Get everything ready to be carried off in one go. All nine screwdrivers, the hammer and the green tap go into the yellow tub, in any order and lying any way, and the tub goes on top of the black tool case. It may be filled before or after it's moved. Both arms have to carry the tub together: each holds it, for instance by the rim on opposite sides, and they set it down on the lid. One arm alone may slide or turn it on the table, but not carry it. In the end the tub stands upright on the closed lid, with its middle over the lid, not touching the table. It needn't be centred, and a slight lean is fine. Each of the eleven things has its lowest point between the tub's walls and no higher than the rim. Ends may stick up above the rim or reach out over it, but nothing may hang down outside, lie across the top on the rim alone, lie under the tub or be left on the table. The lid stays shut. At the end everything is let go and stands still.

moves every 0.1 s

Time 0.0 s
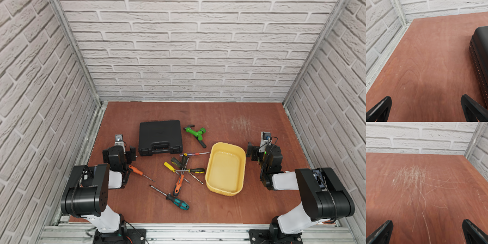C551 R593707381513535593599492489093 L422713379472544585596519521093

R497487499498499499500
R495474498497499497500
R483472495490494491500
R472475493484491486500
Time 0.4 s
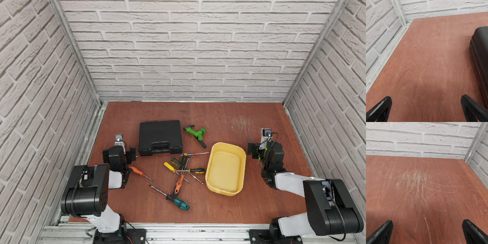C551 R590699381511536592599489493093 L422713379472544585596519521093

R465494487475487481500
R466510480469486478500
R469518476467485477500
R470518474468483477500
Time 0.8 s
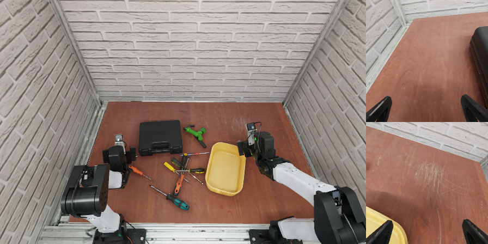C551 R576696379504556583595473514093 L422713379472544585596519521093

R470514475470481478492
R469514476471480479492
R469515475471478480489
R468514474472476481493
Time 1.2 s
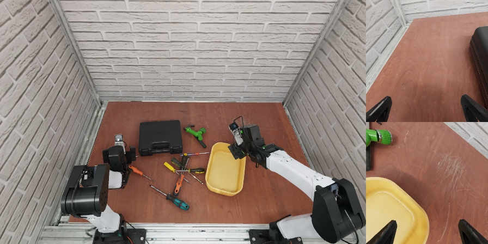C551 R565697375499574567583463542082 L422713379472544585596519521093

R468512474473474484489
R466510474473472486493
R465509473473471489489
R464508472474469490493
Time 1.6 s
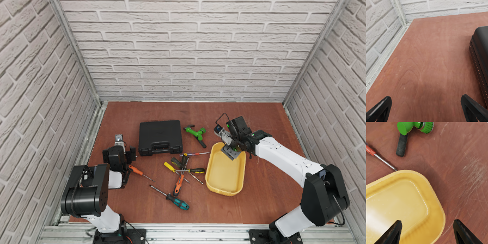C551 R553698371495588548564466569068 L422713379472544585596519521093

R463508470474468492489
R463508469474467494493
R463507469475466496489
R463507469475466498493
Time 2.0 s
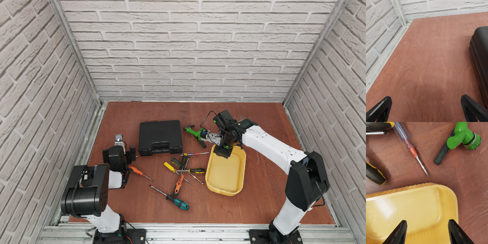C551 R541699367488596526537480591055 L422713379472544585596519521093

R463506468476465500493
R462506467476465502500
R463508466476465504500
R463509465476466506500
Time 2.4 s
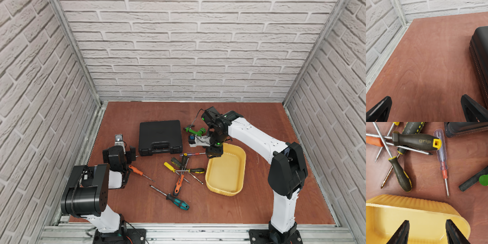C551 R528701364481598503506498600050 L422713379472544585596519521093

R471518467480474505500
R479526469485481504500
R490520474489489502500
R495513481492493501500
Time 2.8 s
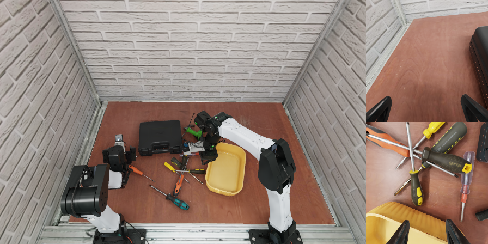C551 R522706358478597490489508599050 L422713379472544585596519521093

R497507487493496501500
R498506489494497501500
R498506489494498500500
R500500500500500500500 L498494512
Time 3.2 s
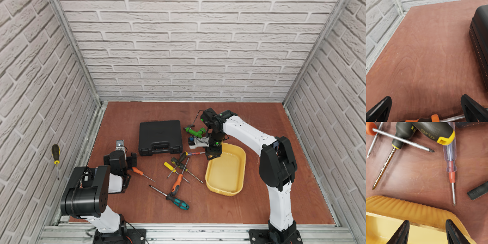C551 R527708364483598495503506600050 L423716377473547584596518520093

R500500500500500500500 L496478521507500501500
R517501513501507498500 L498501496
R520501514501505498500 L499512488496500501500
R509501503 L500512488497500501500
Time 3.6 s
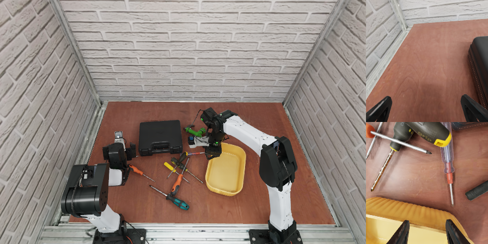C551 R530709367483598497508504600050 L422710382473542586596518522093

R501500495 L500511488497500501500
R500500493498498499500 L500511488
R500500493498498499500 L500511488
R500500493498498499500 L500511488
R499488492498500499500 L500511488
R498476490497503498500 L500511488
R492473485497513498500 L500511488
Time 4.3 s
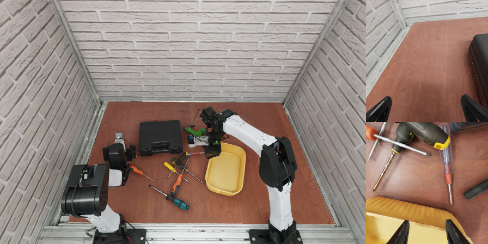C551 R528706367483598498508504600050 L422712381473544586596518521093

R488476479496523497500 L500508491
R487486471494532496500 L500503496
R486488469495537496500 L499498499
R487489471496540497500 L499498500
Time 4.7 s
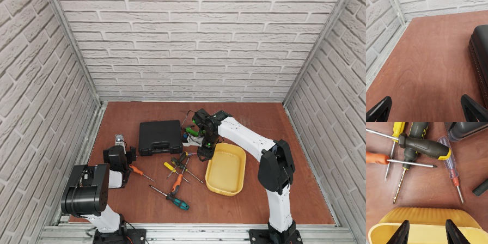C551 R522703360485599499533506594050 L422714379473545585596519521093

R488491473496542497500 L499498500
R488493475497543498500
R487494477498543498500
R486495477499543499500
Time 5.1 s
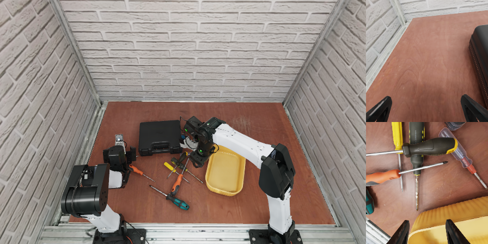C551 R516703351488599500564508576050 L422713379473545585596519521093

R484494478500543499500
R484494479500544500500
R485493480500544500500
R486494480501544501500
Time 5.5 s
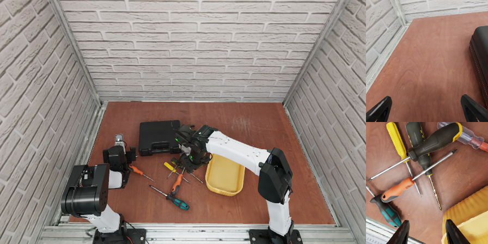C551 R510703345490599502586508551050 L422713379473544585596519521093

R486494480501544501500
R486495480502543501500
R485495481502543502500
R486496483502544502504
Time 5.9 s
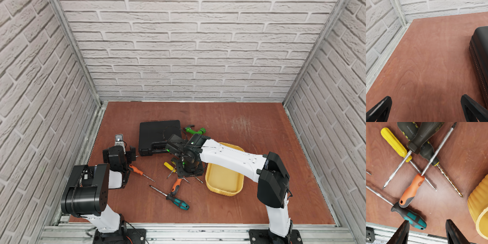C551 R503703336491599506599508512050 L422713379473544585596519521093

R485498483502544502500
R485502485503543502500
R484505486503542502500
R487516494503534501500
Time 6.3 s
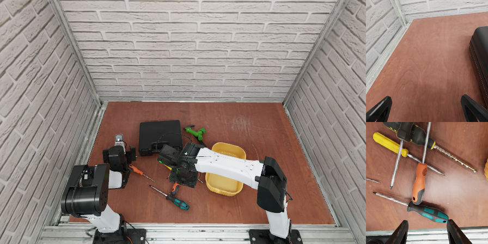C551 R497703329492599510596511476053 L422713379473544585596519521093

R491526501502525500500
R497522506502516499500
R502516506502510498500
R503509505502506498500
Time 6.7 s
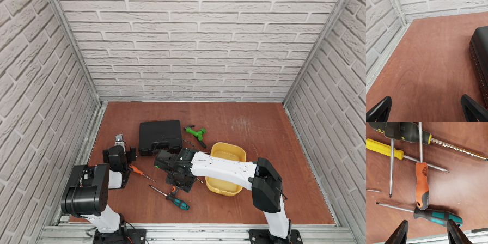C551 R495708329492599512592512462053 L422713379473544585596519521093

R504506504502504497500
R506507503502503496500
R507507503501503496500
R507507502501502496500
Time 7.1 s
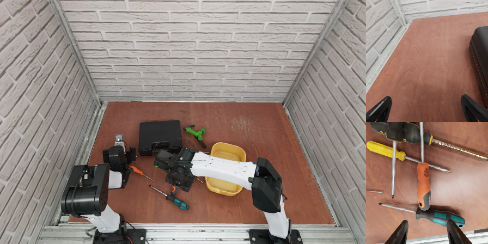C551 R494708330491599513591514460053 L422713379473544585596519521093

R507507502501502496500
R507507502501502496500
R507507502501502496500
R507507502501502496500
R507507502501502496500
R506506502501502496500
R505505501501501497500
R504504500
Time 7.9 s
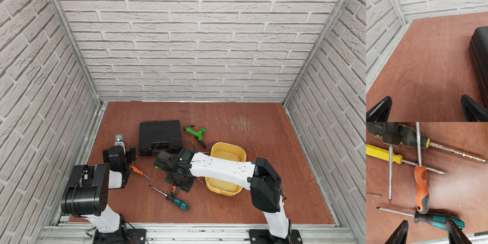C551 R495709330493599514591512459053 L422713379473544585596519521093

R503502500
hold
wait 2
R493513501507501496500
R485525503513502493500
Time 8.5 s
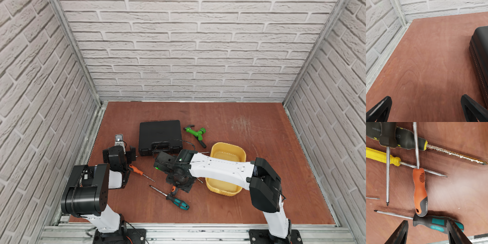C551 R495711330496599517591510459053 L422713379473544585596519521093

R485534505512502494500
R487534509509501498500
R492522515506502502500
R496516515504502503500
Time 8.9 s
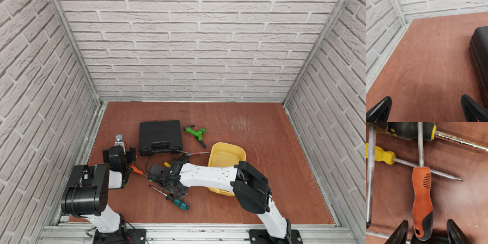C551 R492722330501597524591509460053 L422713379473544585596519521093

R497513513503501502500
R498512509
R498510506
R499509505
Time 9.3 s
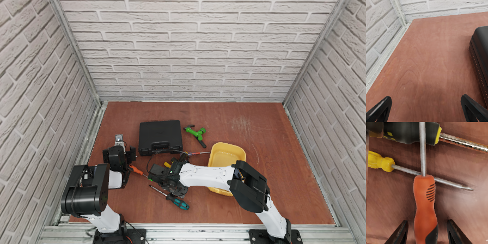C551 R491725332500597525591511459053 L422713379473544585596519521093

R500509504
R501509504
R501509504500500500460
R501509504500500500460
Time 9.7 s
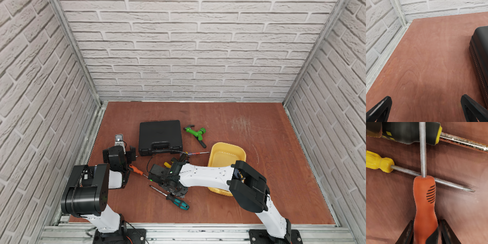C551 R491726332499597526591511459031 L422713379473544585596519521093

R500508504500500500465
R502508502500500499474
R502508502500500499474
R502508503500500499474
R503494502
R503479502
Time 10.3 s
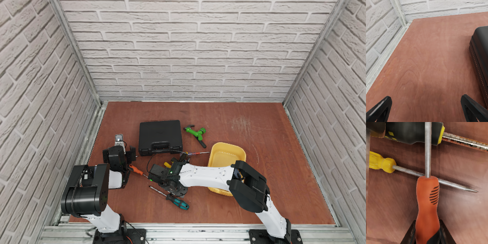C551 R491726333499597526591511459027 L422713379473544585596519521093

R503455498
R501431494
R500422492
R504422488
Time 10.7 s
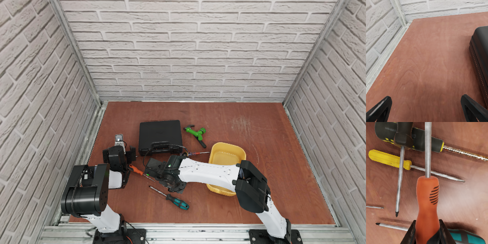C551 R490712333499597526590511459027 L422713379473544585596519521093

R508443488
R510465491
R511480495
R507484498
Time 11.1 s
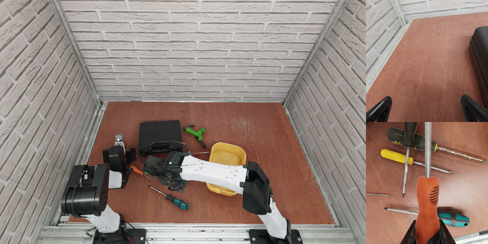C551 R491705330501597525591509459027 L422713379473544585596519521093

R504484499
R502484500
R501484500
R501484500
R501484500501500503490
R501484500501500503490
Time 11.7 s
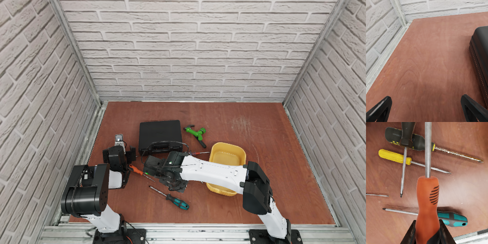C551 R491705330502597524591508459027 L422713379473544585596519521093

R501484500502500503490
R501484500502500503490
R500484500502500503490
R501484500501500503490
R500485500501500503490
R500485500501500503490
R500485500502500503490
R500485500502500503490
R500485500501500503490
R500485500501500503490
R500485500501500503490
R499485500502499503490
R499485500502499503490
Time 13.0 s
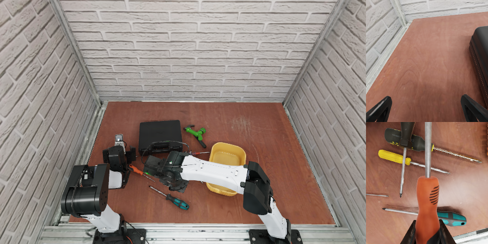C551 R492704330502597525591509459027 L422713379473544585596519521093

R499486500501500503490
R499488500
R499489500
R499489500
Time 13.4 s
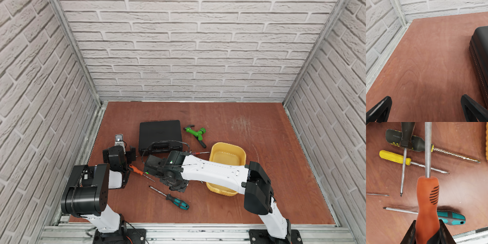C551 R492703330502597525591509459027 L422713379473544585596519521093

R498489501
R510479504501498503490
R522470507500496503490
R541461511499492503490
R556459515497490502490
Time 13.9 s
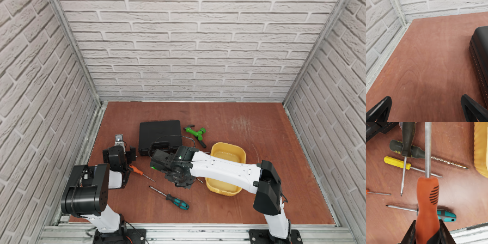C551 R499696332499597525591512461027 L422713379473544585596519521093

R566468516496487501490
R567478514495484500490
R566496512494482500490
R563507512494481501490
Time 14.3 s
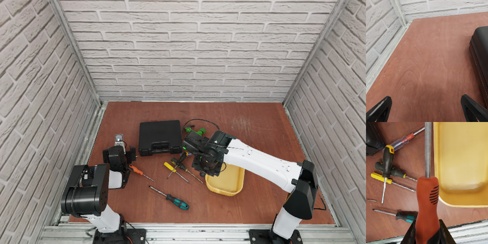C551 R524689338498598521594509468027 L422713379473544585596519521093

R551529510495482502490
R536544510497482504490
R514558508499485506490
R498564508500487507490
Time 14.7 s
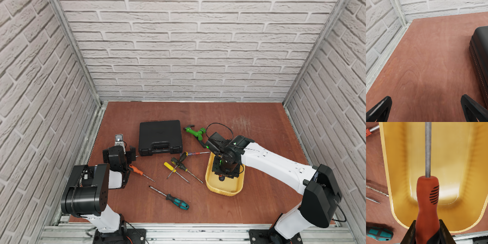C551 R541704338500599514597503476027 L422713379473544585596519521093

R487556510503491509490
R483548512504494509490
R483537513504496508490
R485529511503497507490
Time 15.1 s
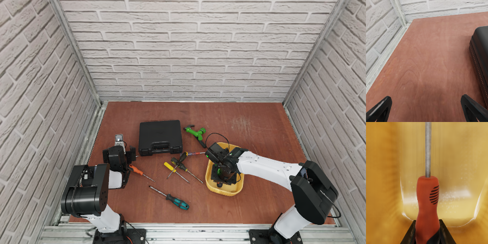C551 R540719338496599515598506481027 L422713379473544585596519521093

R487521509502497506490
R489517507502498505490
R492514505501498504490
R494512503500498503490
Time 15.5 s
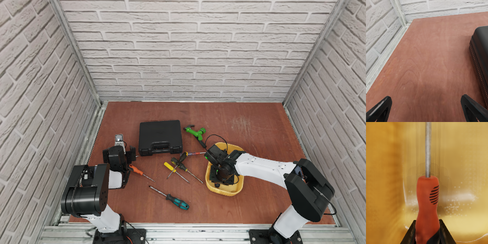C551 R539722340494598517598509482027 L422713379473544585596519521093

R495509502499498503514
R495508501499498503514
R496508501499498502513
R497508499498498502500
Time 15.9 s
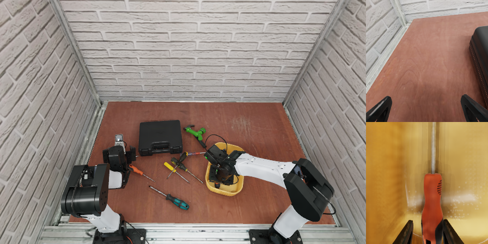C551 R538723341493598518598510482040 L422713379473544585596519521093

R498508499498498502500
R498508499498498502500
R498493499498498502500
R497478499498498502500
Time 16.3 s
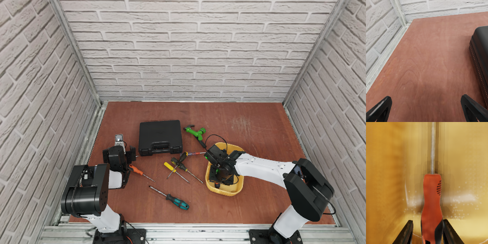C551 R539722340494598518598510482040 L422713379473544585596519521093

R495452500
R491429502500500503500
R480421505502504503500
R475427505502508500500
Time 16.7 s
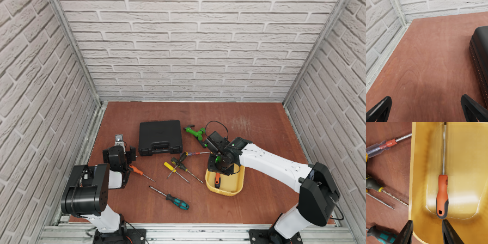C551 R533700345489597523597516481040 L422713379473544585596519521093

R460453508502515498505
R449478514503521496505
R441503520505526496506
R438512525508528498500
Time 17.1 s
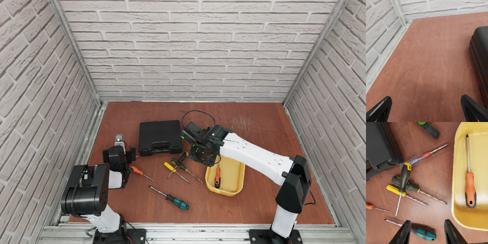C551 R513690350493595531593517467047 L422713379473544585596519521093

R445524529510527501500
R451533533511525502500
R472541527508519501500
R484543523506512502500
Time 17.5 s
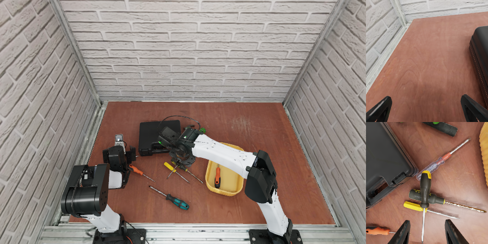C551 R499700358501592539585520450048 L422713379473544585596519521093

R494528514504507502500
R495515510503504502500
R495508509502502502500
R496508507
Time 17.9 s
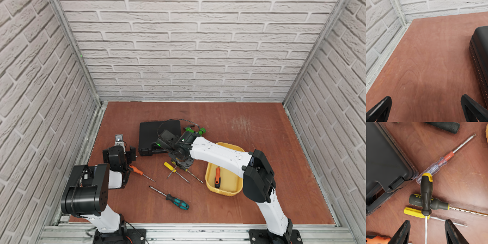C551 R499703359501591541582522448048 L422713379473544585596519521093

R497508506
R497509505
R498509505
R497508505
R498509505
R498509505
R498509505
R498509504
R498509504
R498509504
R498509504
R498509505
R498509504
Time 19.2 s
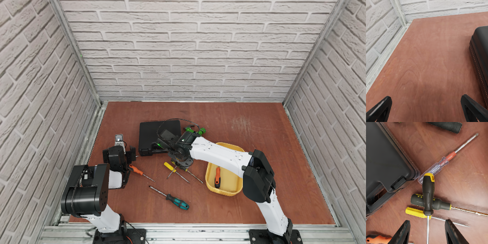C551 R498703360500591541582523448048 L422713379473544585596519521093

R499509503
R499508503
R499507503
R499507503
R499508503
R499508503
R499507503
R499507503
R499523510
R499539517
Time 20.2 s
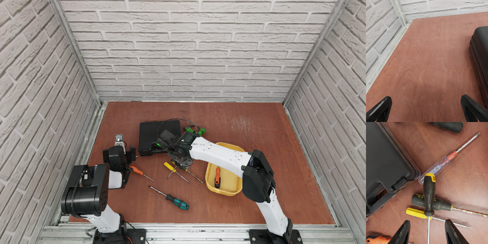C551 R498704361500591542582524448048 L422713379473544585596519521093

R501552521
R501558523
R498546519
R494532516501497501500
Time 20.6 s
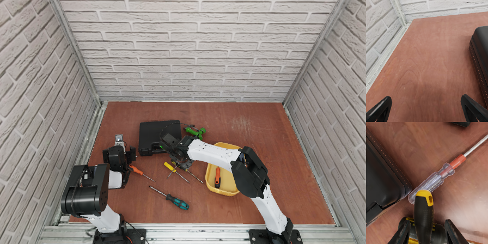C551 R499719366503591541581521446048 L422713379473544585596519521093

R494521511501496502500
R495517508501497501500
R498519505
R499521503
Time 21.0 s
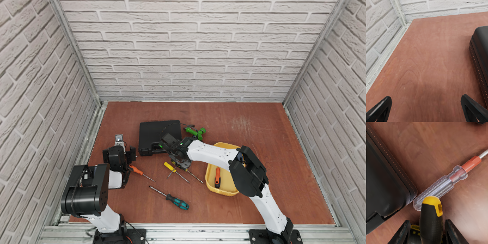C551 R498721369501590543581524447048 L422713379473544585596519521093

R501519502498498499460
R501516501498498499460
R501513501498498499471
R501513501498498499475
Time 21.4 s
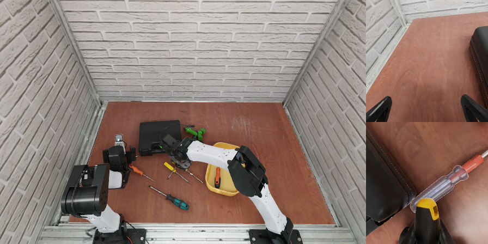C551 R498723369501590543581524447026 L422713379473544585596519521093

R501513501498498499475
R501513501498498499475
R501500501
R501486501
R501463495
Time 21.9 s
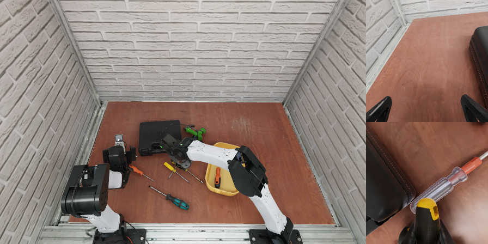C551 R498721369501591542582523448026 L422713379473544585596519521093

R500442489
R499436483
R501434478
R501449480
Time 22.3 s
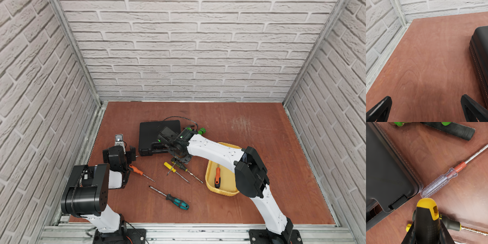C551 R498708367502591541583522448026 L422713379473544585596519521093

R502466485
R504480491
R504486495
R501485496
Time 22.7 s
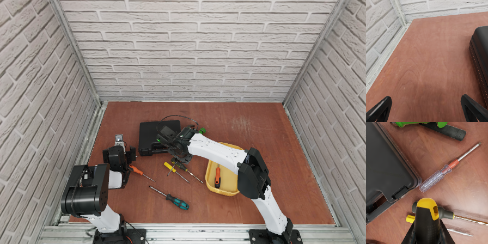C551 R498705364503592540583520448026 L422713379473544585596519521093

R500485497501501503490
R499485497501501503490
R499485498502501503490
R499484498502500503490
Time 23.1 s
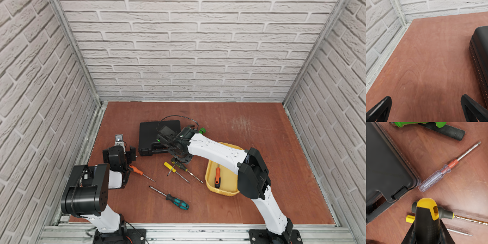C551 R498705364503592540583520448026 L422713379473544585596519521093

R499484498502500503490
R499485498502500503490
R499485498502500503490
R499485498502500503490
R499485498502500503490
R499484498502500503490
R499486498
R499489498
R499494498
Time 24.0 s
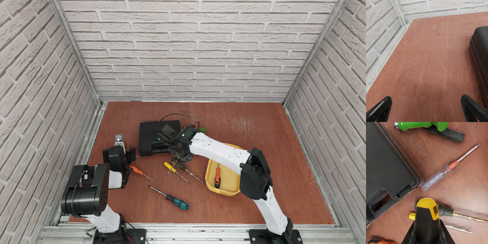C551 R498702364501591541583522448026 L422713379473544585596519521093

R499496497
R499496498
R499496498
R499496498
R499496498
R499496498
R499496498
R519497498498496496490
R538498498497492492490
R563498499494486487490
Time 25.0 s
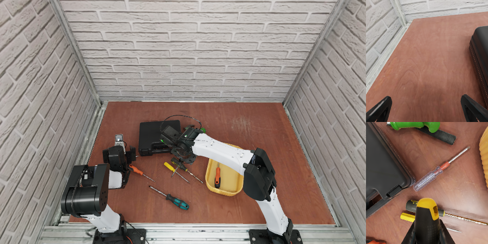C551 R505702362505592539586516451026 L422713379473544585596519521093

R576497503493482486490
R582498506492479485490
R581501504491476485490
R577505502489473485490
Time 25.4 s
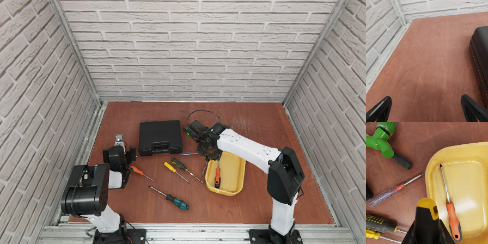C551 R534701363515593532593498463026 L422713379473544585596519521093

R576508501488472485490
R566526502489474486490
R556542501490476488490
R530554502493481493490
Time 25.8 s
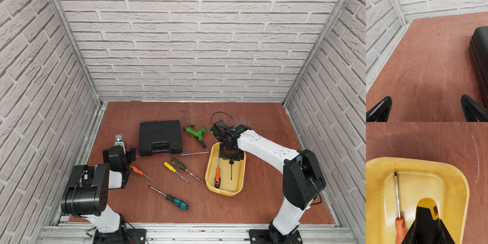C551 R558709361523594524596481482026 L422713379473544585596519521093

R509556505496487497490
R495543511501491501490
R492537512501495502490
R494529509500497502490
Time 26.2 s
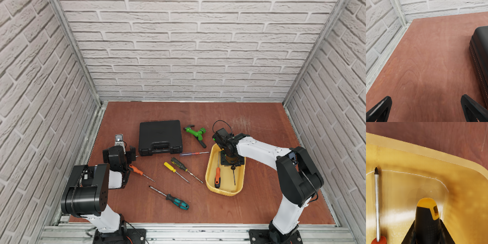C551 R559720361523594525597479490026 L422713379473544585596519521093

R496524507
R497520504
R498519501
R499516499497498500514
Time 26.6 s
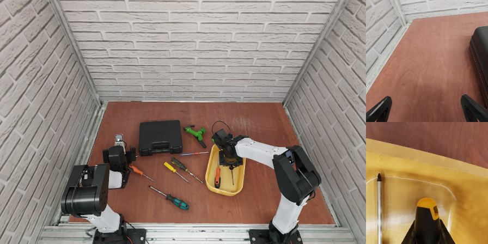C551 R558723363522594527598480490026 L422713379473544585596519521093

R500515499497498500514
R500514498497499500512
R501514498497499500500
R501513498496499500500
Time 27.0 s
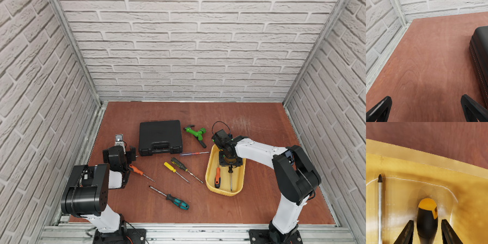C551 R558723363521594528598481490038 L422713379473544585596519521093

R501513497496499499500
R501497497496499499500
R501482498496499499500
R497458500495495500500
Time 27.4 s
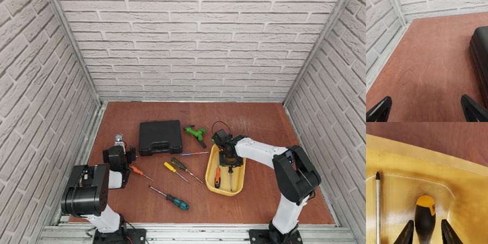C551 R558721363522594526597479491038 L422713379473544585596519521093

R491437503494490501500
R484440504491480502500
R481454500487472502500
R479479495482466501500
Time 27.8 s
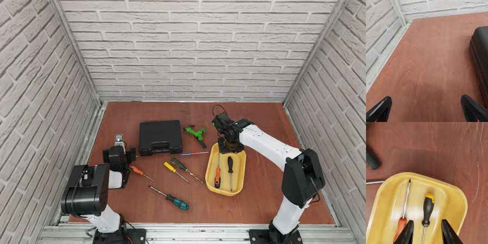C551 R553700368514595529598483507038 L422713379473544585596519521093

R477493494480463500500
R474504497481462501500
R473510499482461502500
R472511500485460504500
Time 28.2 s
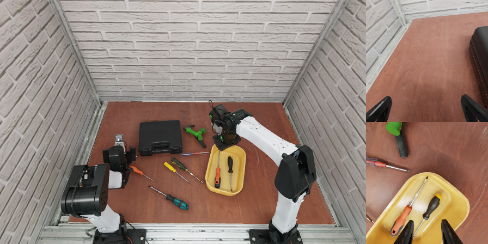C551 R546696370505598521590487542038 L422713379473544585596519521093

R470509502487460505500
R469509503489459507500
R468510505490459507500
R468511504491459508505
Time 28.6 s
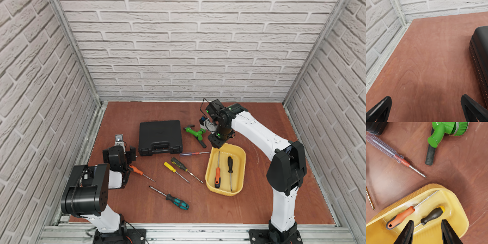C551 R538696373494599515569493572039 L422713379473544585596519521093

R468511505492460509505
R468512504493460510500
R467513504494460511500
R466515503495460512500
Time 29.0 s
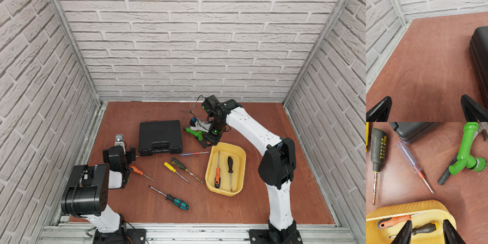C551 R529696376482598509539499592043 L422713379473544585596519521093

R466517503496460512500
R464523503497460513500
R463529503498461514500
R469538500497471511500
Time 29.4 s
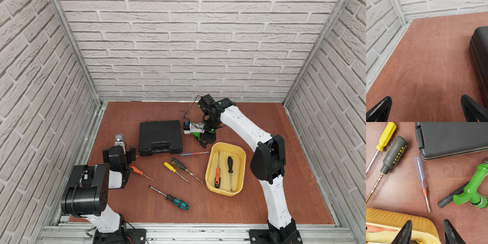C551 R521700379472596502505500600043 L422713379473544585596519521093

R473544498497480509500
R479535497497488507500
R484526496497492506500
R487518498496494505500
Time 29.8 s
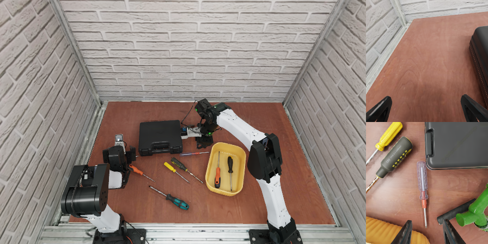C551 R517706379469595500494498600043 L422713379473544585596519521093

R490516497496496505500
R491515496495497504500
R491515496495497504500
R492515495494497503500
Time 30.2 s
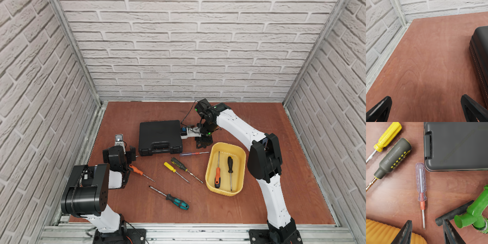C551 R517706380468595500494497600043 L422713379473544585596519521093

R492515495494497503500
R492515495494497503500
R492515495494497503500
R492515495494497503500
R493512496495498503500
R495506497497498503500
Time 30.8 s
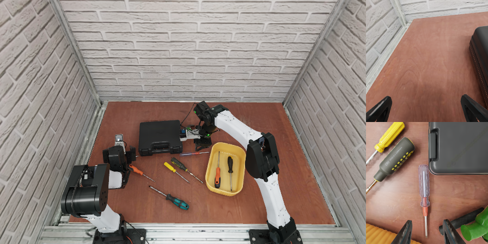C551 R516711379467594495492502600043 L422713379473544585596519521093

R497499499
R498497500
R499497501
R499497501
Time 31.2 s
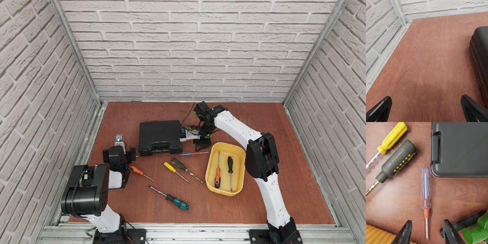C551 R515711378466594494491503600043 L422713379473544585596519521093

R499497501
R500497501
R500497501
R500497501
R500498501
R500498501
R500498501
R500498501
R494510500
R489522498
R485533496
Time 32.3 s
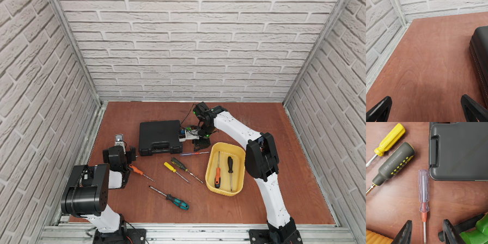C551 R513713378465593495490501599043 L422713379473544585596519521093

R483540494499499499500
R485536497
R489531500
R494523501
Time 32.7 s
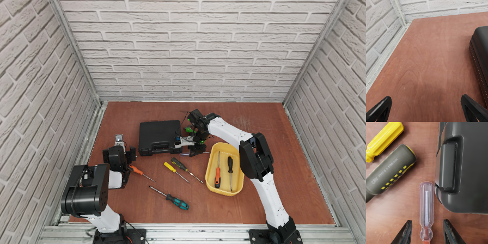C551 R509722377465593494487502599043 L422713379473544585596519521093

R496518500
R498516499499503499500
R499517498499502498500
R501517497498502498500
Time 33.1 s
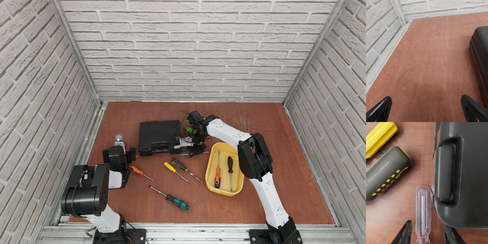C551 R507724378464593495488500599043 L422713379473544585596519521093

R502518497498502498500
R503515496498502498460
R502513497498502498460
R502510498498502498478
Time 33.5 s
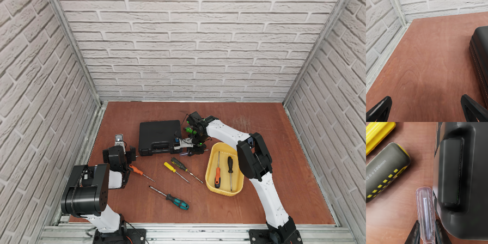C551 R507726378464593495488500599021 L422713379473544585596519521093

R502510498498502498481
R502510498498502498481
R502510498498502498481
R502496498498502498490
R502481498498502498490
R508456499499502498490
R514433500
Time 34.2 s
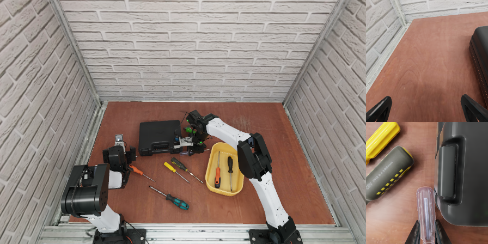C551 R508721377465594493488503599020 L422713379473544585596519521093

R518426502
R521425501
R520444500
R518462497
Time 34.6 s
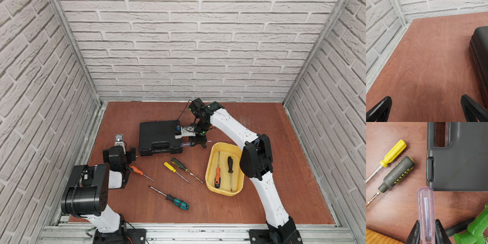C551 R510706380464593495490502599020 L422713379473544585596519521093

R513477493
R510480494
R507480497
R506480498503499501490
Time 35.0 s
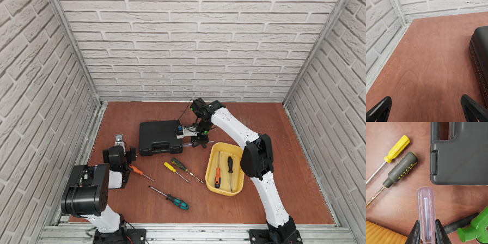C551 R512706378466594492490505599020 L422713379473544585596519521093

R506480499503499501490
R505480499503499501490
R505479499503499501490
R505479499503499501490
R505479500503499501490
R504479501504499502490
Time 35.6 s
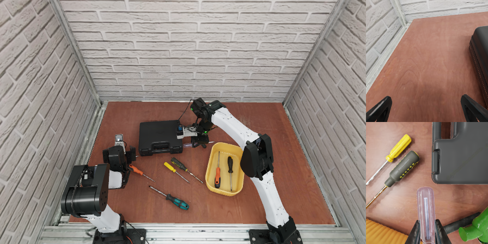C551 R512706378466594492490505599020 L422713379473544585596519521093

R504480501504499502490
R504481501504499502490
R504481500503499501490
R504481500503499501490
R505481500503499501490
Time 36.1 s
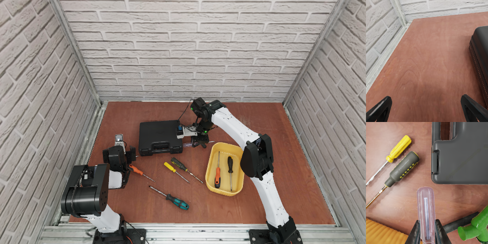C551 R512705378466594492490505599020 L422713379473544585596519521093

R504482501503500502490
R505483500503499501490
R504483500503499501490
R504483500503499501490
R504483500503500501490
R504483500503500501490
R504483500503500501490
R505483500503500501490
R510483498502507499490
R515483495501515497490
R521483493501525494490
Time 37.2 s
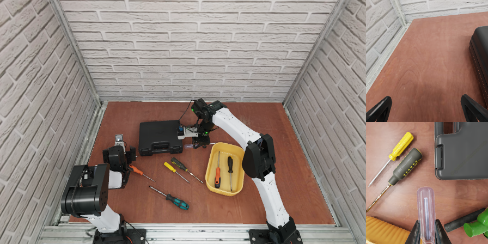C551 R514705375469595491497508600020 L422713379473544585596519521093

R523482495502532493490
R524482497503537493490
R524484498504539493490
R523486498504540494490
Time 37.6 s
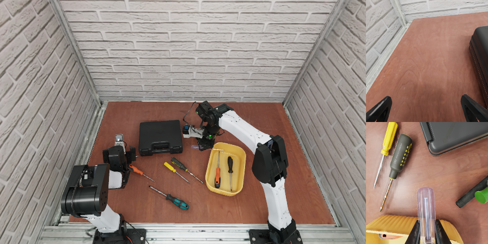C551 R522703371476597498530509595020 L422713379473544585596519521093

R523487498505541494490
R522487498506541495490
R522487498507542496490
R523487498508542497490
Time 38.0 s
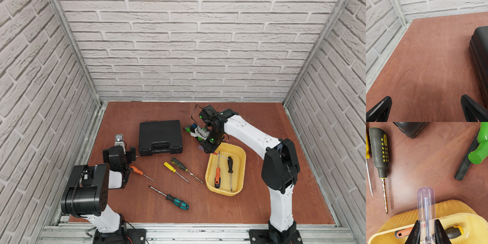C551 R529703368484599506563505577020 L422713379473544585596519521093

R523487499509542498490
R524488500510542499490
R523489500511542499490
R523491499512542500490
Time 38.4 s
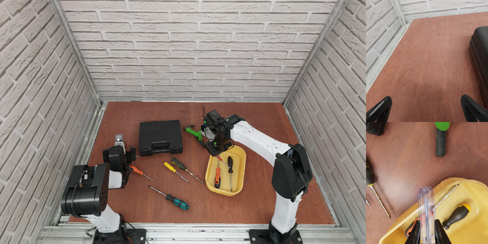C551 R536703364491599514588501548020 L422713379473544585596519521093

R523492499513542500490
R524495500514542501490
R525497501515542502490
R523513502516539503490
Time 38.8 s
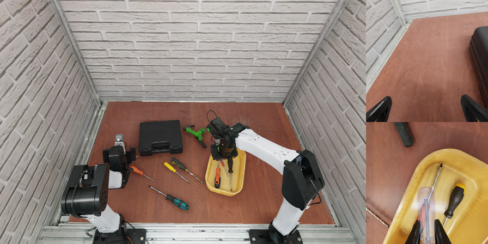C551 R543706360500597522599497512020 L422713379473544585596519521093

R521526503516536503490
R513537508514526503490
R505540514513516503490
R498528519513509503490
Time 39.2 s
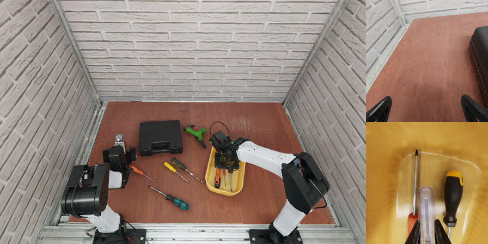C551 R548719356505596526599498489020 L422713379473544585596519521093

R497522519511505501490
R498514517509504500490
R500500500500500500490
R500500500
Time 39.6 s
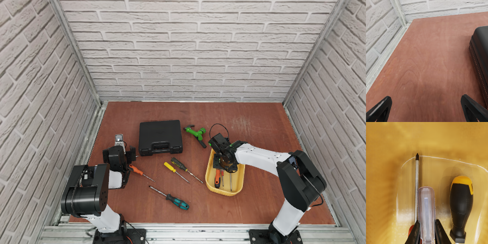C551 R547722358504596529599500487020 L422713379473544585596519521093

R502498497
R502497498
R503498499
R503498499
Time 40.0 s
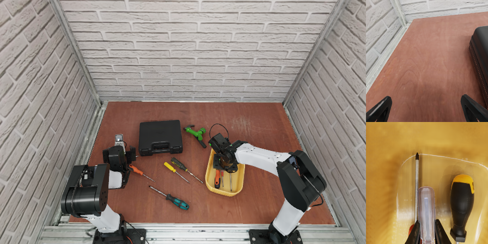C551 R546722357503596528599500487020 L422713379473544585596519521093

R503498500
R503498499500500498514
R503498500501500498514
R503498499500500498512
R503498500
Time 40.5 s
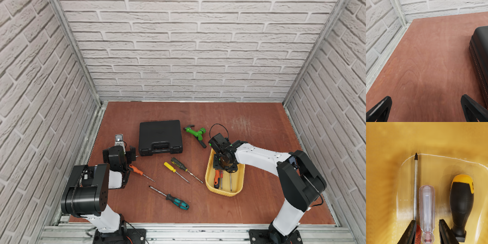C551 R546722357503596528599501487032 L422713379473544585596519521093

R503498500
R503498500
R503485501501500498500
R504473502502500498500
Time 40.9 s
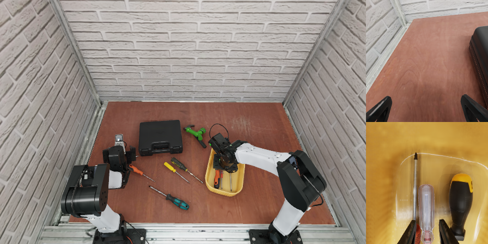C551 R547722357504596526599500487032 L422713379473544585596519521093

R502452504504499498500
R499434507506498498500
R489426506505491498500
R481428503503484497500
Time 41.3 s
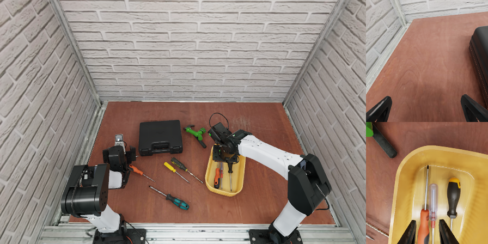C551 R542704360500595531600502491032 L422713379473544585596519521093

R474450496498476495506
R471469491495471495506
R467492488492468494508
R464503488491466495505
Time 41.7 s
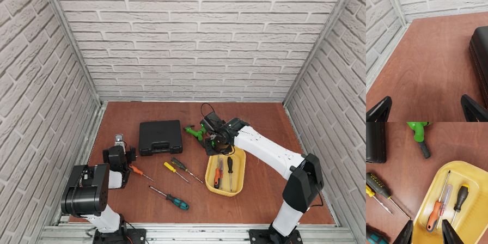C551 R531692360493596527598502518041 L422713379473544585596519521093

R460505490492465498507
R457501492494464501505
R456503493496463503507
R454505493497463504505
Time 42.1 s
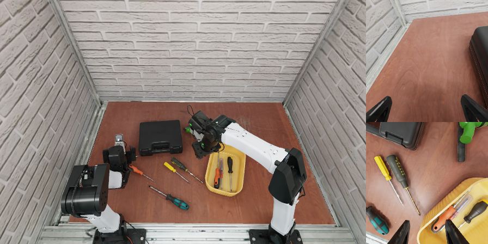C551 R518694358485597517587505549050 L422713379473544585596519521093

R454519493497465505500
R454531495498467505500
R466537498500476505500
R475537502502485505500
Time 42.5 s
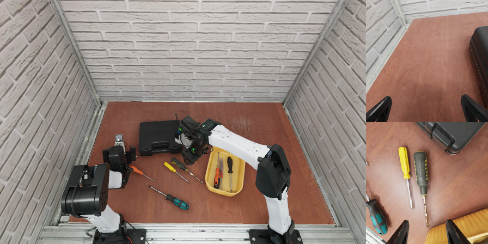C551 R507703355479598507570510571051 L422713379473544585596519521093

R485523504503492504500
R489512505503495503500
R491504506503497503500
R493502504503498502500
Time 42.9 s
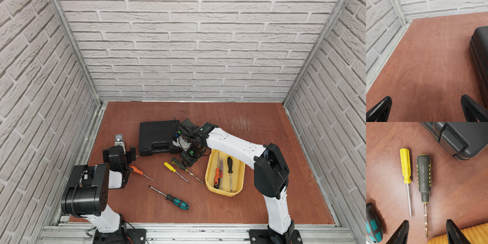C551 R505707356477597507567511574051 L422713379473544585596519521093

R495503503502498502500
R495503502
R496503502
R497503501
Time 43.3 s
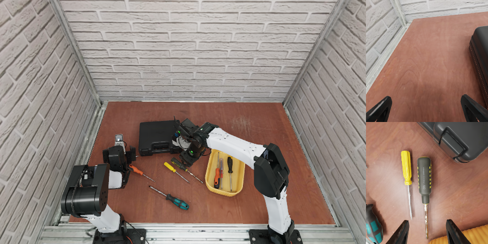C551 R505707356476597507567511574051 L422713379473544585596519521093

R497503501
R497503501
R497504501
R497504501
R497503501
R497504501
R498504501
R497503501
R498504501
R497504501
R498504501
R497503501
R498503501
R497503501
R498504501
R498504501
R498504501
R493518501501499500495
R488533502501499500495
R485544502
R483548503501501500500
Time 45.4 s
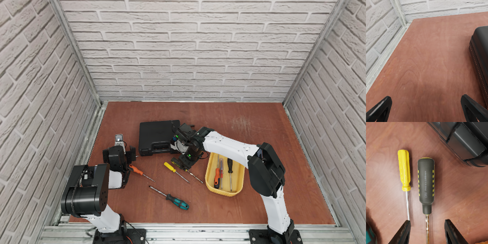C551 R503716356477597506565511575047 L422713379473544585596519521093

R485538505
R487526507503502502500
R490516508503502502500
R492512507503502502500
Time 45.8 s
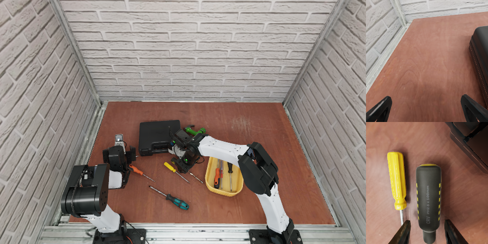C551 R500724357476597506565512575047 L422713379473544585596519521093

R495512505
R497513503
R498513502
R499512502
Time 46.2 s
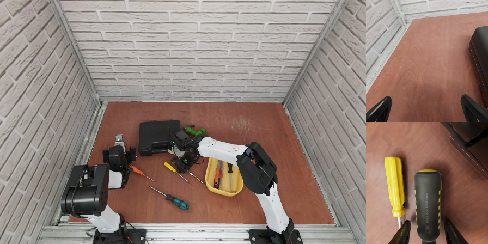C551 R499725357474596507566512575047 L422713379473544585596519521093

R499512501501501499460
R500512500501501499460
R500511500500501498474
R501511499500501498476
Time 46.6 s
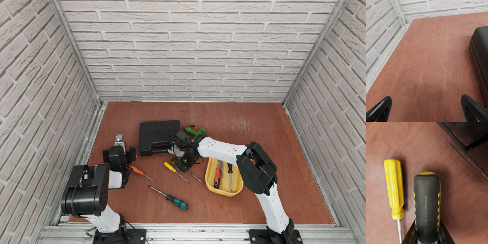C551 R499726358474596508566511575026 L422713379473544585596519521093

R501511500500501498476
R501511499500501498476
R501496500
R501482500
R505457498
R507433499
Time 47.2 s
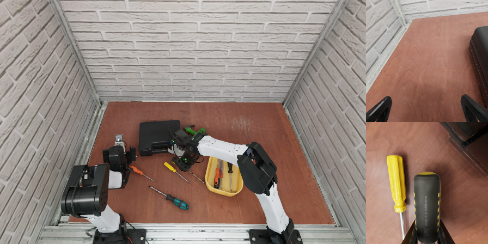C551 R499722357477597506566511574026 L422713379473544585596519521093

R509424499
R513420498503501502490
R512440497503501502490
R511463497
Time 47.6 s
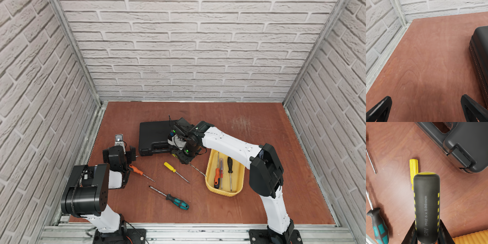C551 R500704356475597507566511575026 L422713379473544585596519521093

R508482498
R505488501
R503487503
R502487504503501501490
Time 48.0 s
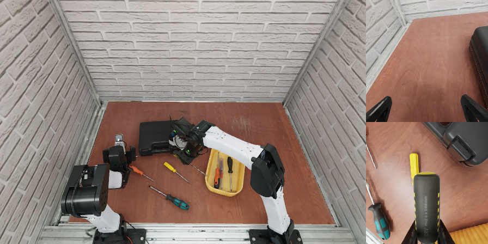C551 R502704355477597505566511574026 L422713379473544585596519521093

R501487504503501502490
R501487505503501502490
R501487505503501502490
R501486505503501502490
R500486505503501502490
R500486505503501502490
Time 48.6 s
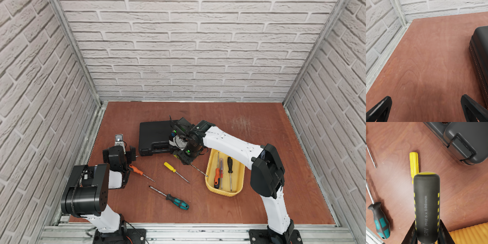C551 R502704355477597505566511574026 L422713379473544585596519521093

R500486506503501502490
R500486506504501502490
R499486506504501503490
R499486506504501503490
R499486507504501503490
R499486507504501503490
R499486507504501503490
R499486506504501503490
R499486506504501503490
R499487506504501503490
R499487506504501503490
R499487506504501503490
R499487506504501503490
R509474508504507502490
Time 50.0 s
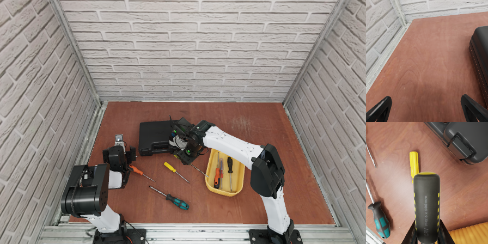C551 R502704355477597505566511574026 L422713379473544585596519521093

R520461509503513501490
R537450511503523500490
R549446511502530499490
R558458509501534498490
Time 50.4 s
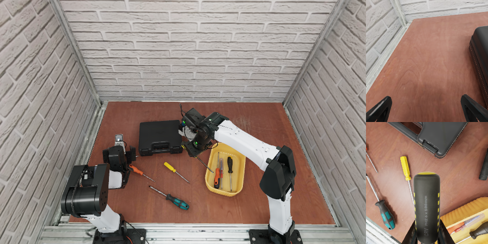C551 R512690358477596513579511560026 L422713379473544585596519521093

R560470508500536497490
R560489506499537497490
R561504504498537497490
R557527504498535498490
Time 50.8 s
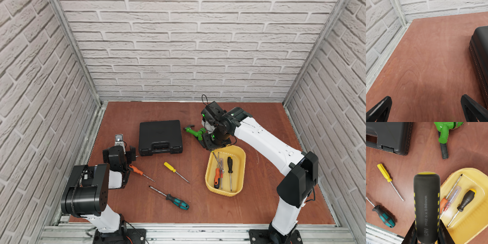C551 R530685360484597519595510528026 L422713379473544585596519521093

R551541509501533500490
R534558511504525501490
R518566513505518502490
R503561516507510502490
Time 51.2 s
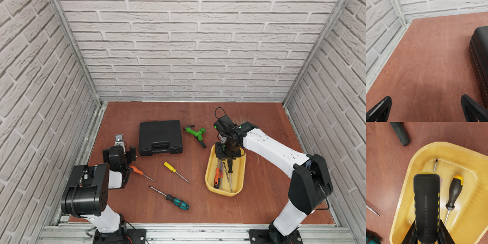C551 R544704358491598519600508504026 L422713379473544585596519521093

R496552517508506503490
R493538519508504502490
R495532516506503501490
R497525512504502500490
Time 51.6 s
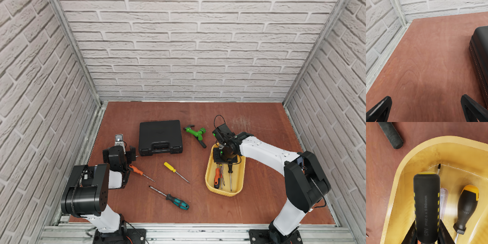C551 R542714361488596524599511502026 L422713379473544585596519521093

R500521508502502499490
R501519505
R502518503
R503516501499502497514
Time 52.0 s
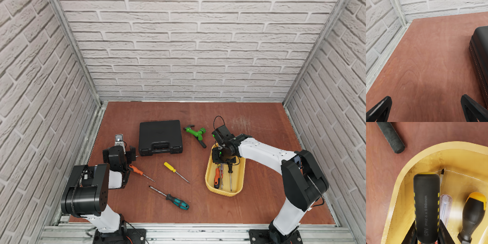C551 R541717362487596526599513503026 L422713379473544585596519521093

R503514500499502497514
R504513500499502497512
R505514499499501497500
R505514498498501497500
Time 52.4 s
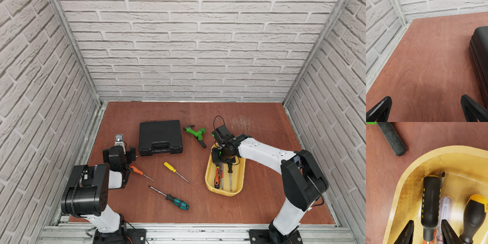C551 R541717363486595528599513502038 L422713379473544585596519521093

R505514497498501496500
R505498497498501496500
R505483497498501496500
R502457497498500496500
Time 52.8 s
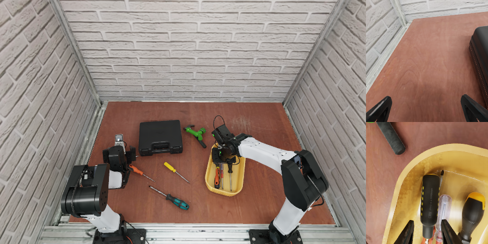C551 R541714363487596526599513502038 L422713379473544585596519521093

R498435498499498497500
R483427493499491495500
R470434484497484493500
R454465475495475489500
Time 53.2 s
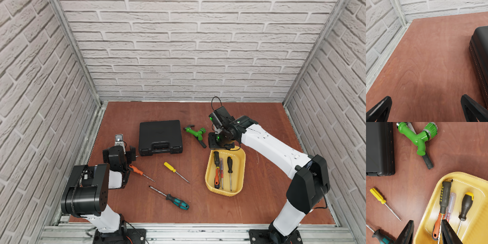C551 R531687365481592533598516513038 L422713379473544585596519521093

R446496472493470485500
R443522473492467482500
R440527477494465482500
R438524481498464485505
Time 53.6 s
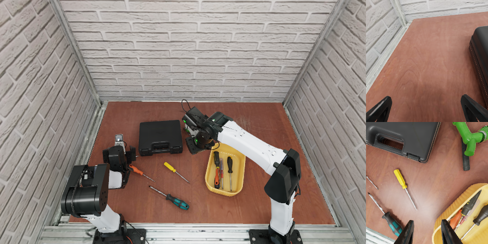C551 R509686359480595523589508545039 L422713379473544585596519521093

R436522484500464488505
R445539486500468489500
R453557489500472489500
R474566493498482490500
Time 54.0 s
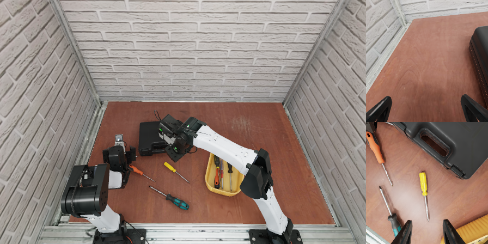C551 R490695355480596518571501570043 L422713379473544585596519521093

R484562500499489493500
R492542503500494497500
R495527502500497498500
R496518502
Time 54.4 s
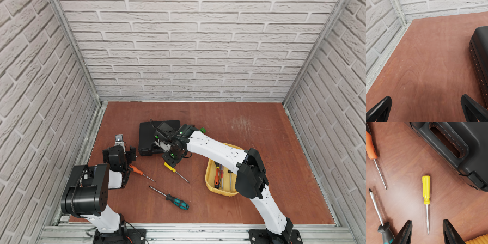C551 R488703356481597517567500574043 L422713379473544585596519521093

R498517501
R500517499499498497500
R500517499499498497500
R501518499499499496500
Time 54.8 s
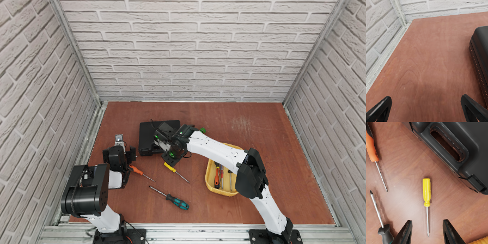C551 R487703356480596518567500574043 L422713379473544585596519521093

R502517498498499496500
R502517498498499496500
R502517498498499496500
R502517498498499496500
R502517498498499496500
R502517498498499496500
R502517498498499496500
R502517498498499496500
R502517498498499496500
R502515498498500496500
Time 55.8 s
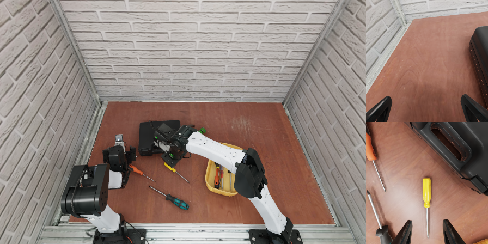C551 R487706356481597517566500575043 L422713379473544585596519521093

R502510498
R501504499
R501502499
R501502498
R501502498
R501502499
R501502499
R501502499
R499517500500499499500
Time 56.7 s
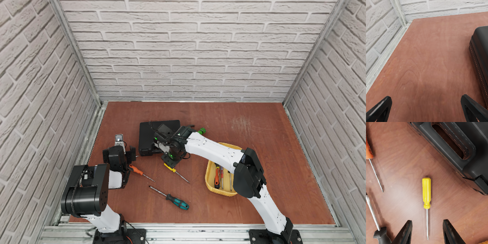C551 R487707356482597517566499575043 L422713379473544585596519521093

R498532501
R496545503
R494547505
R491536507
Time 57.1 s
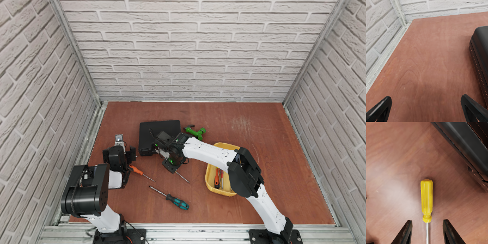C551 R488720355485598514566499575043 L422713379473544585596519521093

R490525508502499503500
R491514508502499503500
R493511507502499503500
R496511504
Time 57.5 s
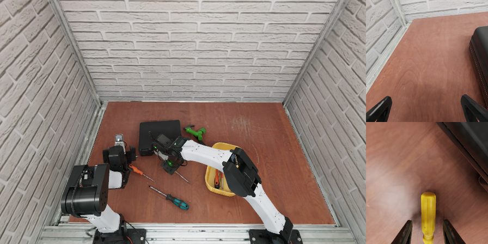C551 R485725357483597516565499576043 L422713379473544585596519521093

R498512502
R499512501
R500512501
R500510501500500500460
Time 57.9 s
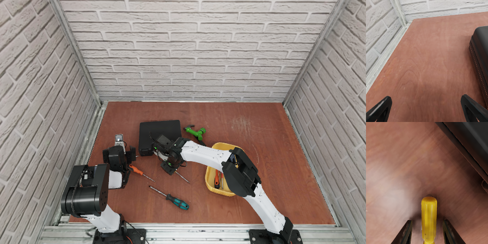C551 R484726357481597517565499576032 L422713379473544585596519521093

R502510500499500499460
R504510500499501498479
R504510500499501498485
R504510499499501498485
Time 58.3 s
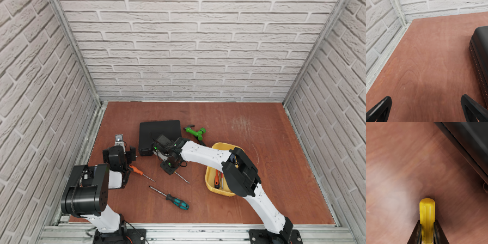C551 R484726357480597517564500576016 L422713379473544585596519521093

R504510499499501498485
R504496499
R504481500
R507455497
R508431496
R511425494
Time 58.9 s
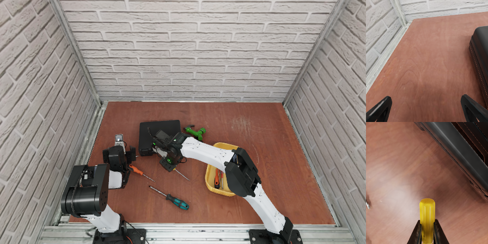C551 R484717358482597516564500576016 L422713379473544585596519521093

R515426491
R516444491
R514462492
R511476493
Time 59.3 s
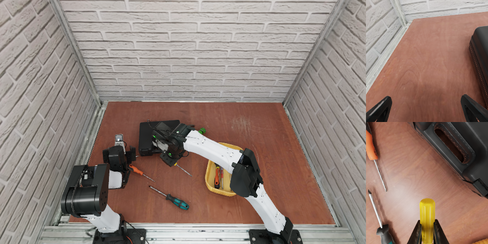C551 R486705356483597515564500576016 L422713379473544585596519521093

R507482496
R504481498
R502481499
R502480500502501502490
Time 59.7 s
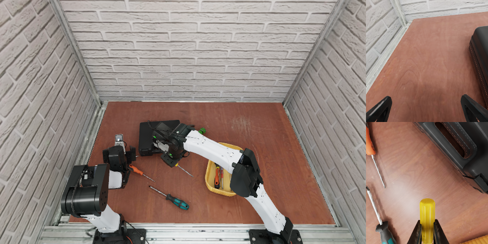C551 R487705355485598514564499576016 L422713379473544585596519521093

R502480500503501502490
R501480500503501502490
R501481500503501503490
R501481500503501503490
R500481500503501503490
R500481500503501503490
R501481500503501503490
R500481500503501503490
R500481500503501503490
R500481500503501503490
R500481500503501503490
R500481500503501503490
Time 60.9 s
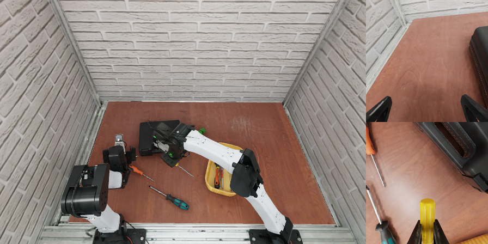C551 R488705355485598514564499576016 L422713379473544585596519521093

R500482500502501503490
R500485500
R500491499
R500496499
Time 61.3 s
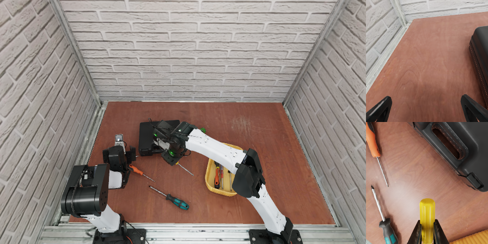C551 R488701355483597516565499576016 L422713379473544585596519521093

R500497500
R500497500
R516497500500508500490 L501485499
R533497500500515499490 L502470499499500500500
R555496501500525499490 L511459491492505506500
R564493507502532501490 L521457485484510511500
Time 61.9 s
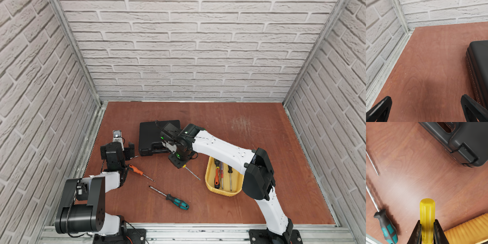C551 R499701352489598515574498567016 L423701379473542587596520520093

R570494512504537502490 L529479473474514516500
R569497513505539502490 L531503464466516518500
R568500511505539502490 L529523458462517520500
R568502509505539502490 L527527456462518521500
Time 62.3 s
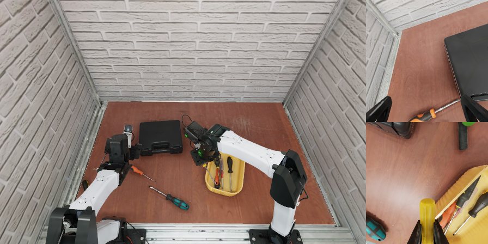C551 R523699353495598521593497536016 L434694373481556581593537496093

R569505509506539502490 L527520457465520521500
R571507509507538502490 L526512459469521520500
R561525508507533502490 L525508460471522518493
R552543508506529502490 L525507459473523517493
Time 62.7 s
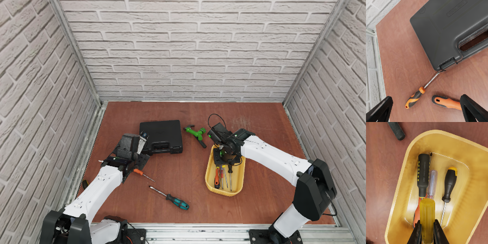C551 R546702353503596526600497500016 L445696363488574566581546464089

R529554508505519501490 L525506459473525516491
R511556511504511501490 L526506459474526515495
R498542514505505502490 L526507460474528513493
R495537515505503502490 L527508459474529512495
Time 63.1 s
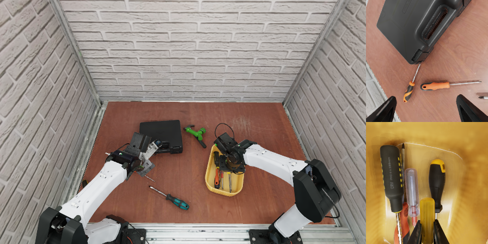C551 R552715352506596526599497489017 L455696354493585553561545435079

R496533514504503501490 L528508459475530510492
R497529512503503501490 L529506459476531509495
R499523508502503500490 L529505459477532507493
R501519505 L529505459477533506495
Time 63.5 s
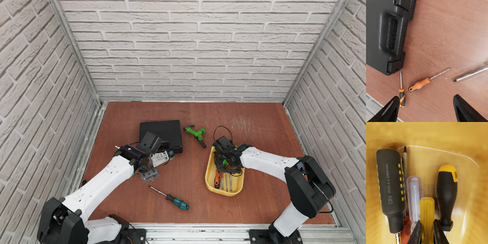C551 R550721354503595530599500488016 L465696345501593537534534412070

R503516503500502498514 L529504459478534504492
R504515502499502497514 L529503459478534502495
R505514501498502497512 L530503458479535500493
R505514500498502497500 L530502458480535499495
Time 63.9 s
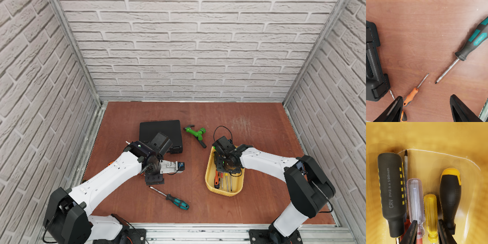C551 R550721355503595531599501488029 L475697336509598519502519402061

R505499500498501497500 L531504458481535497500
R504485499498501497500 L531505458481535496500
R507459498498502498500 L532513458482535494500
R508437497498502499500 L533520458483534493500
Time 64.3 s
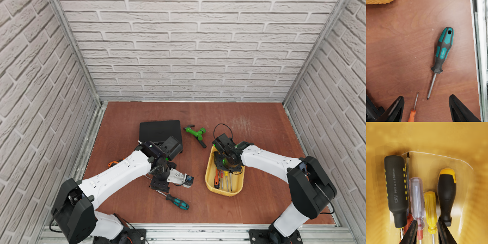C551 R550715355503595531599500488029 L486699327517599501469506405060

R520428487497505502500 L525529466487525494500
R532434474493507504500 L516537474490516496500
R551459456488510506500 L507529483493508498500
R559478447484512509500 L504516490495505499500
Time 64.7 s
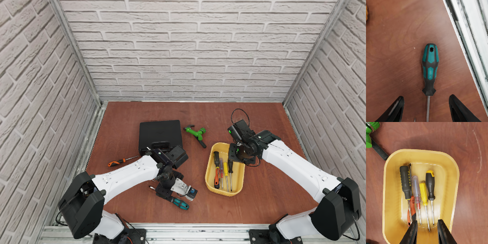C551 R559691351498594534597510479029 L491708321520598492454501411060

R543506457485508507500 L504505493496503499500
R524529471486504505500 L501503491496502500500
R504533484488498502500 L499503490495502501500
R498525494491497501500 L498504489495502502500
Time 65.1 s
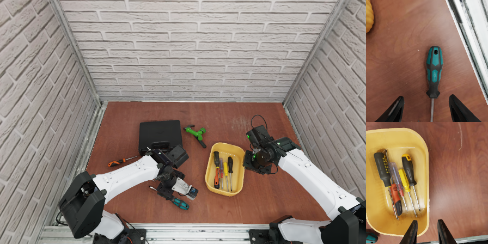C551 R568694342495597524595512471029 L492708322522597493454504411060

R497511502496498501500 L497504488494502502500
R497508503 L497504488494502502500
R498508503 L497504488494502502500
R499508502 L496504488494502502500
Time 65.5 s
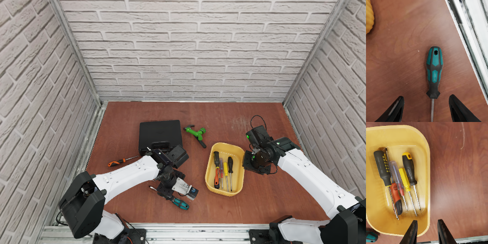C551 R568694342495597524595512472029 L492708322522597493453504412060

R499508502 L496504488494502502500
R499508502 L496504489495501502500
R499508502 L496504490495501502500
R499508502 L496504491496501503500
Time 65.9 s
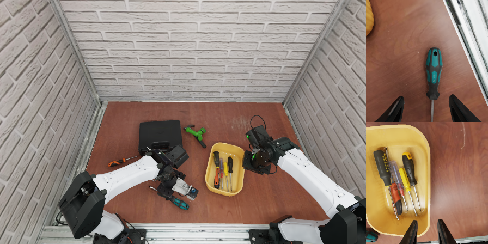C551 R568695342494597523595512472029 L493708321523597492453504412060

R499507502 L496504491495501503500
R499505501 L496504491496501503500
R500503500 L496504491496501503500
L496503492496501502500
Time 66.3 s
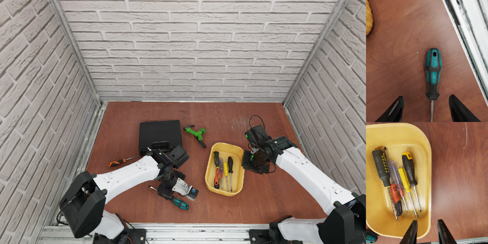C551 R567696343494597522595512472029 L493709321522597491453503412060

R501502499 L496503492496500502500
R501502499 L496503492496500502500
R501502499 L496503492496500502500
R501502499 L495503492496500502500
R500502499 L495503492496500502500
R500502499 L496503492496500502500
R500502499 L496503493496500502500
L496503493496500502500
L496503493497500502500
L495503493497500503500
L495503493497500503500
L495503493497500502500
L496503493497501502500
L495503493497501503500
L496502494497500502500
L496502494497500502500
R501513506 L498516490497500502500
R503526513 L501531486497500502500
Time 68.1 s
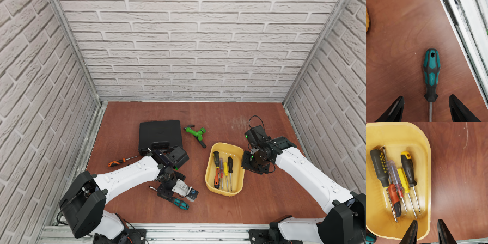C551 R568699343494598521595511472029 L492711320522597490452502412060

R502538517 L503541484497501502500
R500541520 L506543487
R496533520504499502500 L509533495
R495526519506499502500 L510525499
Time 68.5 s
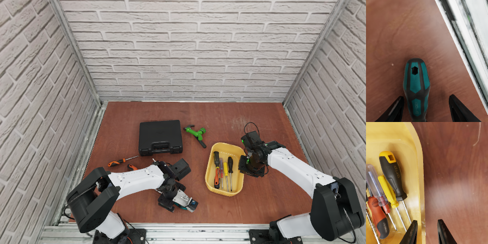C551 R569713345496598517595509471029 L492723315519597487450498413060

R496512516506499502477 L509516501501498498500
R497503513505500502477 L507512500
R498498510504500501489 L503511499
R499497507503500501500 L501511498
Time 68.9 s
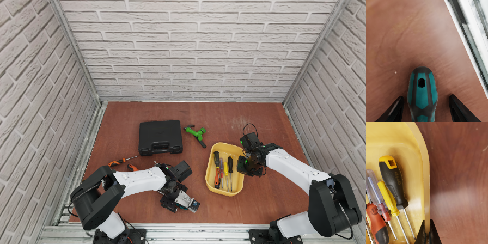C551 R568715347494598519595511472004 L494726315521597488451500413060

R499497507503500501500 L500510497499499501460
R499497507503500501500 L500510497499499501460
R499497507503501501500 L498510497499499502460
R499497507503501501500 L497510497499499503468
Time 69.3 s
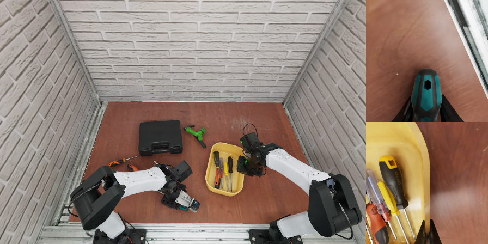C551 R568715347494598519595511472004 L495726315522597488451501413033

R499497507503501501500 L497510497499499503468
R499497507503501501500 L497510497499499503468
R495495508503496501500 L497510497
R490493509503491501500 L497510497
R483493510503485501500 L497510497
R478493511503480501500 L497510497
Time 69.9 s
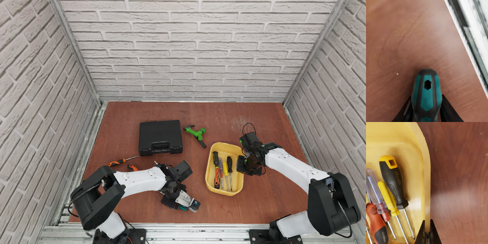C551 R567715348494598519597510478004 L495726315522597488451501413033

R473493510503476501500 L496496497
R469493508502474501500 L496481498
R468493506501473502500 L493455500
R467493506501473502500 L491430503
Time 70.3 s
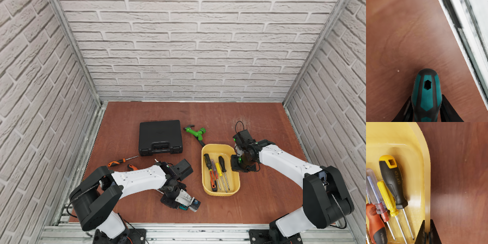C551 R560715351490598519600510499004 L495720316521597488451500413033

R467493504501473502500 L488424505
R465493503500472502500 L481432501
R464493502500472503500 L478463495496500506490
R464493502500472503500 L480484491495501507490
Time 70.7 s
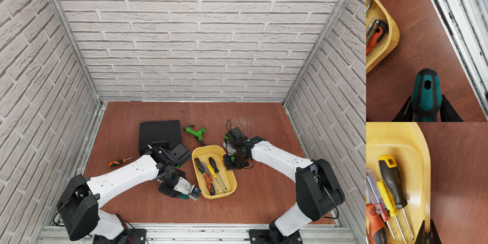C551 R552715353486598516597510523004 L495701319524597491452503412033

R467493500499475502500 L485495491496501505490
R470493498499478502500 L491496495498500503490
R478494497499484502500 L494495498
R486494495498490502500 L495495499
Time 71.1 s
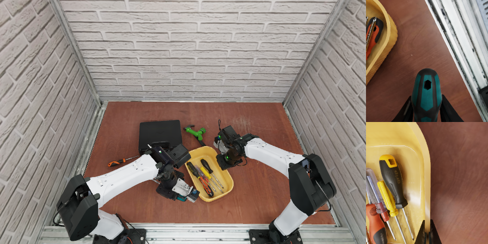C551 R545715354483597514591510539004 L493701317521597488451500413033

R491494495498493502524 L496495499
R493494495498495502524 L496495499
R494494495498496501515 L496495499
R495495495498497501500 L496495499
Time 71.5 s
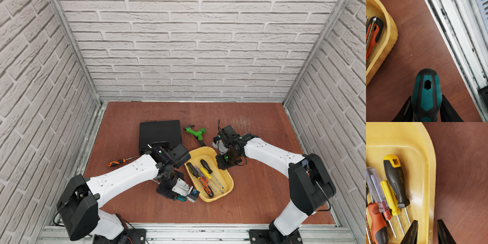C551 R544715354481597514590511542028 L493701317521597488451500413033

R496495495498497500500 L496495499
R496495496498497500500 L496495499
R496495496498497500500 L497495500
R496495496 L498496501
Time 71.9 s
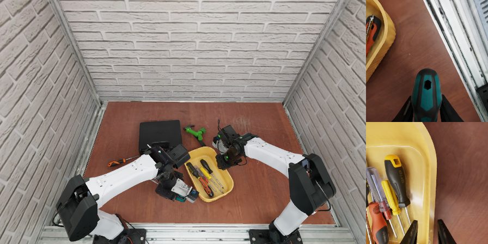C551 R544714354481597514590512542028 L492701316520597487451498413033

R496480496 L499496502
R496464495 L500497502
R503441500500495499500 L501497502
R510426502501492498500 L501497502
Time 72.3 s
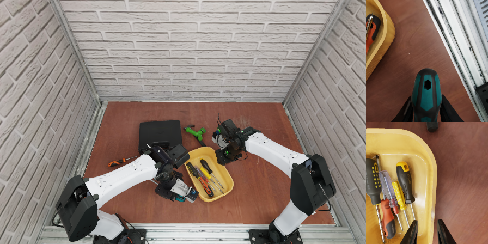C551 R543704357481597515589511544028 L491701316520597487452498412033

R532430511505485493508 L501497502
R551441519507479488508 L501497502
R568466525508473483511 L501497502
R572484528508467479508 L501497502
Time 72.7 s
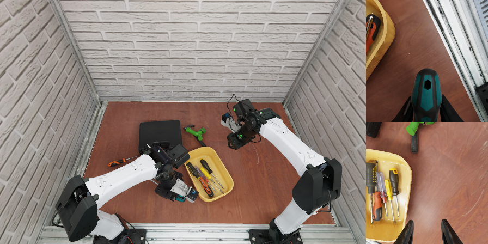C551 R557686368485596524582499557040 L491701316520597487452498412033

R569500532508464478510 L501497502
R565509535507463477506 L501498502
R547518529506469482500
R531521524506475486500
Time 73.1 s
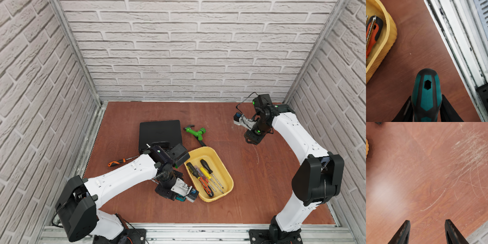C551 R578690378496596527562481576048 L492700317520597488452499412033

R513514514505482492500
R503510506502488495500
R500504503501493497500
R500502501500496498500
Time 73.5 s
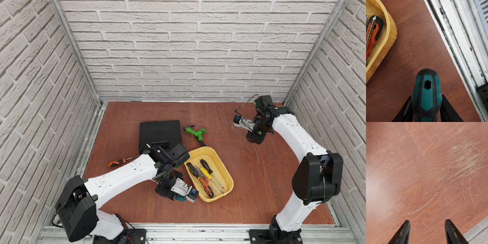C551 R580693381497595531552475582048 L492700317520597488452499412033

R500503499499498498500
R500503497
R500503497
R501503496
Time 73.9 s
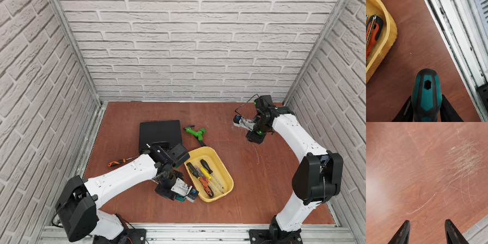C551 R580692381498595531551474582048 L492700317520597488452499412033

R501504496
R500504496
R500503496
R500503496
R500503496
R500503496
R500503496
R501503496
R500503496
R500503496
R500503496
R500503496
R500503496
R500503497
R500502497
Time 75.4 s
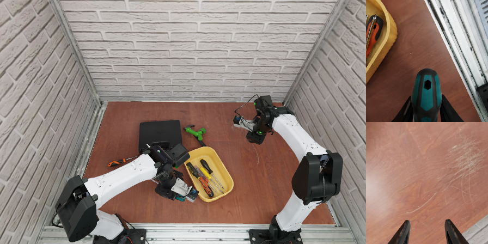C551 R580693381498595530551475582048 L492700317520597488452499412033

R500501498
hold
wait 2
L514500506500504500490
L528500511500507501490
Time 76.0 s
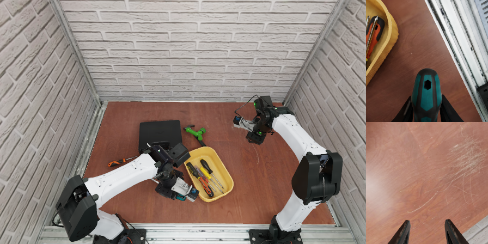C551 R580693380498596529551475583048 L493699318520597488451500413033

L547501519500511501490
L557504521500514502490
L562505522500516502490
L563505522500516502490
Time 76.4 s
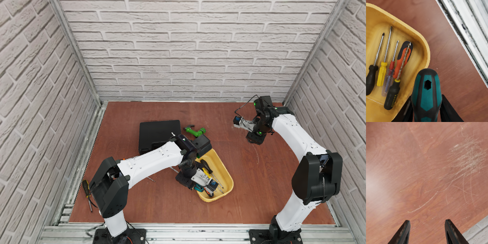C551 R580693380498596529551476583048 L513699327520597487440502420033

L560509520500517503490
L558513518499517504490
L545531512498515505490
L533547507497513506490
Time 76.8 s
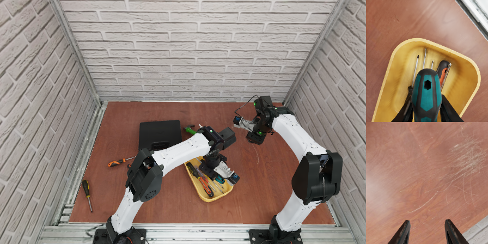C551 R580693380498596529551476583048 L534703336519597487429505430033

L512556497497509507490
L504555495498506505490
L501544494499503502490
L502537495
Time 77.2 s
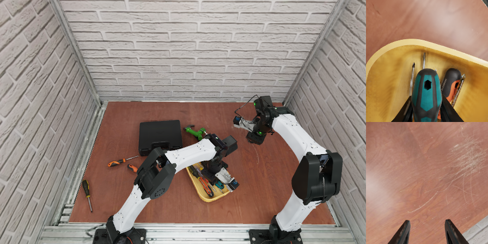C551 R580693380498596529551476583048 L535716336514598484426500433033

L503531496
L502528495
L500527494498502503490
L499525493498502503490
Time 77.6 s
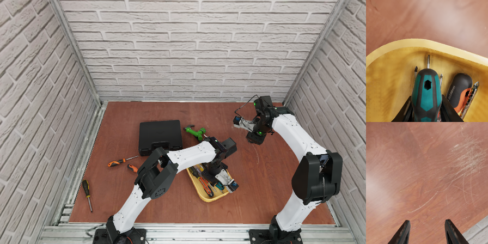C551 R580693380498596529551476583048 L537720337516598485425502433033

L498522493498501503514
L497518492498501503514
L496516492498501504513
L496515491498501504500
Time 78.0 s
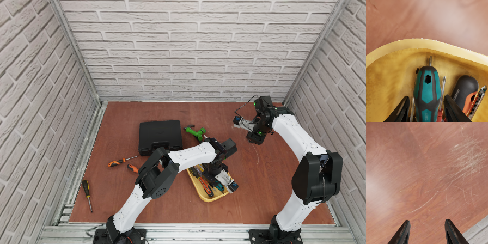C551 R580693380498596529551476583048 L537721338516598486425503434046

L495515491497501504500
L495515491497501504500
L495515491497501504500
L495515491497501504500
L495500491498501504500
L495483491498501503500
L489457494
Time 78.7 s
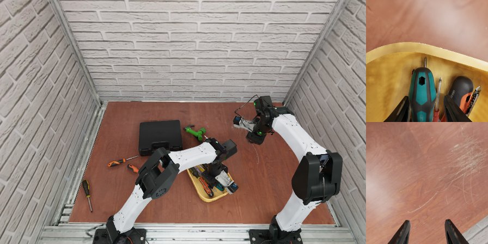C551 R580693380498596529551476583048 L536720336514598484425501434046

L484433499500499501500
R481502505502500501500 L462430505501496502500
R462504509503500502500 L439434508501494504500
R438507516506500504500 L417454513500492507500
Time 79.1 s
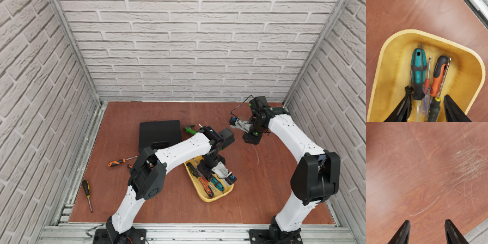C551 R573694380497595530548475584048 L528702339515598486427502431046

R426510523508502505500 L408476515499491509500
R422509529510504505500 L407492513498492511500
R421504535512506506500 L411497513499493510500
R421501537513507507500 L414494515501494509500
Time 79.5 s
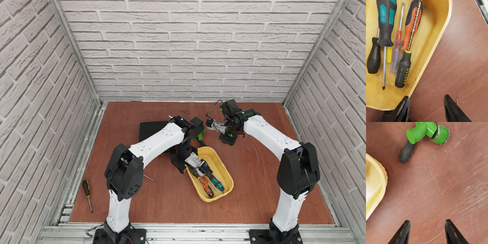C551 R547699384493594534545472585048 L499700346508599486437494423046

R421500537513507507500 L414491515502495508500
R423504536512507507500 L414490514502495508500
R424508535512507507500 L413492513501496508500
R447516534510507506500 L413494511501496509500
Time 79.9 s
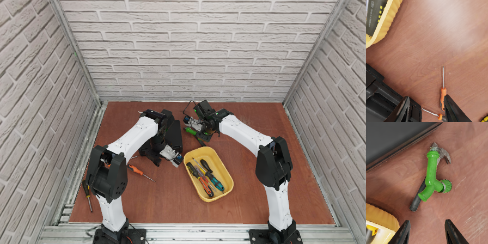C551 R522702392489590542546467582048 L472699354503599488446492416046

R468522532507506505500 L414495510501496509500
R488516525505506503500 L419505508500497509500
R496505522505506503500 L424515506500498508500
R497495518506505504500 L449527501500500506500
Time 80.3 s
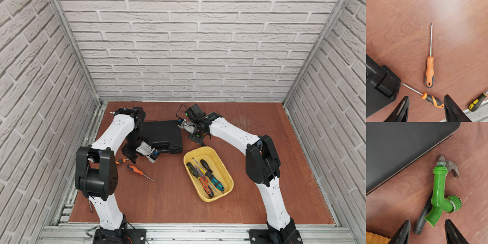C551 R517709395490590543548467581048 L446702358497599488454488412046

R497491517506504504500 L472534499501502504500
R497492516505504504500 L490523500502504503500
R498493515505504503500 L497511502503503501500
R498493514504504503500 L498502504503502501500
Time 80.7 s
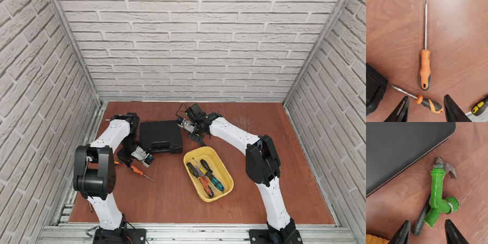C551 R516709396489589544548466581048 L442709357494599488453487412046

R499494514504503503500
R499495513504503503500 L498500497
R499496512503503503500 L498499495
R499496512504503503500 L498499495
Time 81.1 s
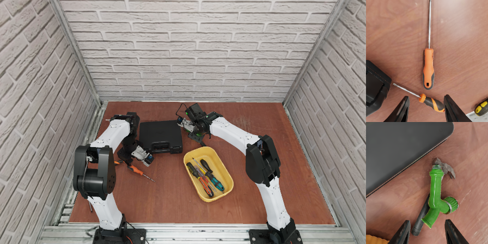C551 R516708396489589545549466580048 L442709359495599491453489413046

R499496512503503503500 L498499494
R499496512503503503500 L498499494
R499496512503503503500 L498499495
R499496512503503503500 L498499494
R498496511503503503500 L498499495
R498496511503503503500 L498499494
R498496511503503503500 L498499495
R498496511503503503500 L498499494
R499496511503503503500 L498499494
R498497511503503502500 L498499494
R499499509502502502500 L498499495
R499501506 L498499494
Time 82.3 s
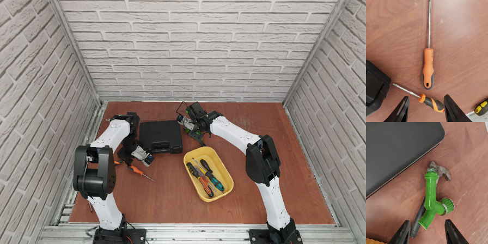C551 R516707398488588546551465579048 L442709359494599491453489413046

R500502505 L498499495
R499502504 L499499495
R499502504 L499499496
R499502504 L499499496
R499502504 L499499496
R499502504 L499499495
R500514514496503504500 L499499496
R501524523491504507500 L499498496
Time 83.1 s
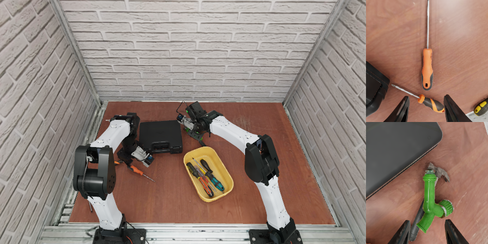C551 R516708401487588547553466578048 L442710358494599490453488413046

R500536526491504507500 L499498497
R499544518491502504500 L499498497
R496539505492500502500 L499498497
R491528501495498502500 L499498497
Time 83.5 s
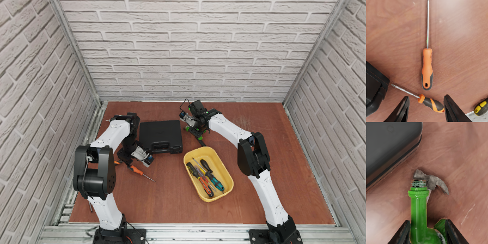C551 R517720409486590542558473577048 L442710358494599490453488413046

R494521499497499500500 L499498497
R494512501 L499498497
R494508501 L500498497
R495509500 L500498497
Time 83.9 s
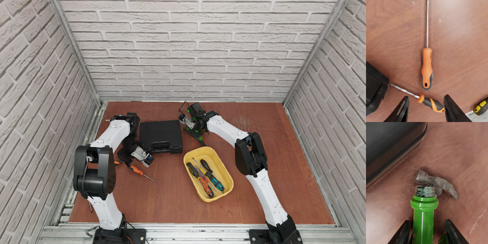C551 R516724410486590541557474578048 L441710358494599490453488413046

R496509499 L500498497
R496509498 L500498497
R497508497498499501460 L500498498
R497508497498499501460 L500498498
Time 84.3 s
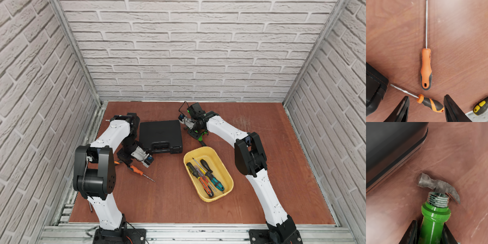C551 R516724410485590541557474578029 L441710358493599490453488413046

R498508496498499500471 L500498498
R499507496498499500474 L500498498
R499508496498499500474 L500498498
R499507496498499500474 L500498498
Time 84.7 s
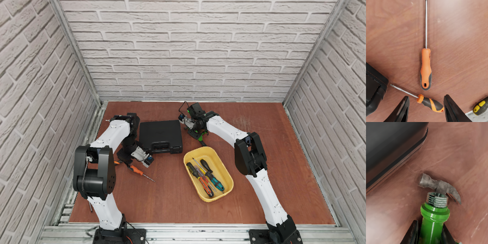C551 R516724410485590541557474578028 L441709358493599490453488413046

R499494496
R499481495
R501458489
R503438484
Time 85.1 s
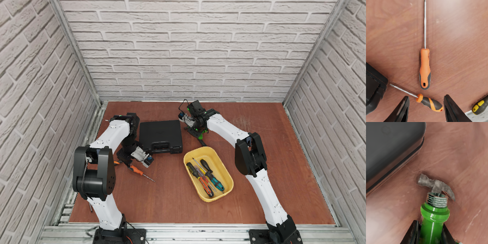C551 R516720410485590540557475578028 L441709357493599490453488413046

R506434478
R507428475
R504438480
R501454485
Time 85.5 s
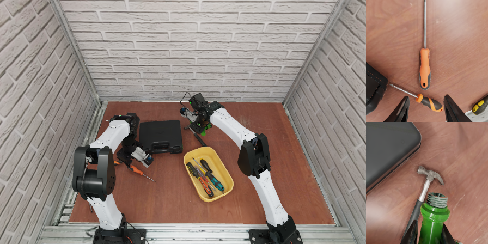C551 R518706407486591539558475578028 L441709357493599490453488413046

R499471489
R498482490
R497483491
R496482493
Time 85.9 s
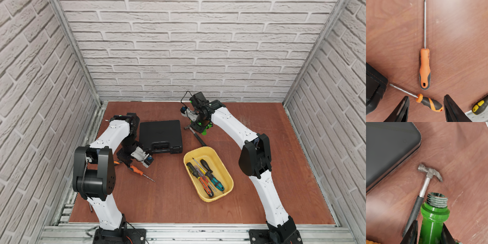C551 R519705405486591538558476578028 L441709357493599490453488413046

R495481493
R495482493
R495482494
R496481494
R496481494
R495481494
R495481494
R495481494
R495481494502499502490
R495481494502499502490
R495481494502499502490
R496481495502498502490
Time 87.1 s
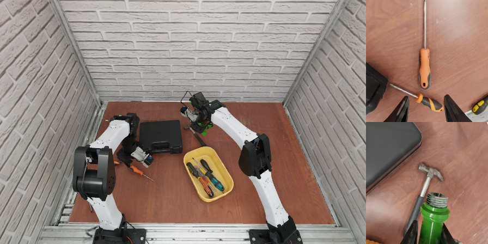C551 R519705405486592538558476578027 L441709357493599490453488413046

R496481495502498502490
R496481495502498502490
R496481496502499502490
R496481496502499502490
R496481496503499502490
R497483496502499502490
R497483496502499502490
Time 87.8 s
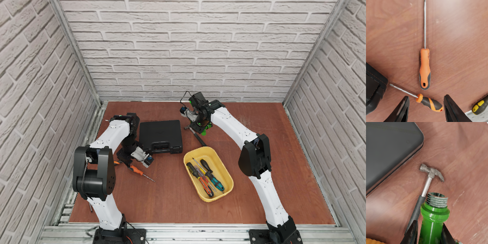C551 R518705405486592538558476578027 L441709357493599490453488413046

R498483497502499502490
R498483497502499502490
R498466489504501502490 L499514499
R499449480505502502490 L498527498
R500428466507506502490 L497537498
R502415455508509501490 L497538503
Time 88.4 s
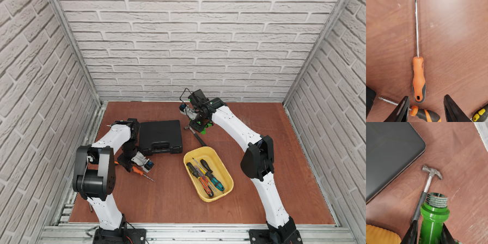C551 R517693400485590541560475576027 L441716354493599487452485413046

R507423439505514498490 L498533508503501500500
R512440428501518495490 L498530509
R517475420496522490490 L498523509
R521504417492524486490 L498519508
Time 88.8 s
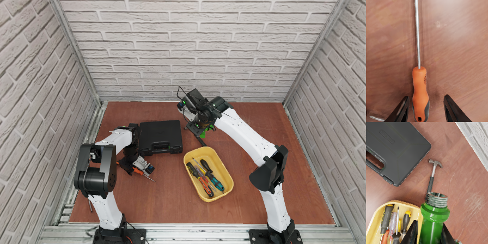C551 R515675378493589545569472567027 L441723354493599488452487413046

R523541432490523484490 L498516507
R522562450492520485490 L498516505
R520574472495516487490 L498513503500500500460
R513574488498512492490 L498510503500500500460
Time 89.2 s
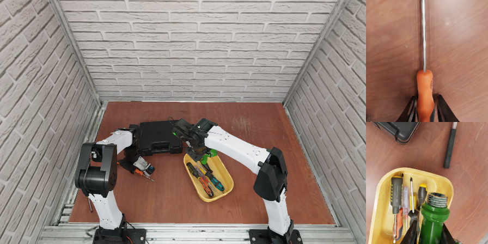C551 R520696360516594531573468560027 L441725355494599490452488413025

R505560501502508497490 L497508502499500500474
R499555506503505498490 L497508501499500500478
R498545506503503498490 L497508501499500500478
R499538505502502498490 L498508501499500500478
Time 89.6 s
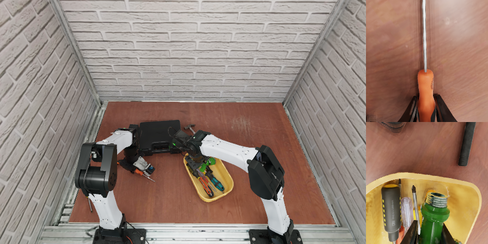C551 R520712360518594530576467556027 L441726355494599490451489413023

R502527503 L497494501
R503520502 L497480500
R504517501501500497490 L498455501
R506516499500500496490 L500432505
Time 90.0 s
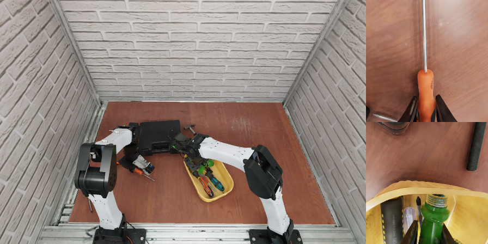C551 R519717361516593532577468555028 L441720356493599489451488414023

R507514499500500495514 L500426506
R509512498500500495514 L500433500
R509510497499500495512 L500461491495499501490
R510510496499500495500 L499482488493499501490
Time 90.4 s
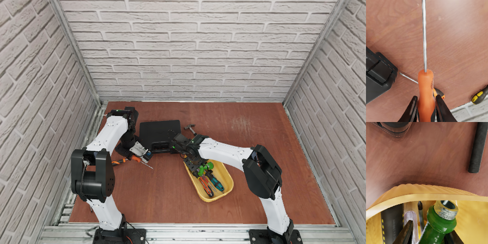C551 R519718361516593533577468554040 L441701359494600493451491413023

R509495496499500494500 L499494489495499501490
R510480496499500494500 L498497495
R510456502499500497500 L499497499
R510437508499500499500 L499497501
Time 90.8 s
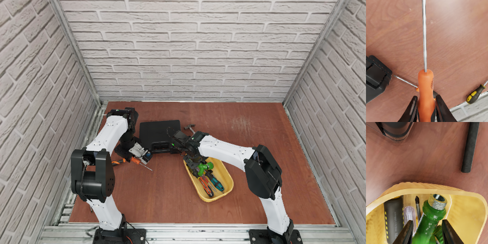C551 R518711362516593533578468554040 L441701357493599489451488414023

R513436528499500506500 L499497501
R518443543498500512500 L499497501
R523470557496499517500 L499497501
R519492563495498520500 L499497501
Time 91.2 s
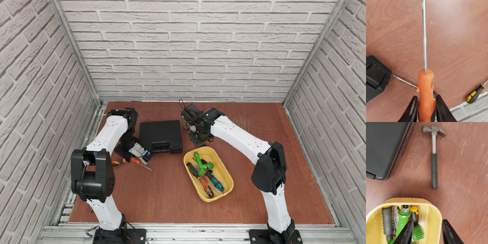C551 R522692380502593536585480548040 L441701357493599489451487414023

R507522558494495519500 L499497501
R494544554494493519500 L499498502
R487554534495492513500 L499498502
R482550518497492509500 L499498502
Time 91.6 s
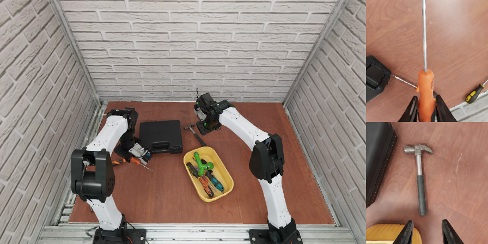C551 R526703396488594532588495547040 L441701357493599489451487414023

R484530507500493506500 L500498502
R488516503500495503500 L500498502
R492510501500496502500 L500498502
R495510499499496500500 L500498502
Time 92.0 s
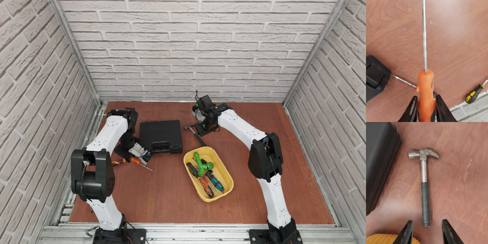C551 R524706398483593533587498549040 L441701357493599489452487413023

R496511498499497500500 L500498502
R497511497498497500500 L500498502
R497511497498497499500
R497512496498497499500
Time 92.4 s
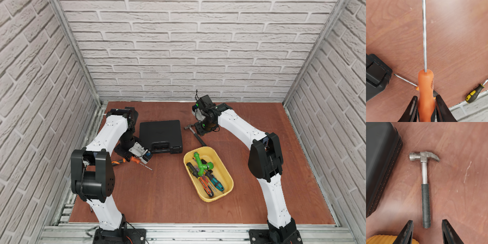C551 R523706399483592534587498550040 L441700357493599490452488413023

R498512496498497499500
R498512496498497499500
R498512496497497499500
R498512495497497499500
R498512495497497499500
R499512495497497499500
R499512495497497499500
R499512495497497499500
R499512495497497498500
R499512495497497498500
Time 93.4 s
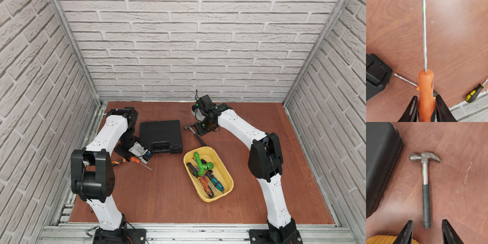C551 R523706399482592534587499550040 L441700357493599490452488413023

R499512496497497498500
R499511496498498499500
R499511496498498499500
R499509496498498499500
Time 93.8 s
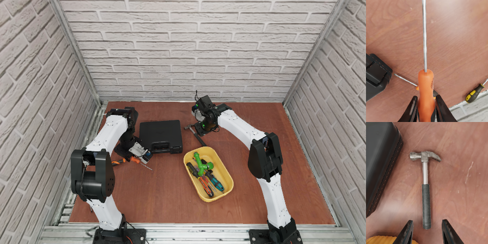C551 R523707399482593533586498550040 L441700357493599490452488413023

R499508496498498499500
R499508496
R499508496
R496523502 L511500497501491499490
R493538507498498499500 L521500495503483498490
R490551511498498499500 L533500492505473497490
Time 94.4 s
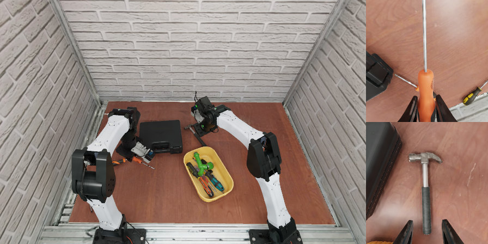C551 R522711400482593533586498550040 L444700357493599490459488410023

R490556512498497499500 L541500489507467496490
R491545510 L544499489508462495490
R492530509 L545499492509459494490
R493518507 L545500493508457492490
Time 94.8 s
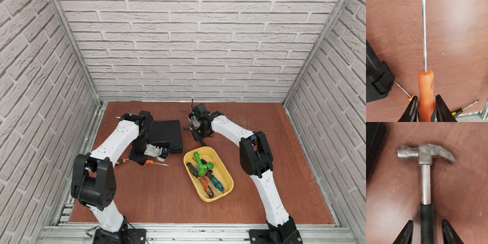C551 R520725403483594531586498551040 L457699352497600495489494401023

R494513506 L545501494508456492490
R495513504 L546501494507456491490
R496514502 L546500495507456490490
R497515501 L546500495507456489490
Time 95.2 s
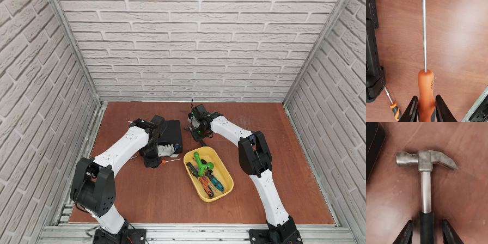C551 R519726404482593533586498551040 L470700349502600500526500404023

R498517499 L546500495506456488490
R499517498498499499460 L546499496506456487490
R500517496497498499460 L546499497505456487490
R501517495497499498482 L547498498505456486490
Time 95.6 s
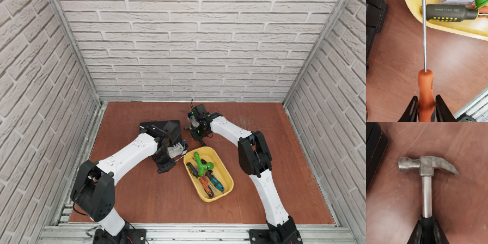C551 R519726405481592534586499551017 L483700345507600506561500420023

R502517495497499498485 L547498498504456485490
R502517495497499498484 L546498498504456485490
R502517495497499498484 L546498499503456484490
R502507495497499498490 L546498499503457484490
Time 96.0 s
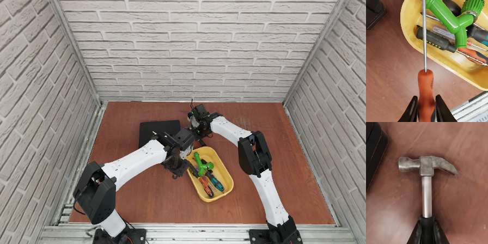C551 R519726405481592534586499552017 L497699340515598511585493449023

R502497496497499498490 L546499500502457484490
R503477495497499498490 L546500501502457484490
R504459494497499498490 L546502503501457484490
R506442490 L547503504501457483490
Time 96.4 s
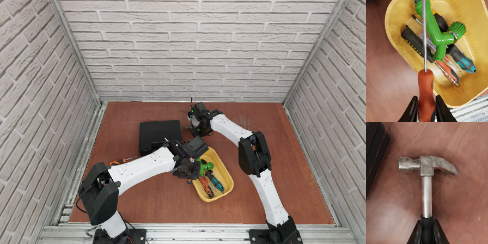C551 R519722404482593531586499552017 L509700336521596516597482483023

R507431488 L549502506501457482490
R510434484 L551504506501458480490
R510432484 L552508507501458479490
R506440490504499502490 L540523509502468483490
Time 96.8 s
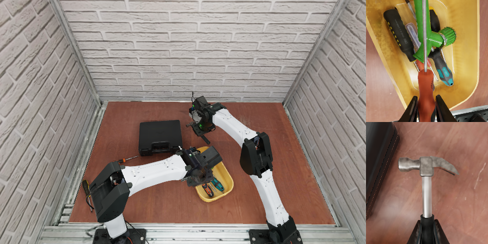C551 R521711401485595527586499552017 L522704333526594522593470519023

R503450495505499503490 L528536511503477487490
R502463498505499502490 L515538512503486491490
R501469499504499502490 L509533511504492494490
R500470500505499503490 L510520512505495494490
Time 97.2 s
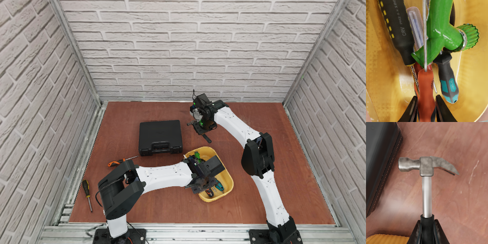C551 R522708399485595527586499552017 L525715333527593524589466532023

R499469502506499503490 L511513512505497494490
R499470502506499503490 L508512510505498495490
R499470502506499503490 L505514508504498497490
R499470502506499503490 L503512506503499498514
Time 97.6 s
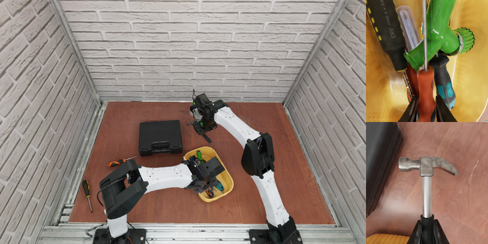C551 R522708399485595527586499552017 L527716334531591527587461532023

R499470502506499503490 L501511505502499500514
R499470502506499503490 L500510504502499500513
R499472502505499503490 L500509504
R499478502504499502490 L500508504
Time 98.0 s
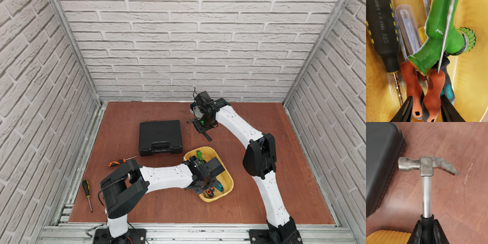C551 R522703400483594530585499552017 L528717334531591527587462532036

R499487501 L500508504
R500497500 L500508504
L500508504
L500492504
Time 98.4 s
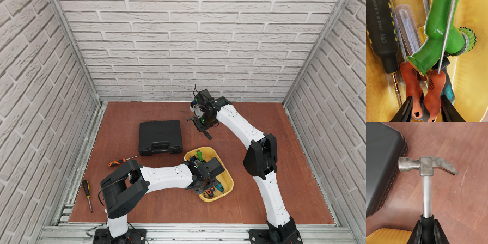C551 R522701400482593531585499553017 L528717334531591527586461532036

L499475504
L485453506503504503500
L471433510504510504500
L446438515505519507500
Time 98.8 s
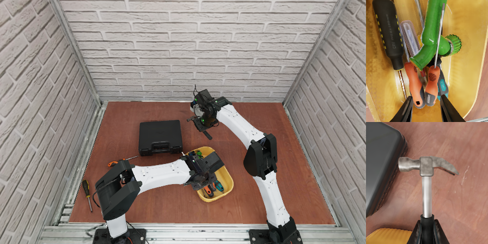C551 R522701400483594531585499553017 L523707337529592528588463529036

L427452517505526510500
L415477513503533515500
L413496507502539517500
L415502504501543517505
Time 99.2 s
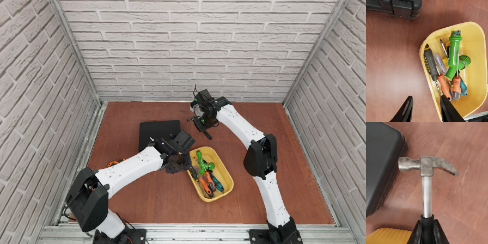C551 R522701400483594531585499553017 L497698346524594526596474507037

L418500504501545515505
L421495506502546512505
L423494506502547511500
L424495505501549510505
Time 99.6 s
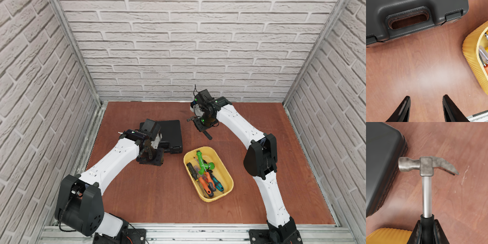C551 R522701400483594531585499553017 L467699352517597518596488476043

L426494506501550509500
L427492510501550508505
L428493513501550507500
L428494512500550506500
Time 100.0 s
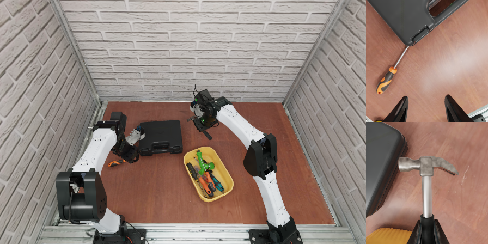C551 R522701400483594531585499553017 L440698357512599511582496443048

L428495512500550505500
L433505513500548504500
L437516512499546504500
L461528507499536502500
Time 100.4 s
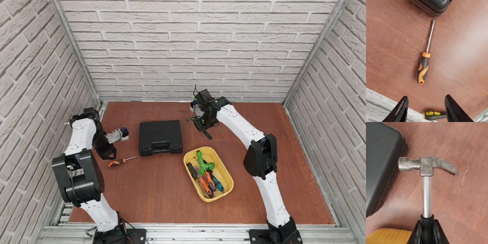C551 R522700400482593531585499553017 L416702363510599505555498416048

L482533504500525501500
L497521502502516500500
L502511502503510500500
L502503504503506499500
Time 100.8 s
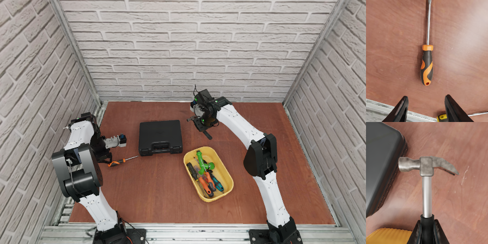C551 R522700400482593531585499553017 L413709363509600503542499409048

L502501503502504499500
L503500501501503498500
L504500500
L504500500
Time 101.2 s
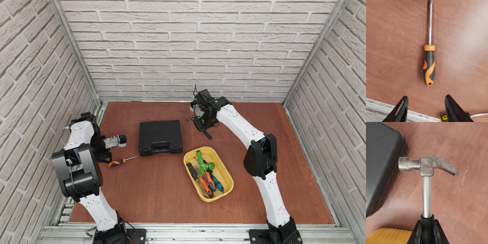C551 R522700400482593531585499553017 L412709363509600504541500409048

L504500500
L504500500
L504500500
L504500500
L504500500
L504500500
L503500500
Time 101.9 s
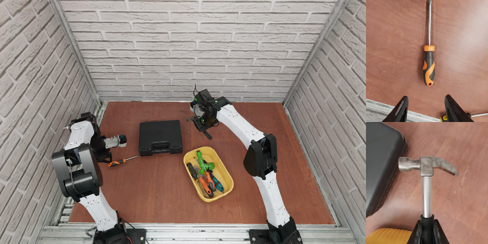C551 R522700400482593531585499553017 L413709363509599504540500408048

L503500499
L502500499
L502500499
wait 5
R501496486500502500490 L503514498
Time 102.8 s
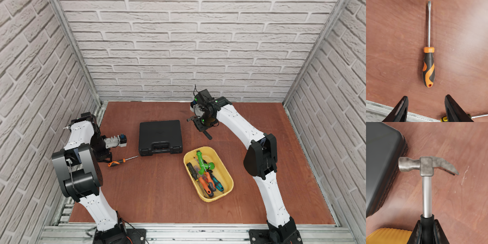C551 R522701400482594531585499553017 L413709364511599504539500408048

R502493471 L505528498
R504489449500504500490 L506539498
R502482439502506501490 L505541502
R501480436505508502490 L502532508503499502500
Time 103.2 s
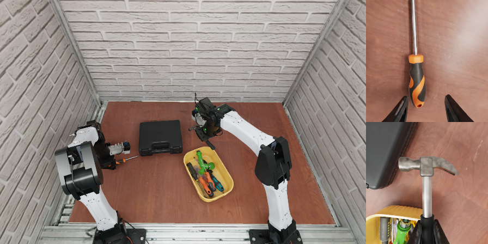C551 R524698381484595527585500552017 L416720360512599500538495408049

R502485438506510502490 L500524511505499502500
R505495438505511501490 L499517511504499502500
R507502439503512501490 L499513508503498502500
R508514441503512500490 L498511507503498501500
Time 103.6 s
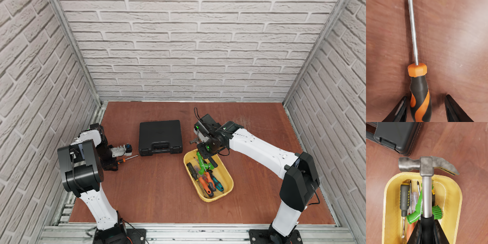C551 R524695358484594530587500549017 L416726362512599502538497407049

R508521444503512500490 L499511505502498501500
R507532464503511500490 L499510504502499501460
R505539483503510500490 L499510503501499501460
R503537501504509500490 L500509499499499500469
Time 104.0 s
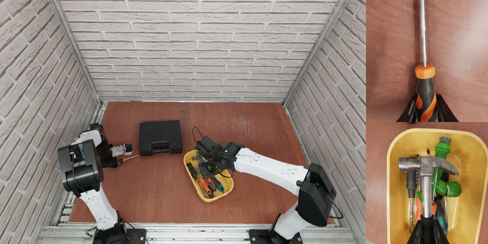C551 R526703343485595529590500544017 L416726363511599505538500408025

R502532508505507500490 L501509497499499500475
R500524509505505500490 L501509497499499500475
R500523508504504499490 L501509497499499500475
R503522506502503498490 L501495497
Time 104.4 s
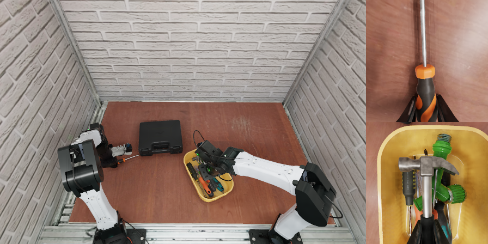C551 R525707344483593533591502542017 L416726363511599505538500408025

R504523504501503497490 L500481497
R506521503501503496514 L498455496
R506519502500503496514 L496430497
R507518501500503495512 L494421500
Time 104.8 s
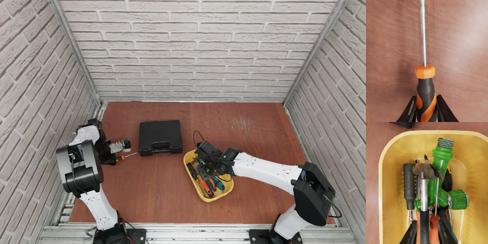C551 R524708346482592535591503541029 L415716364511599503538498408025

R509519499499503494500 L495424496
R512505500499503494500 L498452488
R513492500498503494500 L499475486497499499490
R529479513498503493500 L500489487497499499490
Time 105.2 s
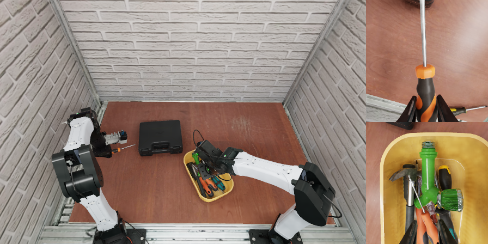C551 R524706346482592535591502541029 L415703363511599503538498408025

R543469526498503493500 L499490493
R562476536496502491500 L497490498
R570488537494500490500 L496490500502499501490
R570500534492497489500 L496490501503499502490
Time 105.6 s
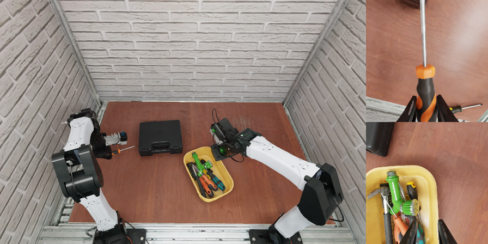C551 R541694362487592538594499533029 L415703362512599500538496408025

R567506533491495489500 L496490501503499502490
R562507534491493490500 L496490502503499502490
R559510535490493491500 L496490502503499502490
R549513527490493492500 L496490502503499502490
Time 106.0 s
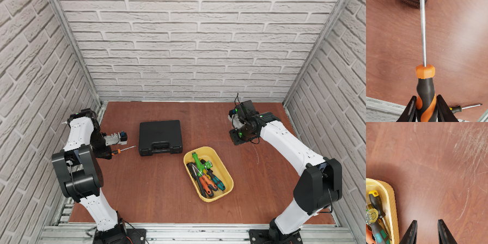C551 R562690377493593537594494532029 L415703362512599500538496408026

R539514519490493494500 L496490502503499502490
R521517505490494495500 L496490502503499502490
R508519496491495497500 L496491501503499502490
R501520491491496498500 L496492501503499502490
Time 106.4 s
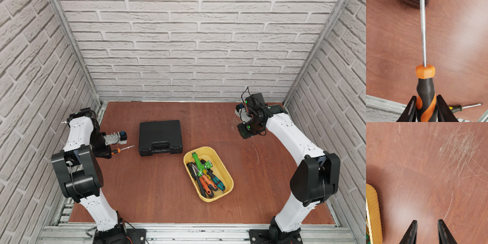C551 R570689382495593536593491536029 L415701362512599502538497408026

R500520491492497498500 L497494500
R501520492492498498500 L497496500
R501519493492499498500 L497497500
R501519493492500498500 L497497500
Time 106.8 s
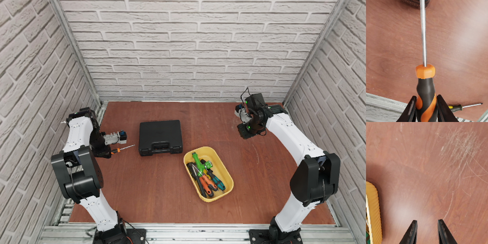C551 R570689381495594535592492537029 L415701362511599502538498408026

R501519493492500498500 L497497500
R501519494493500498500 L497497500
R501519495493500498500 L498497500
R501519495493500498500 L498498500
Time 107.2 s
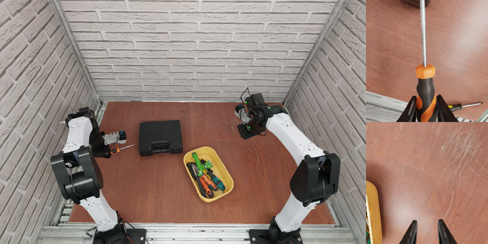C551 R570689381495594534592492537029 L415700362511599503539499408026

R501519495493500498500
R501519495493500498500
R501519495493500498500
R501516495494500499500
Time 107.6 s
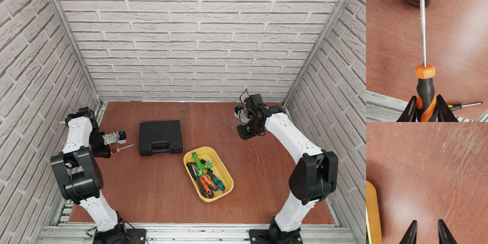C551 R570691381495595531592492538029 L415700362511599503539499408026

R501511495496500499500
R501505496
R501504496
R501504496
R501504496
R501504496
R501504496
R501504496
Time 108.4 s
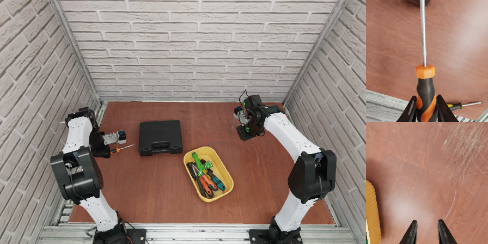C551 R570693381496595530592492538029 L414700362510599503539499408026

R501504496
R500502497
R500501499
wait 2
L516496495500494500490
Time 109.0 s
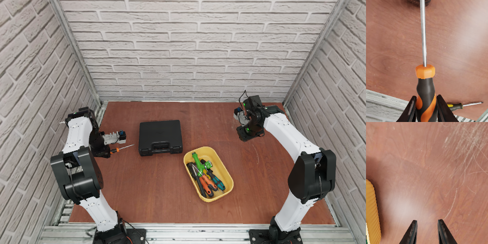C551 R570693380496596529592493538029 L414700362510599504539499408026

L532492491499487500490
L553488483499478501490
L568485480498472500490
L573488476498466500490
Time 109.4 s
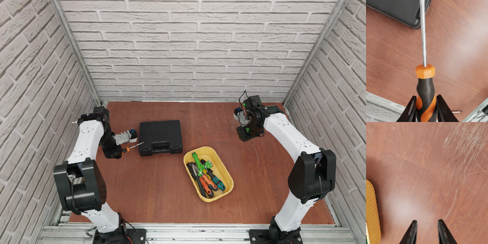C551 R570693380496596529592493538029 L431694358508599508552502415026

L571490475497462500490
L570495474496459500490
L569498474496457500490
L568502474497455500490
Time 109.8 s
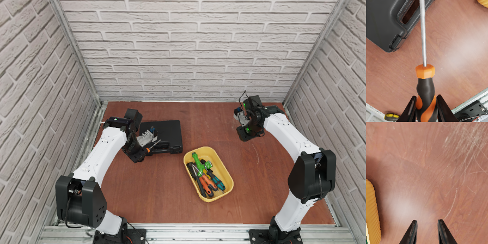C551 R570693380496596529592493538029 L456690350506599510575502434026

L567504475498454500490
L567505476499454500490
L566505478500453501490
L567505482501453501490
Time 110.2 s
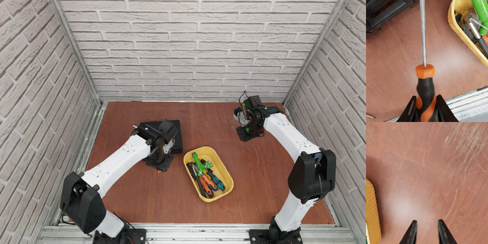C551 R570693380496596529592493538029 L480690340504599510593500462026

L569505486502453501490
L569505486503454501490
L568505485503454501490
L567510484503455501490
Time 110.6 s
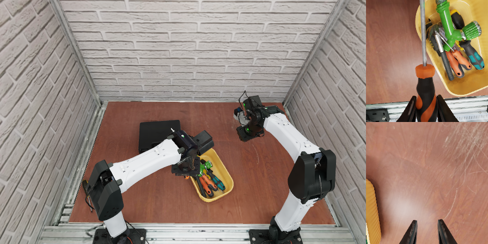C551 R570693380496596529592493538029 L506690333503599513600497498026

L565515483504456502490
L552535485503462504490
L540552488503467505490
L519561495502476506490
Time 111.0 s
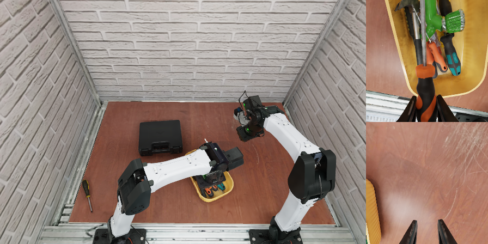C551 R570693380496596529592493538029 L525699326498599513596498529026

L509561501503484505490
L502551504503491504490
L501541504503495503490
L502532505503497503490
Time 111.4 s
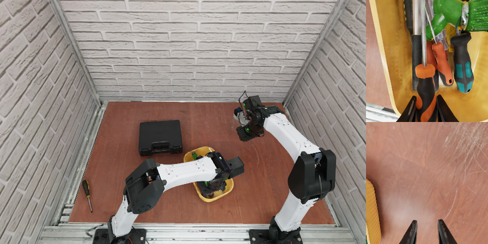C551 R570693380496596529592493538029 L526711326496599513592499539026

L500529504503499503490
L498526503503499504490
L496526501502499505490
L496521501502500506514
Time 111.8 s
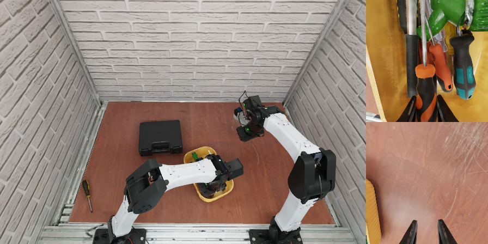C551 R570693380496596529592493538029 L527714327498599514592496540026

L496519501502500506514
L494517501501500506513
L493516501501500506500
L493516500501500506500
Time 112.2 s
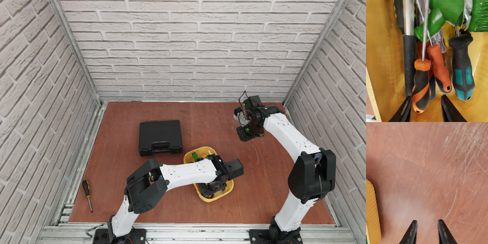C551 R570693380496596529592493538029 L527715327498599514592496540038

L493516499501500506500
L493500499501500507500
L493484500501500506500
L481461499502500507500
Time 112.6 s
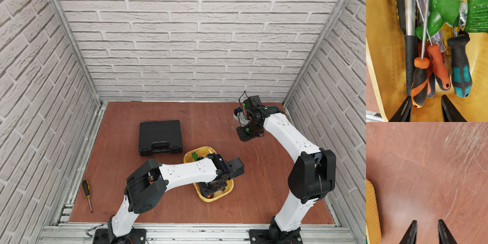C551 R570693380496596529592493538029 L528712327498599514592496540038

L469445499503500507500
L440451496504499510500
L420460496505499510500
L404482496506499512500
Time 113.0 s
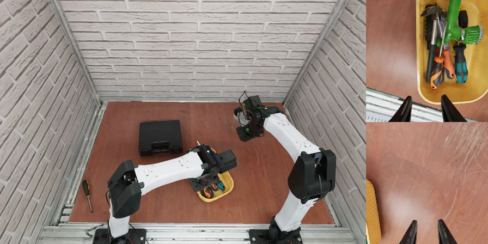C551 R570693380496596529592493538029 L513696326497598517591495542038

L401498496505500514500
L406506497506501514500
L410506498506502512500
L412504499507503511505
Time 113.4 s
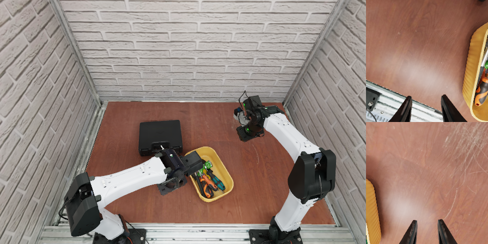C551 R570693380496596529592493538029 L483695324489597521589501545039

L413502500507503511505
L413502501507504511505
L411504499506504513500
L410505497505505514500
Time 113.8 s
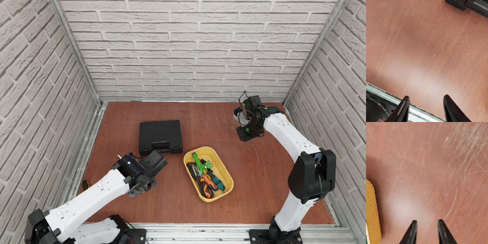C551 R570693380496596529592493538029 L455695324485595529587499549045

L411504496503507515500
L413504496502509515500
L415504496500511515500
L421506499500515513505
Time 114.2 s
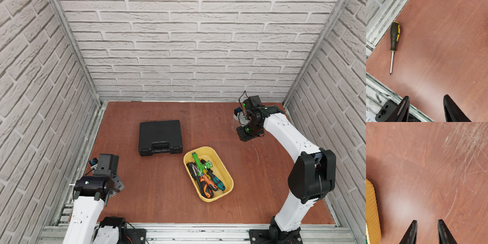C551 R570693380496596529592493538029 L424695320472590533580503560046

L425507504500519511505
L431520513501522509500
L434530521503523508500
L456538528503524507500
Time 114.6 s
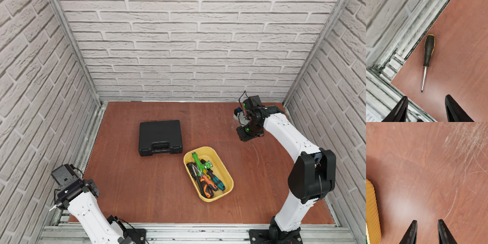C551 R570693380496596529592493538029 L401703317469590529581509558049

L472537531505521507500
L484520527506515507500
L488505521507509507500
L491498516505506506500
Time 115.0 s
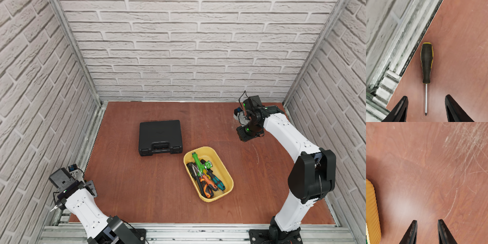C551 R570693380496596529592493538029 L397710322470589535587510548049

L495500511504504503500
L497502507502503502500
L499503506501503501500
L500504506
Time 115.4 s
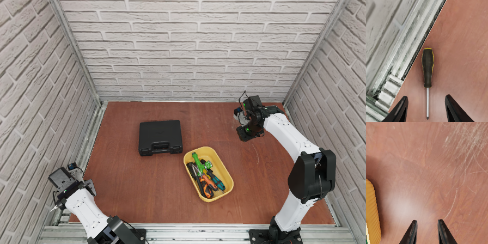C551 R570693380496596529592493538029 L396709323469587537588511547049

L500504505
L499504504
L499504504
L499504505
L500504505
L499504505
L499504505
L499504505
L500504505
L499504504
L499504504
L499504504
L500504505
L500504505
L500504504
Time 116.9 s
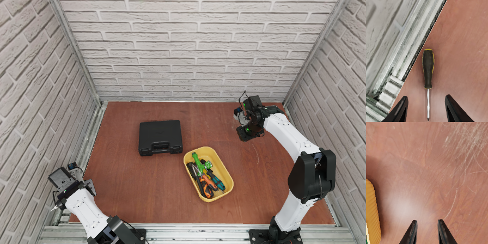C551 R570693380496596529592493538029 L396709324468587538588512546049

L500505503
L500505503
L501504502
L500502503
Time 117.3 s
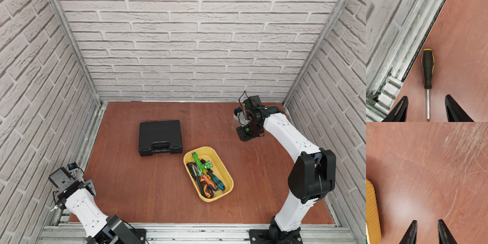C551 R570693380496596529592493538029 L395710324469587538588512546049

L500502503
L495515509501501500495
L490527516501502500495
L487536521
L483534524
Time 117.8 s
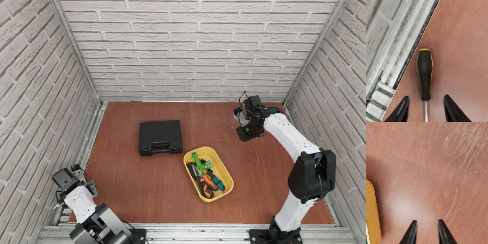C551 R570693380496596529592493538029 L395720326473590535589510544045

L482522523504501504500
L482512521505500505500
L485506517505499505500
L489506512504499503500
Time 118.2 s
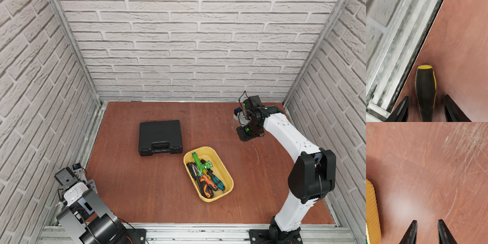C551 R570693380496596529592493538029 L390725331471588538590511543045

L494508507502499502500
L497511503
L501511500499499499460
L503511498498499498460
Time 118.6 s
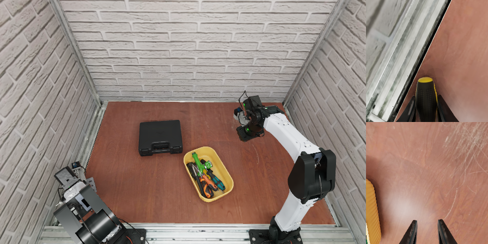C551 R570693380496596529592493538029 L389725334469586542590511543025

L504510496497498498475
L504510495497498498475
L504510495497498498475
L504500494497498498490
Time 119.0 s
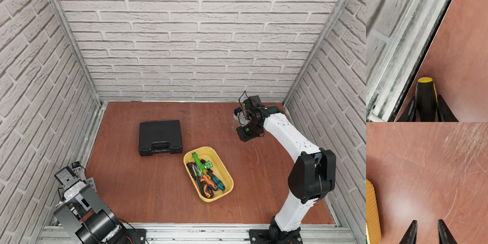C551 R570693380496596529592493538029 L389725334469586542590511543025

L504490493497498498490
L506473490497498498490
L505455489
L506443487
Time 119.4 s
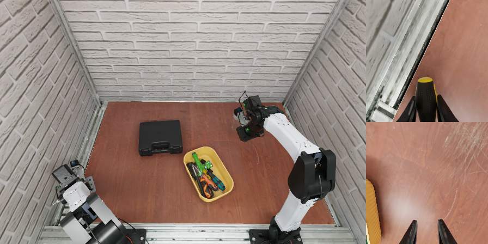C551 R570693380496596529592493538029 L390716332469586541589512543025

L512443481
L516457477496499497490
L518468478495500495490
L515484484495501495490
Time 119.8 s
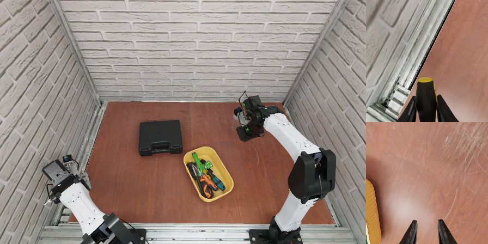C551 R570693380496596529592493538029 L392701328467585541589513544025

L510493490496501495490
L506498495498501497490
L502496498
L499494500
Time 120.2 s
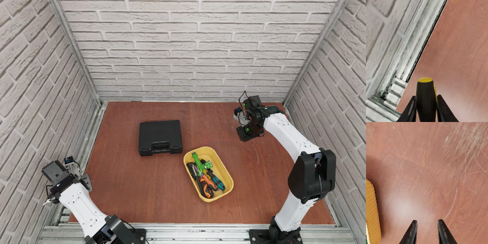C551 R570693380496596529592493538029 L395701326471588538589511543025

L498493501
L497493502
L497493502
L497493502
L497493502
L497493502
L497493502
L498493502
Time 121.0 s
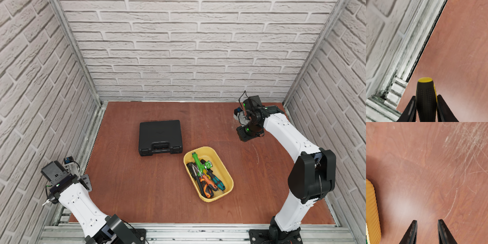C551 R570693380496596529592493538029 L395701326471587539589511543025

L498494502
L499497501
hold
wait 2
L519499506499501500490
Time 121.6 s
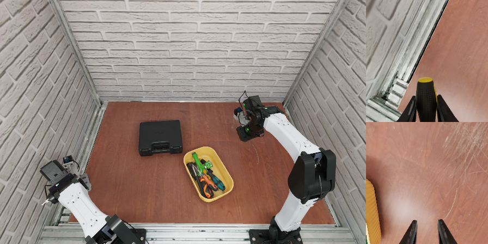C551 R570693380496596529592493538029 L395700326470587539589511543025

L537500511499502500490
L559500517498504500490
L568505514497500499490
L570512510495496498490
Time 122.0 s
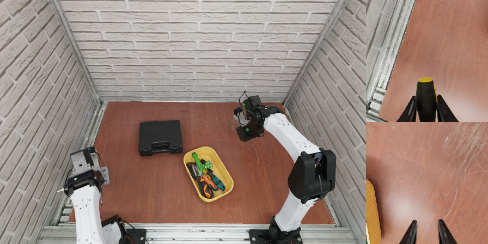C551 R570693380496596529592493538029 L416697335478586546596511527025

L566515507493492498490
L560513507494489500490
L557506511497488502490
L557501517500488503490
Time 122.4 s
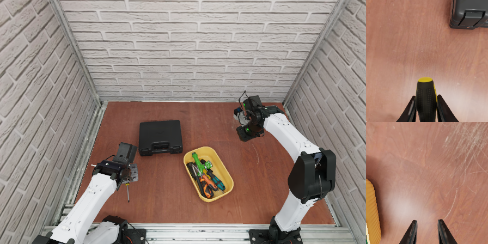C551 R570693380496596529592493538029 L443701339483591539598510519025

L558499520502489503490
L559497522503491503490
L561499523503493503490
L562500522503495503490
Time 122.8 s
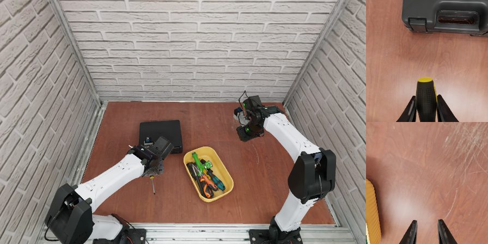C551 R570693380496596529592493538029 L467701346484591538598510518025

L563501522503497504490
L563501521502498504490
L563502521502499505490
L562503521501500505490
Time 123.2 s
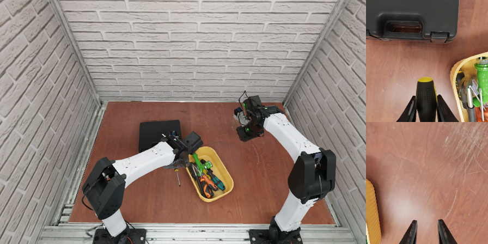C551 R570693380496596529592493538029 L493700354487591539599507515025

L561504519501501506490
L561508518500502507490
L560512517500503507490
L540526511500502508490
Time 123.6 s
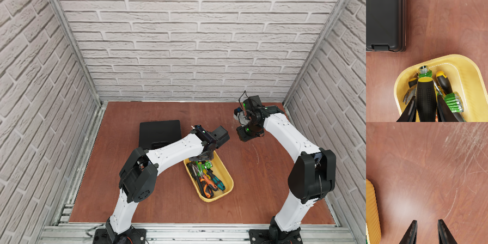C551 R570693380496596529592493538029 L518701362492591540599505510025

L519538504499501509490
L499540498499499509490
L494536498500499508490
L493530498501498506490
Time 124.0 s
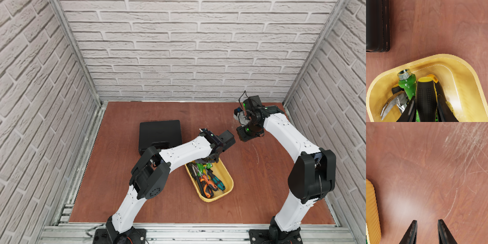C551 R570693380496596529592493538029 L522710363489592538599508509025

L493527498501498506490
L494525499501499506490
L493524498501499506490
L492523497501499507514
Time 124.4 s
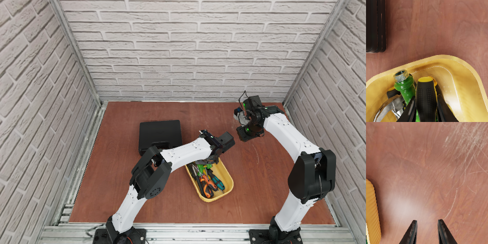C551 R570693380496596529592493538029 L523712363490591540599506509025

L491522497500499507514
L490520496500499508513
L490519496500499508500
L489519495500499508500
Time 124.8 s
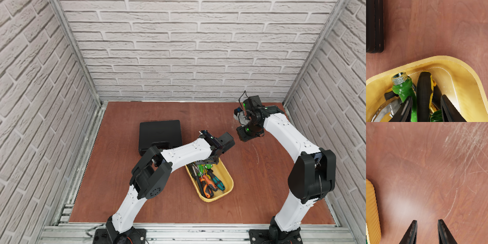C551 R570693380496596529592493538029 L523712364491591540599506509038

L489519495500499508500
L489518495499499508500
L488518494499499508500
R494501485504500504500 L488503494499499508500
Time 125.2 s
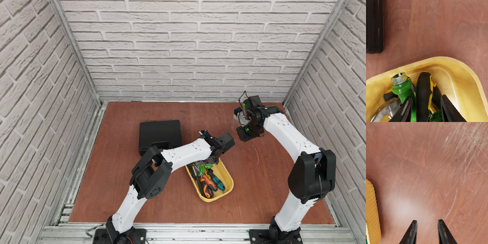C551 R570694380496596529592493538029 L523713364491591541599505509038

R488503470509500508500 L488489493499499508500
R480502451516500514500 L483468482497496504500
R472493449524501520500 L480450472496492499500
R466488452529502524500 L471450450493487493494
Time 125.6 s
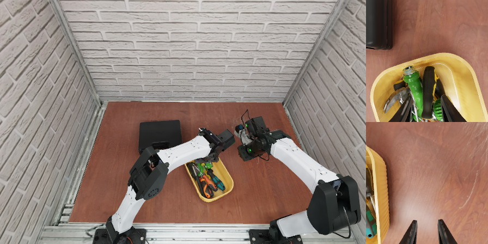C551 R566699358487592537592497539029 L521704361491592538599504513037

R464488455530503526500 L465452434491482487494
R462491459528504527500 L461469423488479484492
R462494462527504528500 L460487421485477484495
R469498490520506521500 L471513445487481490500
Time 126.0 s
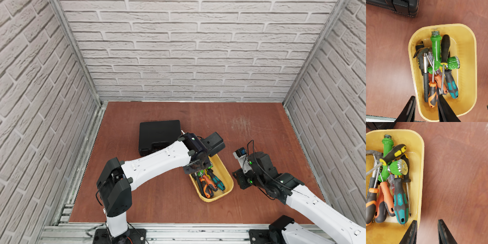C551 R555702338466575556589507544029 L511691340504596529595487530029

R477502516513508515500 L483530468490486495500
R487495530509509510500 L493530487494491499500
R492493524507507507500 L498522495497495501500
R496487515507505506500 L499511498499497501500
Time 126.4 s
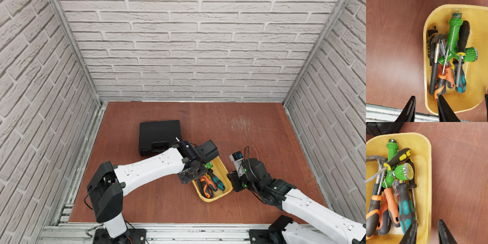C551 R551706341464572560591511541029 L509696335507597523591485538028

R497484513507504506500 L497509498499498502500
R498487511506503505500 L495509497499498504500
R498488510505503504500 L493510496499498504500
R498489509505503504500 L493510496499498505500
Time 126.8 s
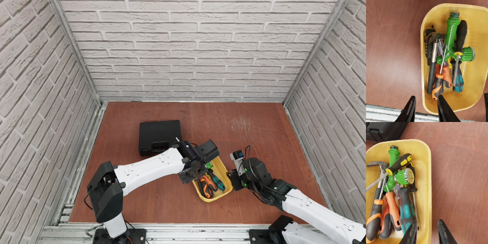C551 R551705342464570562591511540029 L510696335509597523591483538028

R499489509505503504500 L493510496499499505500
R499489509505503504500 L492510496499499505500
R499490508505503504500 L492510497499499505500
R499490508504502504500 L492510497499499505500
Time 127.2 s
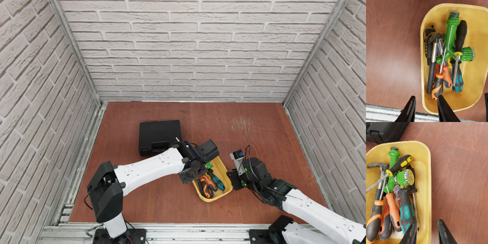C551 R550704342464569562591512540029 L510696335509597522591483538028

R499491508504502503500 L492510496499499505500
R499492508504502503500 L492510496499499505500
R499492507504502503500 L492510497499499505500
R499492507504502503500 L492510497499499505500
R499492507504502503500 L492510497499499505500
R499492507504502503500 L492510497499499505500
R499492507504502503500 L492510497499499505500
R499493506503502503500 L492510497499499505500
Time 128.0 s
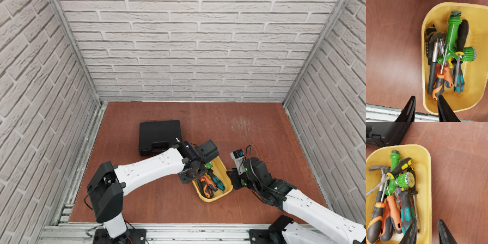C551 R550703343463568564591512540029 L509696334508597522591484539028

R500495505502502502500 L493508497500499504500
R501497503 L495505499500499504500
R501498502 L497503500
R501499502 L498501501
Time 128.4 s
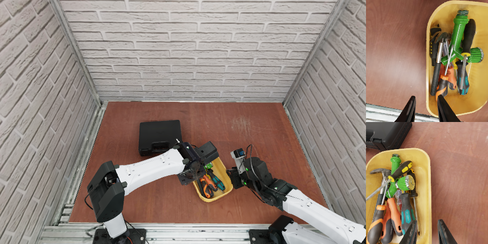C551 R550702343463567565591513539029 L508698334506598521591486540028

R500499502 L499500502
R500499502 L499499502
L499499502
R496508511 L500512505
R492517521 L502524507
R487525529 L502538509
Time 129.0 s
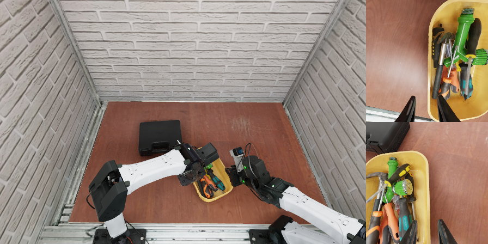C551 R549705347465567565592512537029 L508702334504598520591488540028

R483527531 L505544511501501500500
R482520527503498502500 L506537514502501498500
R482508526506498504500 L507529515503501497500
R486499519506497504471 L507517512503502497472
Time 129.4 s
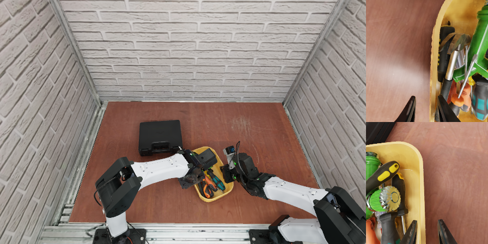C551 R546715354467569564593512535021 L508714336504598521591488541020

R490495512505497503471 L505508507502502498472
R493493508504497502488 L503502505502502499489
R496493508504499501500 L497503501
R496493508504499501500 L497503501
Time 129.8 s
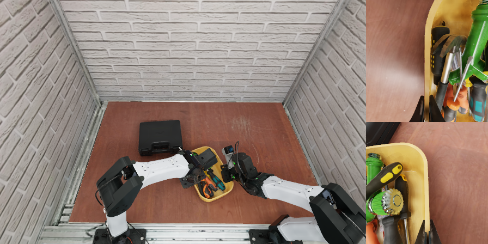C551 R545716354464569563592513537004 L510715337505597522591486539005

R497493508504499501500 L497503501
R496487508504499501497 L497498500
R496482508504499501497 L497493499
R496471508504499501497 L497482499
R496460508504499501497 L499471500
R496450508504499502497 L498460500
R495443510505499503497 L497452502
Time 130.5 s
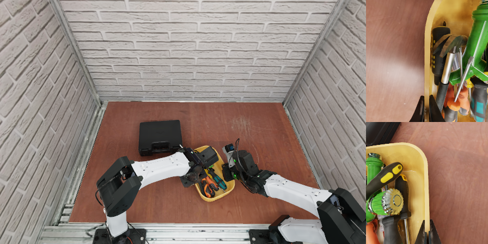C551 R546711354466571562592512537004 L510711337505598519591487540005

R494446510506499504497 L496455502503500501496
R493451510506499504497 L495459501503500501496
R492460510507499504497 L494468501503500500496
R492466510507499505497 L494474501504500500496
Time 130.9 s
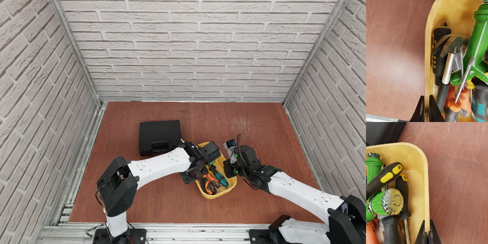C551 R546705354467572561592511537004 L511704337504598519591488540005

R491470510507499505497 L495478501504501500496
R491471510507499505497 L495479501504501500496
R491471510507499505497 L494479502504500500496
R492471511507499505497 L494479502504500500496
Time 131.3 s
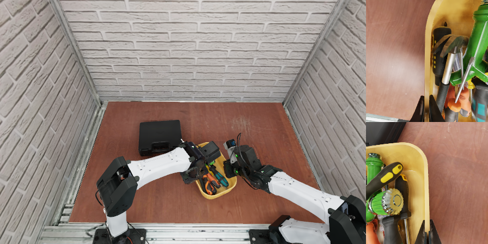C551 R546705354467572561592511537004 L511704337504598518591488540005

R492471511508499505497 L494479502504501500496
R491471511508499505497 L494479502504501500496
R489456514510498507497 L493466504506501500496
R487442517512498509497 L492453505507501500496
R478426525513498510497 L485440513508502500496
R479433524513498510497 L486447512508502499496
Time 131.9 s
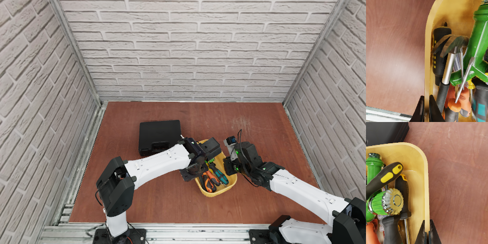C551 R545698355466571562592512537004 L510698338503598520591489540005

R472428530514498510497 L480444517509502498496
R466441534512498510497 L473456520507502499496
R459448540511499509497 L465463526505502499496
R457454542510499509497 L463469528504503499496
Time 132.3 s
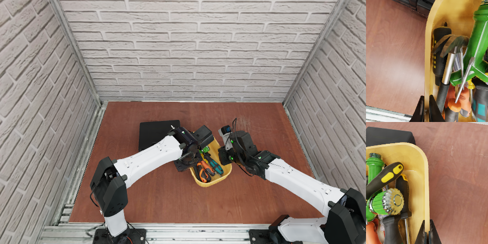C551 R538690363464569563591511539004 L503691345503597522590488541005

R456458542510500509497 L463474529504504499496
R456459542511500509497 L463476530505504498496
R457459542511500509497 L464476530506504498496
R457458543512500509497 L463476531506504498496
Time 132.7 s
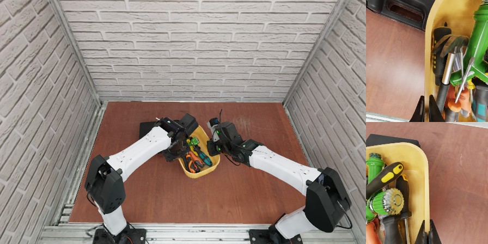C551 R527690372464570561591512539004 L492690355503598520590489541005

R457458544512500509497 L464477532506504498496
R458458543512500509497 L465477532507504498496
R459457544512501509497 L466476532507504498496
R459456544512501508497 L467477533506504498496
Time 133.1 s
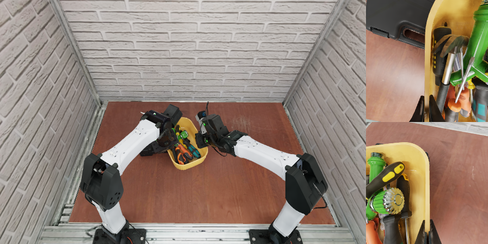C551 R515689381462569561590513541004 L480689364502598521590489541005

R462457544511502508497 L469478533506504497496
R463459544510502508497 L470480534505505497496
R464462543509503507497 L471483533504505497496
R465462542509503507497 L472483533504505497496
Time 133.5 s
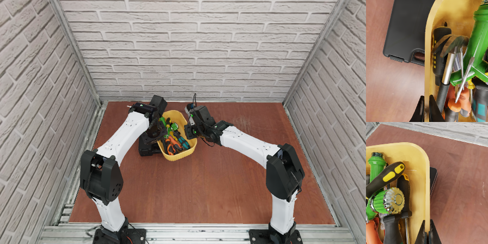C551 R504688391462569562590512542004 L469688374502598522590488542005

R464461542510503508497 L472483532504505498496
R464461542510503508497 L472483532504505498496
R465461541509503508497 L473484531504504498496
R465467540509503508497 L473490530504504497496
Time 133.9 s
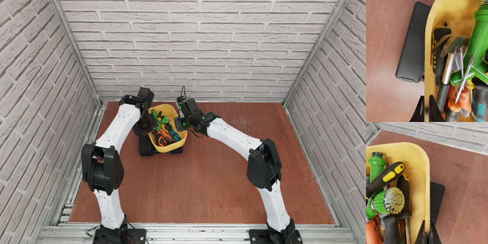C551 R493688402462569562590512542004 L459688384502597522590488542005

R466472539509503508497 L473495529504504497496
R477478529509503508497 L484501520504505497496
R488480521510503508497 L495503513504505497496
R497479515510503507497 L503503506505505497496
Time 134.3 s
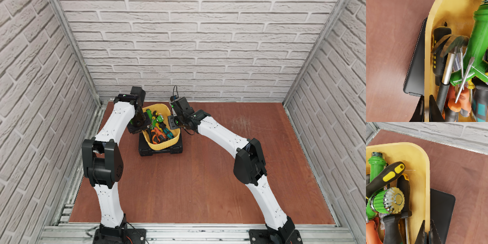C551 R487694406462570561590513542004 L452693389502598520590489542005

R497479515511503508497 L504502506506504497496
R498479515511503507497 L505500506506504498496
R498478515511503507497 L505497506506504498496
R500478514510504506497 L506495506506504498496
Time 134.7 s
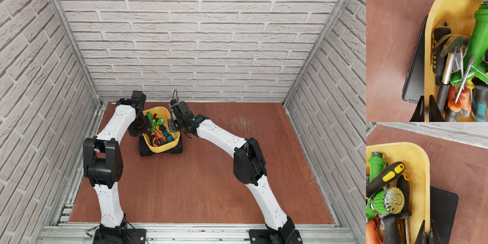C551 R486699407461569561590513542004 L452698389502598521590490541005

R502484511508503505497 L507498503504503497496
R504489508506503503497 L508500500502503496496
R505495506505503502497 L508504499501503496496
R506500505504504501497 L509507498501503496496
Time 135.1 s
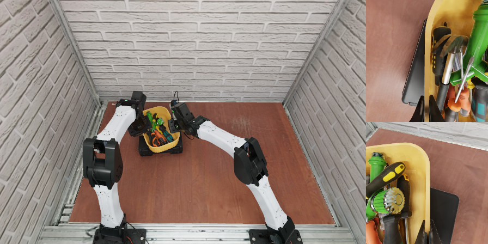C551 R486699407460567563590514542004 L452698389501597523591489541005

R507506504502504500497 L510510498500502496496
R507511504501504499497 L510513498499502496496
R508516503499504499497 L509515498498502496496
R508515503499504498521 L508515498498502497520
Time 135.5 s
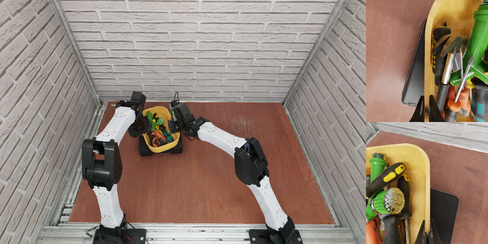C551 R486699407460565565590513542006 L452699389502597524591488540006

R508516503499504498521 L508515498497502497520
R507515503498503498516 L507514497497501497516
R505512502 L507505501499501497500
R505512501498501498500 L507500502501501497500
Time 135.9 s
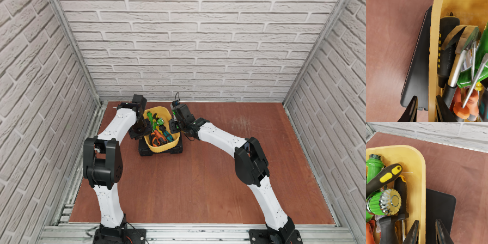C551 R488700408462565566591513540024 L452703388502598520591489541024

R504512500 L507499503501501497500
R505502496 L506488502501501497500
R507491492 L506477500501501497500
R512475484498501498500 L505459498502501497500
R517458477 L505444496502501497500
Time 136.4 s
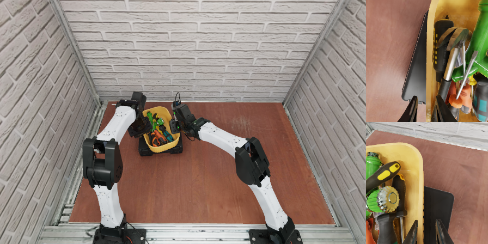C551 R489699406463566565591513539024 L452697388503598521591489541024

R521445470 L504437491502501497500
R523440465 L503435485
R521452466 L502446481
R516469468 L502456480498502498500
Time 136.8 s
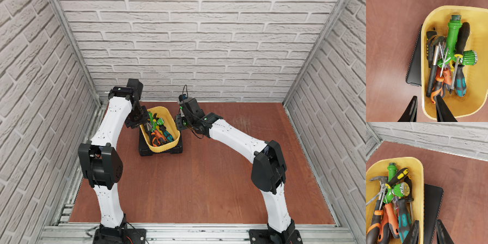C551 R496680398462564567591514538024 L452679387503597524591487540024

R509488478497500498500 L503473483497502498500
R505502485496500497500 L504486488497501498500
R503506490497500497500 L504494492498501498500
R502504492498499497500 L505496496
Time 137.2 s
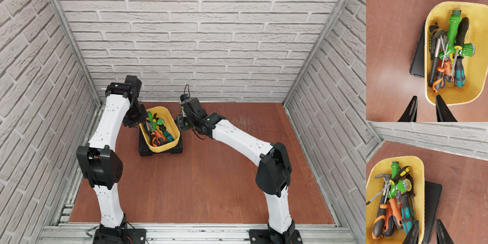C551 R497679395463565566592514538024 L452675384503598521591489540024

R502502493498499498500 L505495499
R501499493 L505495500
R500499493 L505495500
R500499493 L505495501
R500499493 L504495501
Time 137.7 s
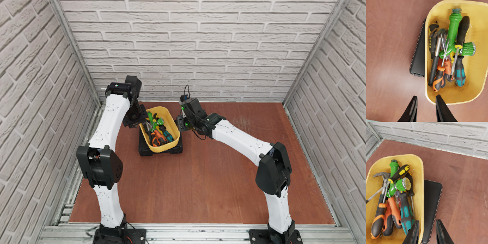C551 R497680395463565566592513538024 L452675383503598521591488540024

R500499494 L504495501
R500499493 L504495501
R500498494 L504495501
R500497495 L503495501
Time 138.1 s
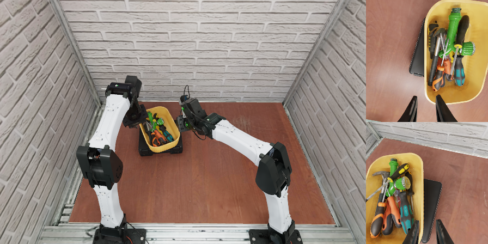C551 R498680395464566566592513538024 L452675383504598520591488540024

R500497495 L503495501
R500497495 L503495501
R499497495 L503495501
R500497495 L503495501
R499497495 L502495501
R500497495 L502497501
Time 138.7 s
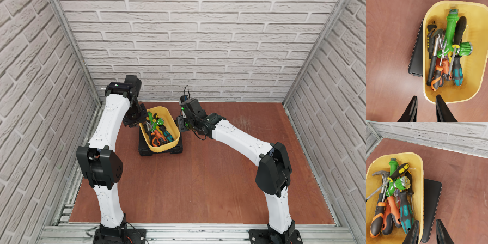C551 R498680395464566566592513538024 L452674384505598521591487540024

R500497495 L501498500
R500497495
R499496495
R500496495
R500496496
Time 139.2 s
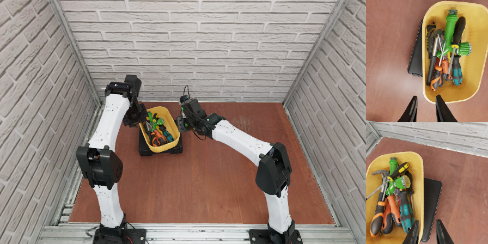C551 R498680394464566565592513538024 L452674384505598522591486540024

R500496496
R500496497
R500496497
R500495497
R500496497
R500496497
R500496497
R500496497
R500496497
R500495497
R500496497
R499498498
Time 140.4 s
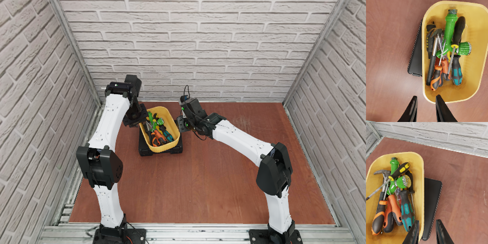C551 R498679394464566565592513538024 L453674384505598522591486540024

done
